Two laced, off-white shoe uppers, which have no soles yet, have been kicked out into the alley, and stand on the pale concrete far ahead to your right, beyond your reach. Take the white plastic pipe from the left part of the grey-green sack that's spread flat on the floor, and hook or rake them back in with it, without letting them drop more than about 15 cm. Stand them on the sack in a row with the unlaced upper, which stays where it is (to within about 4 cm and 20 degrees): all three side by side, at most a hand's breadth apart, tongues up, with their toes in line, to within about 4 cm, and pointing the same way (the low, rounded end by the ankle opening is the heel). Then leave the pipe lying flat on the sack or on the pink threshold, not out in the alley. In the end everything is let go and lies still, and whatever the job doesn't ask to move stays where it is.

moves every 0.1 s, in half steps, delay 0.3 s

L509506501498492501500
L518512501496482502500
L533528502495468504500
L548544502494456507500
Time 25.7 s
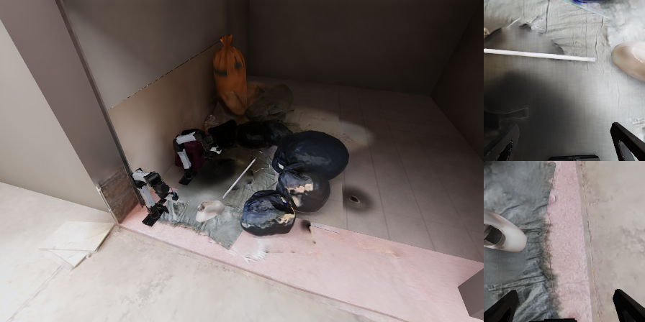C539 R385811508546587481460500408095 L442812647540590481460499408095

L565566499492442512500
L575580499489432515500
L582590499488424518500
L584596498489420520500
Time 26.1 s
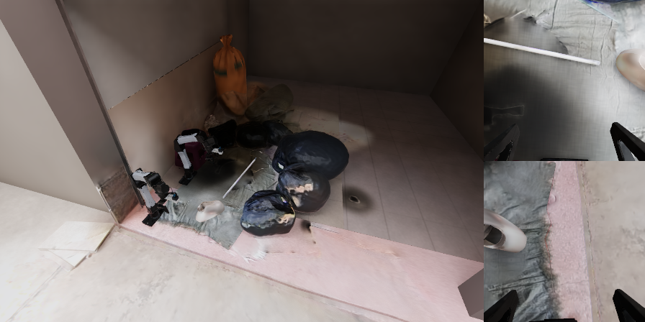C539 R385811508546587481460500408095 L446817647538591485474496404095

L583596496489418520500
L578598496491416521500
L576598497491416521500
L576592497493416520500
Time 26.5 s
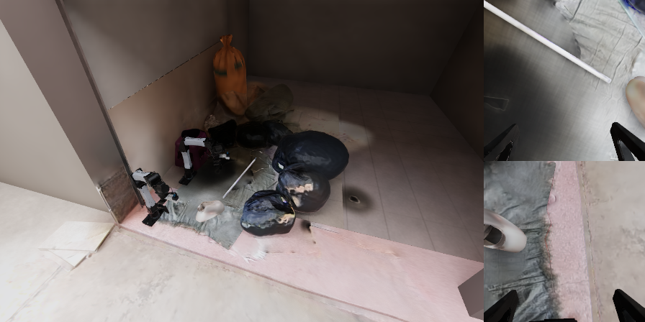C539 R385811508546587481460500408095 L456833646529596494509491401095

L578584496492418518500
L577582499493418520500
L571582499496422521500
L563584500495424524500
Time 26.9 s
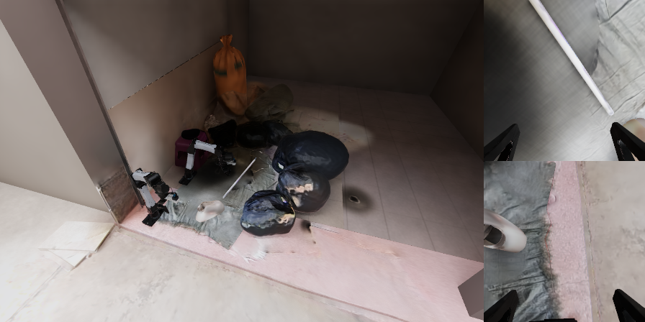C539 R385811508546587481460500408095 L467852644514599499547493412095

L548574506496434523500
L535564507496444523500
L520542507498460516500
L511528506499474513500
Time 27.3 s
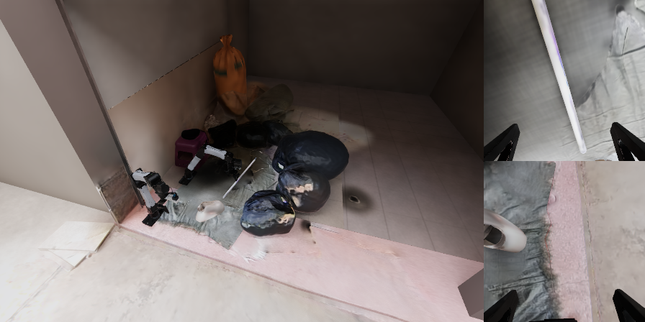C539 R385811508546587481460500408095 L481866641505600500575496434095

L496512506498484512500
L494504507499490509500
L486504508500492511500
L484504509500494511500
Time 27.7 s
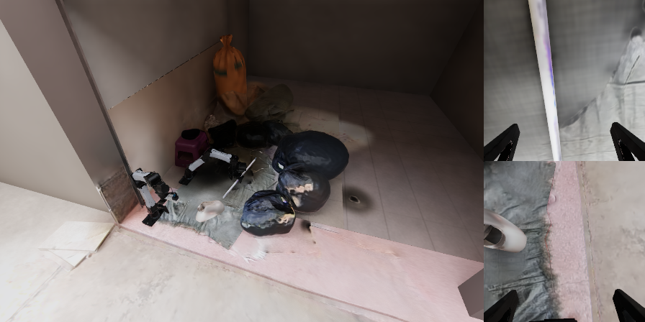C539 R385811508546587481460500408095 L488874641501600499586499449095

L486504508501496508500
L486506508501496508500
L488506507501496508500
L492506506500498506500
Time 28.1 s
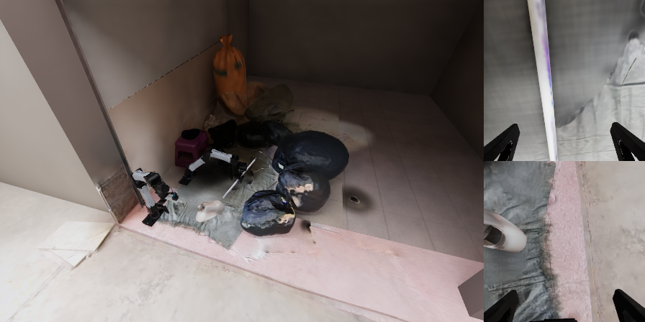C539 R385811508546587481460500408095 L488873641500600499587499450095

L494504502
hold
hold
hold
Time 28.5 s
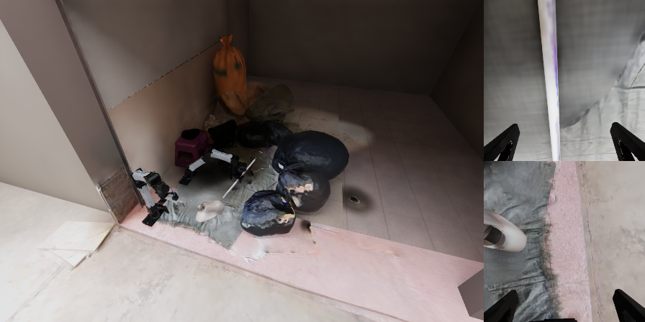C539 R385811508546587481460500408095 L487874642497600499588502452095

hold
L500504500500500500488
L496508502500500500488
L494514502500500500493
L493518503
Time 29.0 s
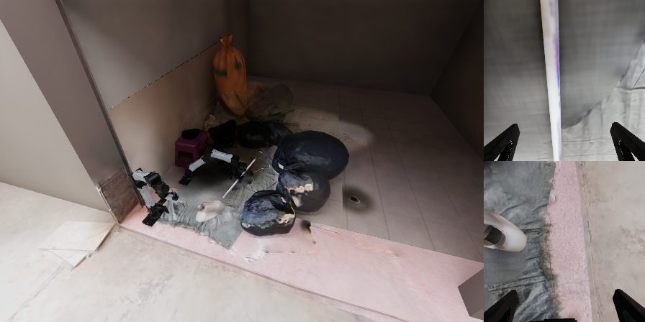C539 R385811508546587481460500408095 L487875642496600499588503452092

L495518504499500498486
L499512503500500494486
L503508503499500492493
L503502503499500492500
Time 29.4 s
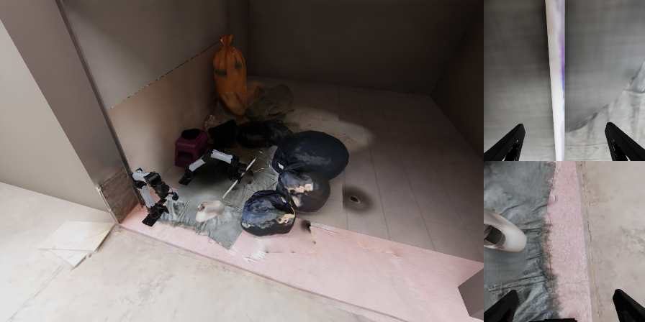C539 R385811508546587481460500408095 L485877642494600499588505452081

L508494503497502488487
L508492503497502488487
L506492504497502488493
L508488503499502487500
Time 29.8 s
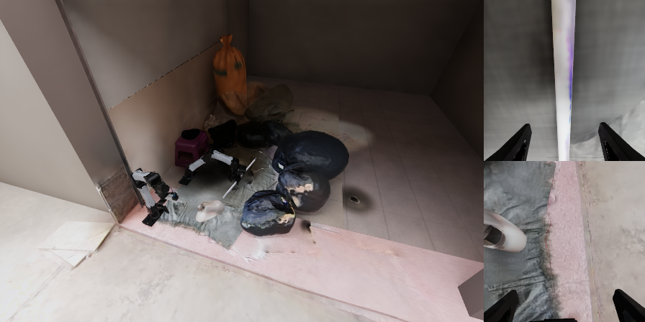C539 R385811508546587481460500408095 L483882643492600500588507452068

L507488501499502487494
L509488501499502487494
L510490503500502489500
L510490503498502490500
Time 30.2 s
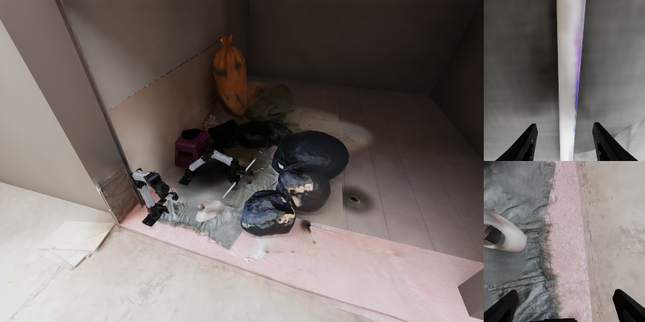C539 R385811508546587481460500408095 L482885643492600500588507453057

L510492503498502490500
L507496501499502492500
L507498501499502492500
L509500501499502492500
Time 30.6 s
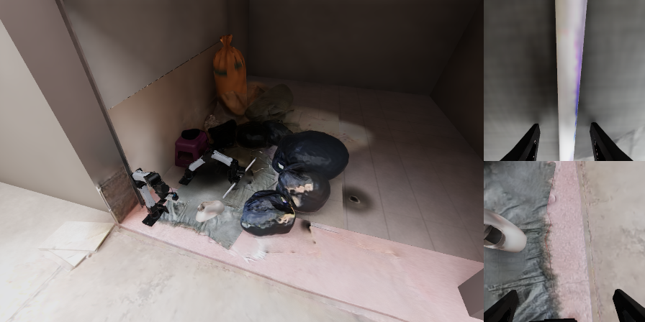C539 R385811508546587481460500408095 L482887643493600499588506453053

L507504501499502492500
L506510500499502492500
L500500500500500500500
hold
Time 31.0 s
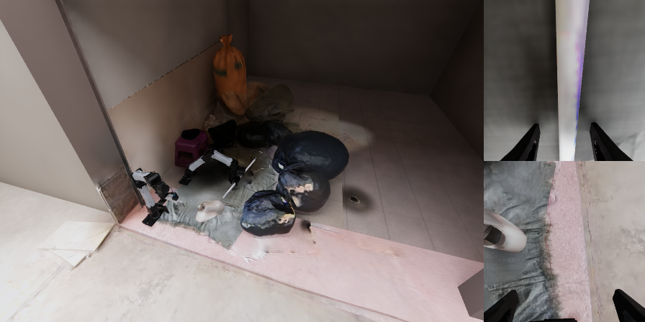C539 R385811508546587481460500408095 L482888643493600499588505453053

hold
hold
hold
hold
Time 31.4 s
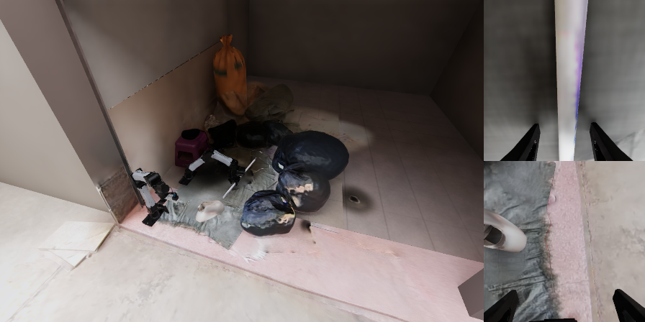C539 R385811508546587481460500408095 L482888643494600499588504453053

hold
L500502500500500500460
L500500500499500498460
L500500500499500498467
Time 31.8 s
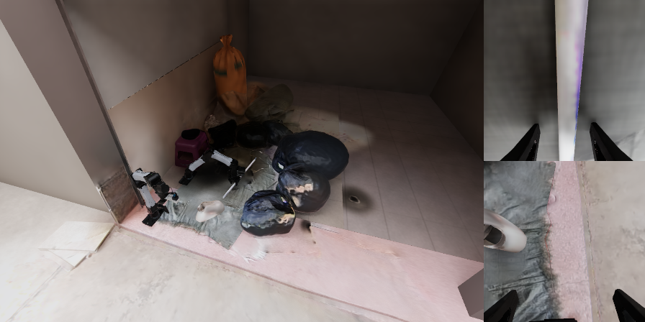C539 R385811508546587481460500408095 L482888643494600499588505453053

L500500500499500498484
L500500500499500498485
L500500500499500498485
hold
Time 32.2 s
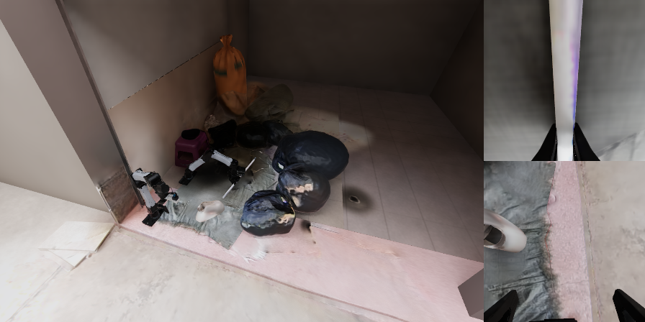C539 R385811508546587481460500408095 L482888643494600499588505453017

L497488503502500499490
L493478505504500500490
R514494497498500494500 L493446505507506495490
R526490496495502489500 L495416504511510489490
R552480496492502475500 L497370499514522477490
R575474498489500468500 L502332495515532463490
R597464504486500456500 L499314483517546452490
R611450508482500445500 L494314474517556447490
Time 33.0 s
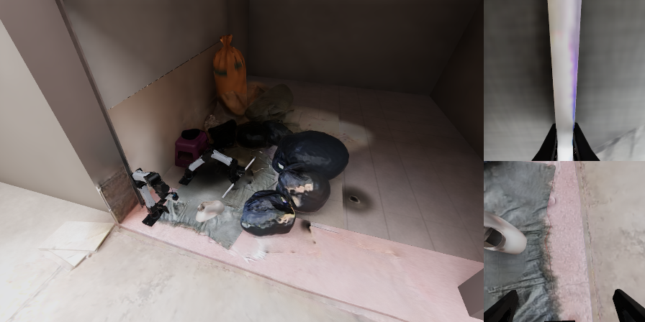C539 R386810508548586480460500408095 L482885644495600500587505452017

R619438516481500437500 L486330467513562447490
R622426519479500433500 L489340461507564448490
R616416524479500428500 L488352449493564451490
R607410530479500427500 L487356436481564454490
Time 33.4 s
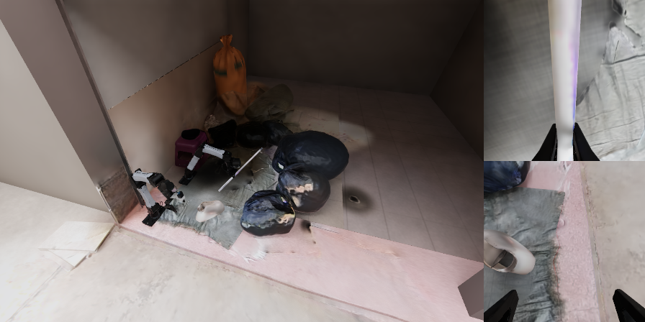C539 R400809510561576478463503407095 L480859641517599503575489435017

R591404538480500426500 L484364418464564461490
R581394545480500424500 L478370405452566468490
R562386550481502421500 L477370397443566471490
R546384555481502421500 L480362394437566472490
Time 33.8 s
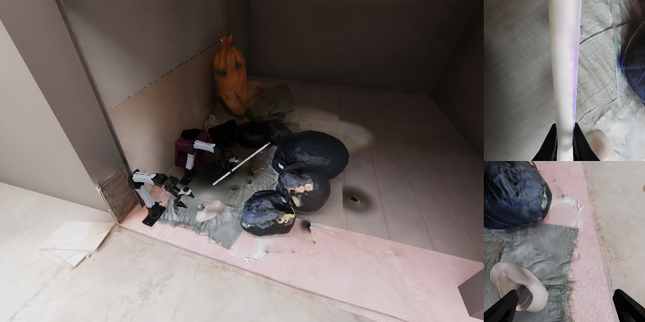C539 R417804517580555476469504405095 L476838635536593490550472418017

R523380557482502423500 L480350398431564470490
R509376559483502421500 L475342402431562470490
R487376559483502421500 L471346402430558472490
R470378560483502423500 L469350398432556476490
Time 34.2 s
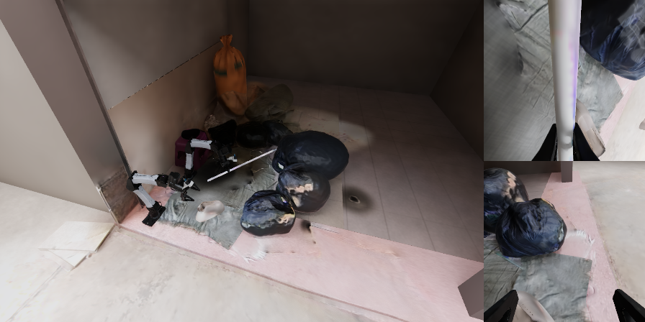C539 R427795528593528477474504403095 L473825621534583457523448418017

R450378557483502423500 L472366388434550486490
R435378557483502423500 L478376377434546492490
R415384552484502424500 L475386359436538502490
R403390548485502426500 L467388341437536511490
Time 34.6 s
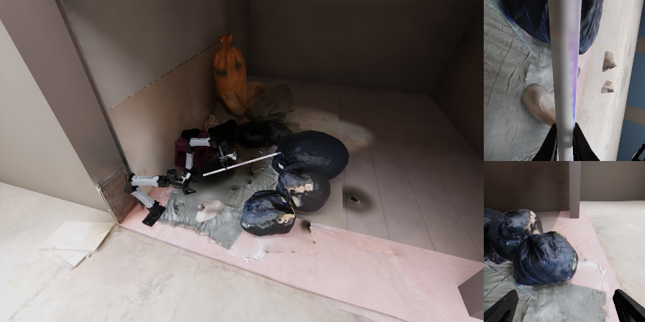C539 R427785540598497480480503402095 L469807609526562426502423436017

R394402543486502430500 L460384335439532514490
R392410538488500434500 L461380337440530516490
R404428530491500445500 L462386349444528516490
R415442524492500454500 L463394357446526516490
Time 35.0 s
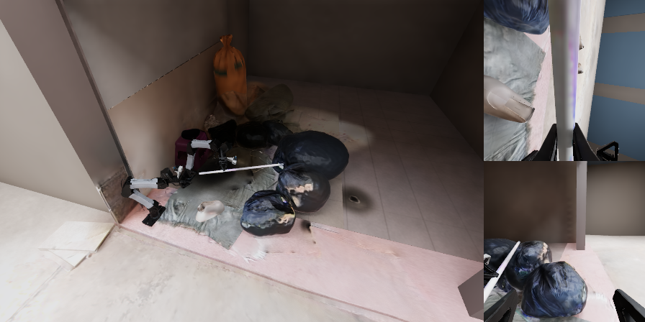C539 R417773552593466486485500401095 L465797588509542410501409458016

R438460517495500467500 L469410381455522512490
R457476511498500479500 L471422402462520507490
R473484502499502487500 L477438434470516501490
R480490499499502492500 L482446456476512495490
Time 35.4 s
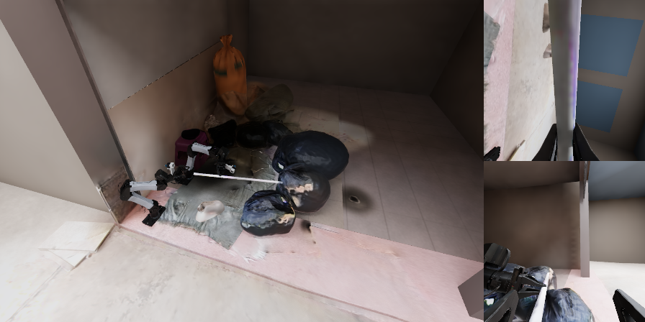C539 R405765559583445491488497401095 L459788564493521403513403478016

R486492497 L484444476480508489490
R488494498 L484444487482506483490
R491496499 L486448493484506483490
R491496499 L486452493486506482490
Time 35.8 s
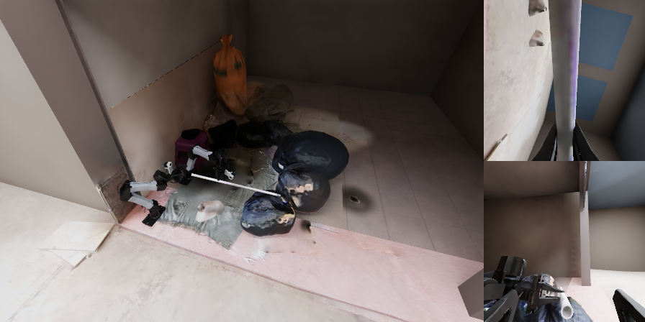C539 R402763560579440492488497401095 L457787553486512402522403485016

R494496500 L486454493486506482490
R496498500 L486454493486506482490
L487460495487506484490
L491472495491504489490
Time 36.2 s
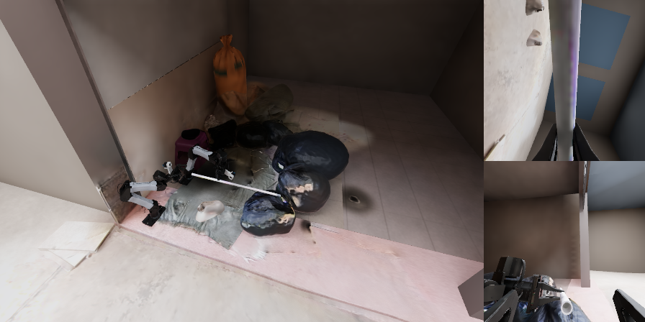C539 R401763560579439492487497401095 L457786553486510402521403487016

L497486497495502493490
L500494500
hold
L502506499
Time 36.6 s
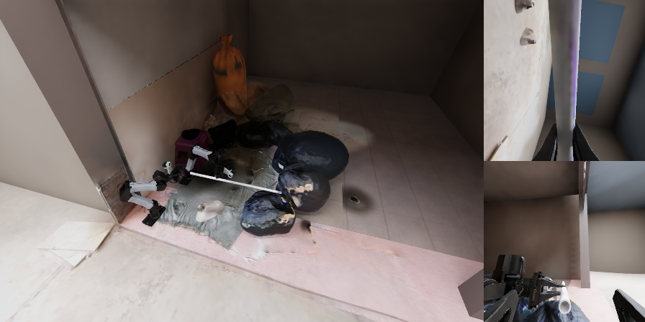C539 R400763560578438492487497401095 L455781552484506401514401492016

L502506499
L502506499
L502506499
L502504499
L502504499
L502504499
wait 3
R507500501502498499500
R513498501503496497500
R536502498503496497500
R556502494504494494500
R573502489504496494485
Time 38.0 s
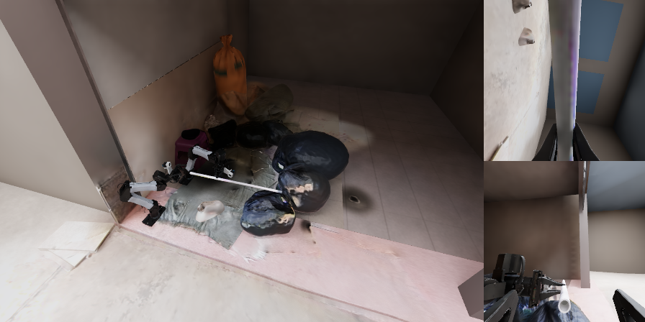C539 R401763560578438492487497401095 L455780552484506401513401492016

R584498489503494492485
R578492490503494492473
R563478485504496488481
R541472490504496488483
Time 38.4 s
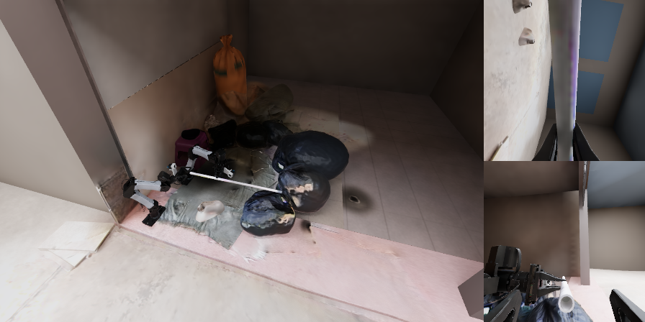C539 R412768559581441491487496401084 L455780552484506401514401492016

R529474492503498490492
R513476495503498490495
R504476494503498490500
R501478493503498490500
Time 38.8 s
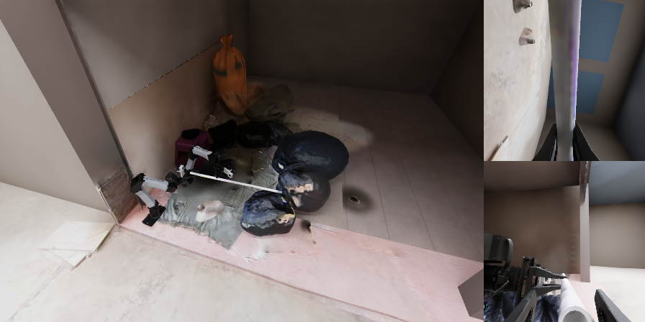C539 R423771558581443491487496401056 L455780552484506401514401492016

R501480493501498493500
R502480495501498493500
R503482497501498493500
R503486497
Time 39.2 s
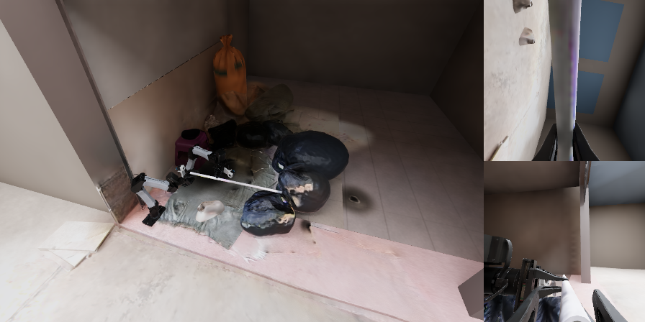C539 R424770558581442491487497401054 L455780552484506401514401492016

R502492499
R500496500
hold
hold
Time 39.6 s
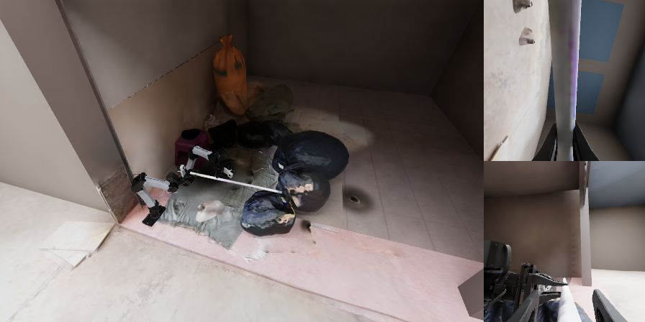C539 R425768557579440491487498401054 L455780552484506401514401492016

hold
hold
hold
R500500500501500502460
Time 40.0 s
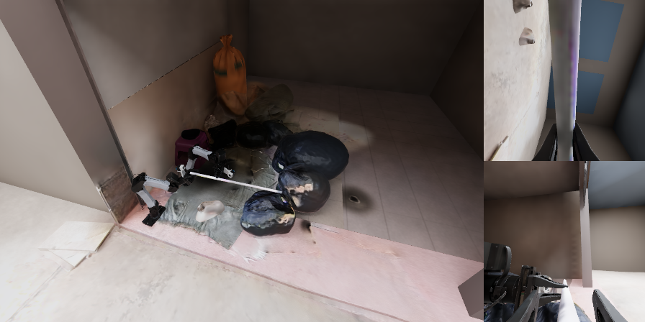C539 R424767557579439492488498401054 L455780552484506401514401492016

R500500500501500502460
R500500500501500502465
R500502500499500503483
R500502500499500503485
R500502500499500503485
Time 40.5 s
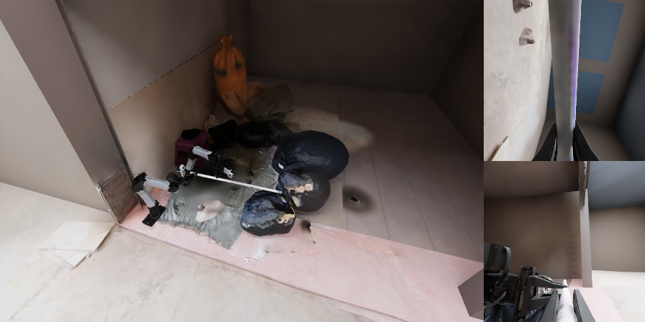C539 R424767557579439491488498401016 L455780552484506401514401492016

R500502500499500503485
hold
hold
hold
hold
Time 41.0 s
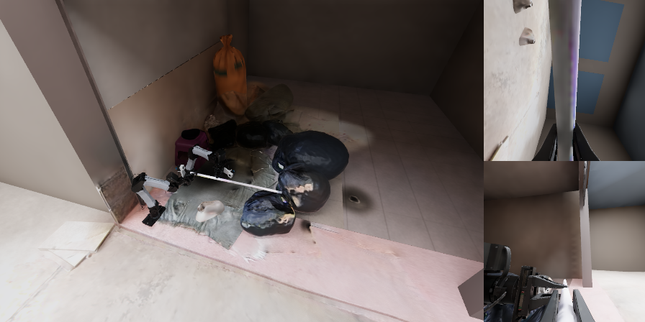C539 R424767557579439491488498401016 L455780552484506401514401492016

hold
hold
L501500502500500500535
L501500502500500500535
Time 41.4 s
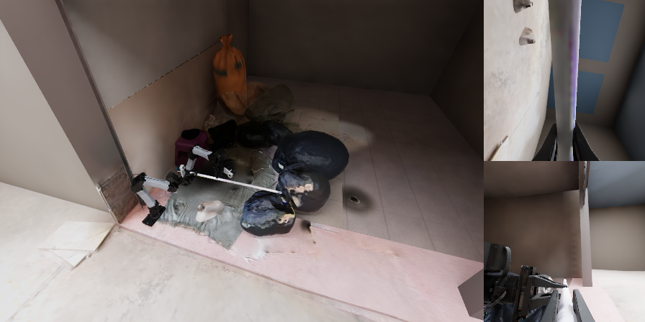C539 R424767557579440491488498401016 L455780552484506402514401492016

L501500502500500500527
R495492498
R492490497501500493490
R492490497501500493490
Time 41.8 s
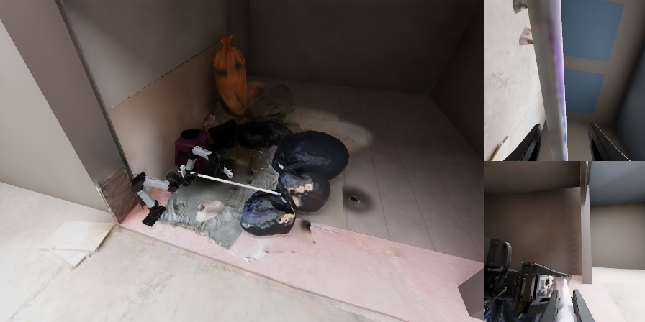C539 R425769557581442492488497401016 L455780552484506402514401492049

R490490487506502493490 L501500513500500500508
R488492475510504494490 L499500524500502500508
R481494447518506497490 L498504548502502499520
R473496424525510498490 L500502574504502498517
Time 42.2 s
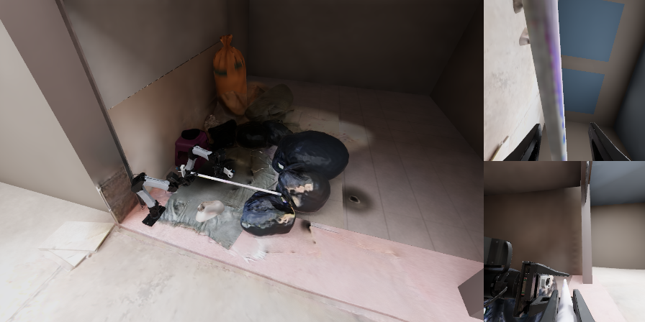C539 R425769557581441492488497401016 L455780552484506402514401492051

R462496390534514499490 L499496602508498493525
R459500372541516500490 L491490616511494485517
R458508355546518503490 L480498614521490476514
R460514350549518504490 L473510608530486473506
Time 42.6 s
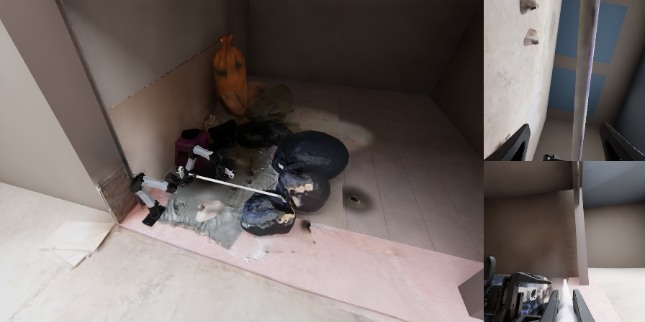C539 R422766549578439485484504401016 L458785557485508402515402489077

R462518349551516503490 L473524602540480466500
R464518348551516503490 L477528602546474460500
R463508351552514500490 L479522608549468452500
R460496354550512497490 L479514617553464446500
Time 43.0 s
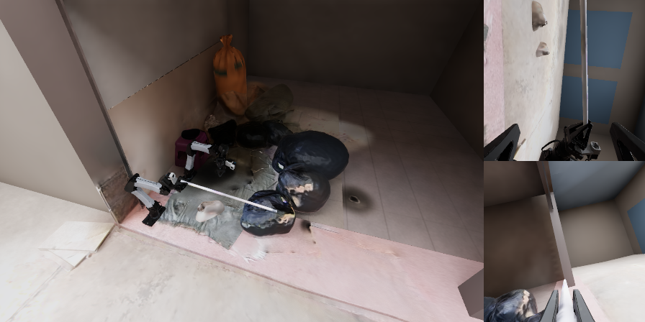C539 R412763524572441463471523407016 L459785574494518402504402481094

R461496358547510494490 L481514622555462443500
R465504361545508493490 L484524625556460447500
R478522358545506493490 L486538625556460451500
R492538354545504494490 L490542623557460455500
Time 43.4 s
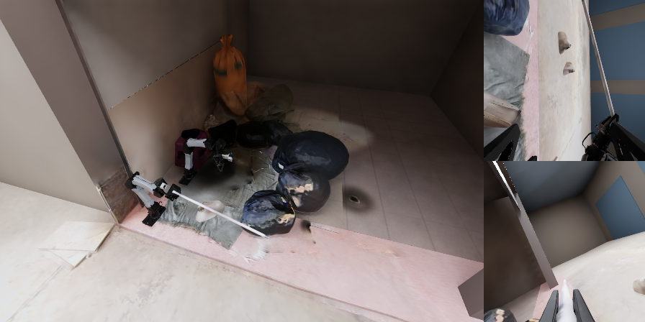C539 R402763496564451440458543420016 L458787589517538409484410460094

R498552352543502495490 L487544626557464464500
R494556353541500494490 L485542633552466470500
R482554356538500493490 L486548644550470486500
R473550360537502491490 L482554650547472498500
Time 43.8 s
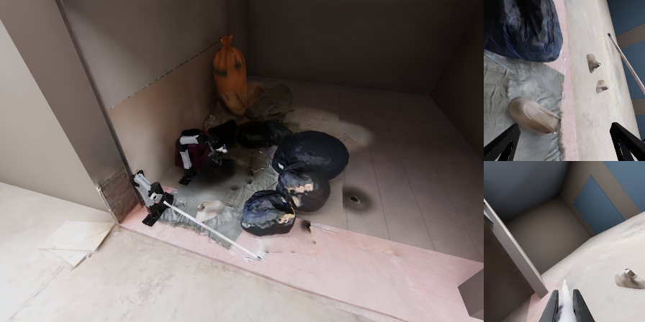C539 R395764471555461426453559434016 L456790606545551426473429435094

R460546365536502492490 L486554657544472512500
R451546369536502492490 L485560659541474522500
R439550372536502492490 L487558663539474527500
R433554374536502492490 L491548662537474526500
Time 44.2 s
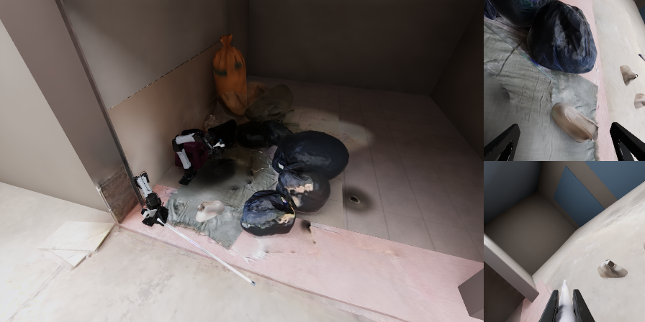C539 R389774446549476417450570450016 L456795629562559449479449416094

R424558382536502492490 L492544661537474526500
R418558389536502492490 L492544659537474528500
R408558397534504493490 L492542661536474529500
R402556402534504493490 L491540662536472529500
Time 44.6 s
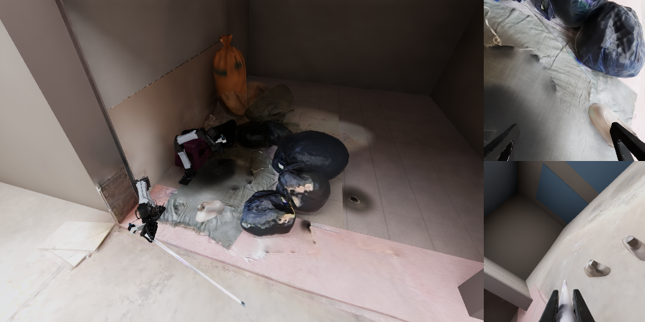C539 R376781424544488411449578464016 L459802657563573473501465406094

R396556409532504493490 L489540658533472528500
R393556414532504493490 L491536653532472526500
R408550429527504493490 L490530629526476522500
R424544440523504493490 L490524608521478520500
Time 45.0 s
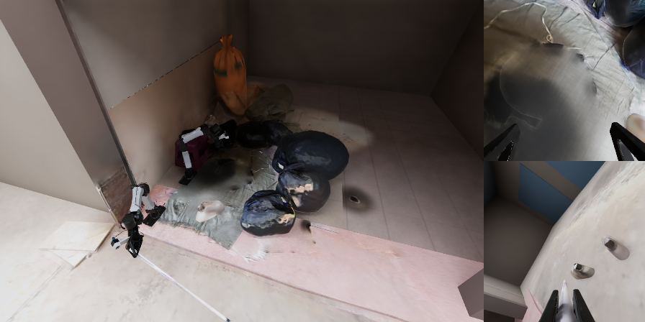C539 R357789406539500408449584479016 L461808684556583497520483404094

R450532458517502493490 L488516572514486514500
R465522467511502495490 L489508548508490510500
R488516481507500497490 L488502524505494507500
R497512488505500496490 L490496513502496504500
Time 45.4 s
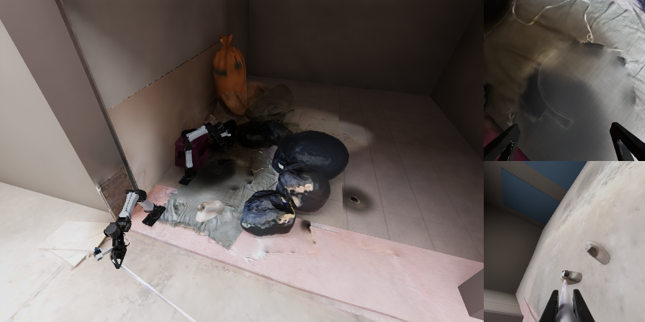C539 R339794395534509406450586491016 L462814705547587515534498406094

R503514492505500496490 L489496505
R503512490 L488498503
R503512490 L488500503
R503512490 L488500503
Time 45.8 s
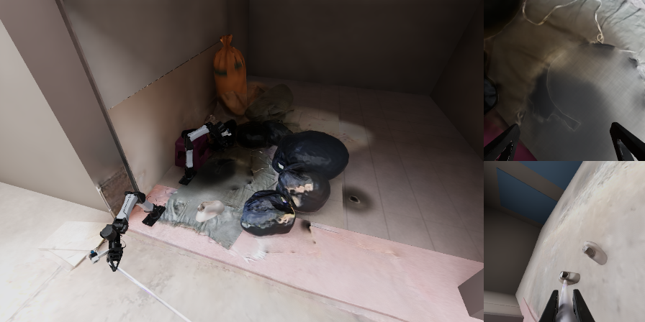C539 R336795393534511407451587492016 L462814709545587518535501406094

R501512491 L488502503
R500510494 L491504499
R498504496 L493504499
L497502497
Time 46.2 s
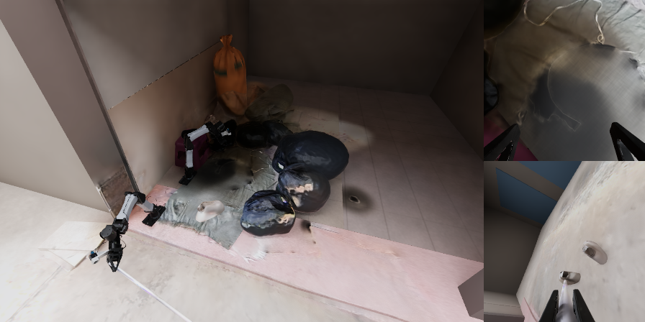C539 R336795392534512407451587493016 L462814710545587518536501407094

R498494501
hold
hold
hold
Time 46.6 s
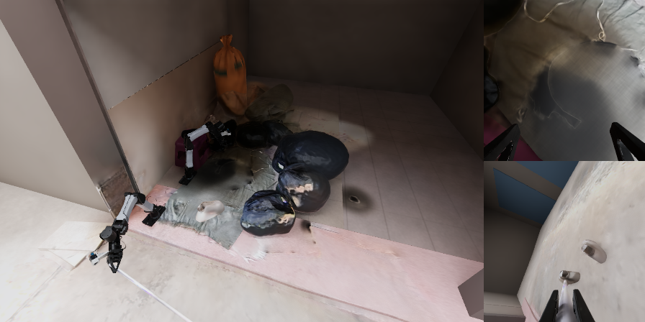C539 R336797392534513407452588495016 L461814710543588518536501407094

R500502494
R502502488
R506506472500502500490
R509514459499504498490
R518524449
R529530445501504497490
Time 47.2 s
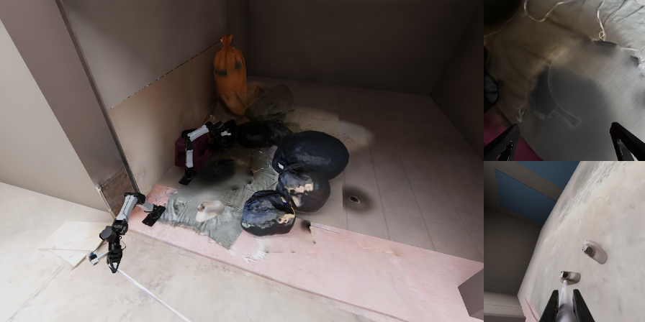C539 R336796391534512407452588494016 L461814710543588518536501407094

R542528450
R547526457
R550526469
R550524473
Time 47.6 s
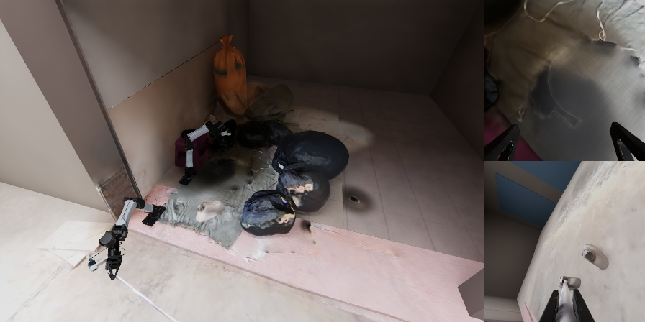C539 R338799383532511406453588494016 L461814710543588518536501407094

R547526478
R543522478
R533516485
R523508488496500500490
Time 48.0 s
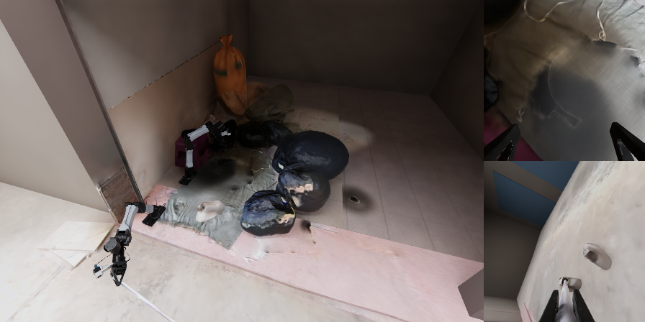C539 R346804377532512406453588495016 L461814710543588518536501407094

R514500492
R508494494
R508492494
R509492496
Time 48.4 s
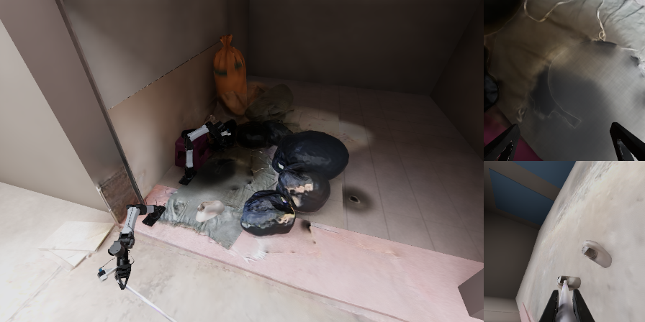C539 R350807375532513406453588496016 L461814710543588518536501407094

R509492496
R509494496
R507496497
R506498498
hold
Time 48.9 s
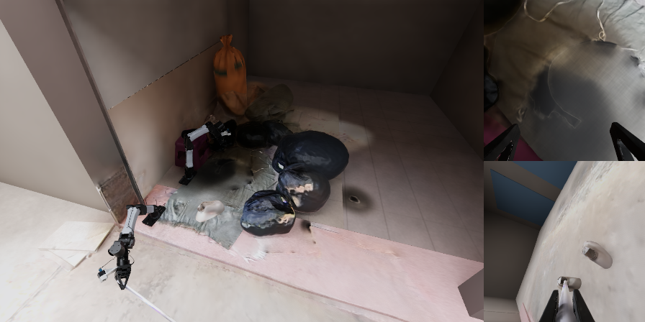C539 R350807375532512406453588496016 L461814710543588518536501407094

hold
hold
hold
hold
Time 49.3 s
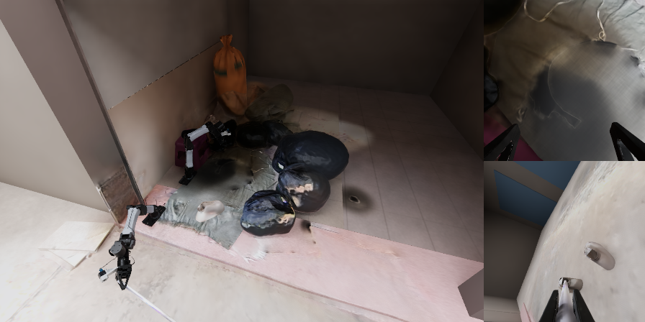C539 R351806375532511406453588494016 L461814710543588518536501407094

R502504499
R502504499
R506508498
R509508496503500501490
R519512492
R524514490
R526520489
R527522487
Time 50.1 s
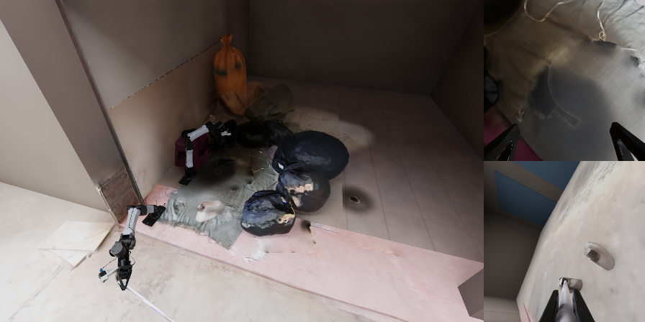C539 R352807374532511406453588494016 L461814710543588518536501407094

R526522485
R526520485
R525522488
R526522489506502500490
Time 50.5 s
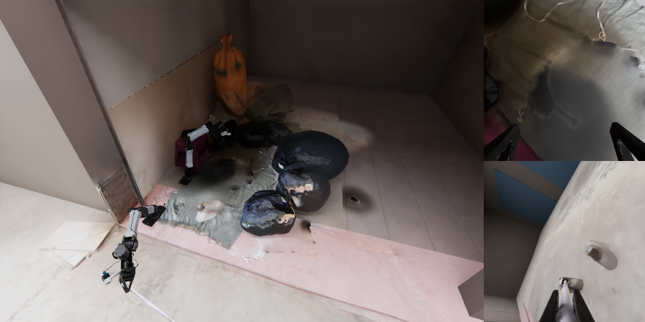C539 R357809372533510406453588493016 L461814710543588518536501407094

R524522490506502500490
R520520492506502500490
R515520494507502501490
R509518496505500502490
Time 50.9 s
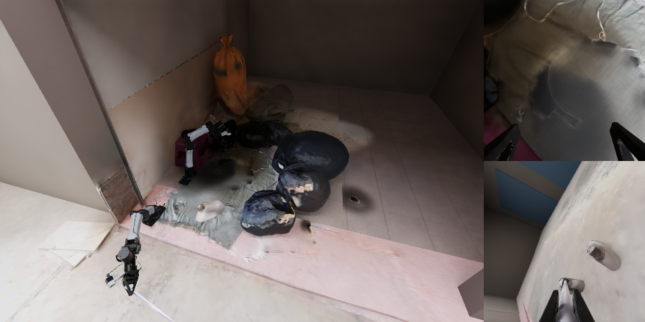C539 R361811369533509406453588492016 L461814710543588518536501407094

R501514497
R500512500
R498510501
R498510501
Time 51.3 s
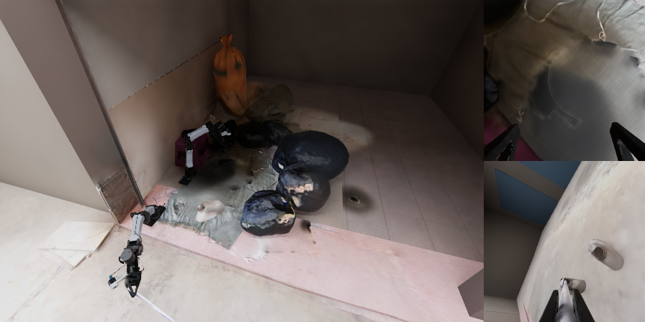C539 R364813368533509406453588493016 L461814710543588518536501407094

R498510501
R498508501
R498510501
R498508501
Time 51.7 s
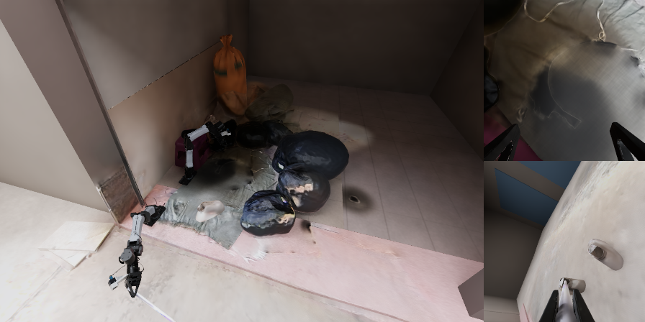C539 R364813368533510406453588493016 L461814710543588518536501407094

R498508501
R498506501
hold
hold
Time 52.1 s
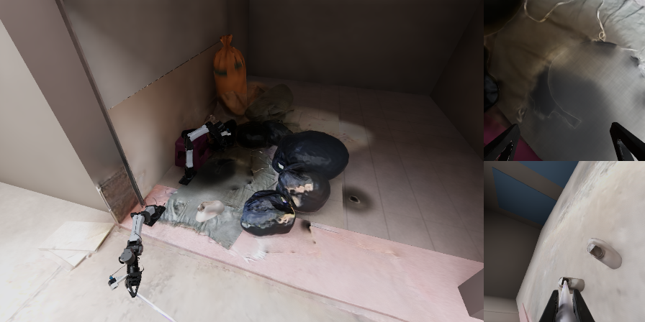C539 R364813368533511406453588494016 L461814710543588518536501407094

hold
R502502499499502498490
R504500498497502497490
R511508495493504494490
R520514496493504492490
R532522493492502490490
R540524492490502487490
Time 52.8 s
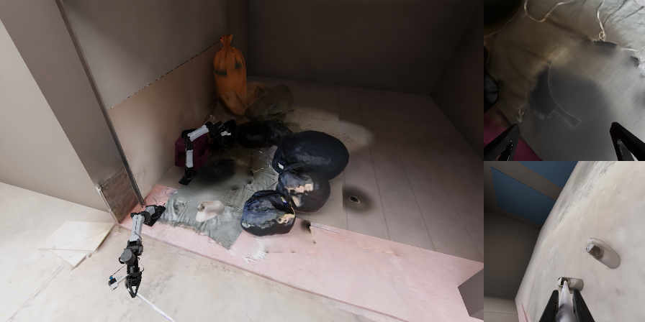C539 R364814368532512406453588495016 L461814710543588518536501407094

R543530489490502487490
R541542485492502486490
R541548483493502488490
R538548482493502488490
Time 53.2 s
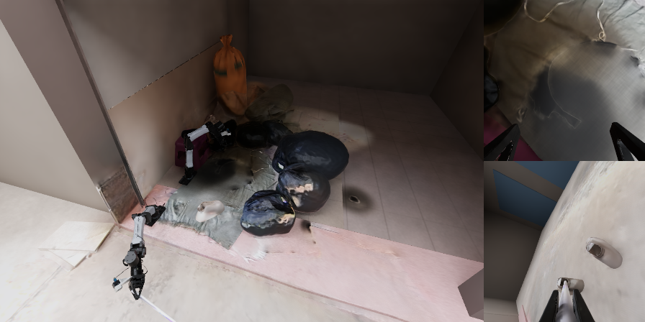C539 R368819368532509406454589493016 L461814710543588518536501407094

R534538484493502488490
R531524487491502489490
R527508491493502492490
R522500495493500494490
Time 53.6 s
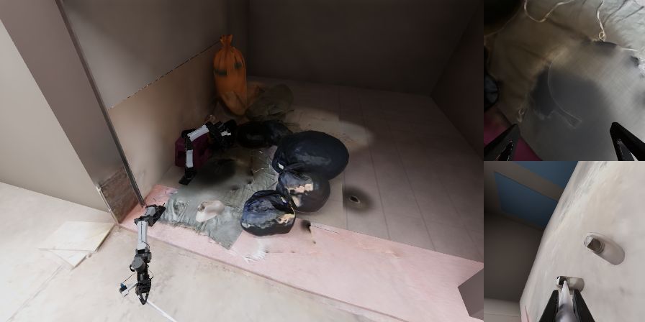C539 R375830365532508406458590493016 L461814710543588518536501407094

R514492497494500496490
R510488498494500496490
R508486499494500496490
R508486499494500496490
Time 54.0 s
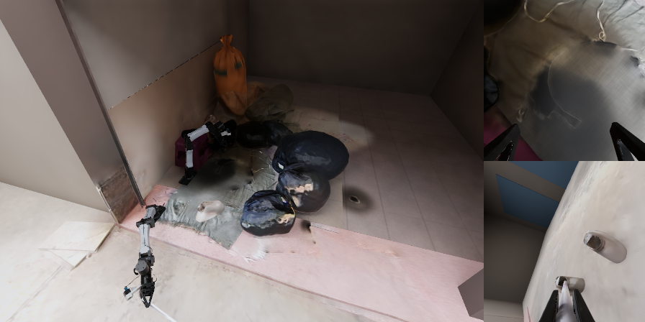C539 R378835364531506405460591493016 L461814710543588518536501407094

R508486499494500496490
R508486499494500496490
R506484500494500496490
R504484500
R500484500
R497488499
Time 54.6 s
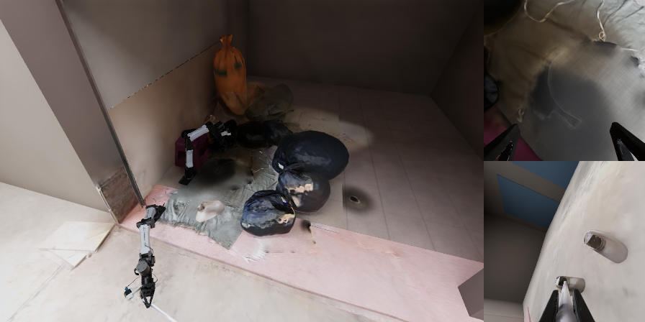C539 R379835364532506405460591492016 L461814710543588518536501407094

R497488499
R497488499
R497492499
R497494499
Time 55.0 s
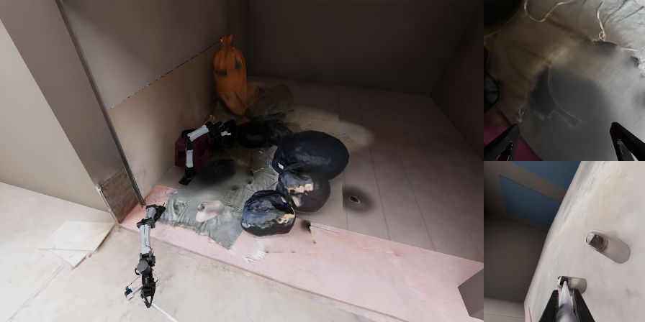C539 R380834364532505405460591491016 L461814710543588518536501407094

R497496499
hold
hold
hold
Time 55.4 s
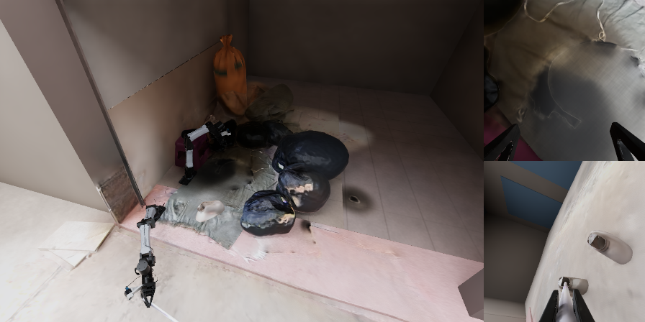C539 R380833364532504405461592490016 L461814710543588518536501407094

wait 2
R494510500507504491490
R488518503512508482490
R483532507518512471490
R477546514523514462490
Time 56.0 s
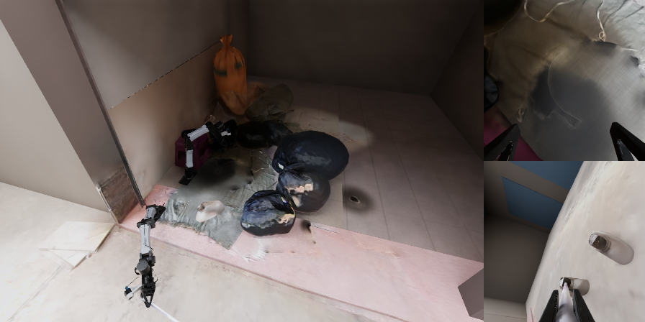C539 R380833364532503405462592490016 L461814710543588518536501407094

R475538519521512461490
R475510523513508464490
R475472523503504471490
R477444522495502476490
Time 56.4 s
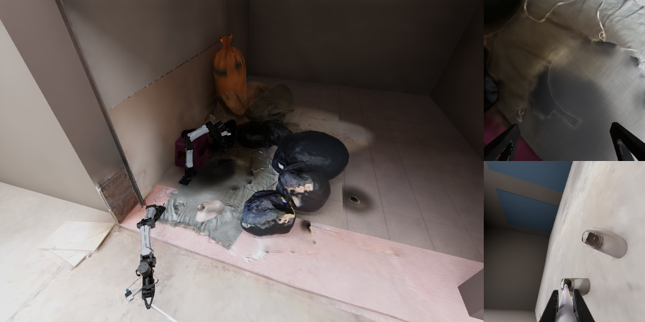C539 R378842364527508404473596501016 L461814710543588518536501407094

R482434518491500484490
R482434514491500489490
R485432511490498491490
R489428509490498491490
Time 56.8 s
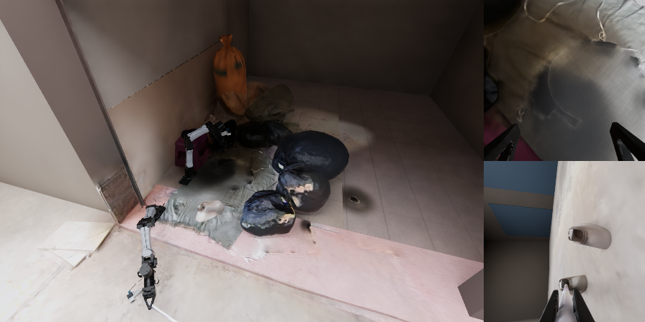C539 R376852367524513404485598510016 L461814710543588518536501407094

R490426508491498493490
R493426509489498494490
R493426509489498494490
R493426509489498494490
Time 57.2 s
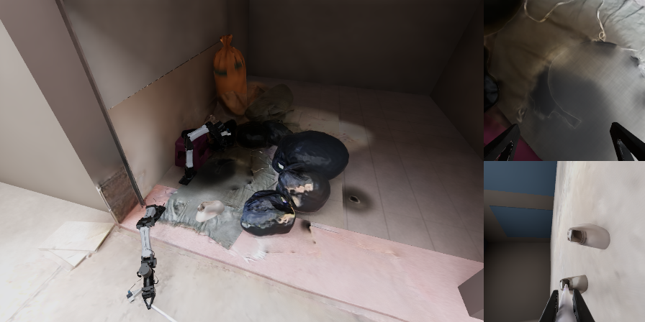C539 R374853368524513404487599510016 L461814710543588518536501407094

R494426507489498494490
R498436505491498493490
R503458503493498494490
R505484502
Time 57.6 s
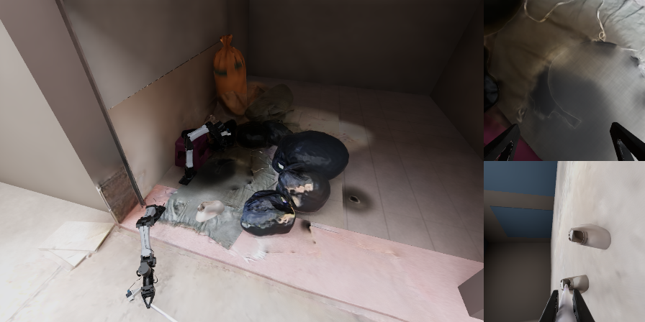C539 R373850368524512404487599509016 L461814710543588518536501407094

R505504502
R504514500
R502512499
R499508498
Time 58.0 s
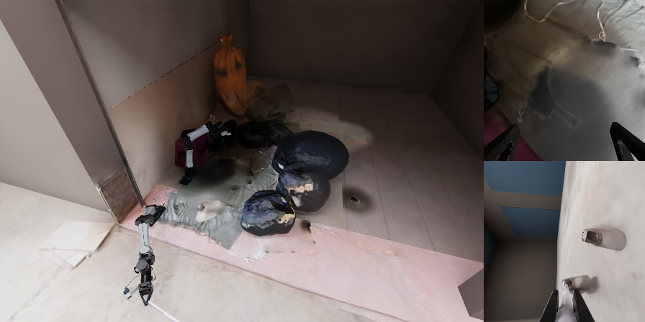C539 R373841368525507403490599505016 L461814710543588518536501407094

R499508498
R499508498
R499508498
R499508498
R499508498
R499508498
R499508498
R499506498
R499506498
R500506500
R502506499
R495502504498498501490
R490496508496496502490
R473492524496492500490
R456482535496490502490
R432460556494488500490
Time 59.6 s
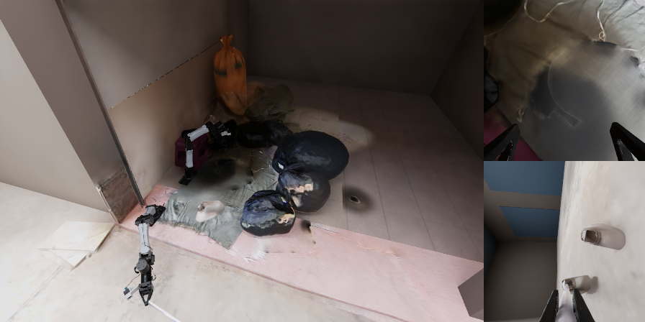C539 R373842369525507404490599505016 L461814710543588518536501407094

R415424567486486502490
R405404584481484501490
R400408595482480503490
R407428605486480503490
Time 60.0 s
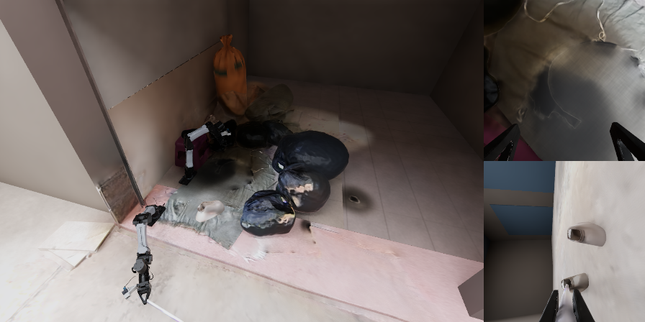C539 R365851375528514405490599511016 L461814710543588518536501407094

R414442611488478503490
R428454616489476505490
R436460619491474504490
R446464622492474506490
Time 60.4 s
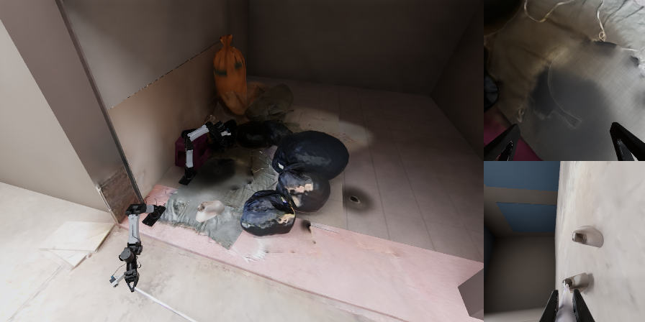C539 R346843388531511406490599508016 L461814710543588518536501407094

R449468624493474505490
R457476628494474507490
R464484629496474506490
R473496630500474504490
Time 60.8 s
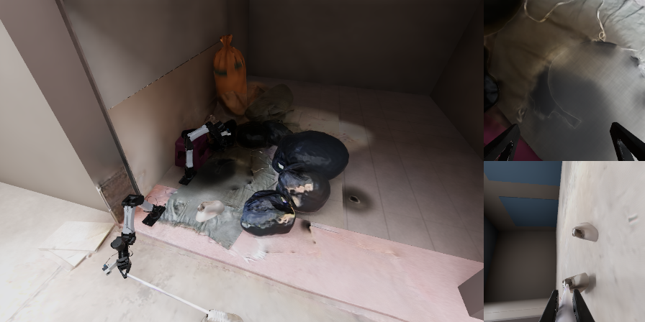C539 R331839406537509407490599506016 L461814710543588518536501407094

R477506628502474504490
R486514618506478504490
R492520607509480505490
R501524588510484504490
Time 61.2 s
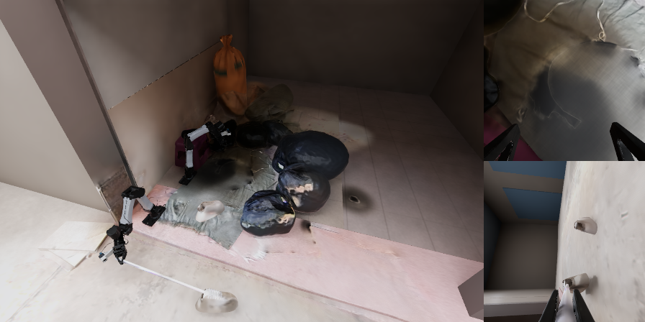C539 R320835424542506410488599501016 L461814710543588518536501407094

R506532573515486505490
R511540554521490504490
R516544539523492504490
R520544528526496505490
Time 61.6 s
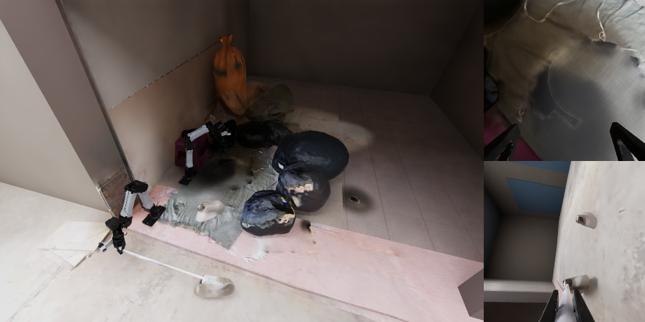C539 R316832438546505411483598496016 L461814710543588518536501407094

R522544523528496506490
R525530518528498510490
R528512515528498515490
R535494512525496518490
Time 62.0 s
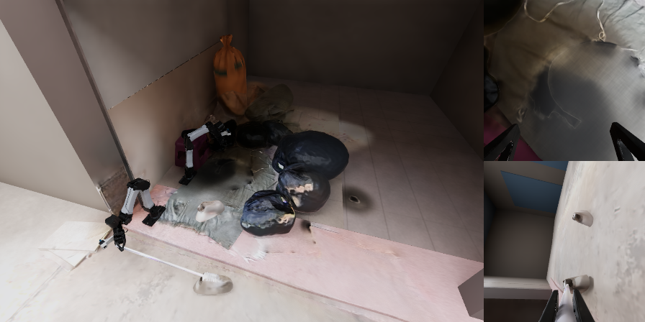C539 R316832442547509412478597498016 L461814710543588518536501407094

R536490513524496521490
R531494513523496519490
R529500514522496517490
R525510514519496514490
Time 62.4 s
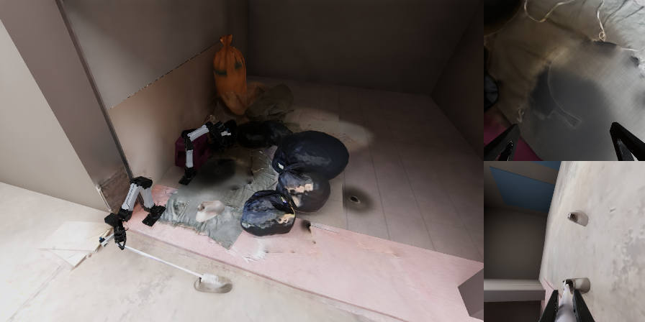C539 R318826442545515412470596501016 L461814710543588518536501407094

R521514513515496511490
R517524515516496507490
R513528516515496505490
R513528516513496505490
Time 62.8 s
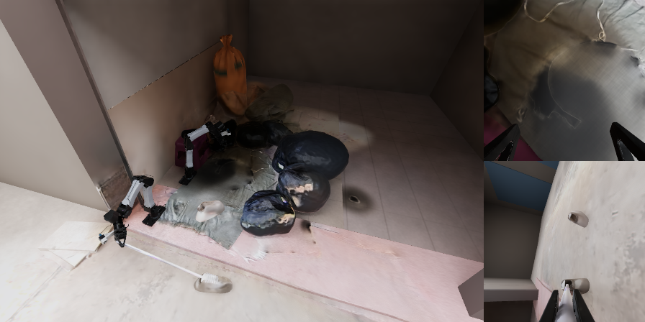C539 R321819441544519412464593502016 L461814710543588518536501407094

R513528516513496505490
R513526516513494505490
R513526516513494505490
R512524514510494504490
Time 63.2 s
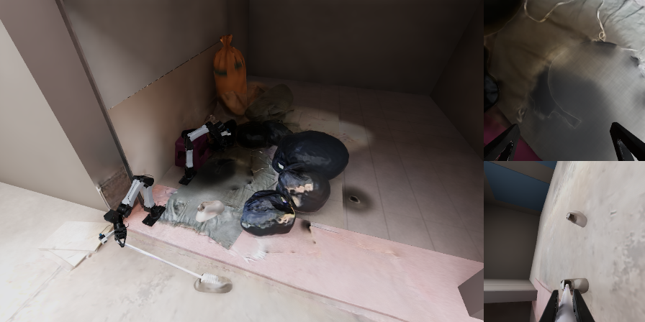C539 R321819441544520412463593503016 L461814710543588518536501407094

R509522511510496503490
R508522510509496501490
R507522506508498499490
R506520504508498499490
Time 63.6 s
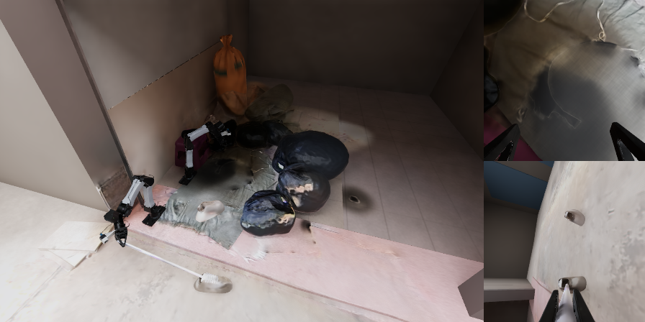C539 R322819442544523413461592504016 L461814710543588518536501407094

R504516505
R502512504
R500508500
R500504500
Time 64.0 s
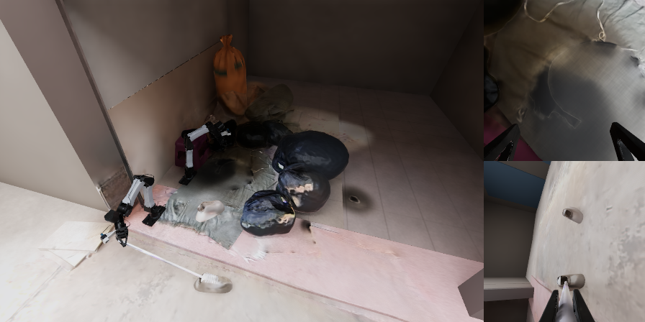C539 R323821443545525414461592506016 L461814710543588518536501407094

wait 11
R498502501502502499490
R498498505504504500490
R497494508507504501490
R487482516509504501490
R477466522507502501490
R456444529503500503490
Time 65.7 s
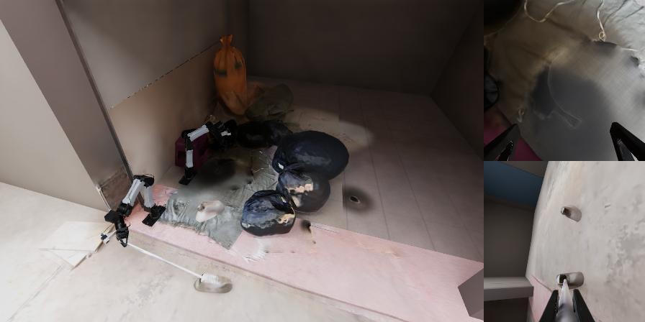C539 R323822443545527415461592508016 L461814710543588518536501407094

R437430537
R421420539
R418418542
R417418536500494496490
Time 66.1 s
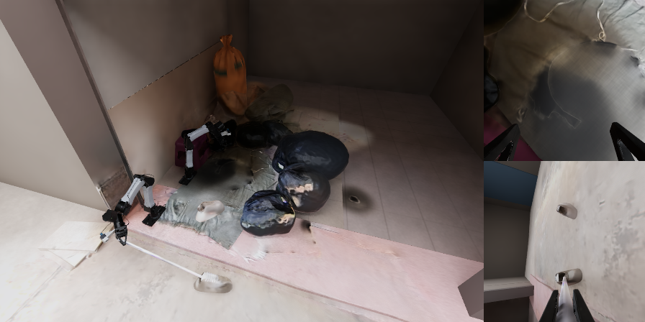C539 R319820446544531416461591513016 L461814710543588518536501407094

R418424531503496490490
R428426519502502488490
R439424510502508488490
R467424483500518489490
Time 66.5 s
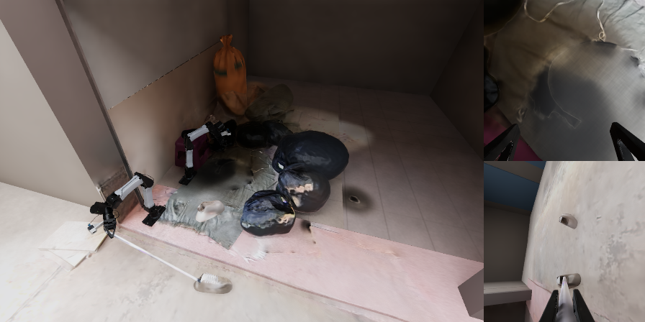C539 R302807449541530414458590511016 L461814710543588518536501407094

R485424463498528490490
R513438441500542489490
R528438426498552494490
R544436428496560500490
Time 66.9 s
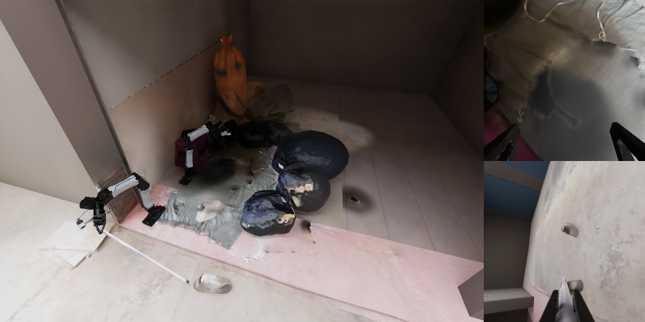C539 R292796449536529411460591513016 L461814710543588518536501407094

R547434440492564501490
R544438460490568502490
R541442474490570502490
R539450495490572502490
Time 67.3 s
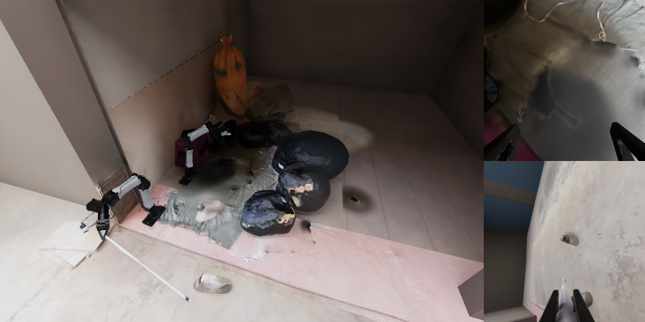C539 R303794437523533408464590524016 L461814710543588518536501407094

R538454508487572501490
R533456532486572502490
R529462551485574500490
R526472569487572499490
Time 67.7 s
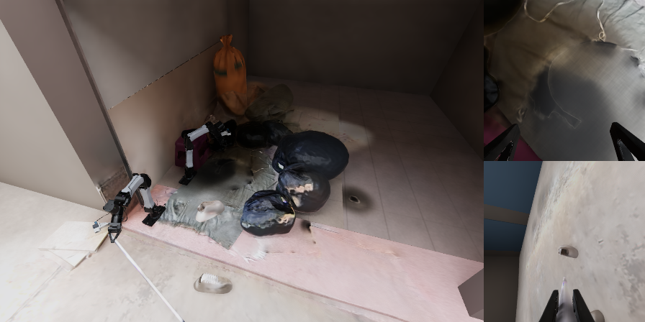C539 R319793432502536407465588533016 L461814710543588518536501407094

R526480580488568498490
R517486579488560498490
R511488575488552498490
R500484558490540496490
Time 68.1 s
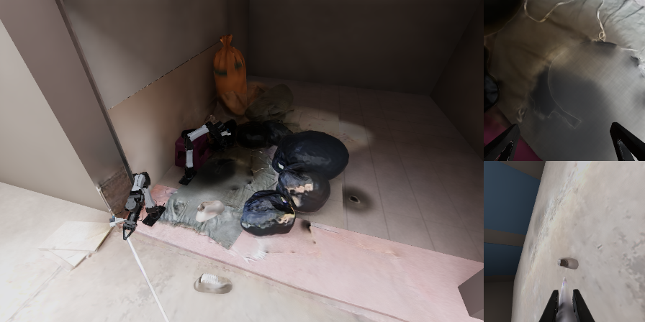C539 R334792437480535408469587540016 L461814710543588518536501407094

R495480541490528496490
R482476525489522494490
R478472515489518494490
R477472512489516494490
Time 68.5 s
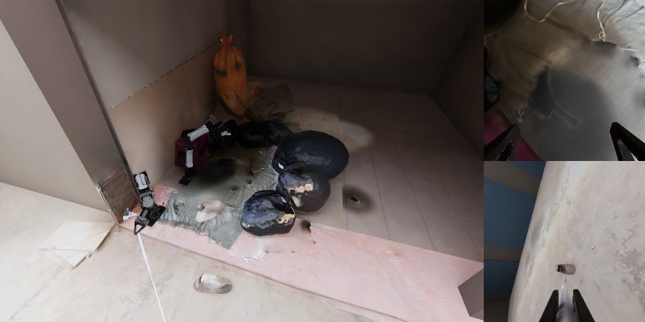C539 R343794447467534412473586543016 L461814710543588518536501407094

R478472509490514496490
R480470508490514496490
R480472508490512496490
R483472507490510496490
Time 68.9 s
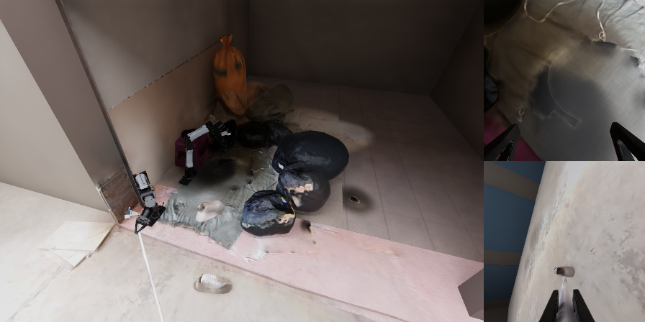C539 R343794448464534413475586544016 L461814710543588518536501407094

R490478506492508497490
R493482505494504496490
R495486504
R499496503
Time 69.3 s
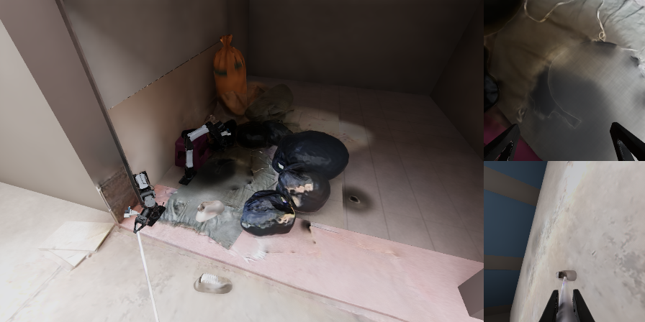C539 R341793449460532414477587543016 L461814710543588518536501407094

hold
hold
hold
hold
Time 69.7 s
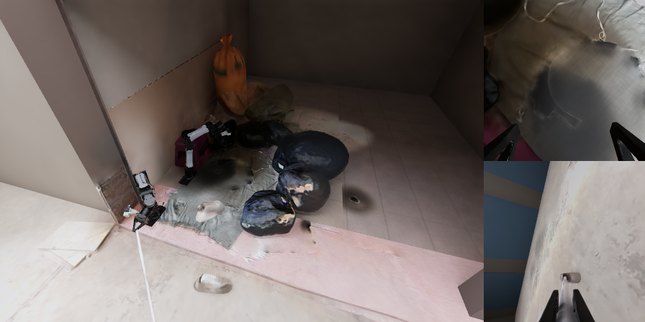C539 R341790449459531414479589541016 L461814710543588518536501407094

R502502488500496500490
R504504479499492498490
R502510458499490498490
R503516438498488496490
R503530423499490498490
R513546415503492501490
R524554417505492502490
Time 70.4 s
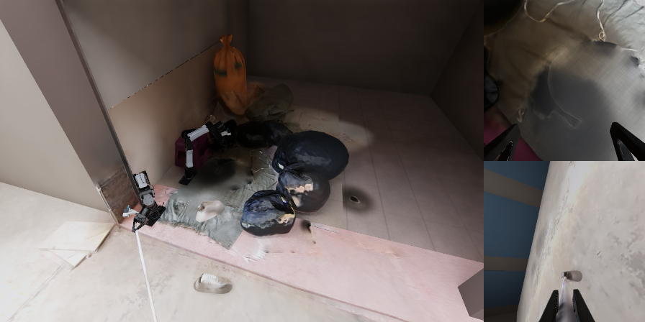C539 R340790448461530413480589540016 L461814710543588518536501407094

R529554423503494501490
R528544432
R525532440497496499490
R519524451500496500490
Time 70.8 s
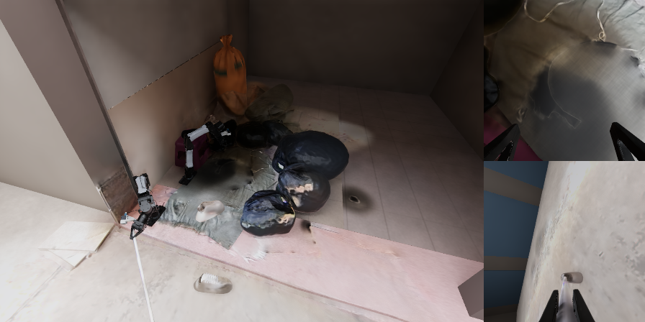C539 R340795438462532413479589541016 L461814710543588518536501407094

R514520460
R509512470
R505508476
R504508479
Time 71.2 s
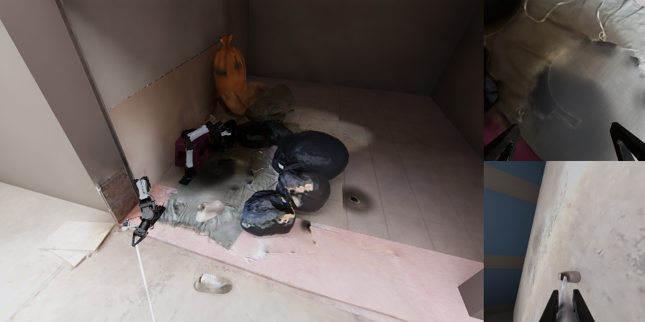C539 R344801431463533413478588542016 L461814710543588518536501407094

R504508479
R504510479
R505510481
R504508483
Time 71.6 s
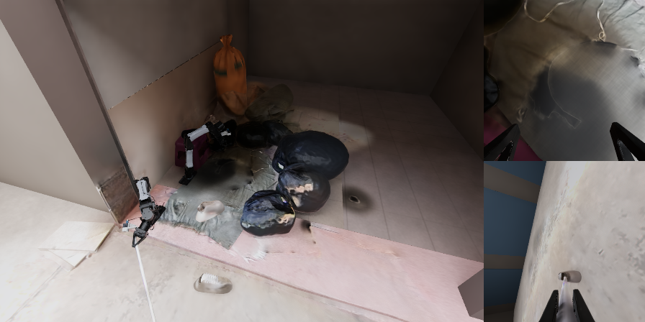C539 R344801431463532413479588542016 L461814710543588518536501407094

R504506490
R502500495
hold
hold
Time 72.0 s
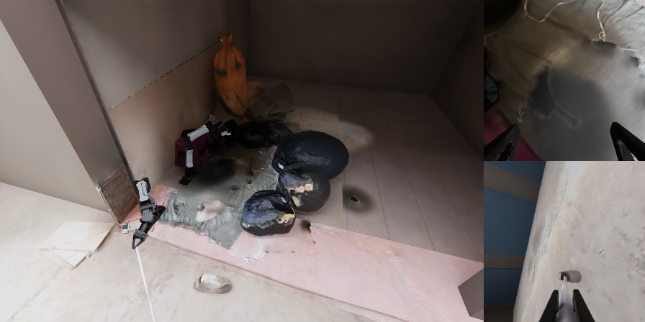C539 R344802428464533413478588542016 L461814710543588518536501407094

hold
hold
hold
hold
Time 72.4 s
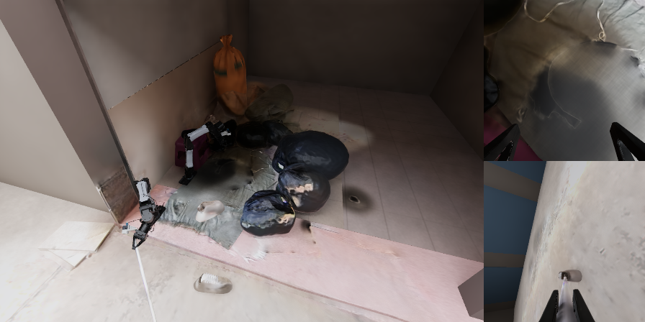C539 R345802428464532412478588541016 L461814710543588518536501407094

R497500499
R496502495499502498490
R496504491
R498510486
R502514480
R509518475
R512518471
R515518468
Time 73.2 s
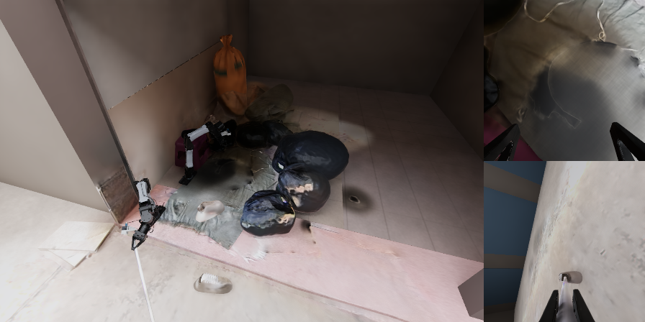C539 R344803427463532413479588542016 L461814710543588518536501407094

R515516468
R515516468
R515516468
R515516472
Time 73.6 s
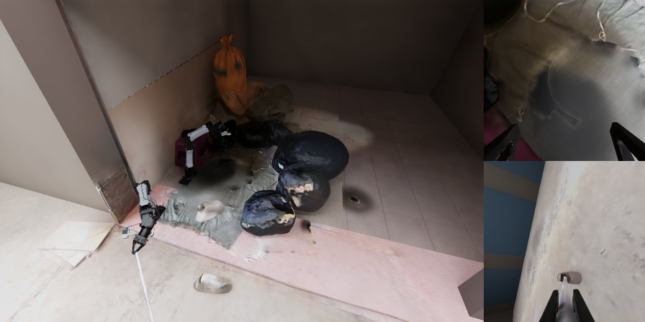C539 R345806422463533413478588542016 L461814710543588518536501407094

R514514475
R510510481
R507506486
R505504491
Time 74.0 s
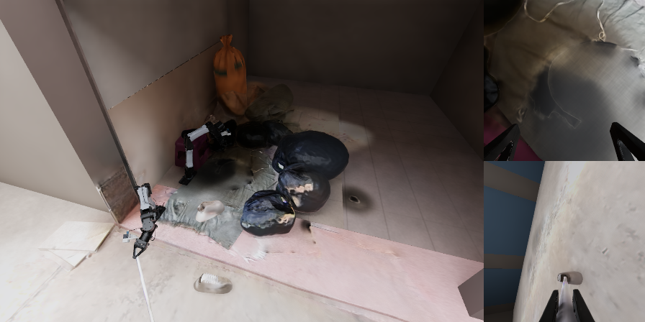C539 R348809417463533413479588542016 L461814710543588518536501407094

R505502496
R503500497
R503502497
R503502497
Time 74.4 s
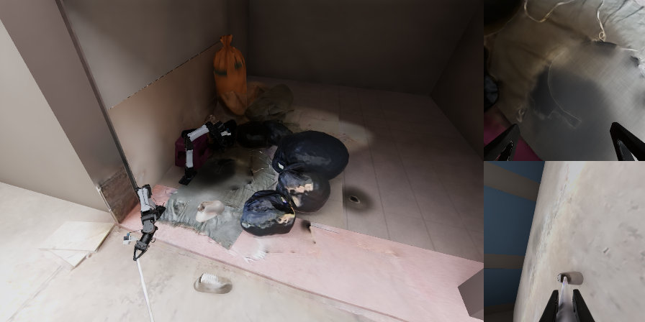C539 R348810415463532413479588542016 L461814710543588518536501407094

R504504498
R502504499
hold
hold
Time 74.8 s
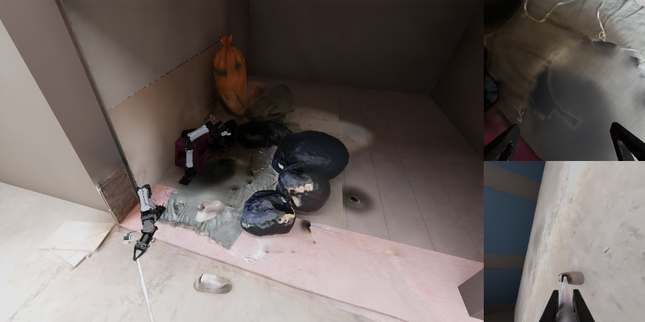C539 R348810415464532413479589541016 L461814710543588518536501407094

hold
R505502496
R507504491
R514508477497500499490
R520512464
R525522451495500498490
R528528441492500497490
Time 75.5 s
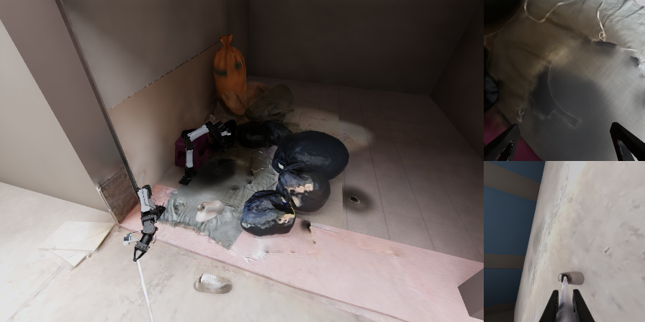C539 R349810414464532413479589541016 L461814710543588518536501407094

R528534441487500495490
R527532444482500492490
R517534463474500489490
R511532478469500487490
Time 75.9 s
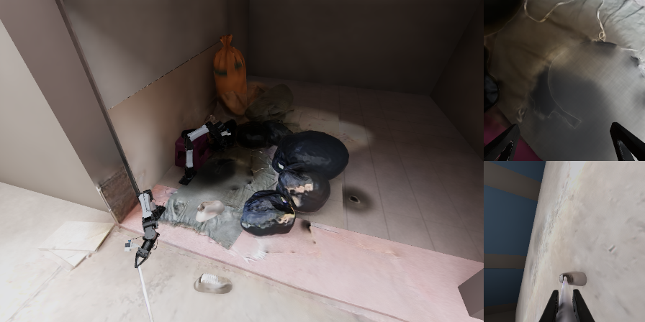C539 R353815406464531412480589540016 L461814710543588518536501407094

R501544502463502485490
R494548518460502482490
R489544526462502481490
R487530531462502481490
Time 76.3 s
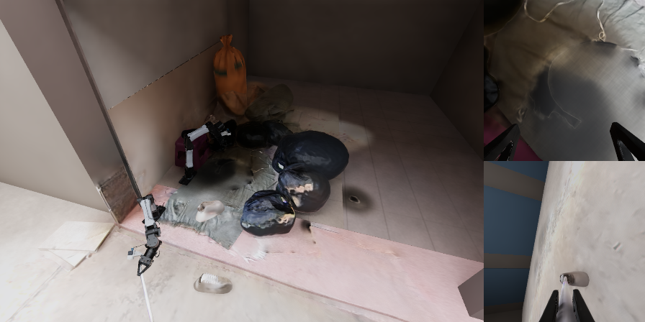C539 R355826401465526410482592534016 L461814710543588518536501407094

R489502526462500481490
R490492523463500483490
R491488521471500486490
R494486518473500487490
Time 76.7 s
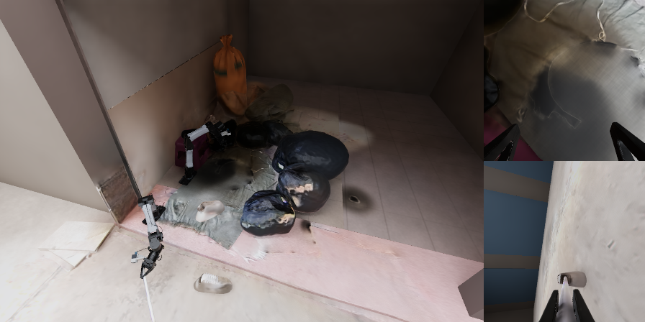C539 R353841404466519408486596525016 L461814710543588518536501407094

R496482510478500488490
R499484507480502489490
R500480504483500490490
R499476503483500490490
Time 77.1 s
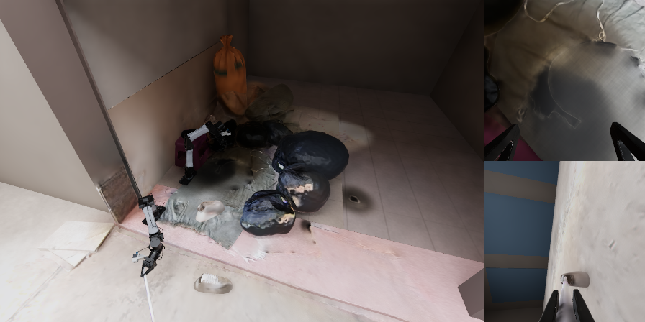C539 R352845408466513407488598518016 L461814710543588518536501407094

R499474503485502489490
R501474502485500489490
R501474502485500489490
R499474503485502489490
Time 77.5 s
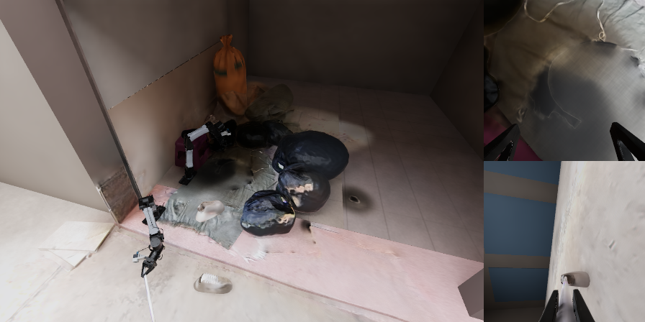C539 R352846408466512407488598517016 L461814710543588518536501407094

R501474502485502489490
R500474500487502490490
R500478500490502491490
R501484502493500494490
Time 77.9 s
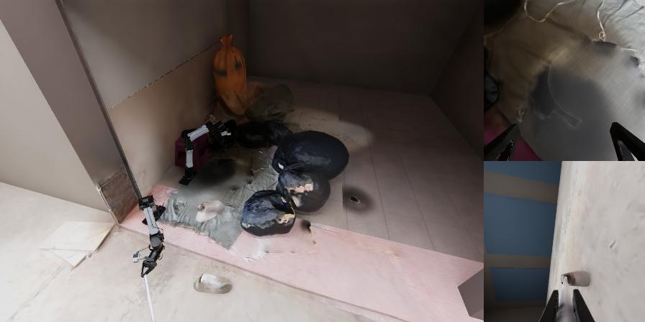C539 R352846408466511406489598515016 L461814710543588518537501407094

R499490503
R499494503
R501496502
R500494500
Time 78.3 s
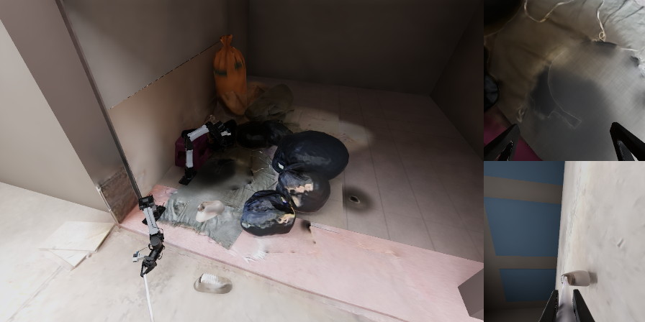C539 R352844408466507406493599511016 L461814710543588518537501407094

R500494500
R500494500
R500494500
R500494500
R500496500
R500496500
R500496500
R500496500
R500494500
R500494500
R500494500
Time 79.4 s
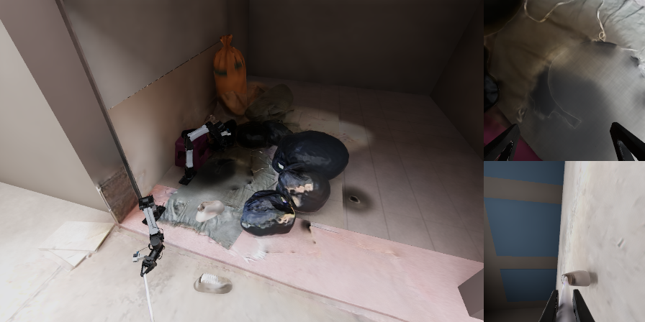C539 R352844408466507406493599510016 L461814710543588518537501407094

R500496500
hold
hold
R497498497500496500490
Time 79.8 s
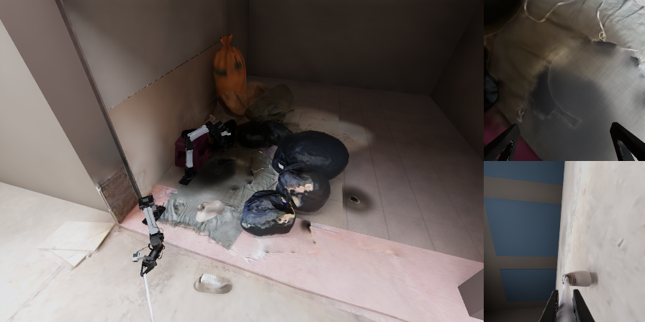C539 R352843408466508406493599511016 L461814710543588518537501407094

R493496494498490501490
R476492495498482501490
R457490496498476501490
R430486503498470501490
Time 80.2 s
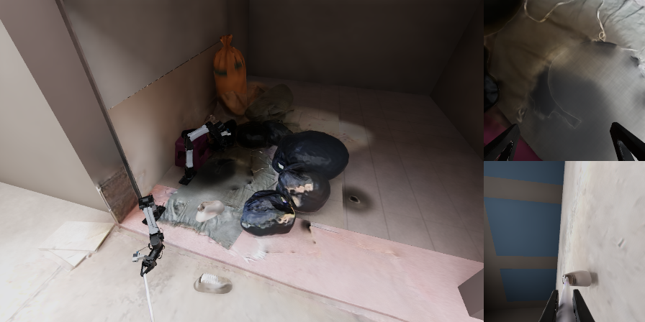C539 R352843408467508406493599510016 L461814710543588518537501407094

R414478507497464499490
R402472520496458500490
R399470528493452499490
R407472542493450499490
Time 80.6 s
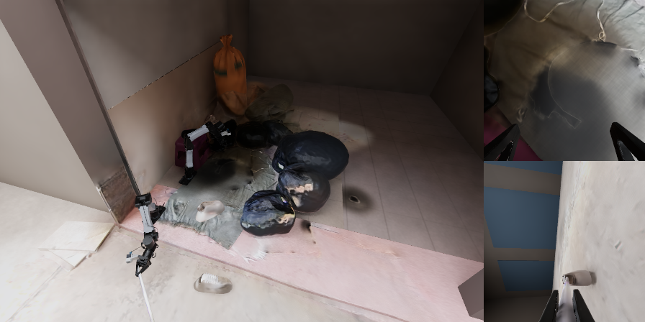C539 R342843408476510404491599513016 L461814710543588518537501407094

R417478551494448500490
R436484561496448502490
R447488567496448502490
R460496572498450501490
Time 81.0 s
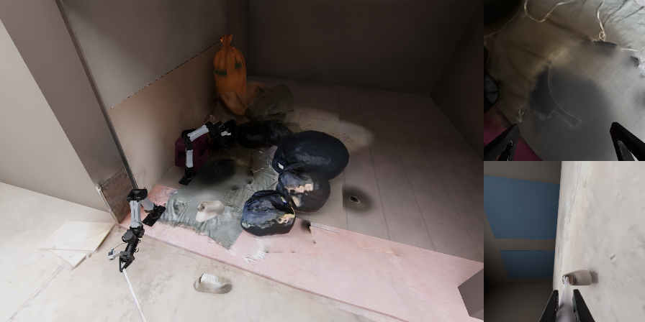C539 R318840414488511401491599512016 L461814710543588518537501407094

R465504579500452500490
R475514582504454500490
R480520584506456500490
R485528584508458499490
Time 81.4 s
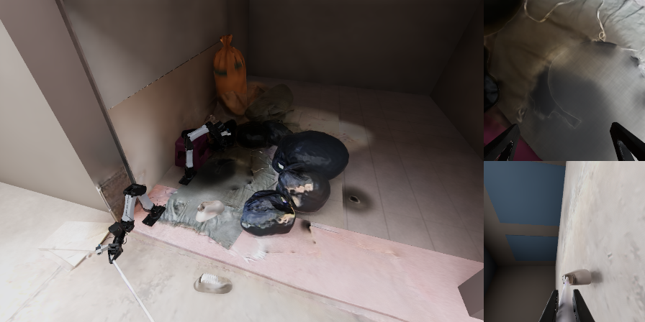C539 R302835424504507400490599507016 L461814710543588518537501407094

R485540586511460495490
R491548579517466493490
R495552573519470492490
R505552559520476492490
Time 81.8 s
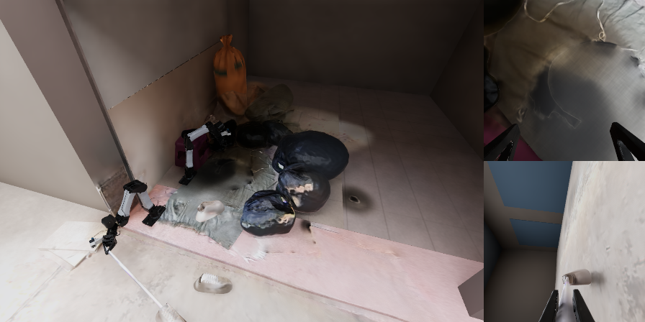C539 R292831437517504402485599501016 L461814710543588518537501407094

R507552549522480491490
R512556534524486490490
R514554523525490492490
R518548512526492494490
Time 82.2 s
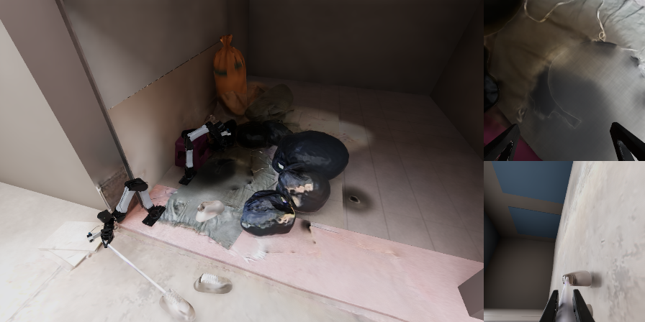C539 R288830447526505403480598500016 L461814710543588518537501407094

R519540505528494495490
R522524502530496499490
R523516499530498501490
R532506498531496502490
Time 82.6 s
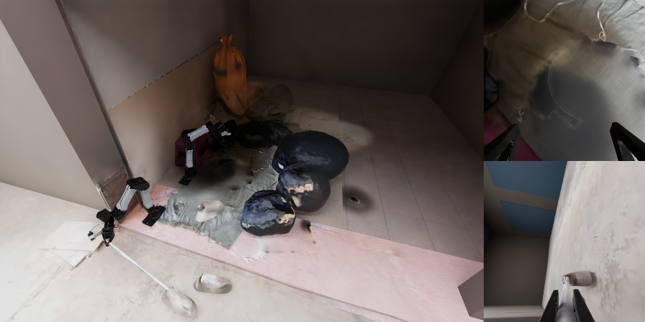C539 R288832450527510404476597504016 L461814710543588518537501407094

R535504496531496502490
R533506495529496501490
R531508496529496501490
R524516496525494498490
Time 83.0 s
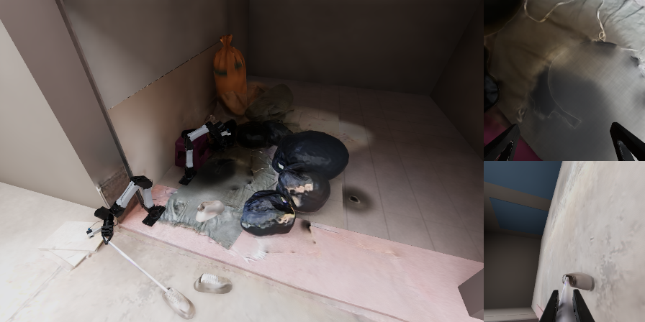C539 R289825449525517405468594508016 L461814710543588518537501407094

R523520497520494496490
R520532501519494492490
R516538502518494491490
R516538502517494489490
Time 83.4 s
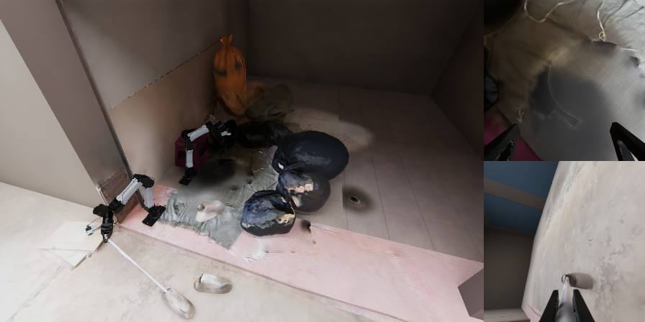C539 R292817447523521405461592511016 L461814710543588518537501407094

R515538500515492489490
R517536499515492489490
R517536499515492489490
R515534500515492489490
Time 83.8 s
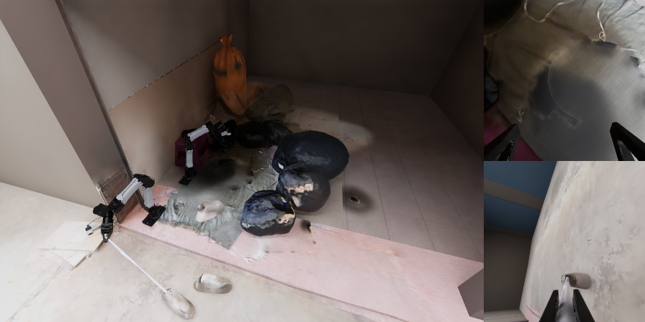C539 R292817448522523405461591513016 L461814710543588518537501407094

R511534500513494490490
R507528501510496492490
R503520501507498495490
R503512501
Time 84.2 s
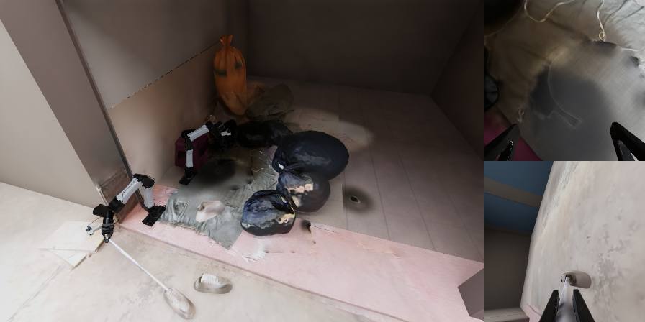C539 R293819448525525406462591515016 L461814710543588518537501407094

R503508501
R503506501
R503504501
hold
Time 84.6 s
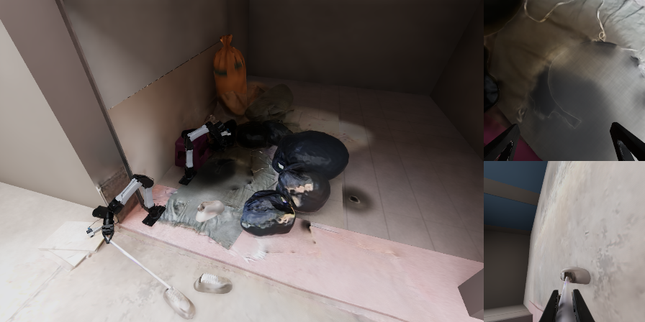C539 R294821448526528407465592518016 L461814710543588518537501407094

hold
R501502502
R499504503
R499504507503502501490
R497506510
R488500522504502500490
R478492531506500500490
R460472545
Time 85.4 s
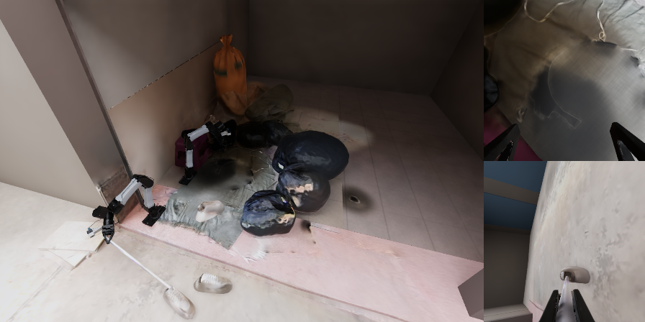C539 R294822448527528408465592518016 L461814710543588518537501407094

R441450552503498501490
R425436559
R420438563
R419442566502496495490
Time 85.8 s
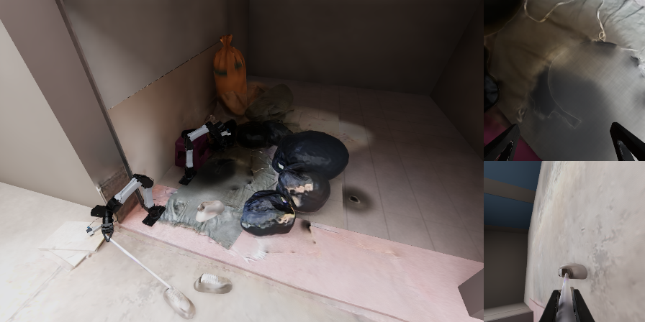C539 R290821452527531409465591521016 L461814710543588518537501407094

R423442564503496492490
R427440560501498491490
R431436554498498490490
R445440535492500490490
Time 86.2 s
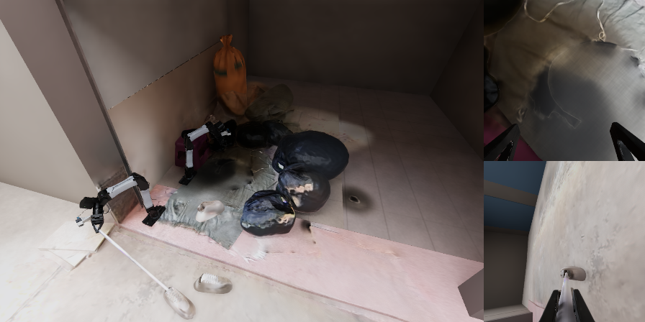C539 R274808460525530408464591519016 L461814710543588518537501407094

R459440517488498492490
R489448489485496495490
R505448465481496501490
R531454444478494505490
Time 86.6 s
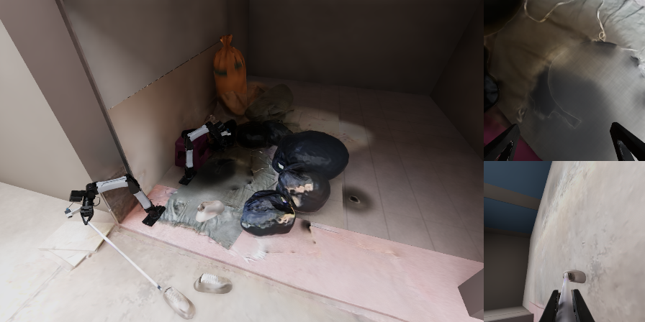C539 R259797466524527407463591517016 L461814710543588518537501407094

R553452429474492511490
R574440427468490517490
R580428426463492521490
R591426426460494523490
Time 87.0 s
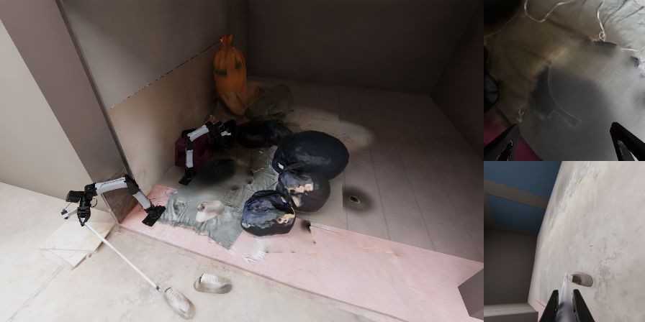C539 R261794459528520406464593509016 L461814710543588518537501407094

R599430420458496524490
R613434423456496524490
R623434426452498526490
R635436438450498525490
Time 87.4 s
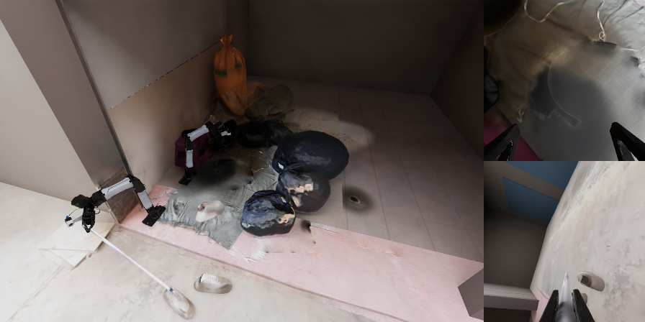C539 R279790446539509408460591492016 L461814710543588518537501407094

R641436449447498524490
R645440464444500523490
R645442475444500521490
R645446490444502521490
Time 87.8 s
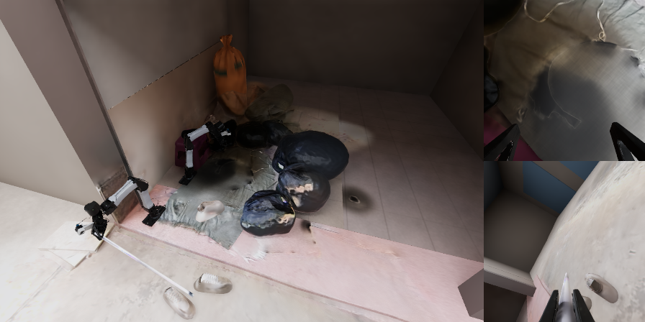C539 R306788433552499414455584471016 L461814710543588518537501407094

R645446501441502520490
R643452517440502518490
R641458529440502518490
R636464542441502515490
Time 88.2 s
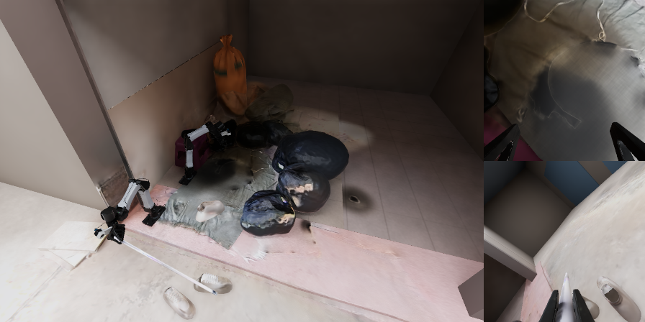C539 R337787428564489424453573450016 L461814710543588518537501407094

R633466551441502513490
R627470563442504511490
R624474570441504509490
R617480580443504508490
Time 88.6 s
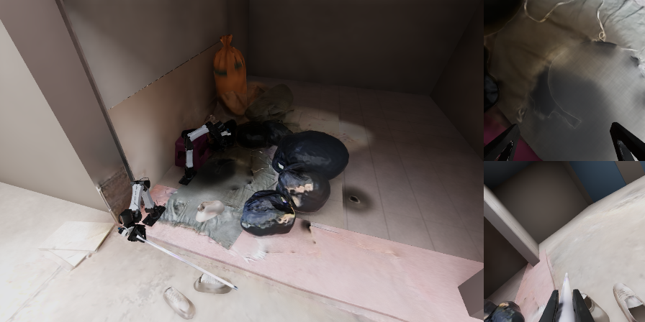C539 R368789434576483437455557431016 L461814710543588518537501407094

R612484584444504506490
R604492589446504505490
R599498594448504504490
R591510595451502503490
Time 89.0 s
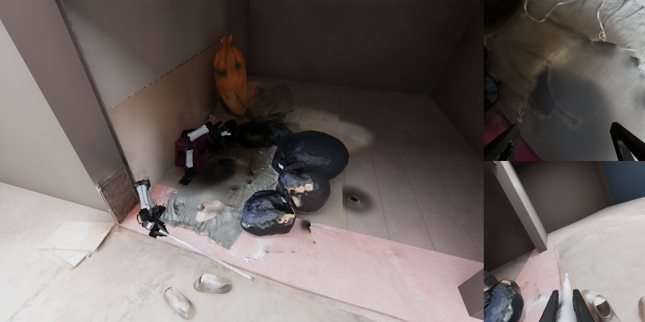C539 R396793448585478452462538416016 L461814710543588518537501407094

R589518595456502503490
R573520583462504503490
R559518571468504500490
R533504543477508496490
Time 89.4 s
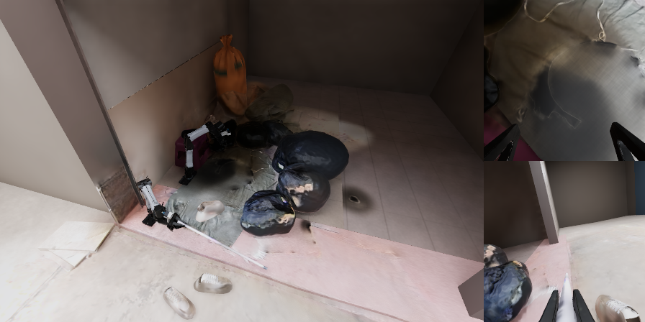C539 R418798469592476468472516405016 L461814710543588518537501407094

R517498521484510493490
R502492499491514493490
R492490486494516492490
R487488479496516491490
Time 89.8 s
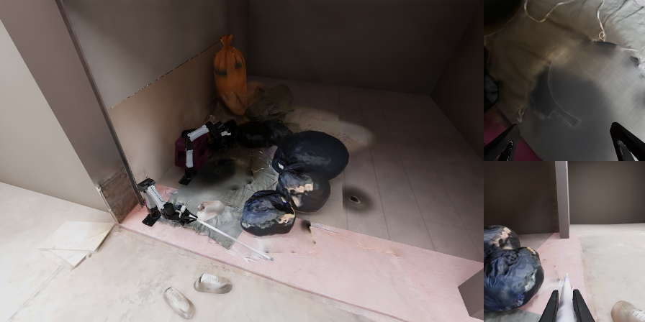C539 R431804485595478480480503402016 L461814710543588518537501407094

R486488477499516492490
R486488477499516492490
R487488479499516492490
R488486481499514492490
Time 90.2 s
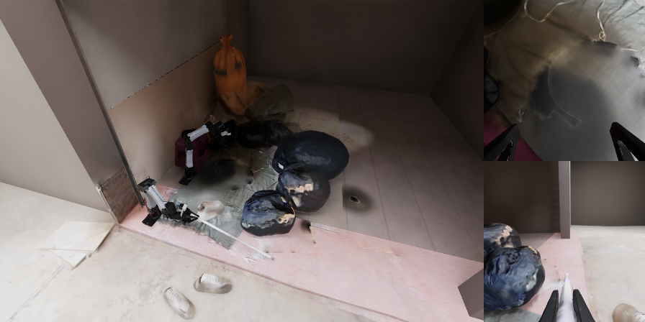C539 R433804487596477481481501402016 L461814710543588518537501407094

R490486487497510493490
R494488492498506494490
R496494495
hold
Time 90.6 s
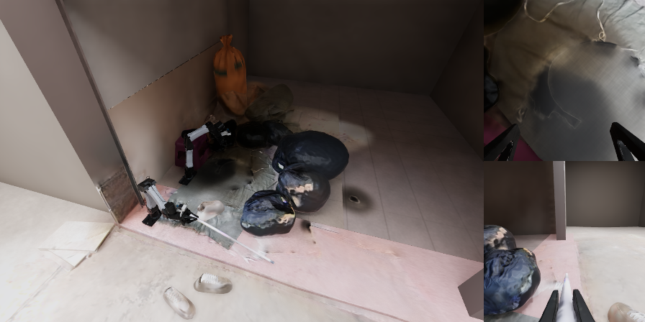C539 R432803485594475476476501403016 L461814710543588518537501407094

hold
R500504500
R500504500
hold
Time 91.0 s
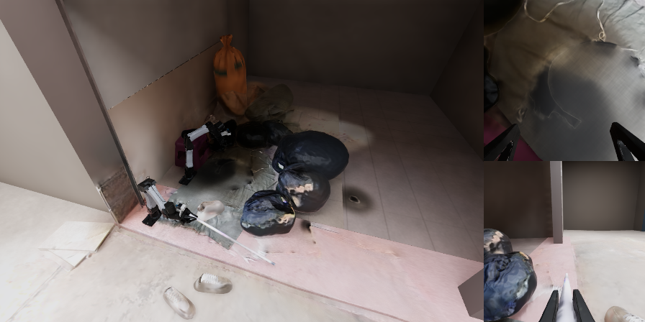C539 R431802484593473474474500404016 L461814710543588518537501407094

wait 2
R499512503502498504490
R495522504500500506490
R490548506502500514490
R482568509502500521490
R472594511506500530490
R462624513510502539490
R457642516515500548490
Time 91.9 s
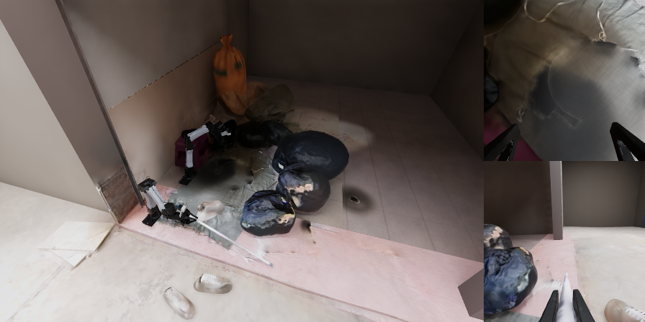C539 R430807485594476474473500404016 L461814710543588518537501407094

R456654518518500555490
R453658517520500559490
R451662518521500561490
R450662516521500561490
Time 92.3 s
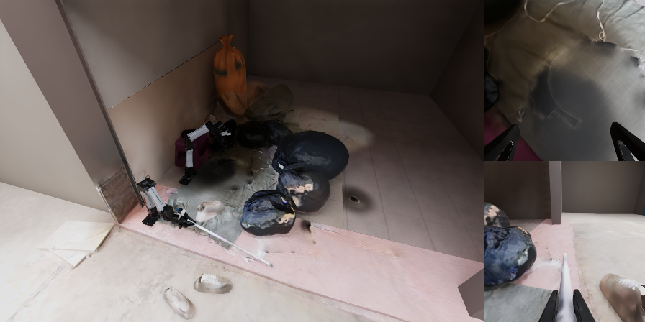C539 R424823487596492473472499404016 L461814710543588518537501407094

R450662516522500560490
R452660515522500558490
R454662514522502558490
R459660515522502554490
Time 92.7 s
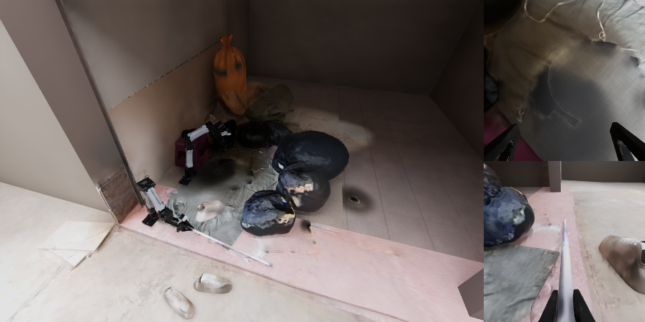C539 R418844489595517473472499404016 L461814710543588518537501407094

R460652514520502550490
R465632514517502543490
R467616515516502534490
R471594514515502526490
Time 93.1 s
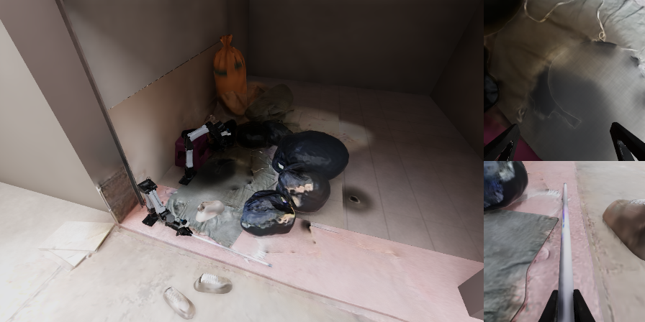C539 R415863490589538474473499404016 L461814710543588518537501407094

R477574512512502519490
R478560515511500517490
R478552515511500515490
R480542515511500515490
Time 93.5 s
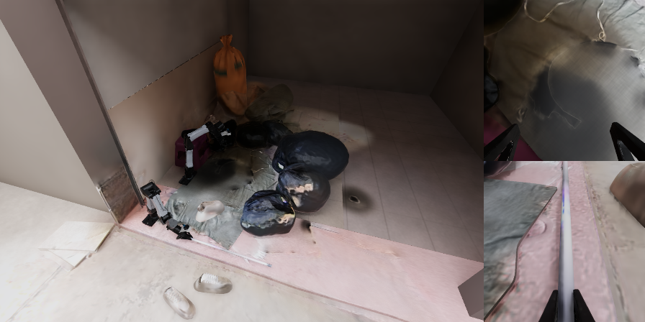C539 R412876490584549476472500404016 L461814710543588518537501407094

R480538515510502513490
R480536515510502513490
R480536515510500513490
R481536512510502513490
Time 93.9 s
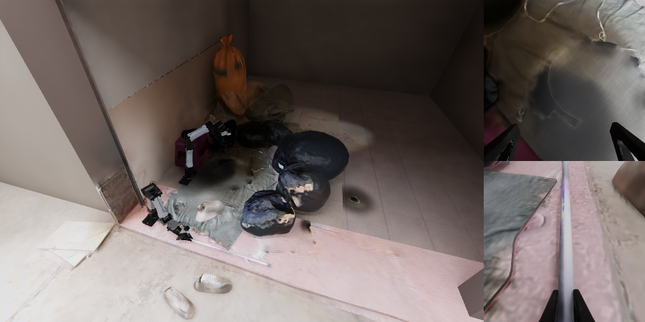C539 R412879490583550476472500404016 L461814710543588518537501407094

R481536512510500513490
R484532513510500513490
R484530513510500513490
R485528511509500511490
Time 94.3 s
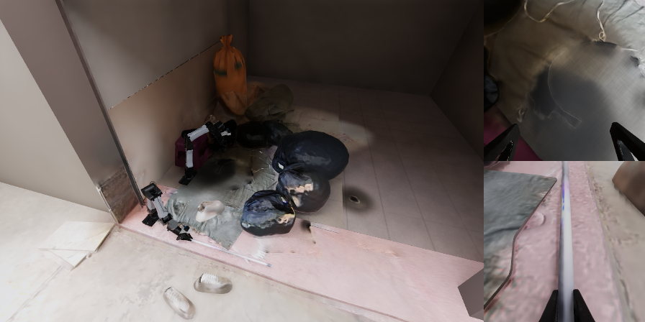C539 R412880491583550476472500404016 L461814710543588518537501407094

R487522510508500510490
R490516508505500507490
R493510505
hold
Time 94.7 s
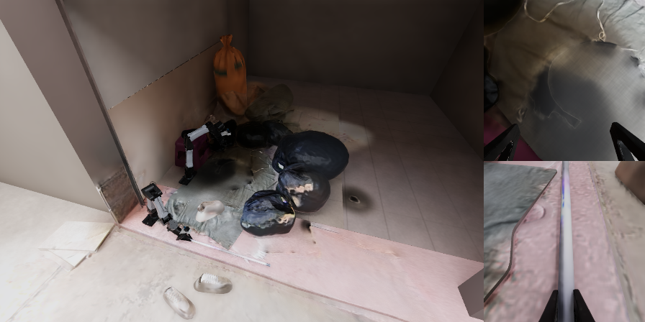C539 R410882491581554477472501404016 L461814710543588518537501407094

hold
hold
R500498500500500500530
R500498500500500500529
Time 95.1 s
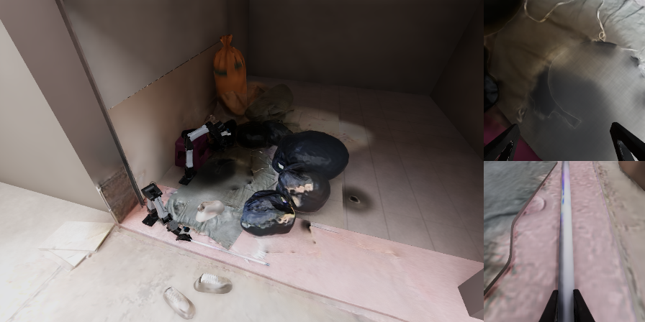C539 R409884492580556478472502404016 L461814710543588518537501407094

R502496499499500498523
R508488493
R508488493
R506490493
R499490498502502499500
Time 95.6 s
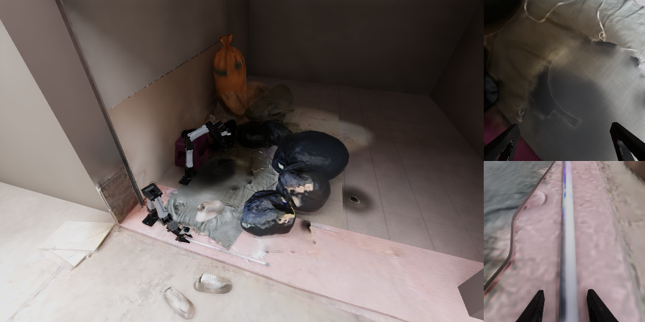C539 R409885493579558479472503404044 L461814710543588518537501407094

R493492505504502505500
R487476510506500510500
R482460514511500515500
R491430499507496512500
R507400480502494504500
R523388441496490495509
R532392420494486490509
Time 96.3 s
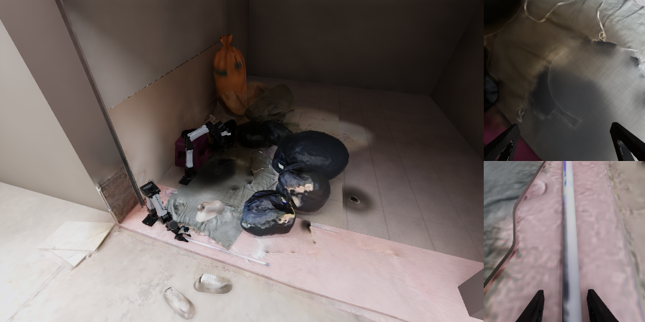C539 R405885495574565481471505404044 L461814710543588518537501407094

R539412389495484487514
R545432372497482486510
R546450360498482486515
R548452357498482486511
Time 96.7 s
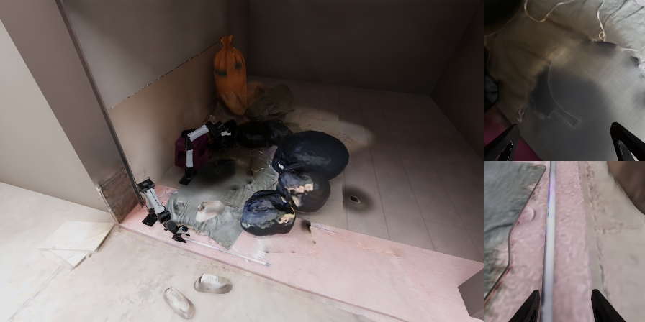C539 R407870483573565480470504405054 L461814710543588518537501407094

R549446361496482484515
R548442364496482484510
R544444376496482484512
R541448384496484484508
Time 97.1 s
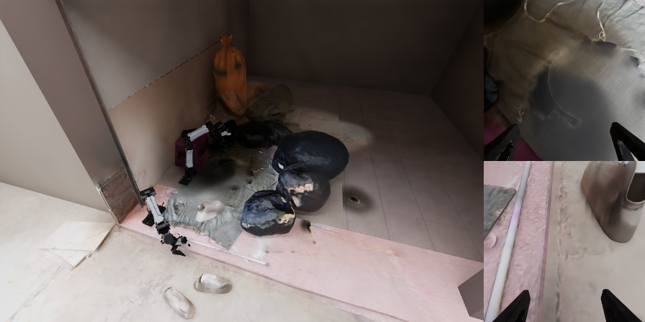C539 R412866457575563482472506404074 L461814710543588518537501407094

R536456408497486486509
R532458426495486487505
R526462453493488488500
R523462467493490488500
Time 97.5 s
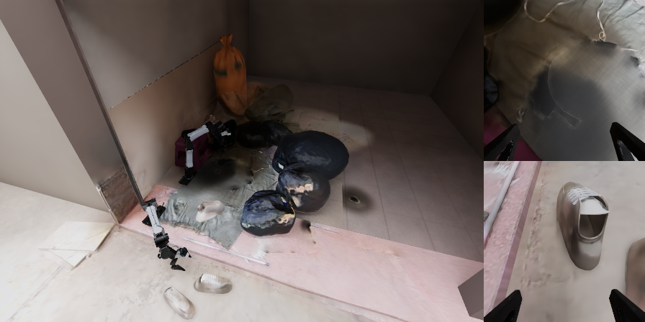C539 R418861433578560483475505403089 L461814710543588518537501407094

R517466484493492488500
R518466491493492488500
R516470496494492490500
R516468496492492490500
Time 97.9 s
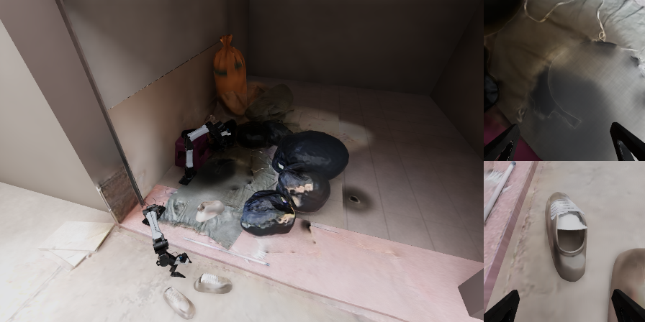C539 R420859424580558483477504403092 L461814710543588518537501407094

R515468494491492489500
R517468493491492489500
R514470492492494490500
R510476492493496492500
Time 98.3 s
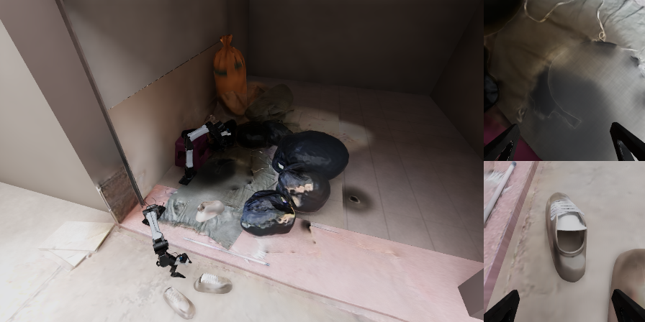C539 R420859424580558484477505403092 L461814710543588518537501407094

R507488495494498496500
R503496497
hold
hold
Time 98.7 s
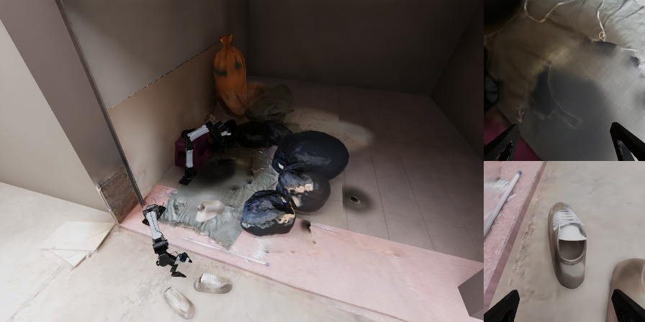C539 R422855424582555485480503402092 L461814710543588518537501407094

hold
hold
R505510496
R511516491500504500500
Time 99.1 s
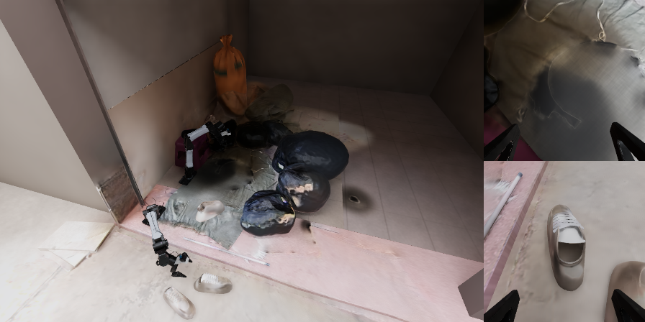C539 R422854423583554485480502402092 L461814710543588518537501407094

R527538482
R540556475498506501500
R550574473498508501500
R559586480501506502500
R561582486
R559574487
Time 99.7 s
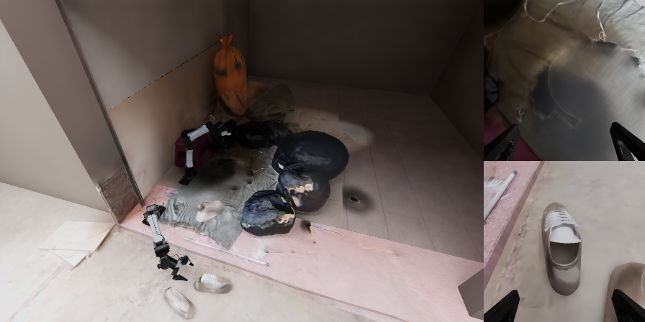C539 R424861420583553483479502402092 L461814710543588518537501407094

R547562489
R541552490
R531534492498504501500
R525522492
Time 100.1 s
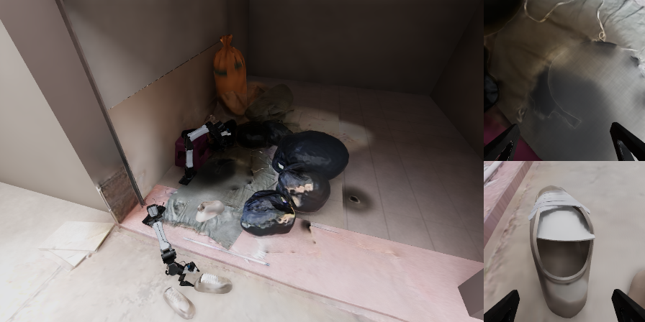C539 R433876418583554484480503402092 L461814710543588518537501407094

R517506495
R513500499
R512500502501504502495
R512500502501504502495
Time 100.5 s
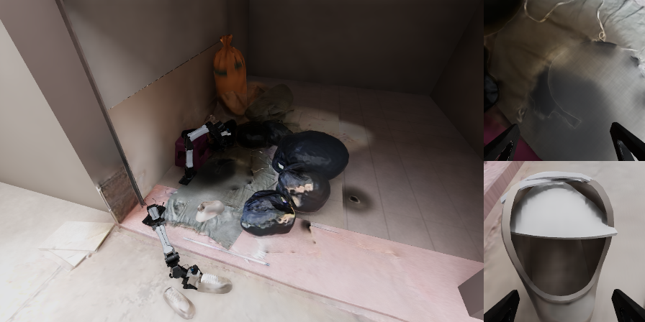C539 R436883417583554484479502402092 L461814710543588518537501407094

R512500502501504502491
R510502503501504502491
R508504503503502501491
R503506503503502501491
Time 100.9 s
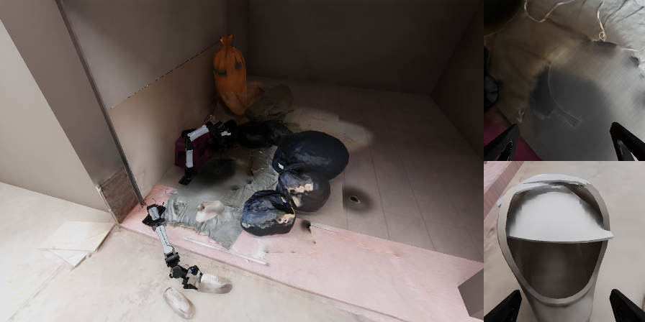C539 R437883417583554483479502402087 L461814710543588518537501407094

R500504500501502502491
R497504499501502502491
R495504498501502502491
R495504498501500502491
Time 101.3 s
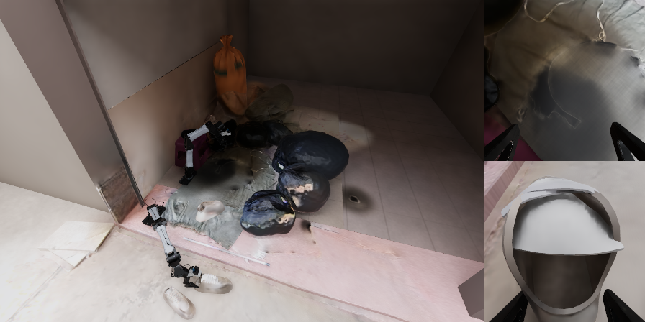C539 R438882417583554483478502402073 L461814710543588518537501407094

R496504500501500502491
R496504502501500502491
R496504502501500502495
R496504502500500500495
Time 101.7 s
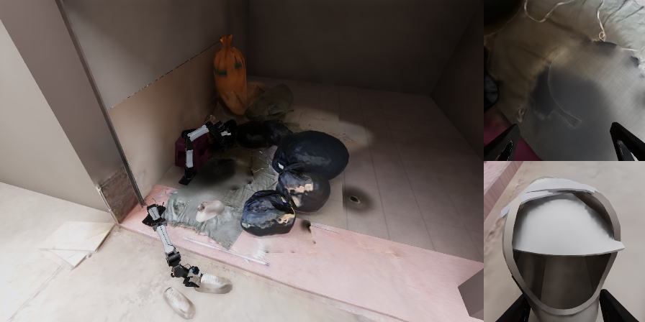C539 R438882417582554482478502403067 L461814710543588518537501407094

R495496504503500501495
R492486507503500501506
R486462514
R479436524
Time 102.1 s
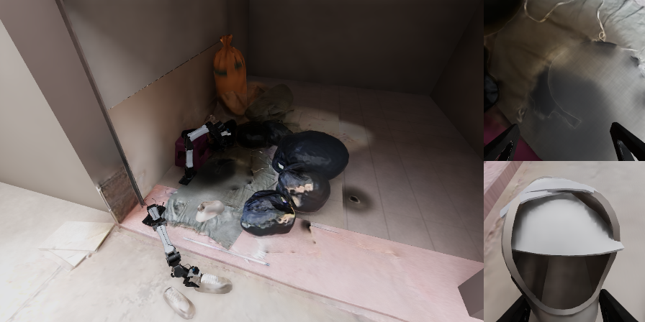C539 R438882417582554482478502403067 L461814710543588518537501407094

R468398539
R464360545
R466334544496498495500
R471318536490496491500
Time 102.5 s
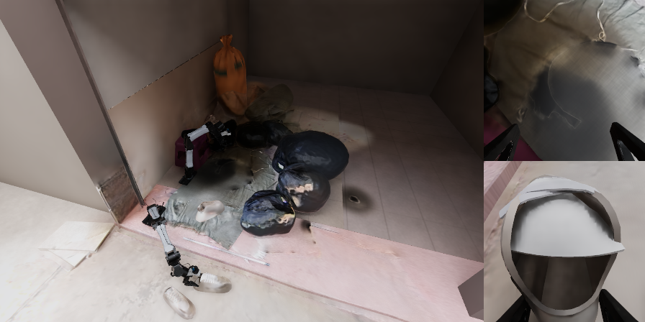C539 R436882419581556483477503403067 L461814710543588518537501407094

R479340524487496488500
R483372516487496488500
R487416512490496491500
R491442510494496492500
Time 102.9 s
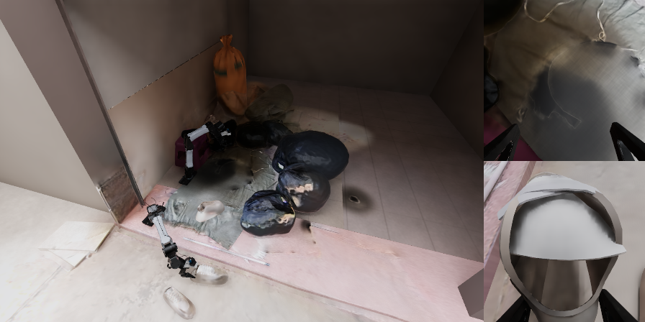C539 R432868427579559485477506403067 L461814710543588518537501407094

R496446506494496492500
R499440503492496490500
R500436500489496489500
R500434500489496489500
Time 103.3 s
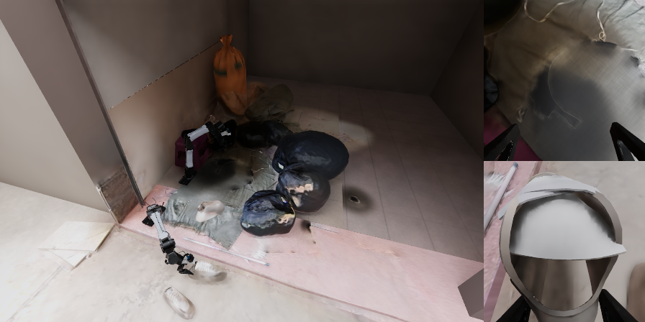C539 R430862428579559484476505403067 L461814710543588518537501407094

R500436500489496489500
R503444501490496491500
R505464502493496494500
R505490502
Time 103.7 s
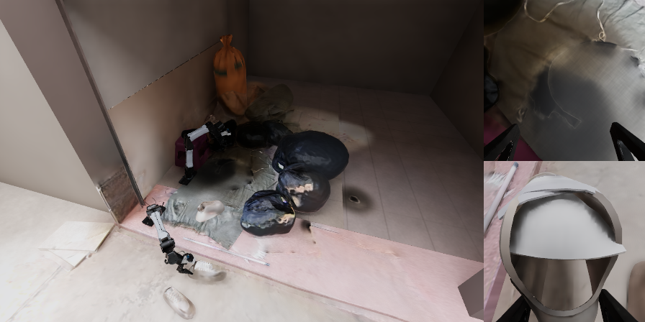C539 R429860428580558484476505403067 L461814710543588518537501407094

R504510500
R502514499
R502514499
R502514499
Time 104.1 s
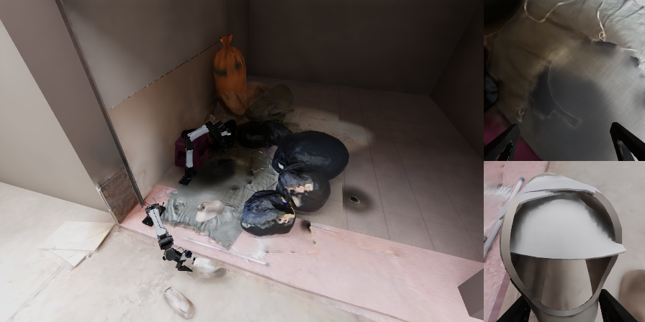C539 R430853428582554483478502402067 L461814710543588518537501407094

R501514497
R501514497
R501514497
R501512497
R501512497
R501512497
R501510497
R501504497
hold
R501494497
R499494498
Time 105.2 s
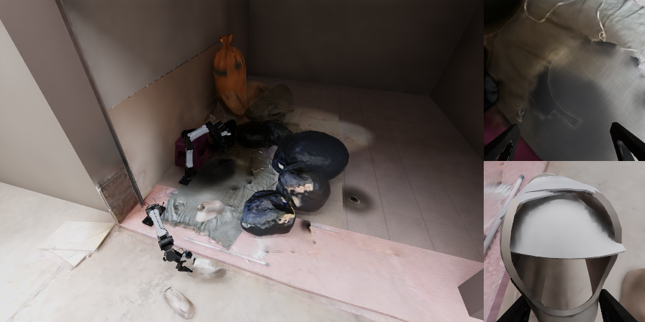C539 R430855428582555483478503402067 L461814710543588518537501407094

R499496498
hold
hold
R501492508499498498500
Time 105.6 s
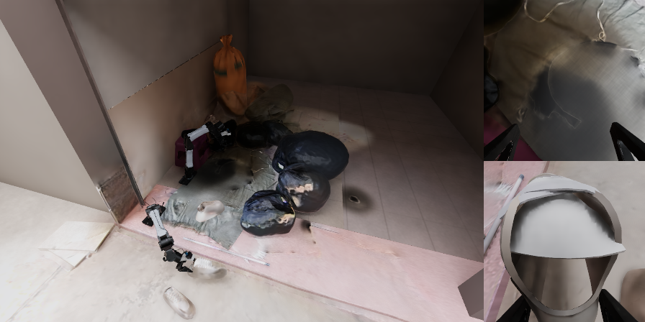C539 R430855428582555483478503402067 L461814710543588518537501407094

R501488519497496497500
R501482549496490495500
R498474579496486495500
R499448619494478492500
R509416643490470487500
R514404665489466483500
R512412672489464483500
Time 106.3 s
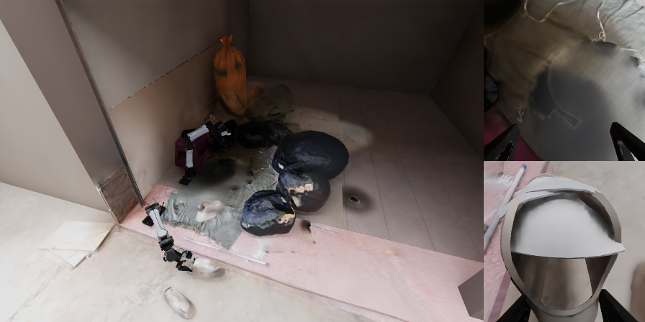C539 R427860434581557486480505402067 L461814710543588518537501407094

R512440677492462486500
R514462676494462490500
R519484674497460493500
R522496675498460494500
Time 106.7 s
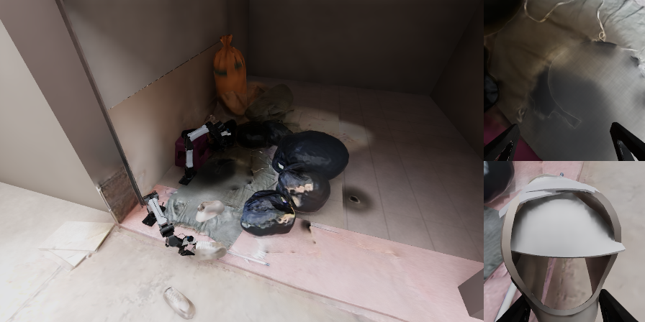C539 R428851459584554497495503400067 L461814710543588518537501407094

R528504670498460494500
R530508667496460495500
R534516652496462495500
R535522639496466495500
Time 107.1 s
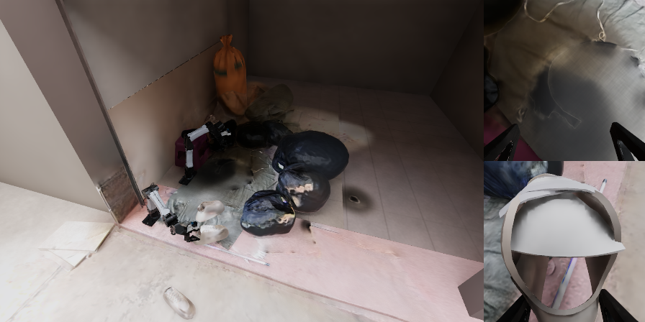C539 R433851486584553513514502401067 L461814710543588518537501407094

R534530614498474494500
R534542594498480496500
R527556567500486500500
R522572547502492504500
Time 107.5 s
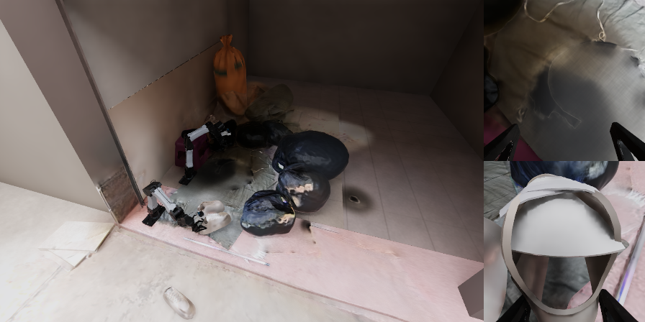C539 R440855511580553530534501406067 L461814710543588518537501407094

R505570528503498507500
R497558519503500507500
R493540514502500506500
R490532513
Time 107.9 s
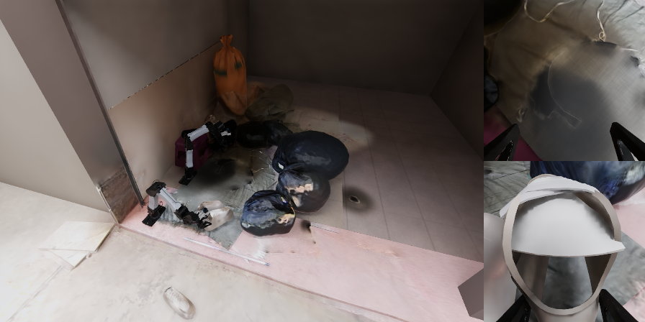C539 R445862522577552537543499410067 L461814710543588518537501407094

R488526513504500505500
R487524516505500507500
R488522513505500507500
R487520516505500507500
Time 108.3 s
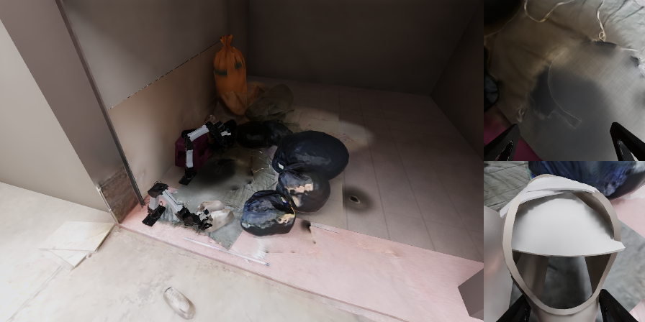C539 R446866522577552537543499410067 L461814710543588518537501407094

R487520516505500507500
R486520514505500507500
R488518513505500507500
R494510507
R497506503
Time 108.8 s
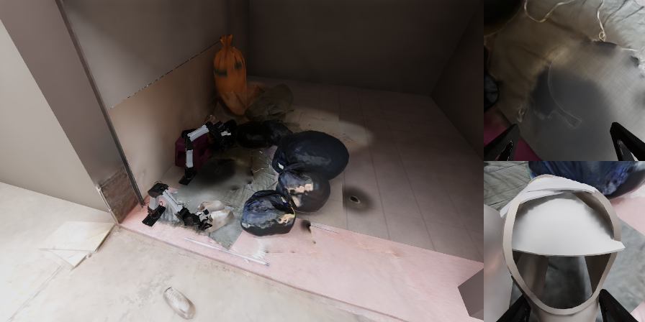C539 R445867523577552537543500410067 L461814710543588518537501407094

R498504501
R496504502
R498502501
hold
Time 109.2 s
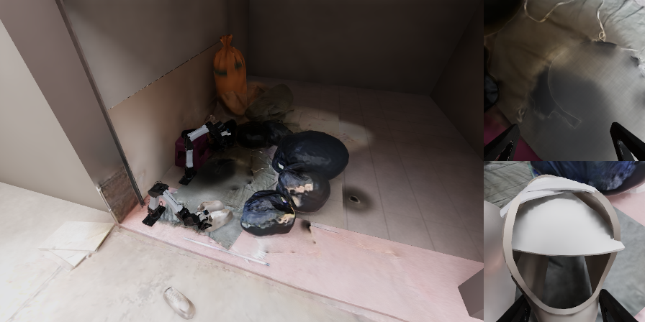C539 R444869524576553538543502410067 L461814710543588518537501407094

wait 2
R497504499
R497508497497500499500
R494512496
R491514495498500501500
R497508493499500498528
R497508493499500498528
R497508493500500500516
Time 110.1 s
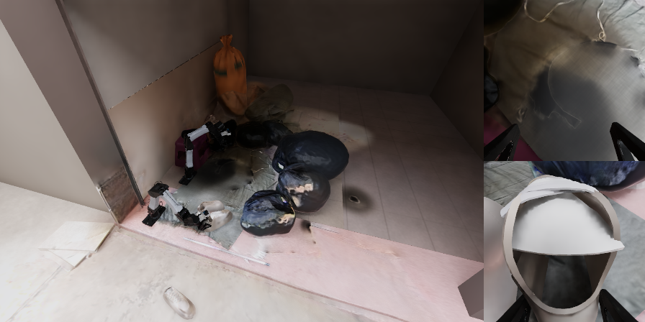C539 R444870524575554538543503410067 L461814710543588518537501407094

R496506495
R496504495
R495504493
R488500496501500502500
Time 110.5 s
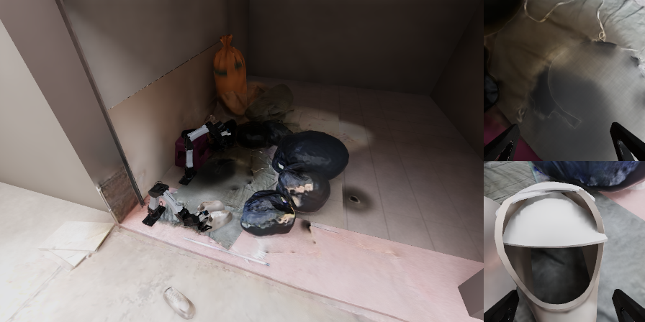C539 R444870524576553538543502410093 L461814710543588518537501407094

R480494499502498506500
R466472497502500510500
R456448494503502512500
R445404486500508511500
R439370477497514510500
R432360454494522511500
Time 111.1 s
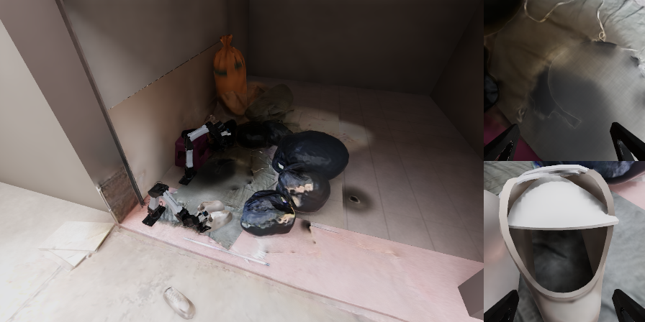C539 R441872524573556539543506410093 L461814710543588518537501407094

R429366436493528514500
R419400408492536518500
R412430391494540522500
R405462368496544523500
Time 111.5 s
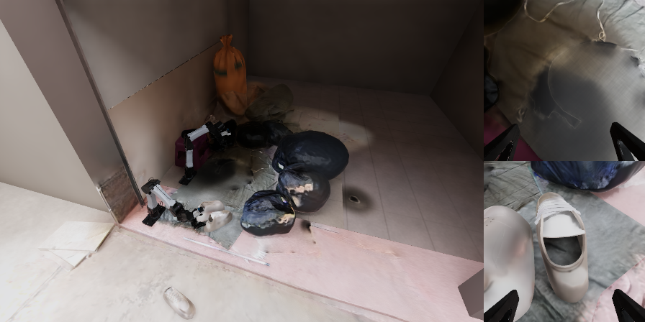C539 R433854519575558533536506407093 L461814710543588518537501407094

R403476354496544521500
R404482345496546521500
R408490343496544521500
R410504344498544522500
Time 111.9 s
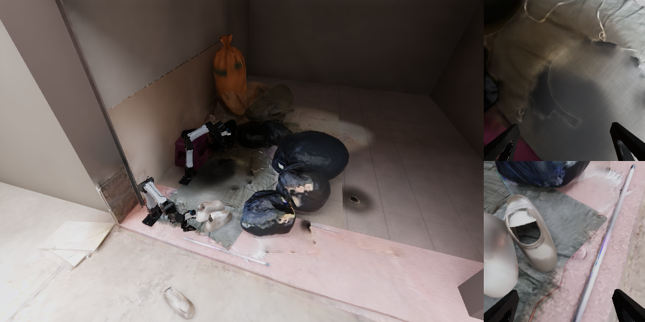C539 R421843498576564515514506401093 L461814710543588518537501407094

R409510347499544520500
R412516348501542517500
R414520349500542515500
R418530352502540514500
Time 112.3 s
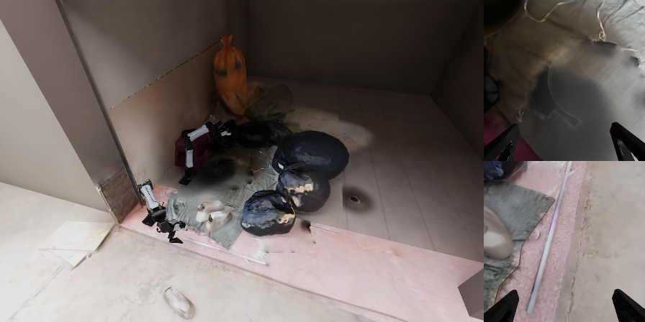C539 R406842470572569494488504401093 L461814710543588518537501407094

R418540357503540514500
R420544362505538511500
R419546367505538511500
R430538386504534509500
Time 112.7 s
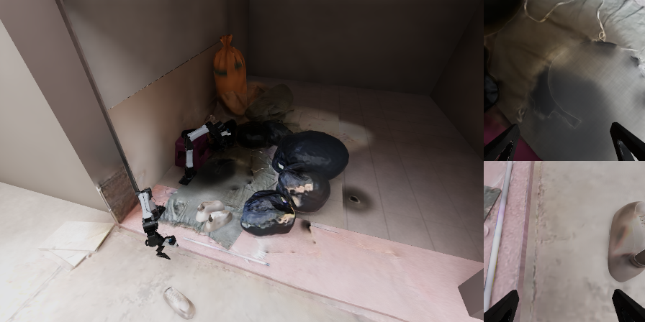C539 R393847443565573479467503406093 L461814710543588518537501407094

R440530401504530509500
R458516433503522507500
R470506452500516504500
R480498478502510504500
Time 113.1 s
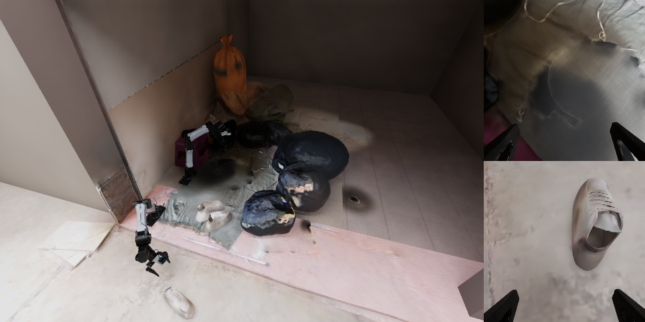C539 R381856421557576470450503413093 L461814710543588518537501407094

R487494488502508504500
R488492492502506504500
R490496496502506504500
R490498496502506504500
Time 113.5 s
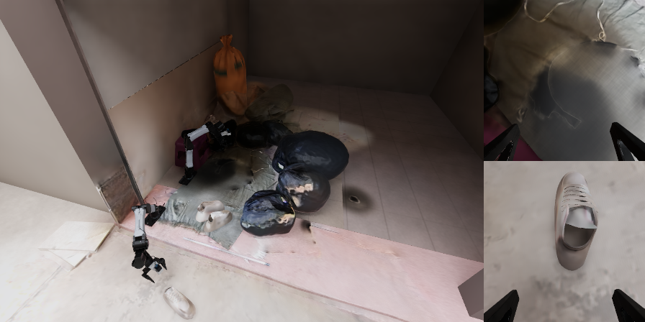C539 R377858414555577467445503416093 L461814710543588518537501407094

R490498496502506504500
R490496497
R493496499
R496500500
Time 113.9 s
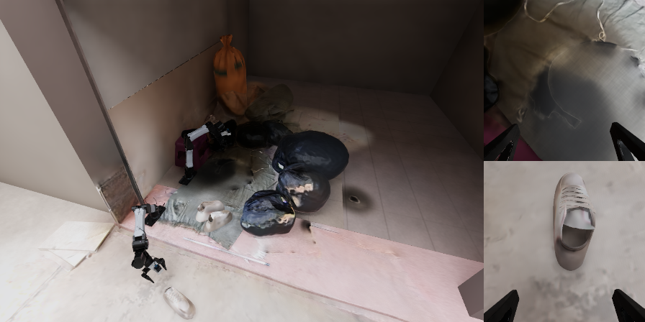C539 R377858414554577466444502417093 L461814710543588518537501407094

hold
hold
hold
R506504493
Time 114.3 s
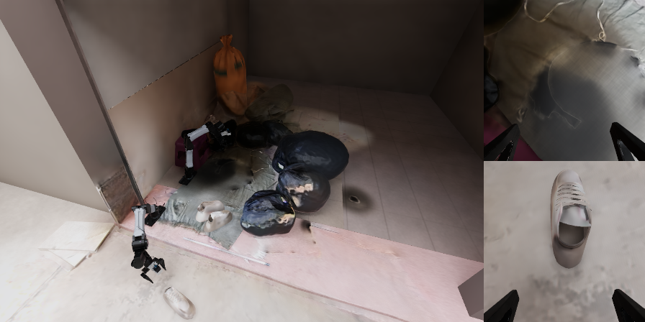C539 R376858413552578466443502418093 L461814710543588518537501407094

R511512485
R523534471497498499500
R533556465499496498500
R542576459
R551582455
R558578461497496497500
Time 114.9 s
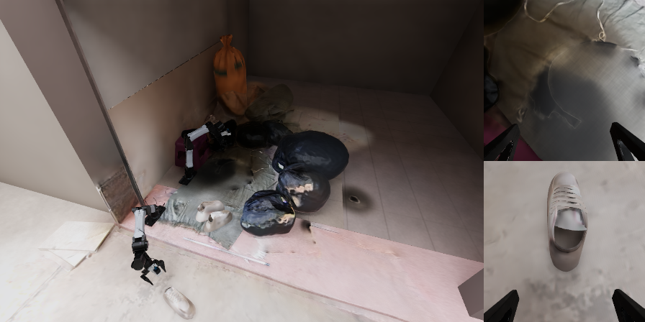C539 R376860410552578465442502418093 L461814710543588518537501407094

R559572465494496496500
R553560472494496496500
R546550475493498499500
R537534480493498499500
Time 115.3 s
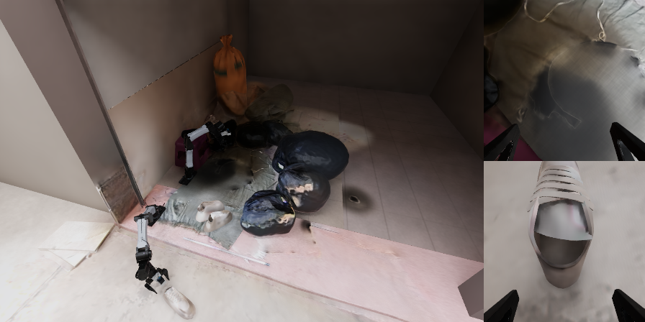C539 R381875405552579467443504418093 L461814710543588518537501407094

R531522487493496499500
R525508492495496498500
R521500494495498498500
R517498495495498498495
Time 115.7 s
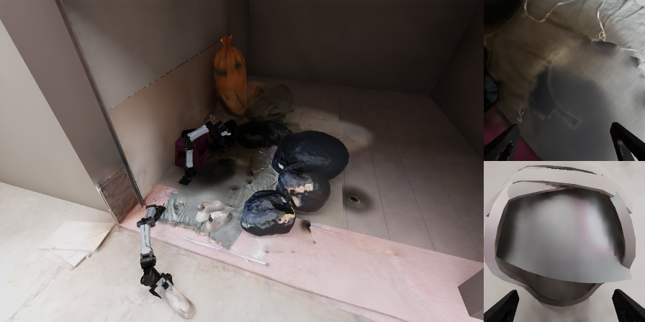C539 R386885402552579468443504418093 L461814710543588518537501407094

R516500498495498498495
R517500499496496500491
R517502499497496499491
R514504503497496499491
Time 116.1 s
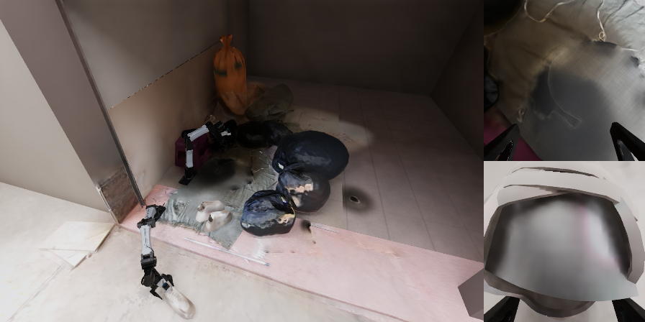C539 R387885401553578467443504418091 L461814710543588518537501407094

R512504502497498499491
R504504500500498500491
R499506503502500499491
R497504503503500501491
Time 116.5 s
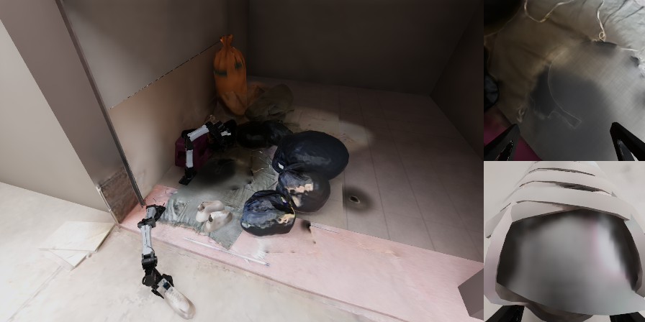C539 R388885401553577466443503418078 L461814710543588518537501407094

R497504503503500501491
R497504503503500501491
R499504503503500501495
R499504503502500499495
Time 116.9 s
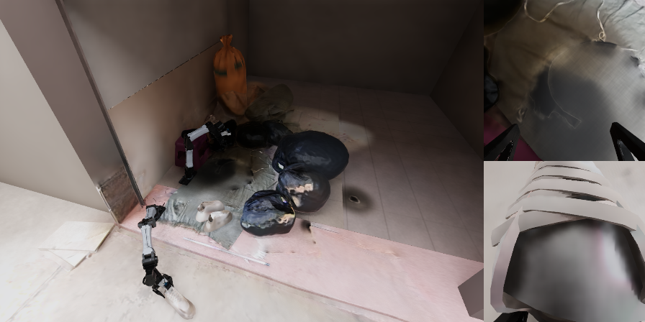C539 R389884400554577466444502417070 L461814710543588518537501407094

R496496506503500501495
R494488511504500500506
R491462521
R487438531
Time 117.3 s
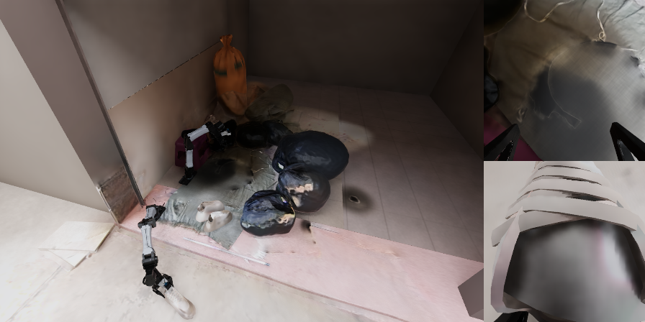C539 R389884400554577466444502417069 L461814710543588518537501407094

R479400550505500502500
R474362563
R473336556
R477324544490500496500
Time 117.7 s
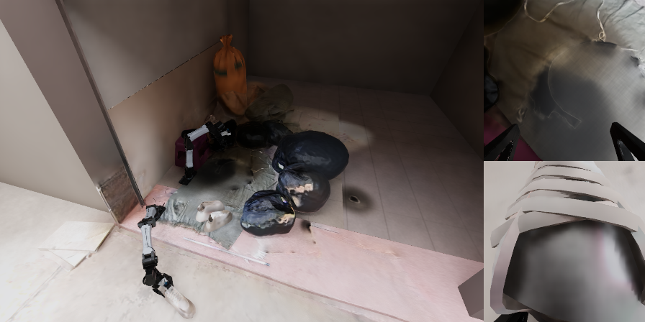C539 R388884402553578467444504417069 L461814710543588518537501407094

R483348527484500493500
R485384521485500495500
R491424515490498496500
R492446507492500497500
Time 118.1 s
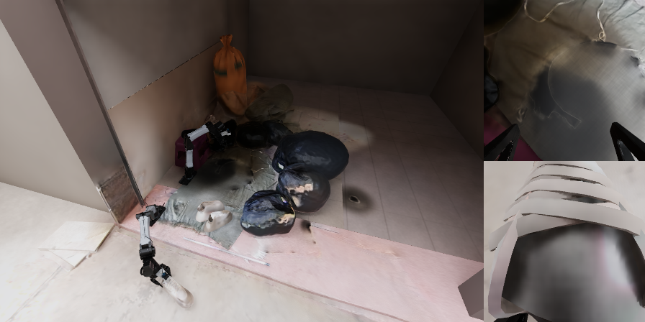C539 R386869411552580471444506417069 L461814710543588518537501407094

R494450502492500497500
R496448500490500496500
R495448498490500496500
R497446497488500496500
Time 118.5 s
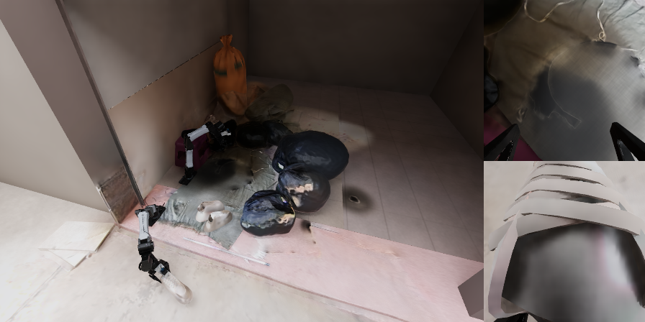C539 R385863414552580470444506417069 L461814710543588518537501407094

R496446495488500496500
R498452494490498496500
R498468494492498497500
R500490496
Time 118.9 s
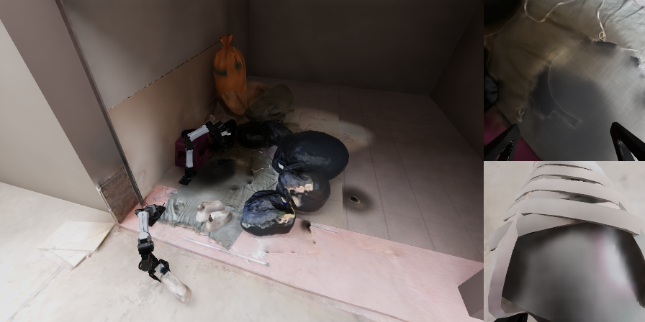C539 R385862414552580470444506417069 L461814710543588518537501407094

R503502497
R506504498
R506504498
R506504498
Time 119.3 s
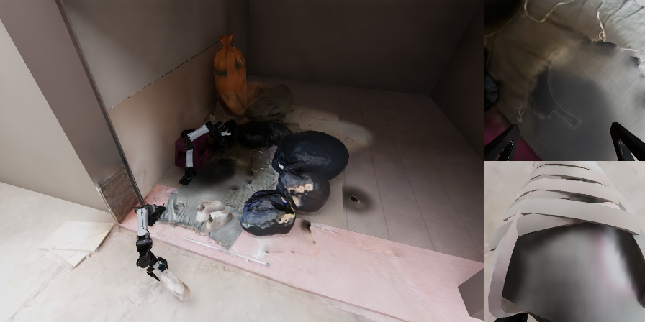C539 R384856414553578467444503417069 L461814710543588518537501407094

R503504497
R503504497
R503506497
R502508499
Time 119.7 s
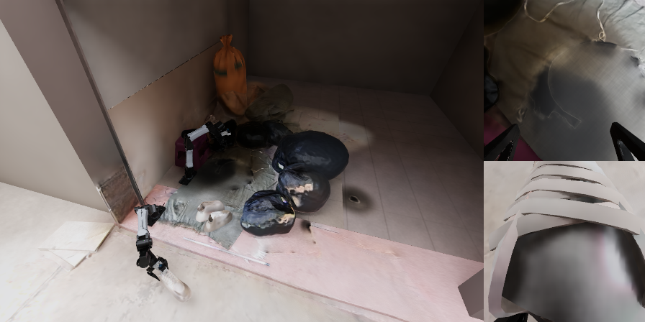C539 R384856414554578467444503417069 L461814710543588518537501407094

R500512500
R500514500
R500514500
R501514502
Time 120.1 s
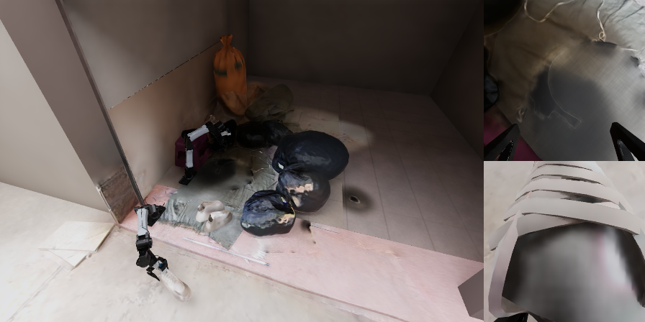C539 R384854413554577466445502417069 L461814710543588518537501407094

R500512500
R500510500
R498508501
hold
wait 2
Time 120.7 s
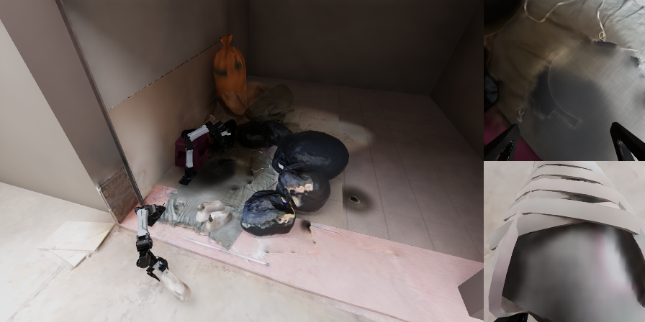C539 R384856413554577467445503417069 L461814710543588518537501407094

R503496512497498499500
R506490521497494499500
R511476554497488497500
R517442579491482495500
R528410620488474492500
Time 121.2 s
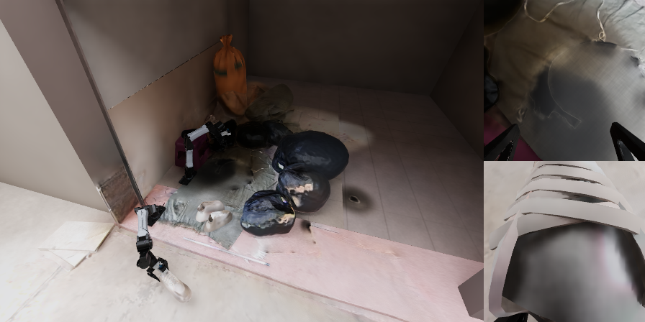C539 R384858414554578468445504417069 L461814710543588518537501407094

R541386643485468489500
R548382664485464489500
R545394674487462490500
R537412681493462492500
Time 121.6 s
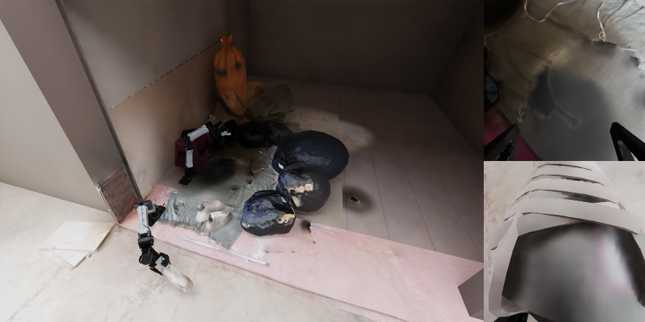C539 R384859428555580475450507413069 L461814710543588518537501407094

R530426684498462494500
R520438691500460496500
R511446696503460497500
R500454701504458498500
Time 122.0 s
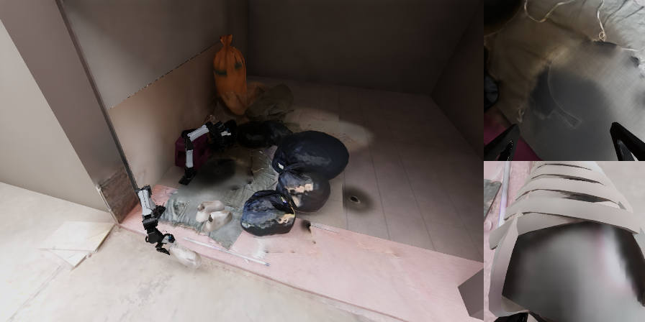C539 R392844454563576482468503405069 L461814710543588518537501407094

R494458701504458500500
R489464699505458502500
R485468696506460504500
R487476691506462504500
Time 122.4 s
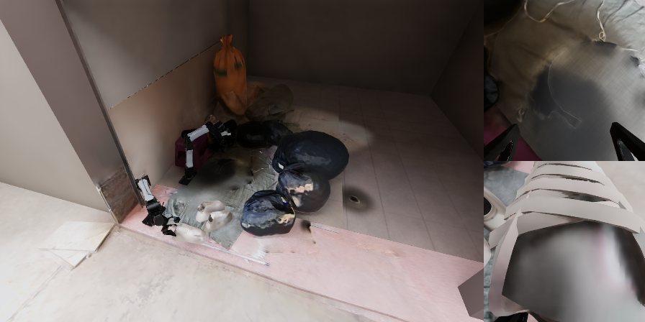C539 R396835484567574494489502401069 L461814710543588518537501407094

R489482684506466504500
R497490676504470505500
R503496665502476506500
R513502659502478504500
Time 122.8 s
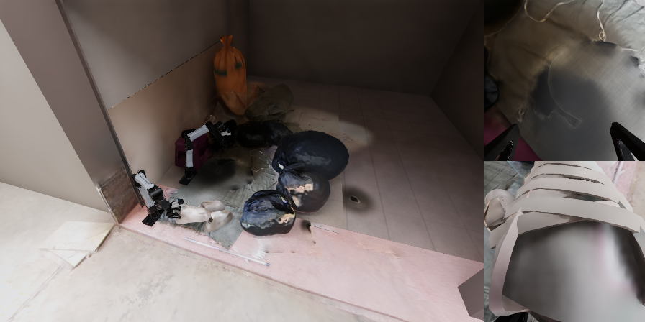C539 R398829515568573510514501401069 L461814710543588518537501407094

R523504651500482500500
R530512637498484496500
R538516625499484492500
R542540597499490492500
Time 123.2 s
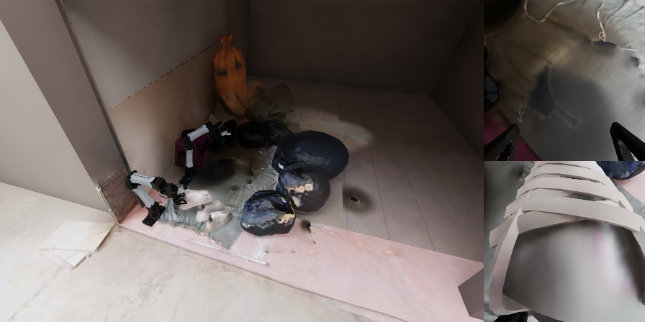C539 R400828547562574528539502408069 L461814710543588518537501407094

R547562578497492493500
R542590545497498493500
R538604525496502491500
R532606509495504489500
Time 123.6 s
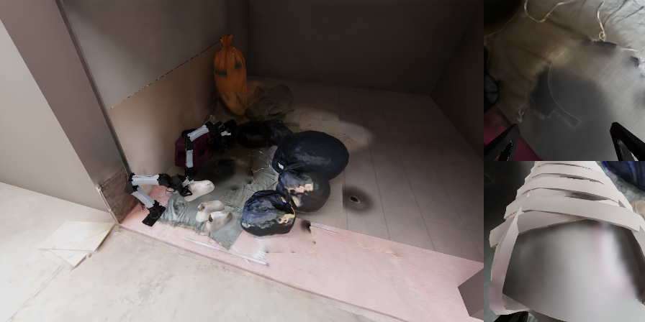C539 R404833571556574538554503416069 L461814710543588518537501407094

R529602503497504488500
R526586500497504488500
R522576500497506488500
R517552499498504490500
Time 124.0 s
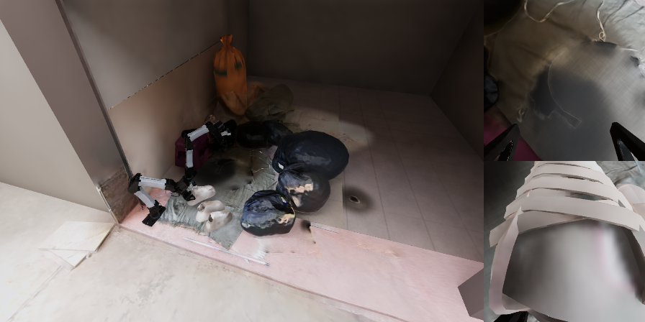C539 R405855576550577538557504418069 L461814710543588518537501407094

R513538499498504490500
R512518497499504492500
R507512497498504494500
R505504496498504494500
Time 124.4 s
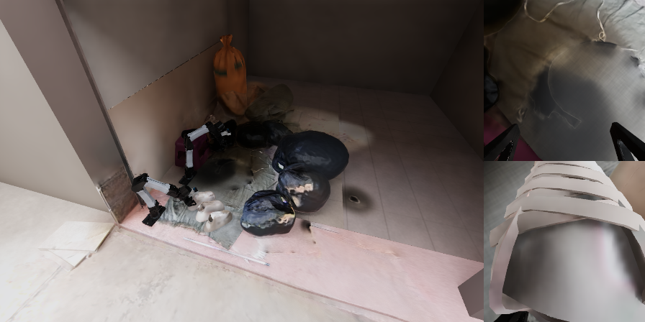C539 R405870576549579538556504417069 L461814710543588518537501407094

R502506495
R500504496
R500504494
R500504494
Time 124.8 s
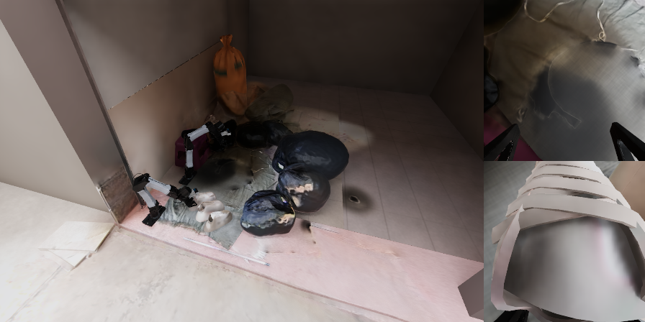C539 R406872576551577538556504418069 L461814710543588518537501407094

R500504494
R498504494
R498504494
R498504494
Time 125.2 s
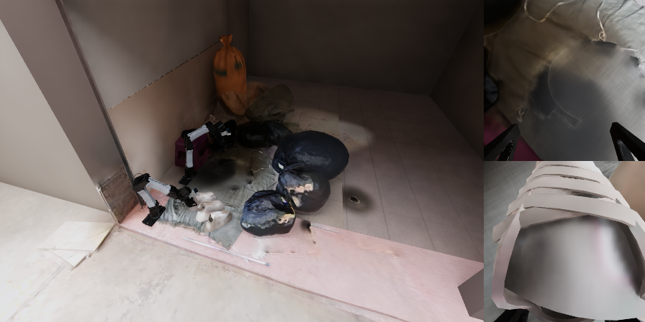C539 R406872576551577538556503418069 L461814710543588518537501407094

R498504494
R498504494
R498504494499504503525
R498504494499504503525
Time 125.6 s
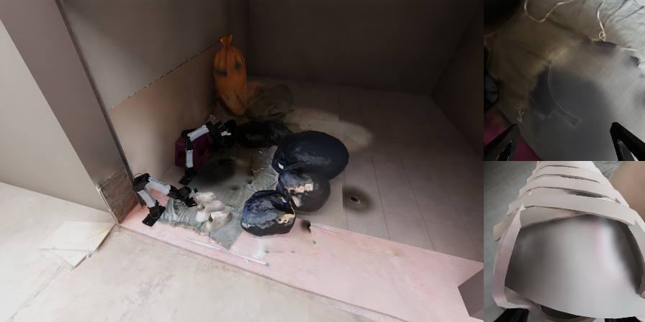C539 R406872576552577538556503417069 L461814710543588518537501407094

R496504495499502503515
R495504498
R495502498
R496502500
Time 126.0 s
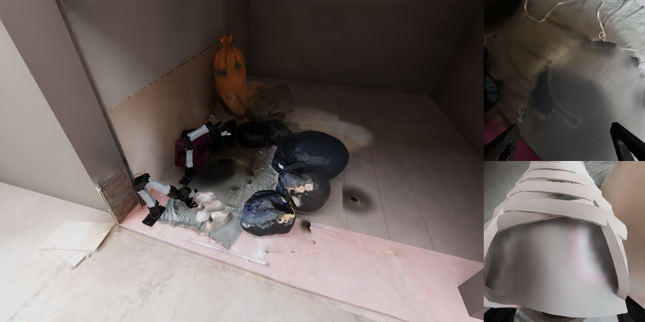C539 R407872576553577537555502417093 L461814710543588518537501407094

R490498497498500505500
R483494496497500510500
R481476495498500512500
R483452496497500510500
R490410496498502505500
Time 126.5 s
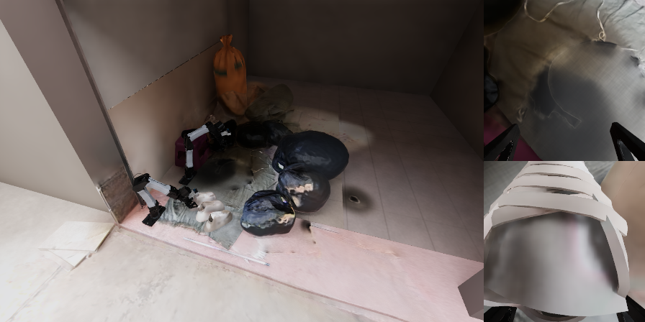C539 R406873575552578536555502416093 L461814710543588518537501407094

R489388494498504505500
R485376485498508505500
R479376476497510508500
R475386450497518510500
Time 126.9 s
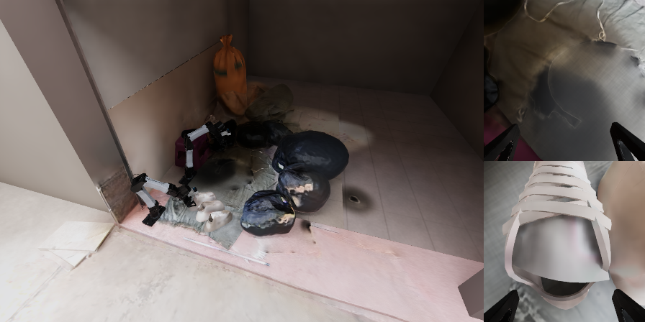C539 R404866575549580535554503416093 L461814710543588518537501407094

R475394428497524510500
R473412392499534507500
R472424373500540504500
R470442357500546504500
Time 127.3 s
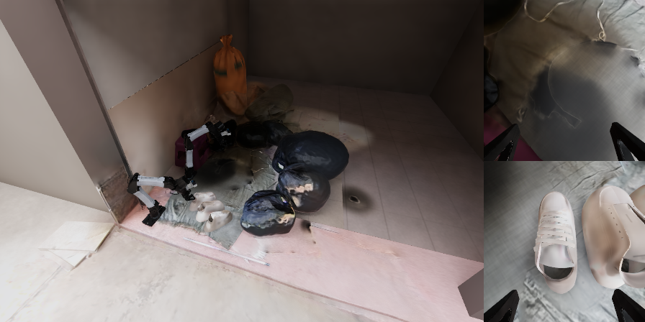C539 R406844571553579532549502413093 L461814710543588518537501407094

R472448352502548504500
R474456351501552502500
R475460350501556502500
R478472356502558504500
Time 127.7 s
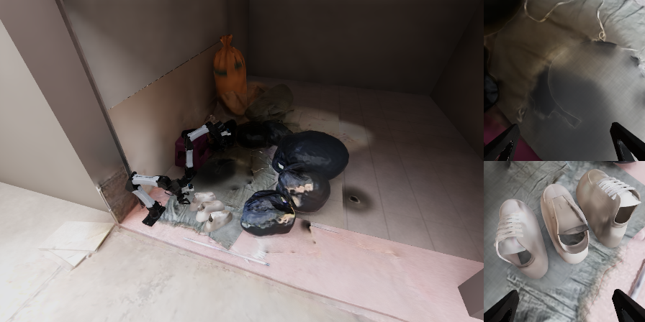C539 R404833547559579515523502403093 L461814710543588518537501407094

R478480358500560506500
R480486376500554506500
R483486395500548506500
R488486427501532502500
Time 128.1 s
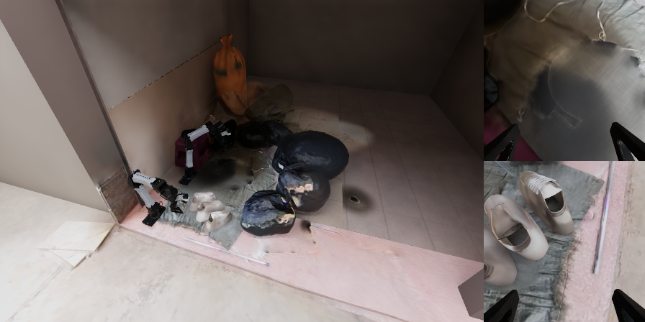C539 R400828519560580494489501401093 L461814710543588518537501407094

R492486449501522502500
R494488474500512500500
R499488487500506500500
R498488494
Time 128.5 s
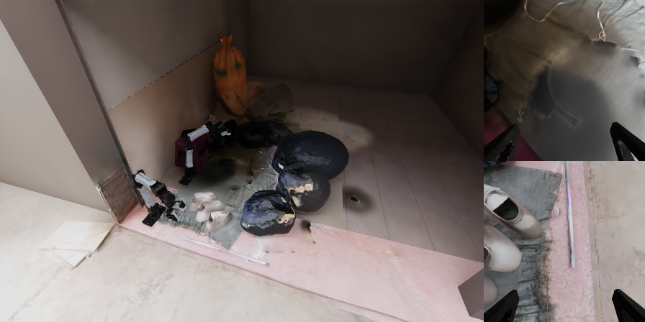C539 R397827503555582481465501406093 L461814710543588518537501407094

R498488494
R500488494
R500490494
R500492496
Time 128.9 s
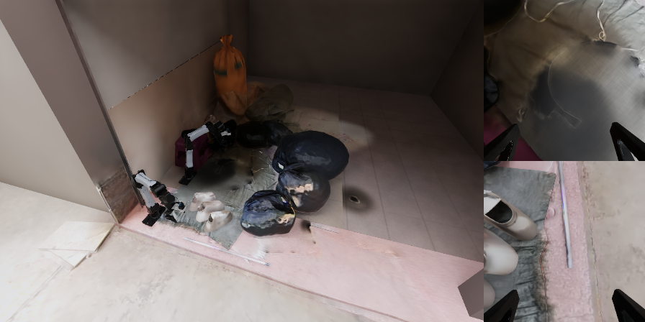C539 R396827501554582480463501407093 L461814710543588518537501407094

R499496498
hold
hold
hold
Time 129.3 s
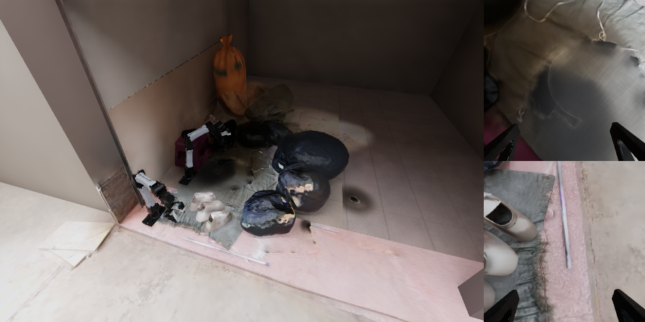C539 R396826500554582479462501408093 L461814710543588518537501407094

hold
hold
hold
hold
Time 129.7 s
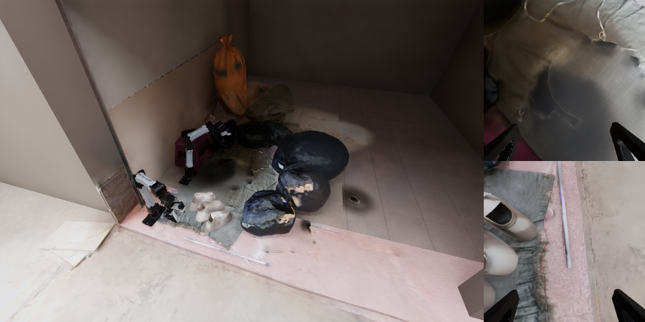C539 R396826500554582479462501408093 L461814710543588518537501407094

hold
hold
hold
hold
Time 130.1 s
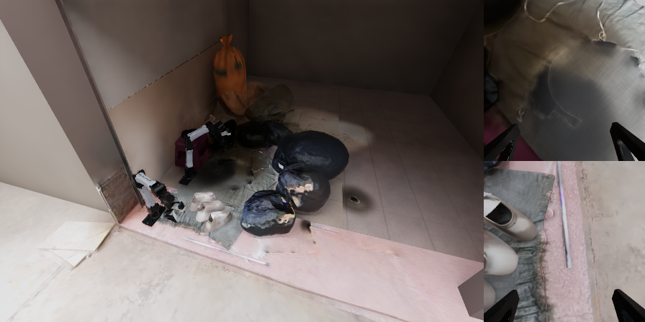C539 R396826500554582479462501408093 L461814710543588518537501407094

hold
hold
hold
hold
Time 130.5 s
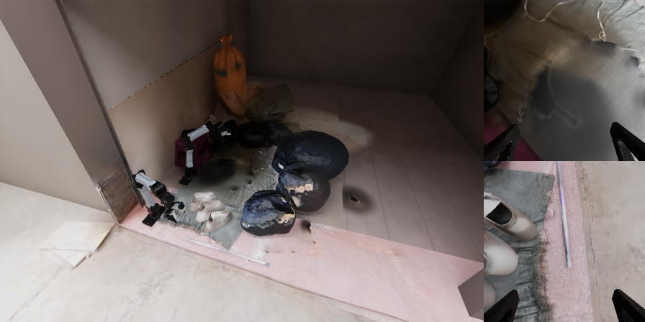C539 R396826500554582479462501408093 L461814710543588518537501407094

done
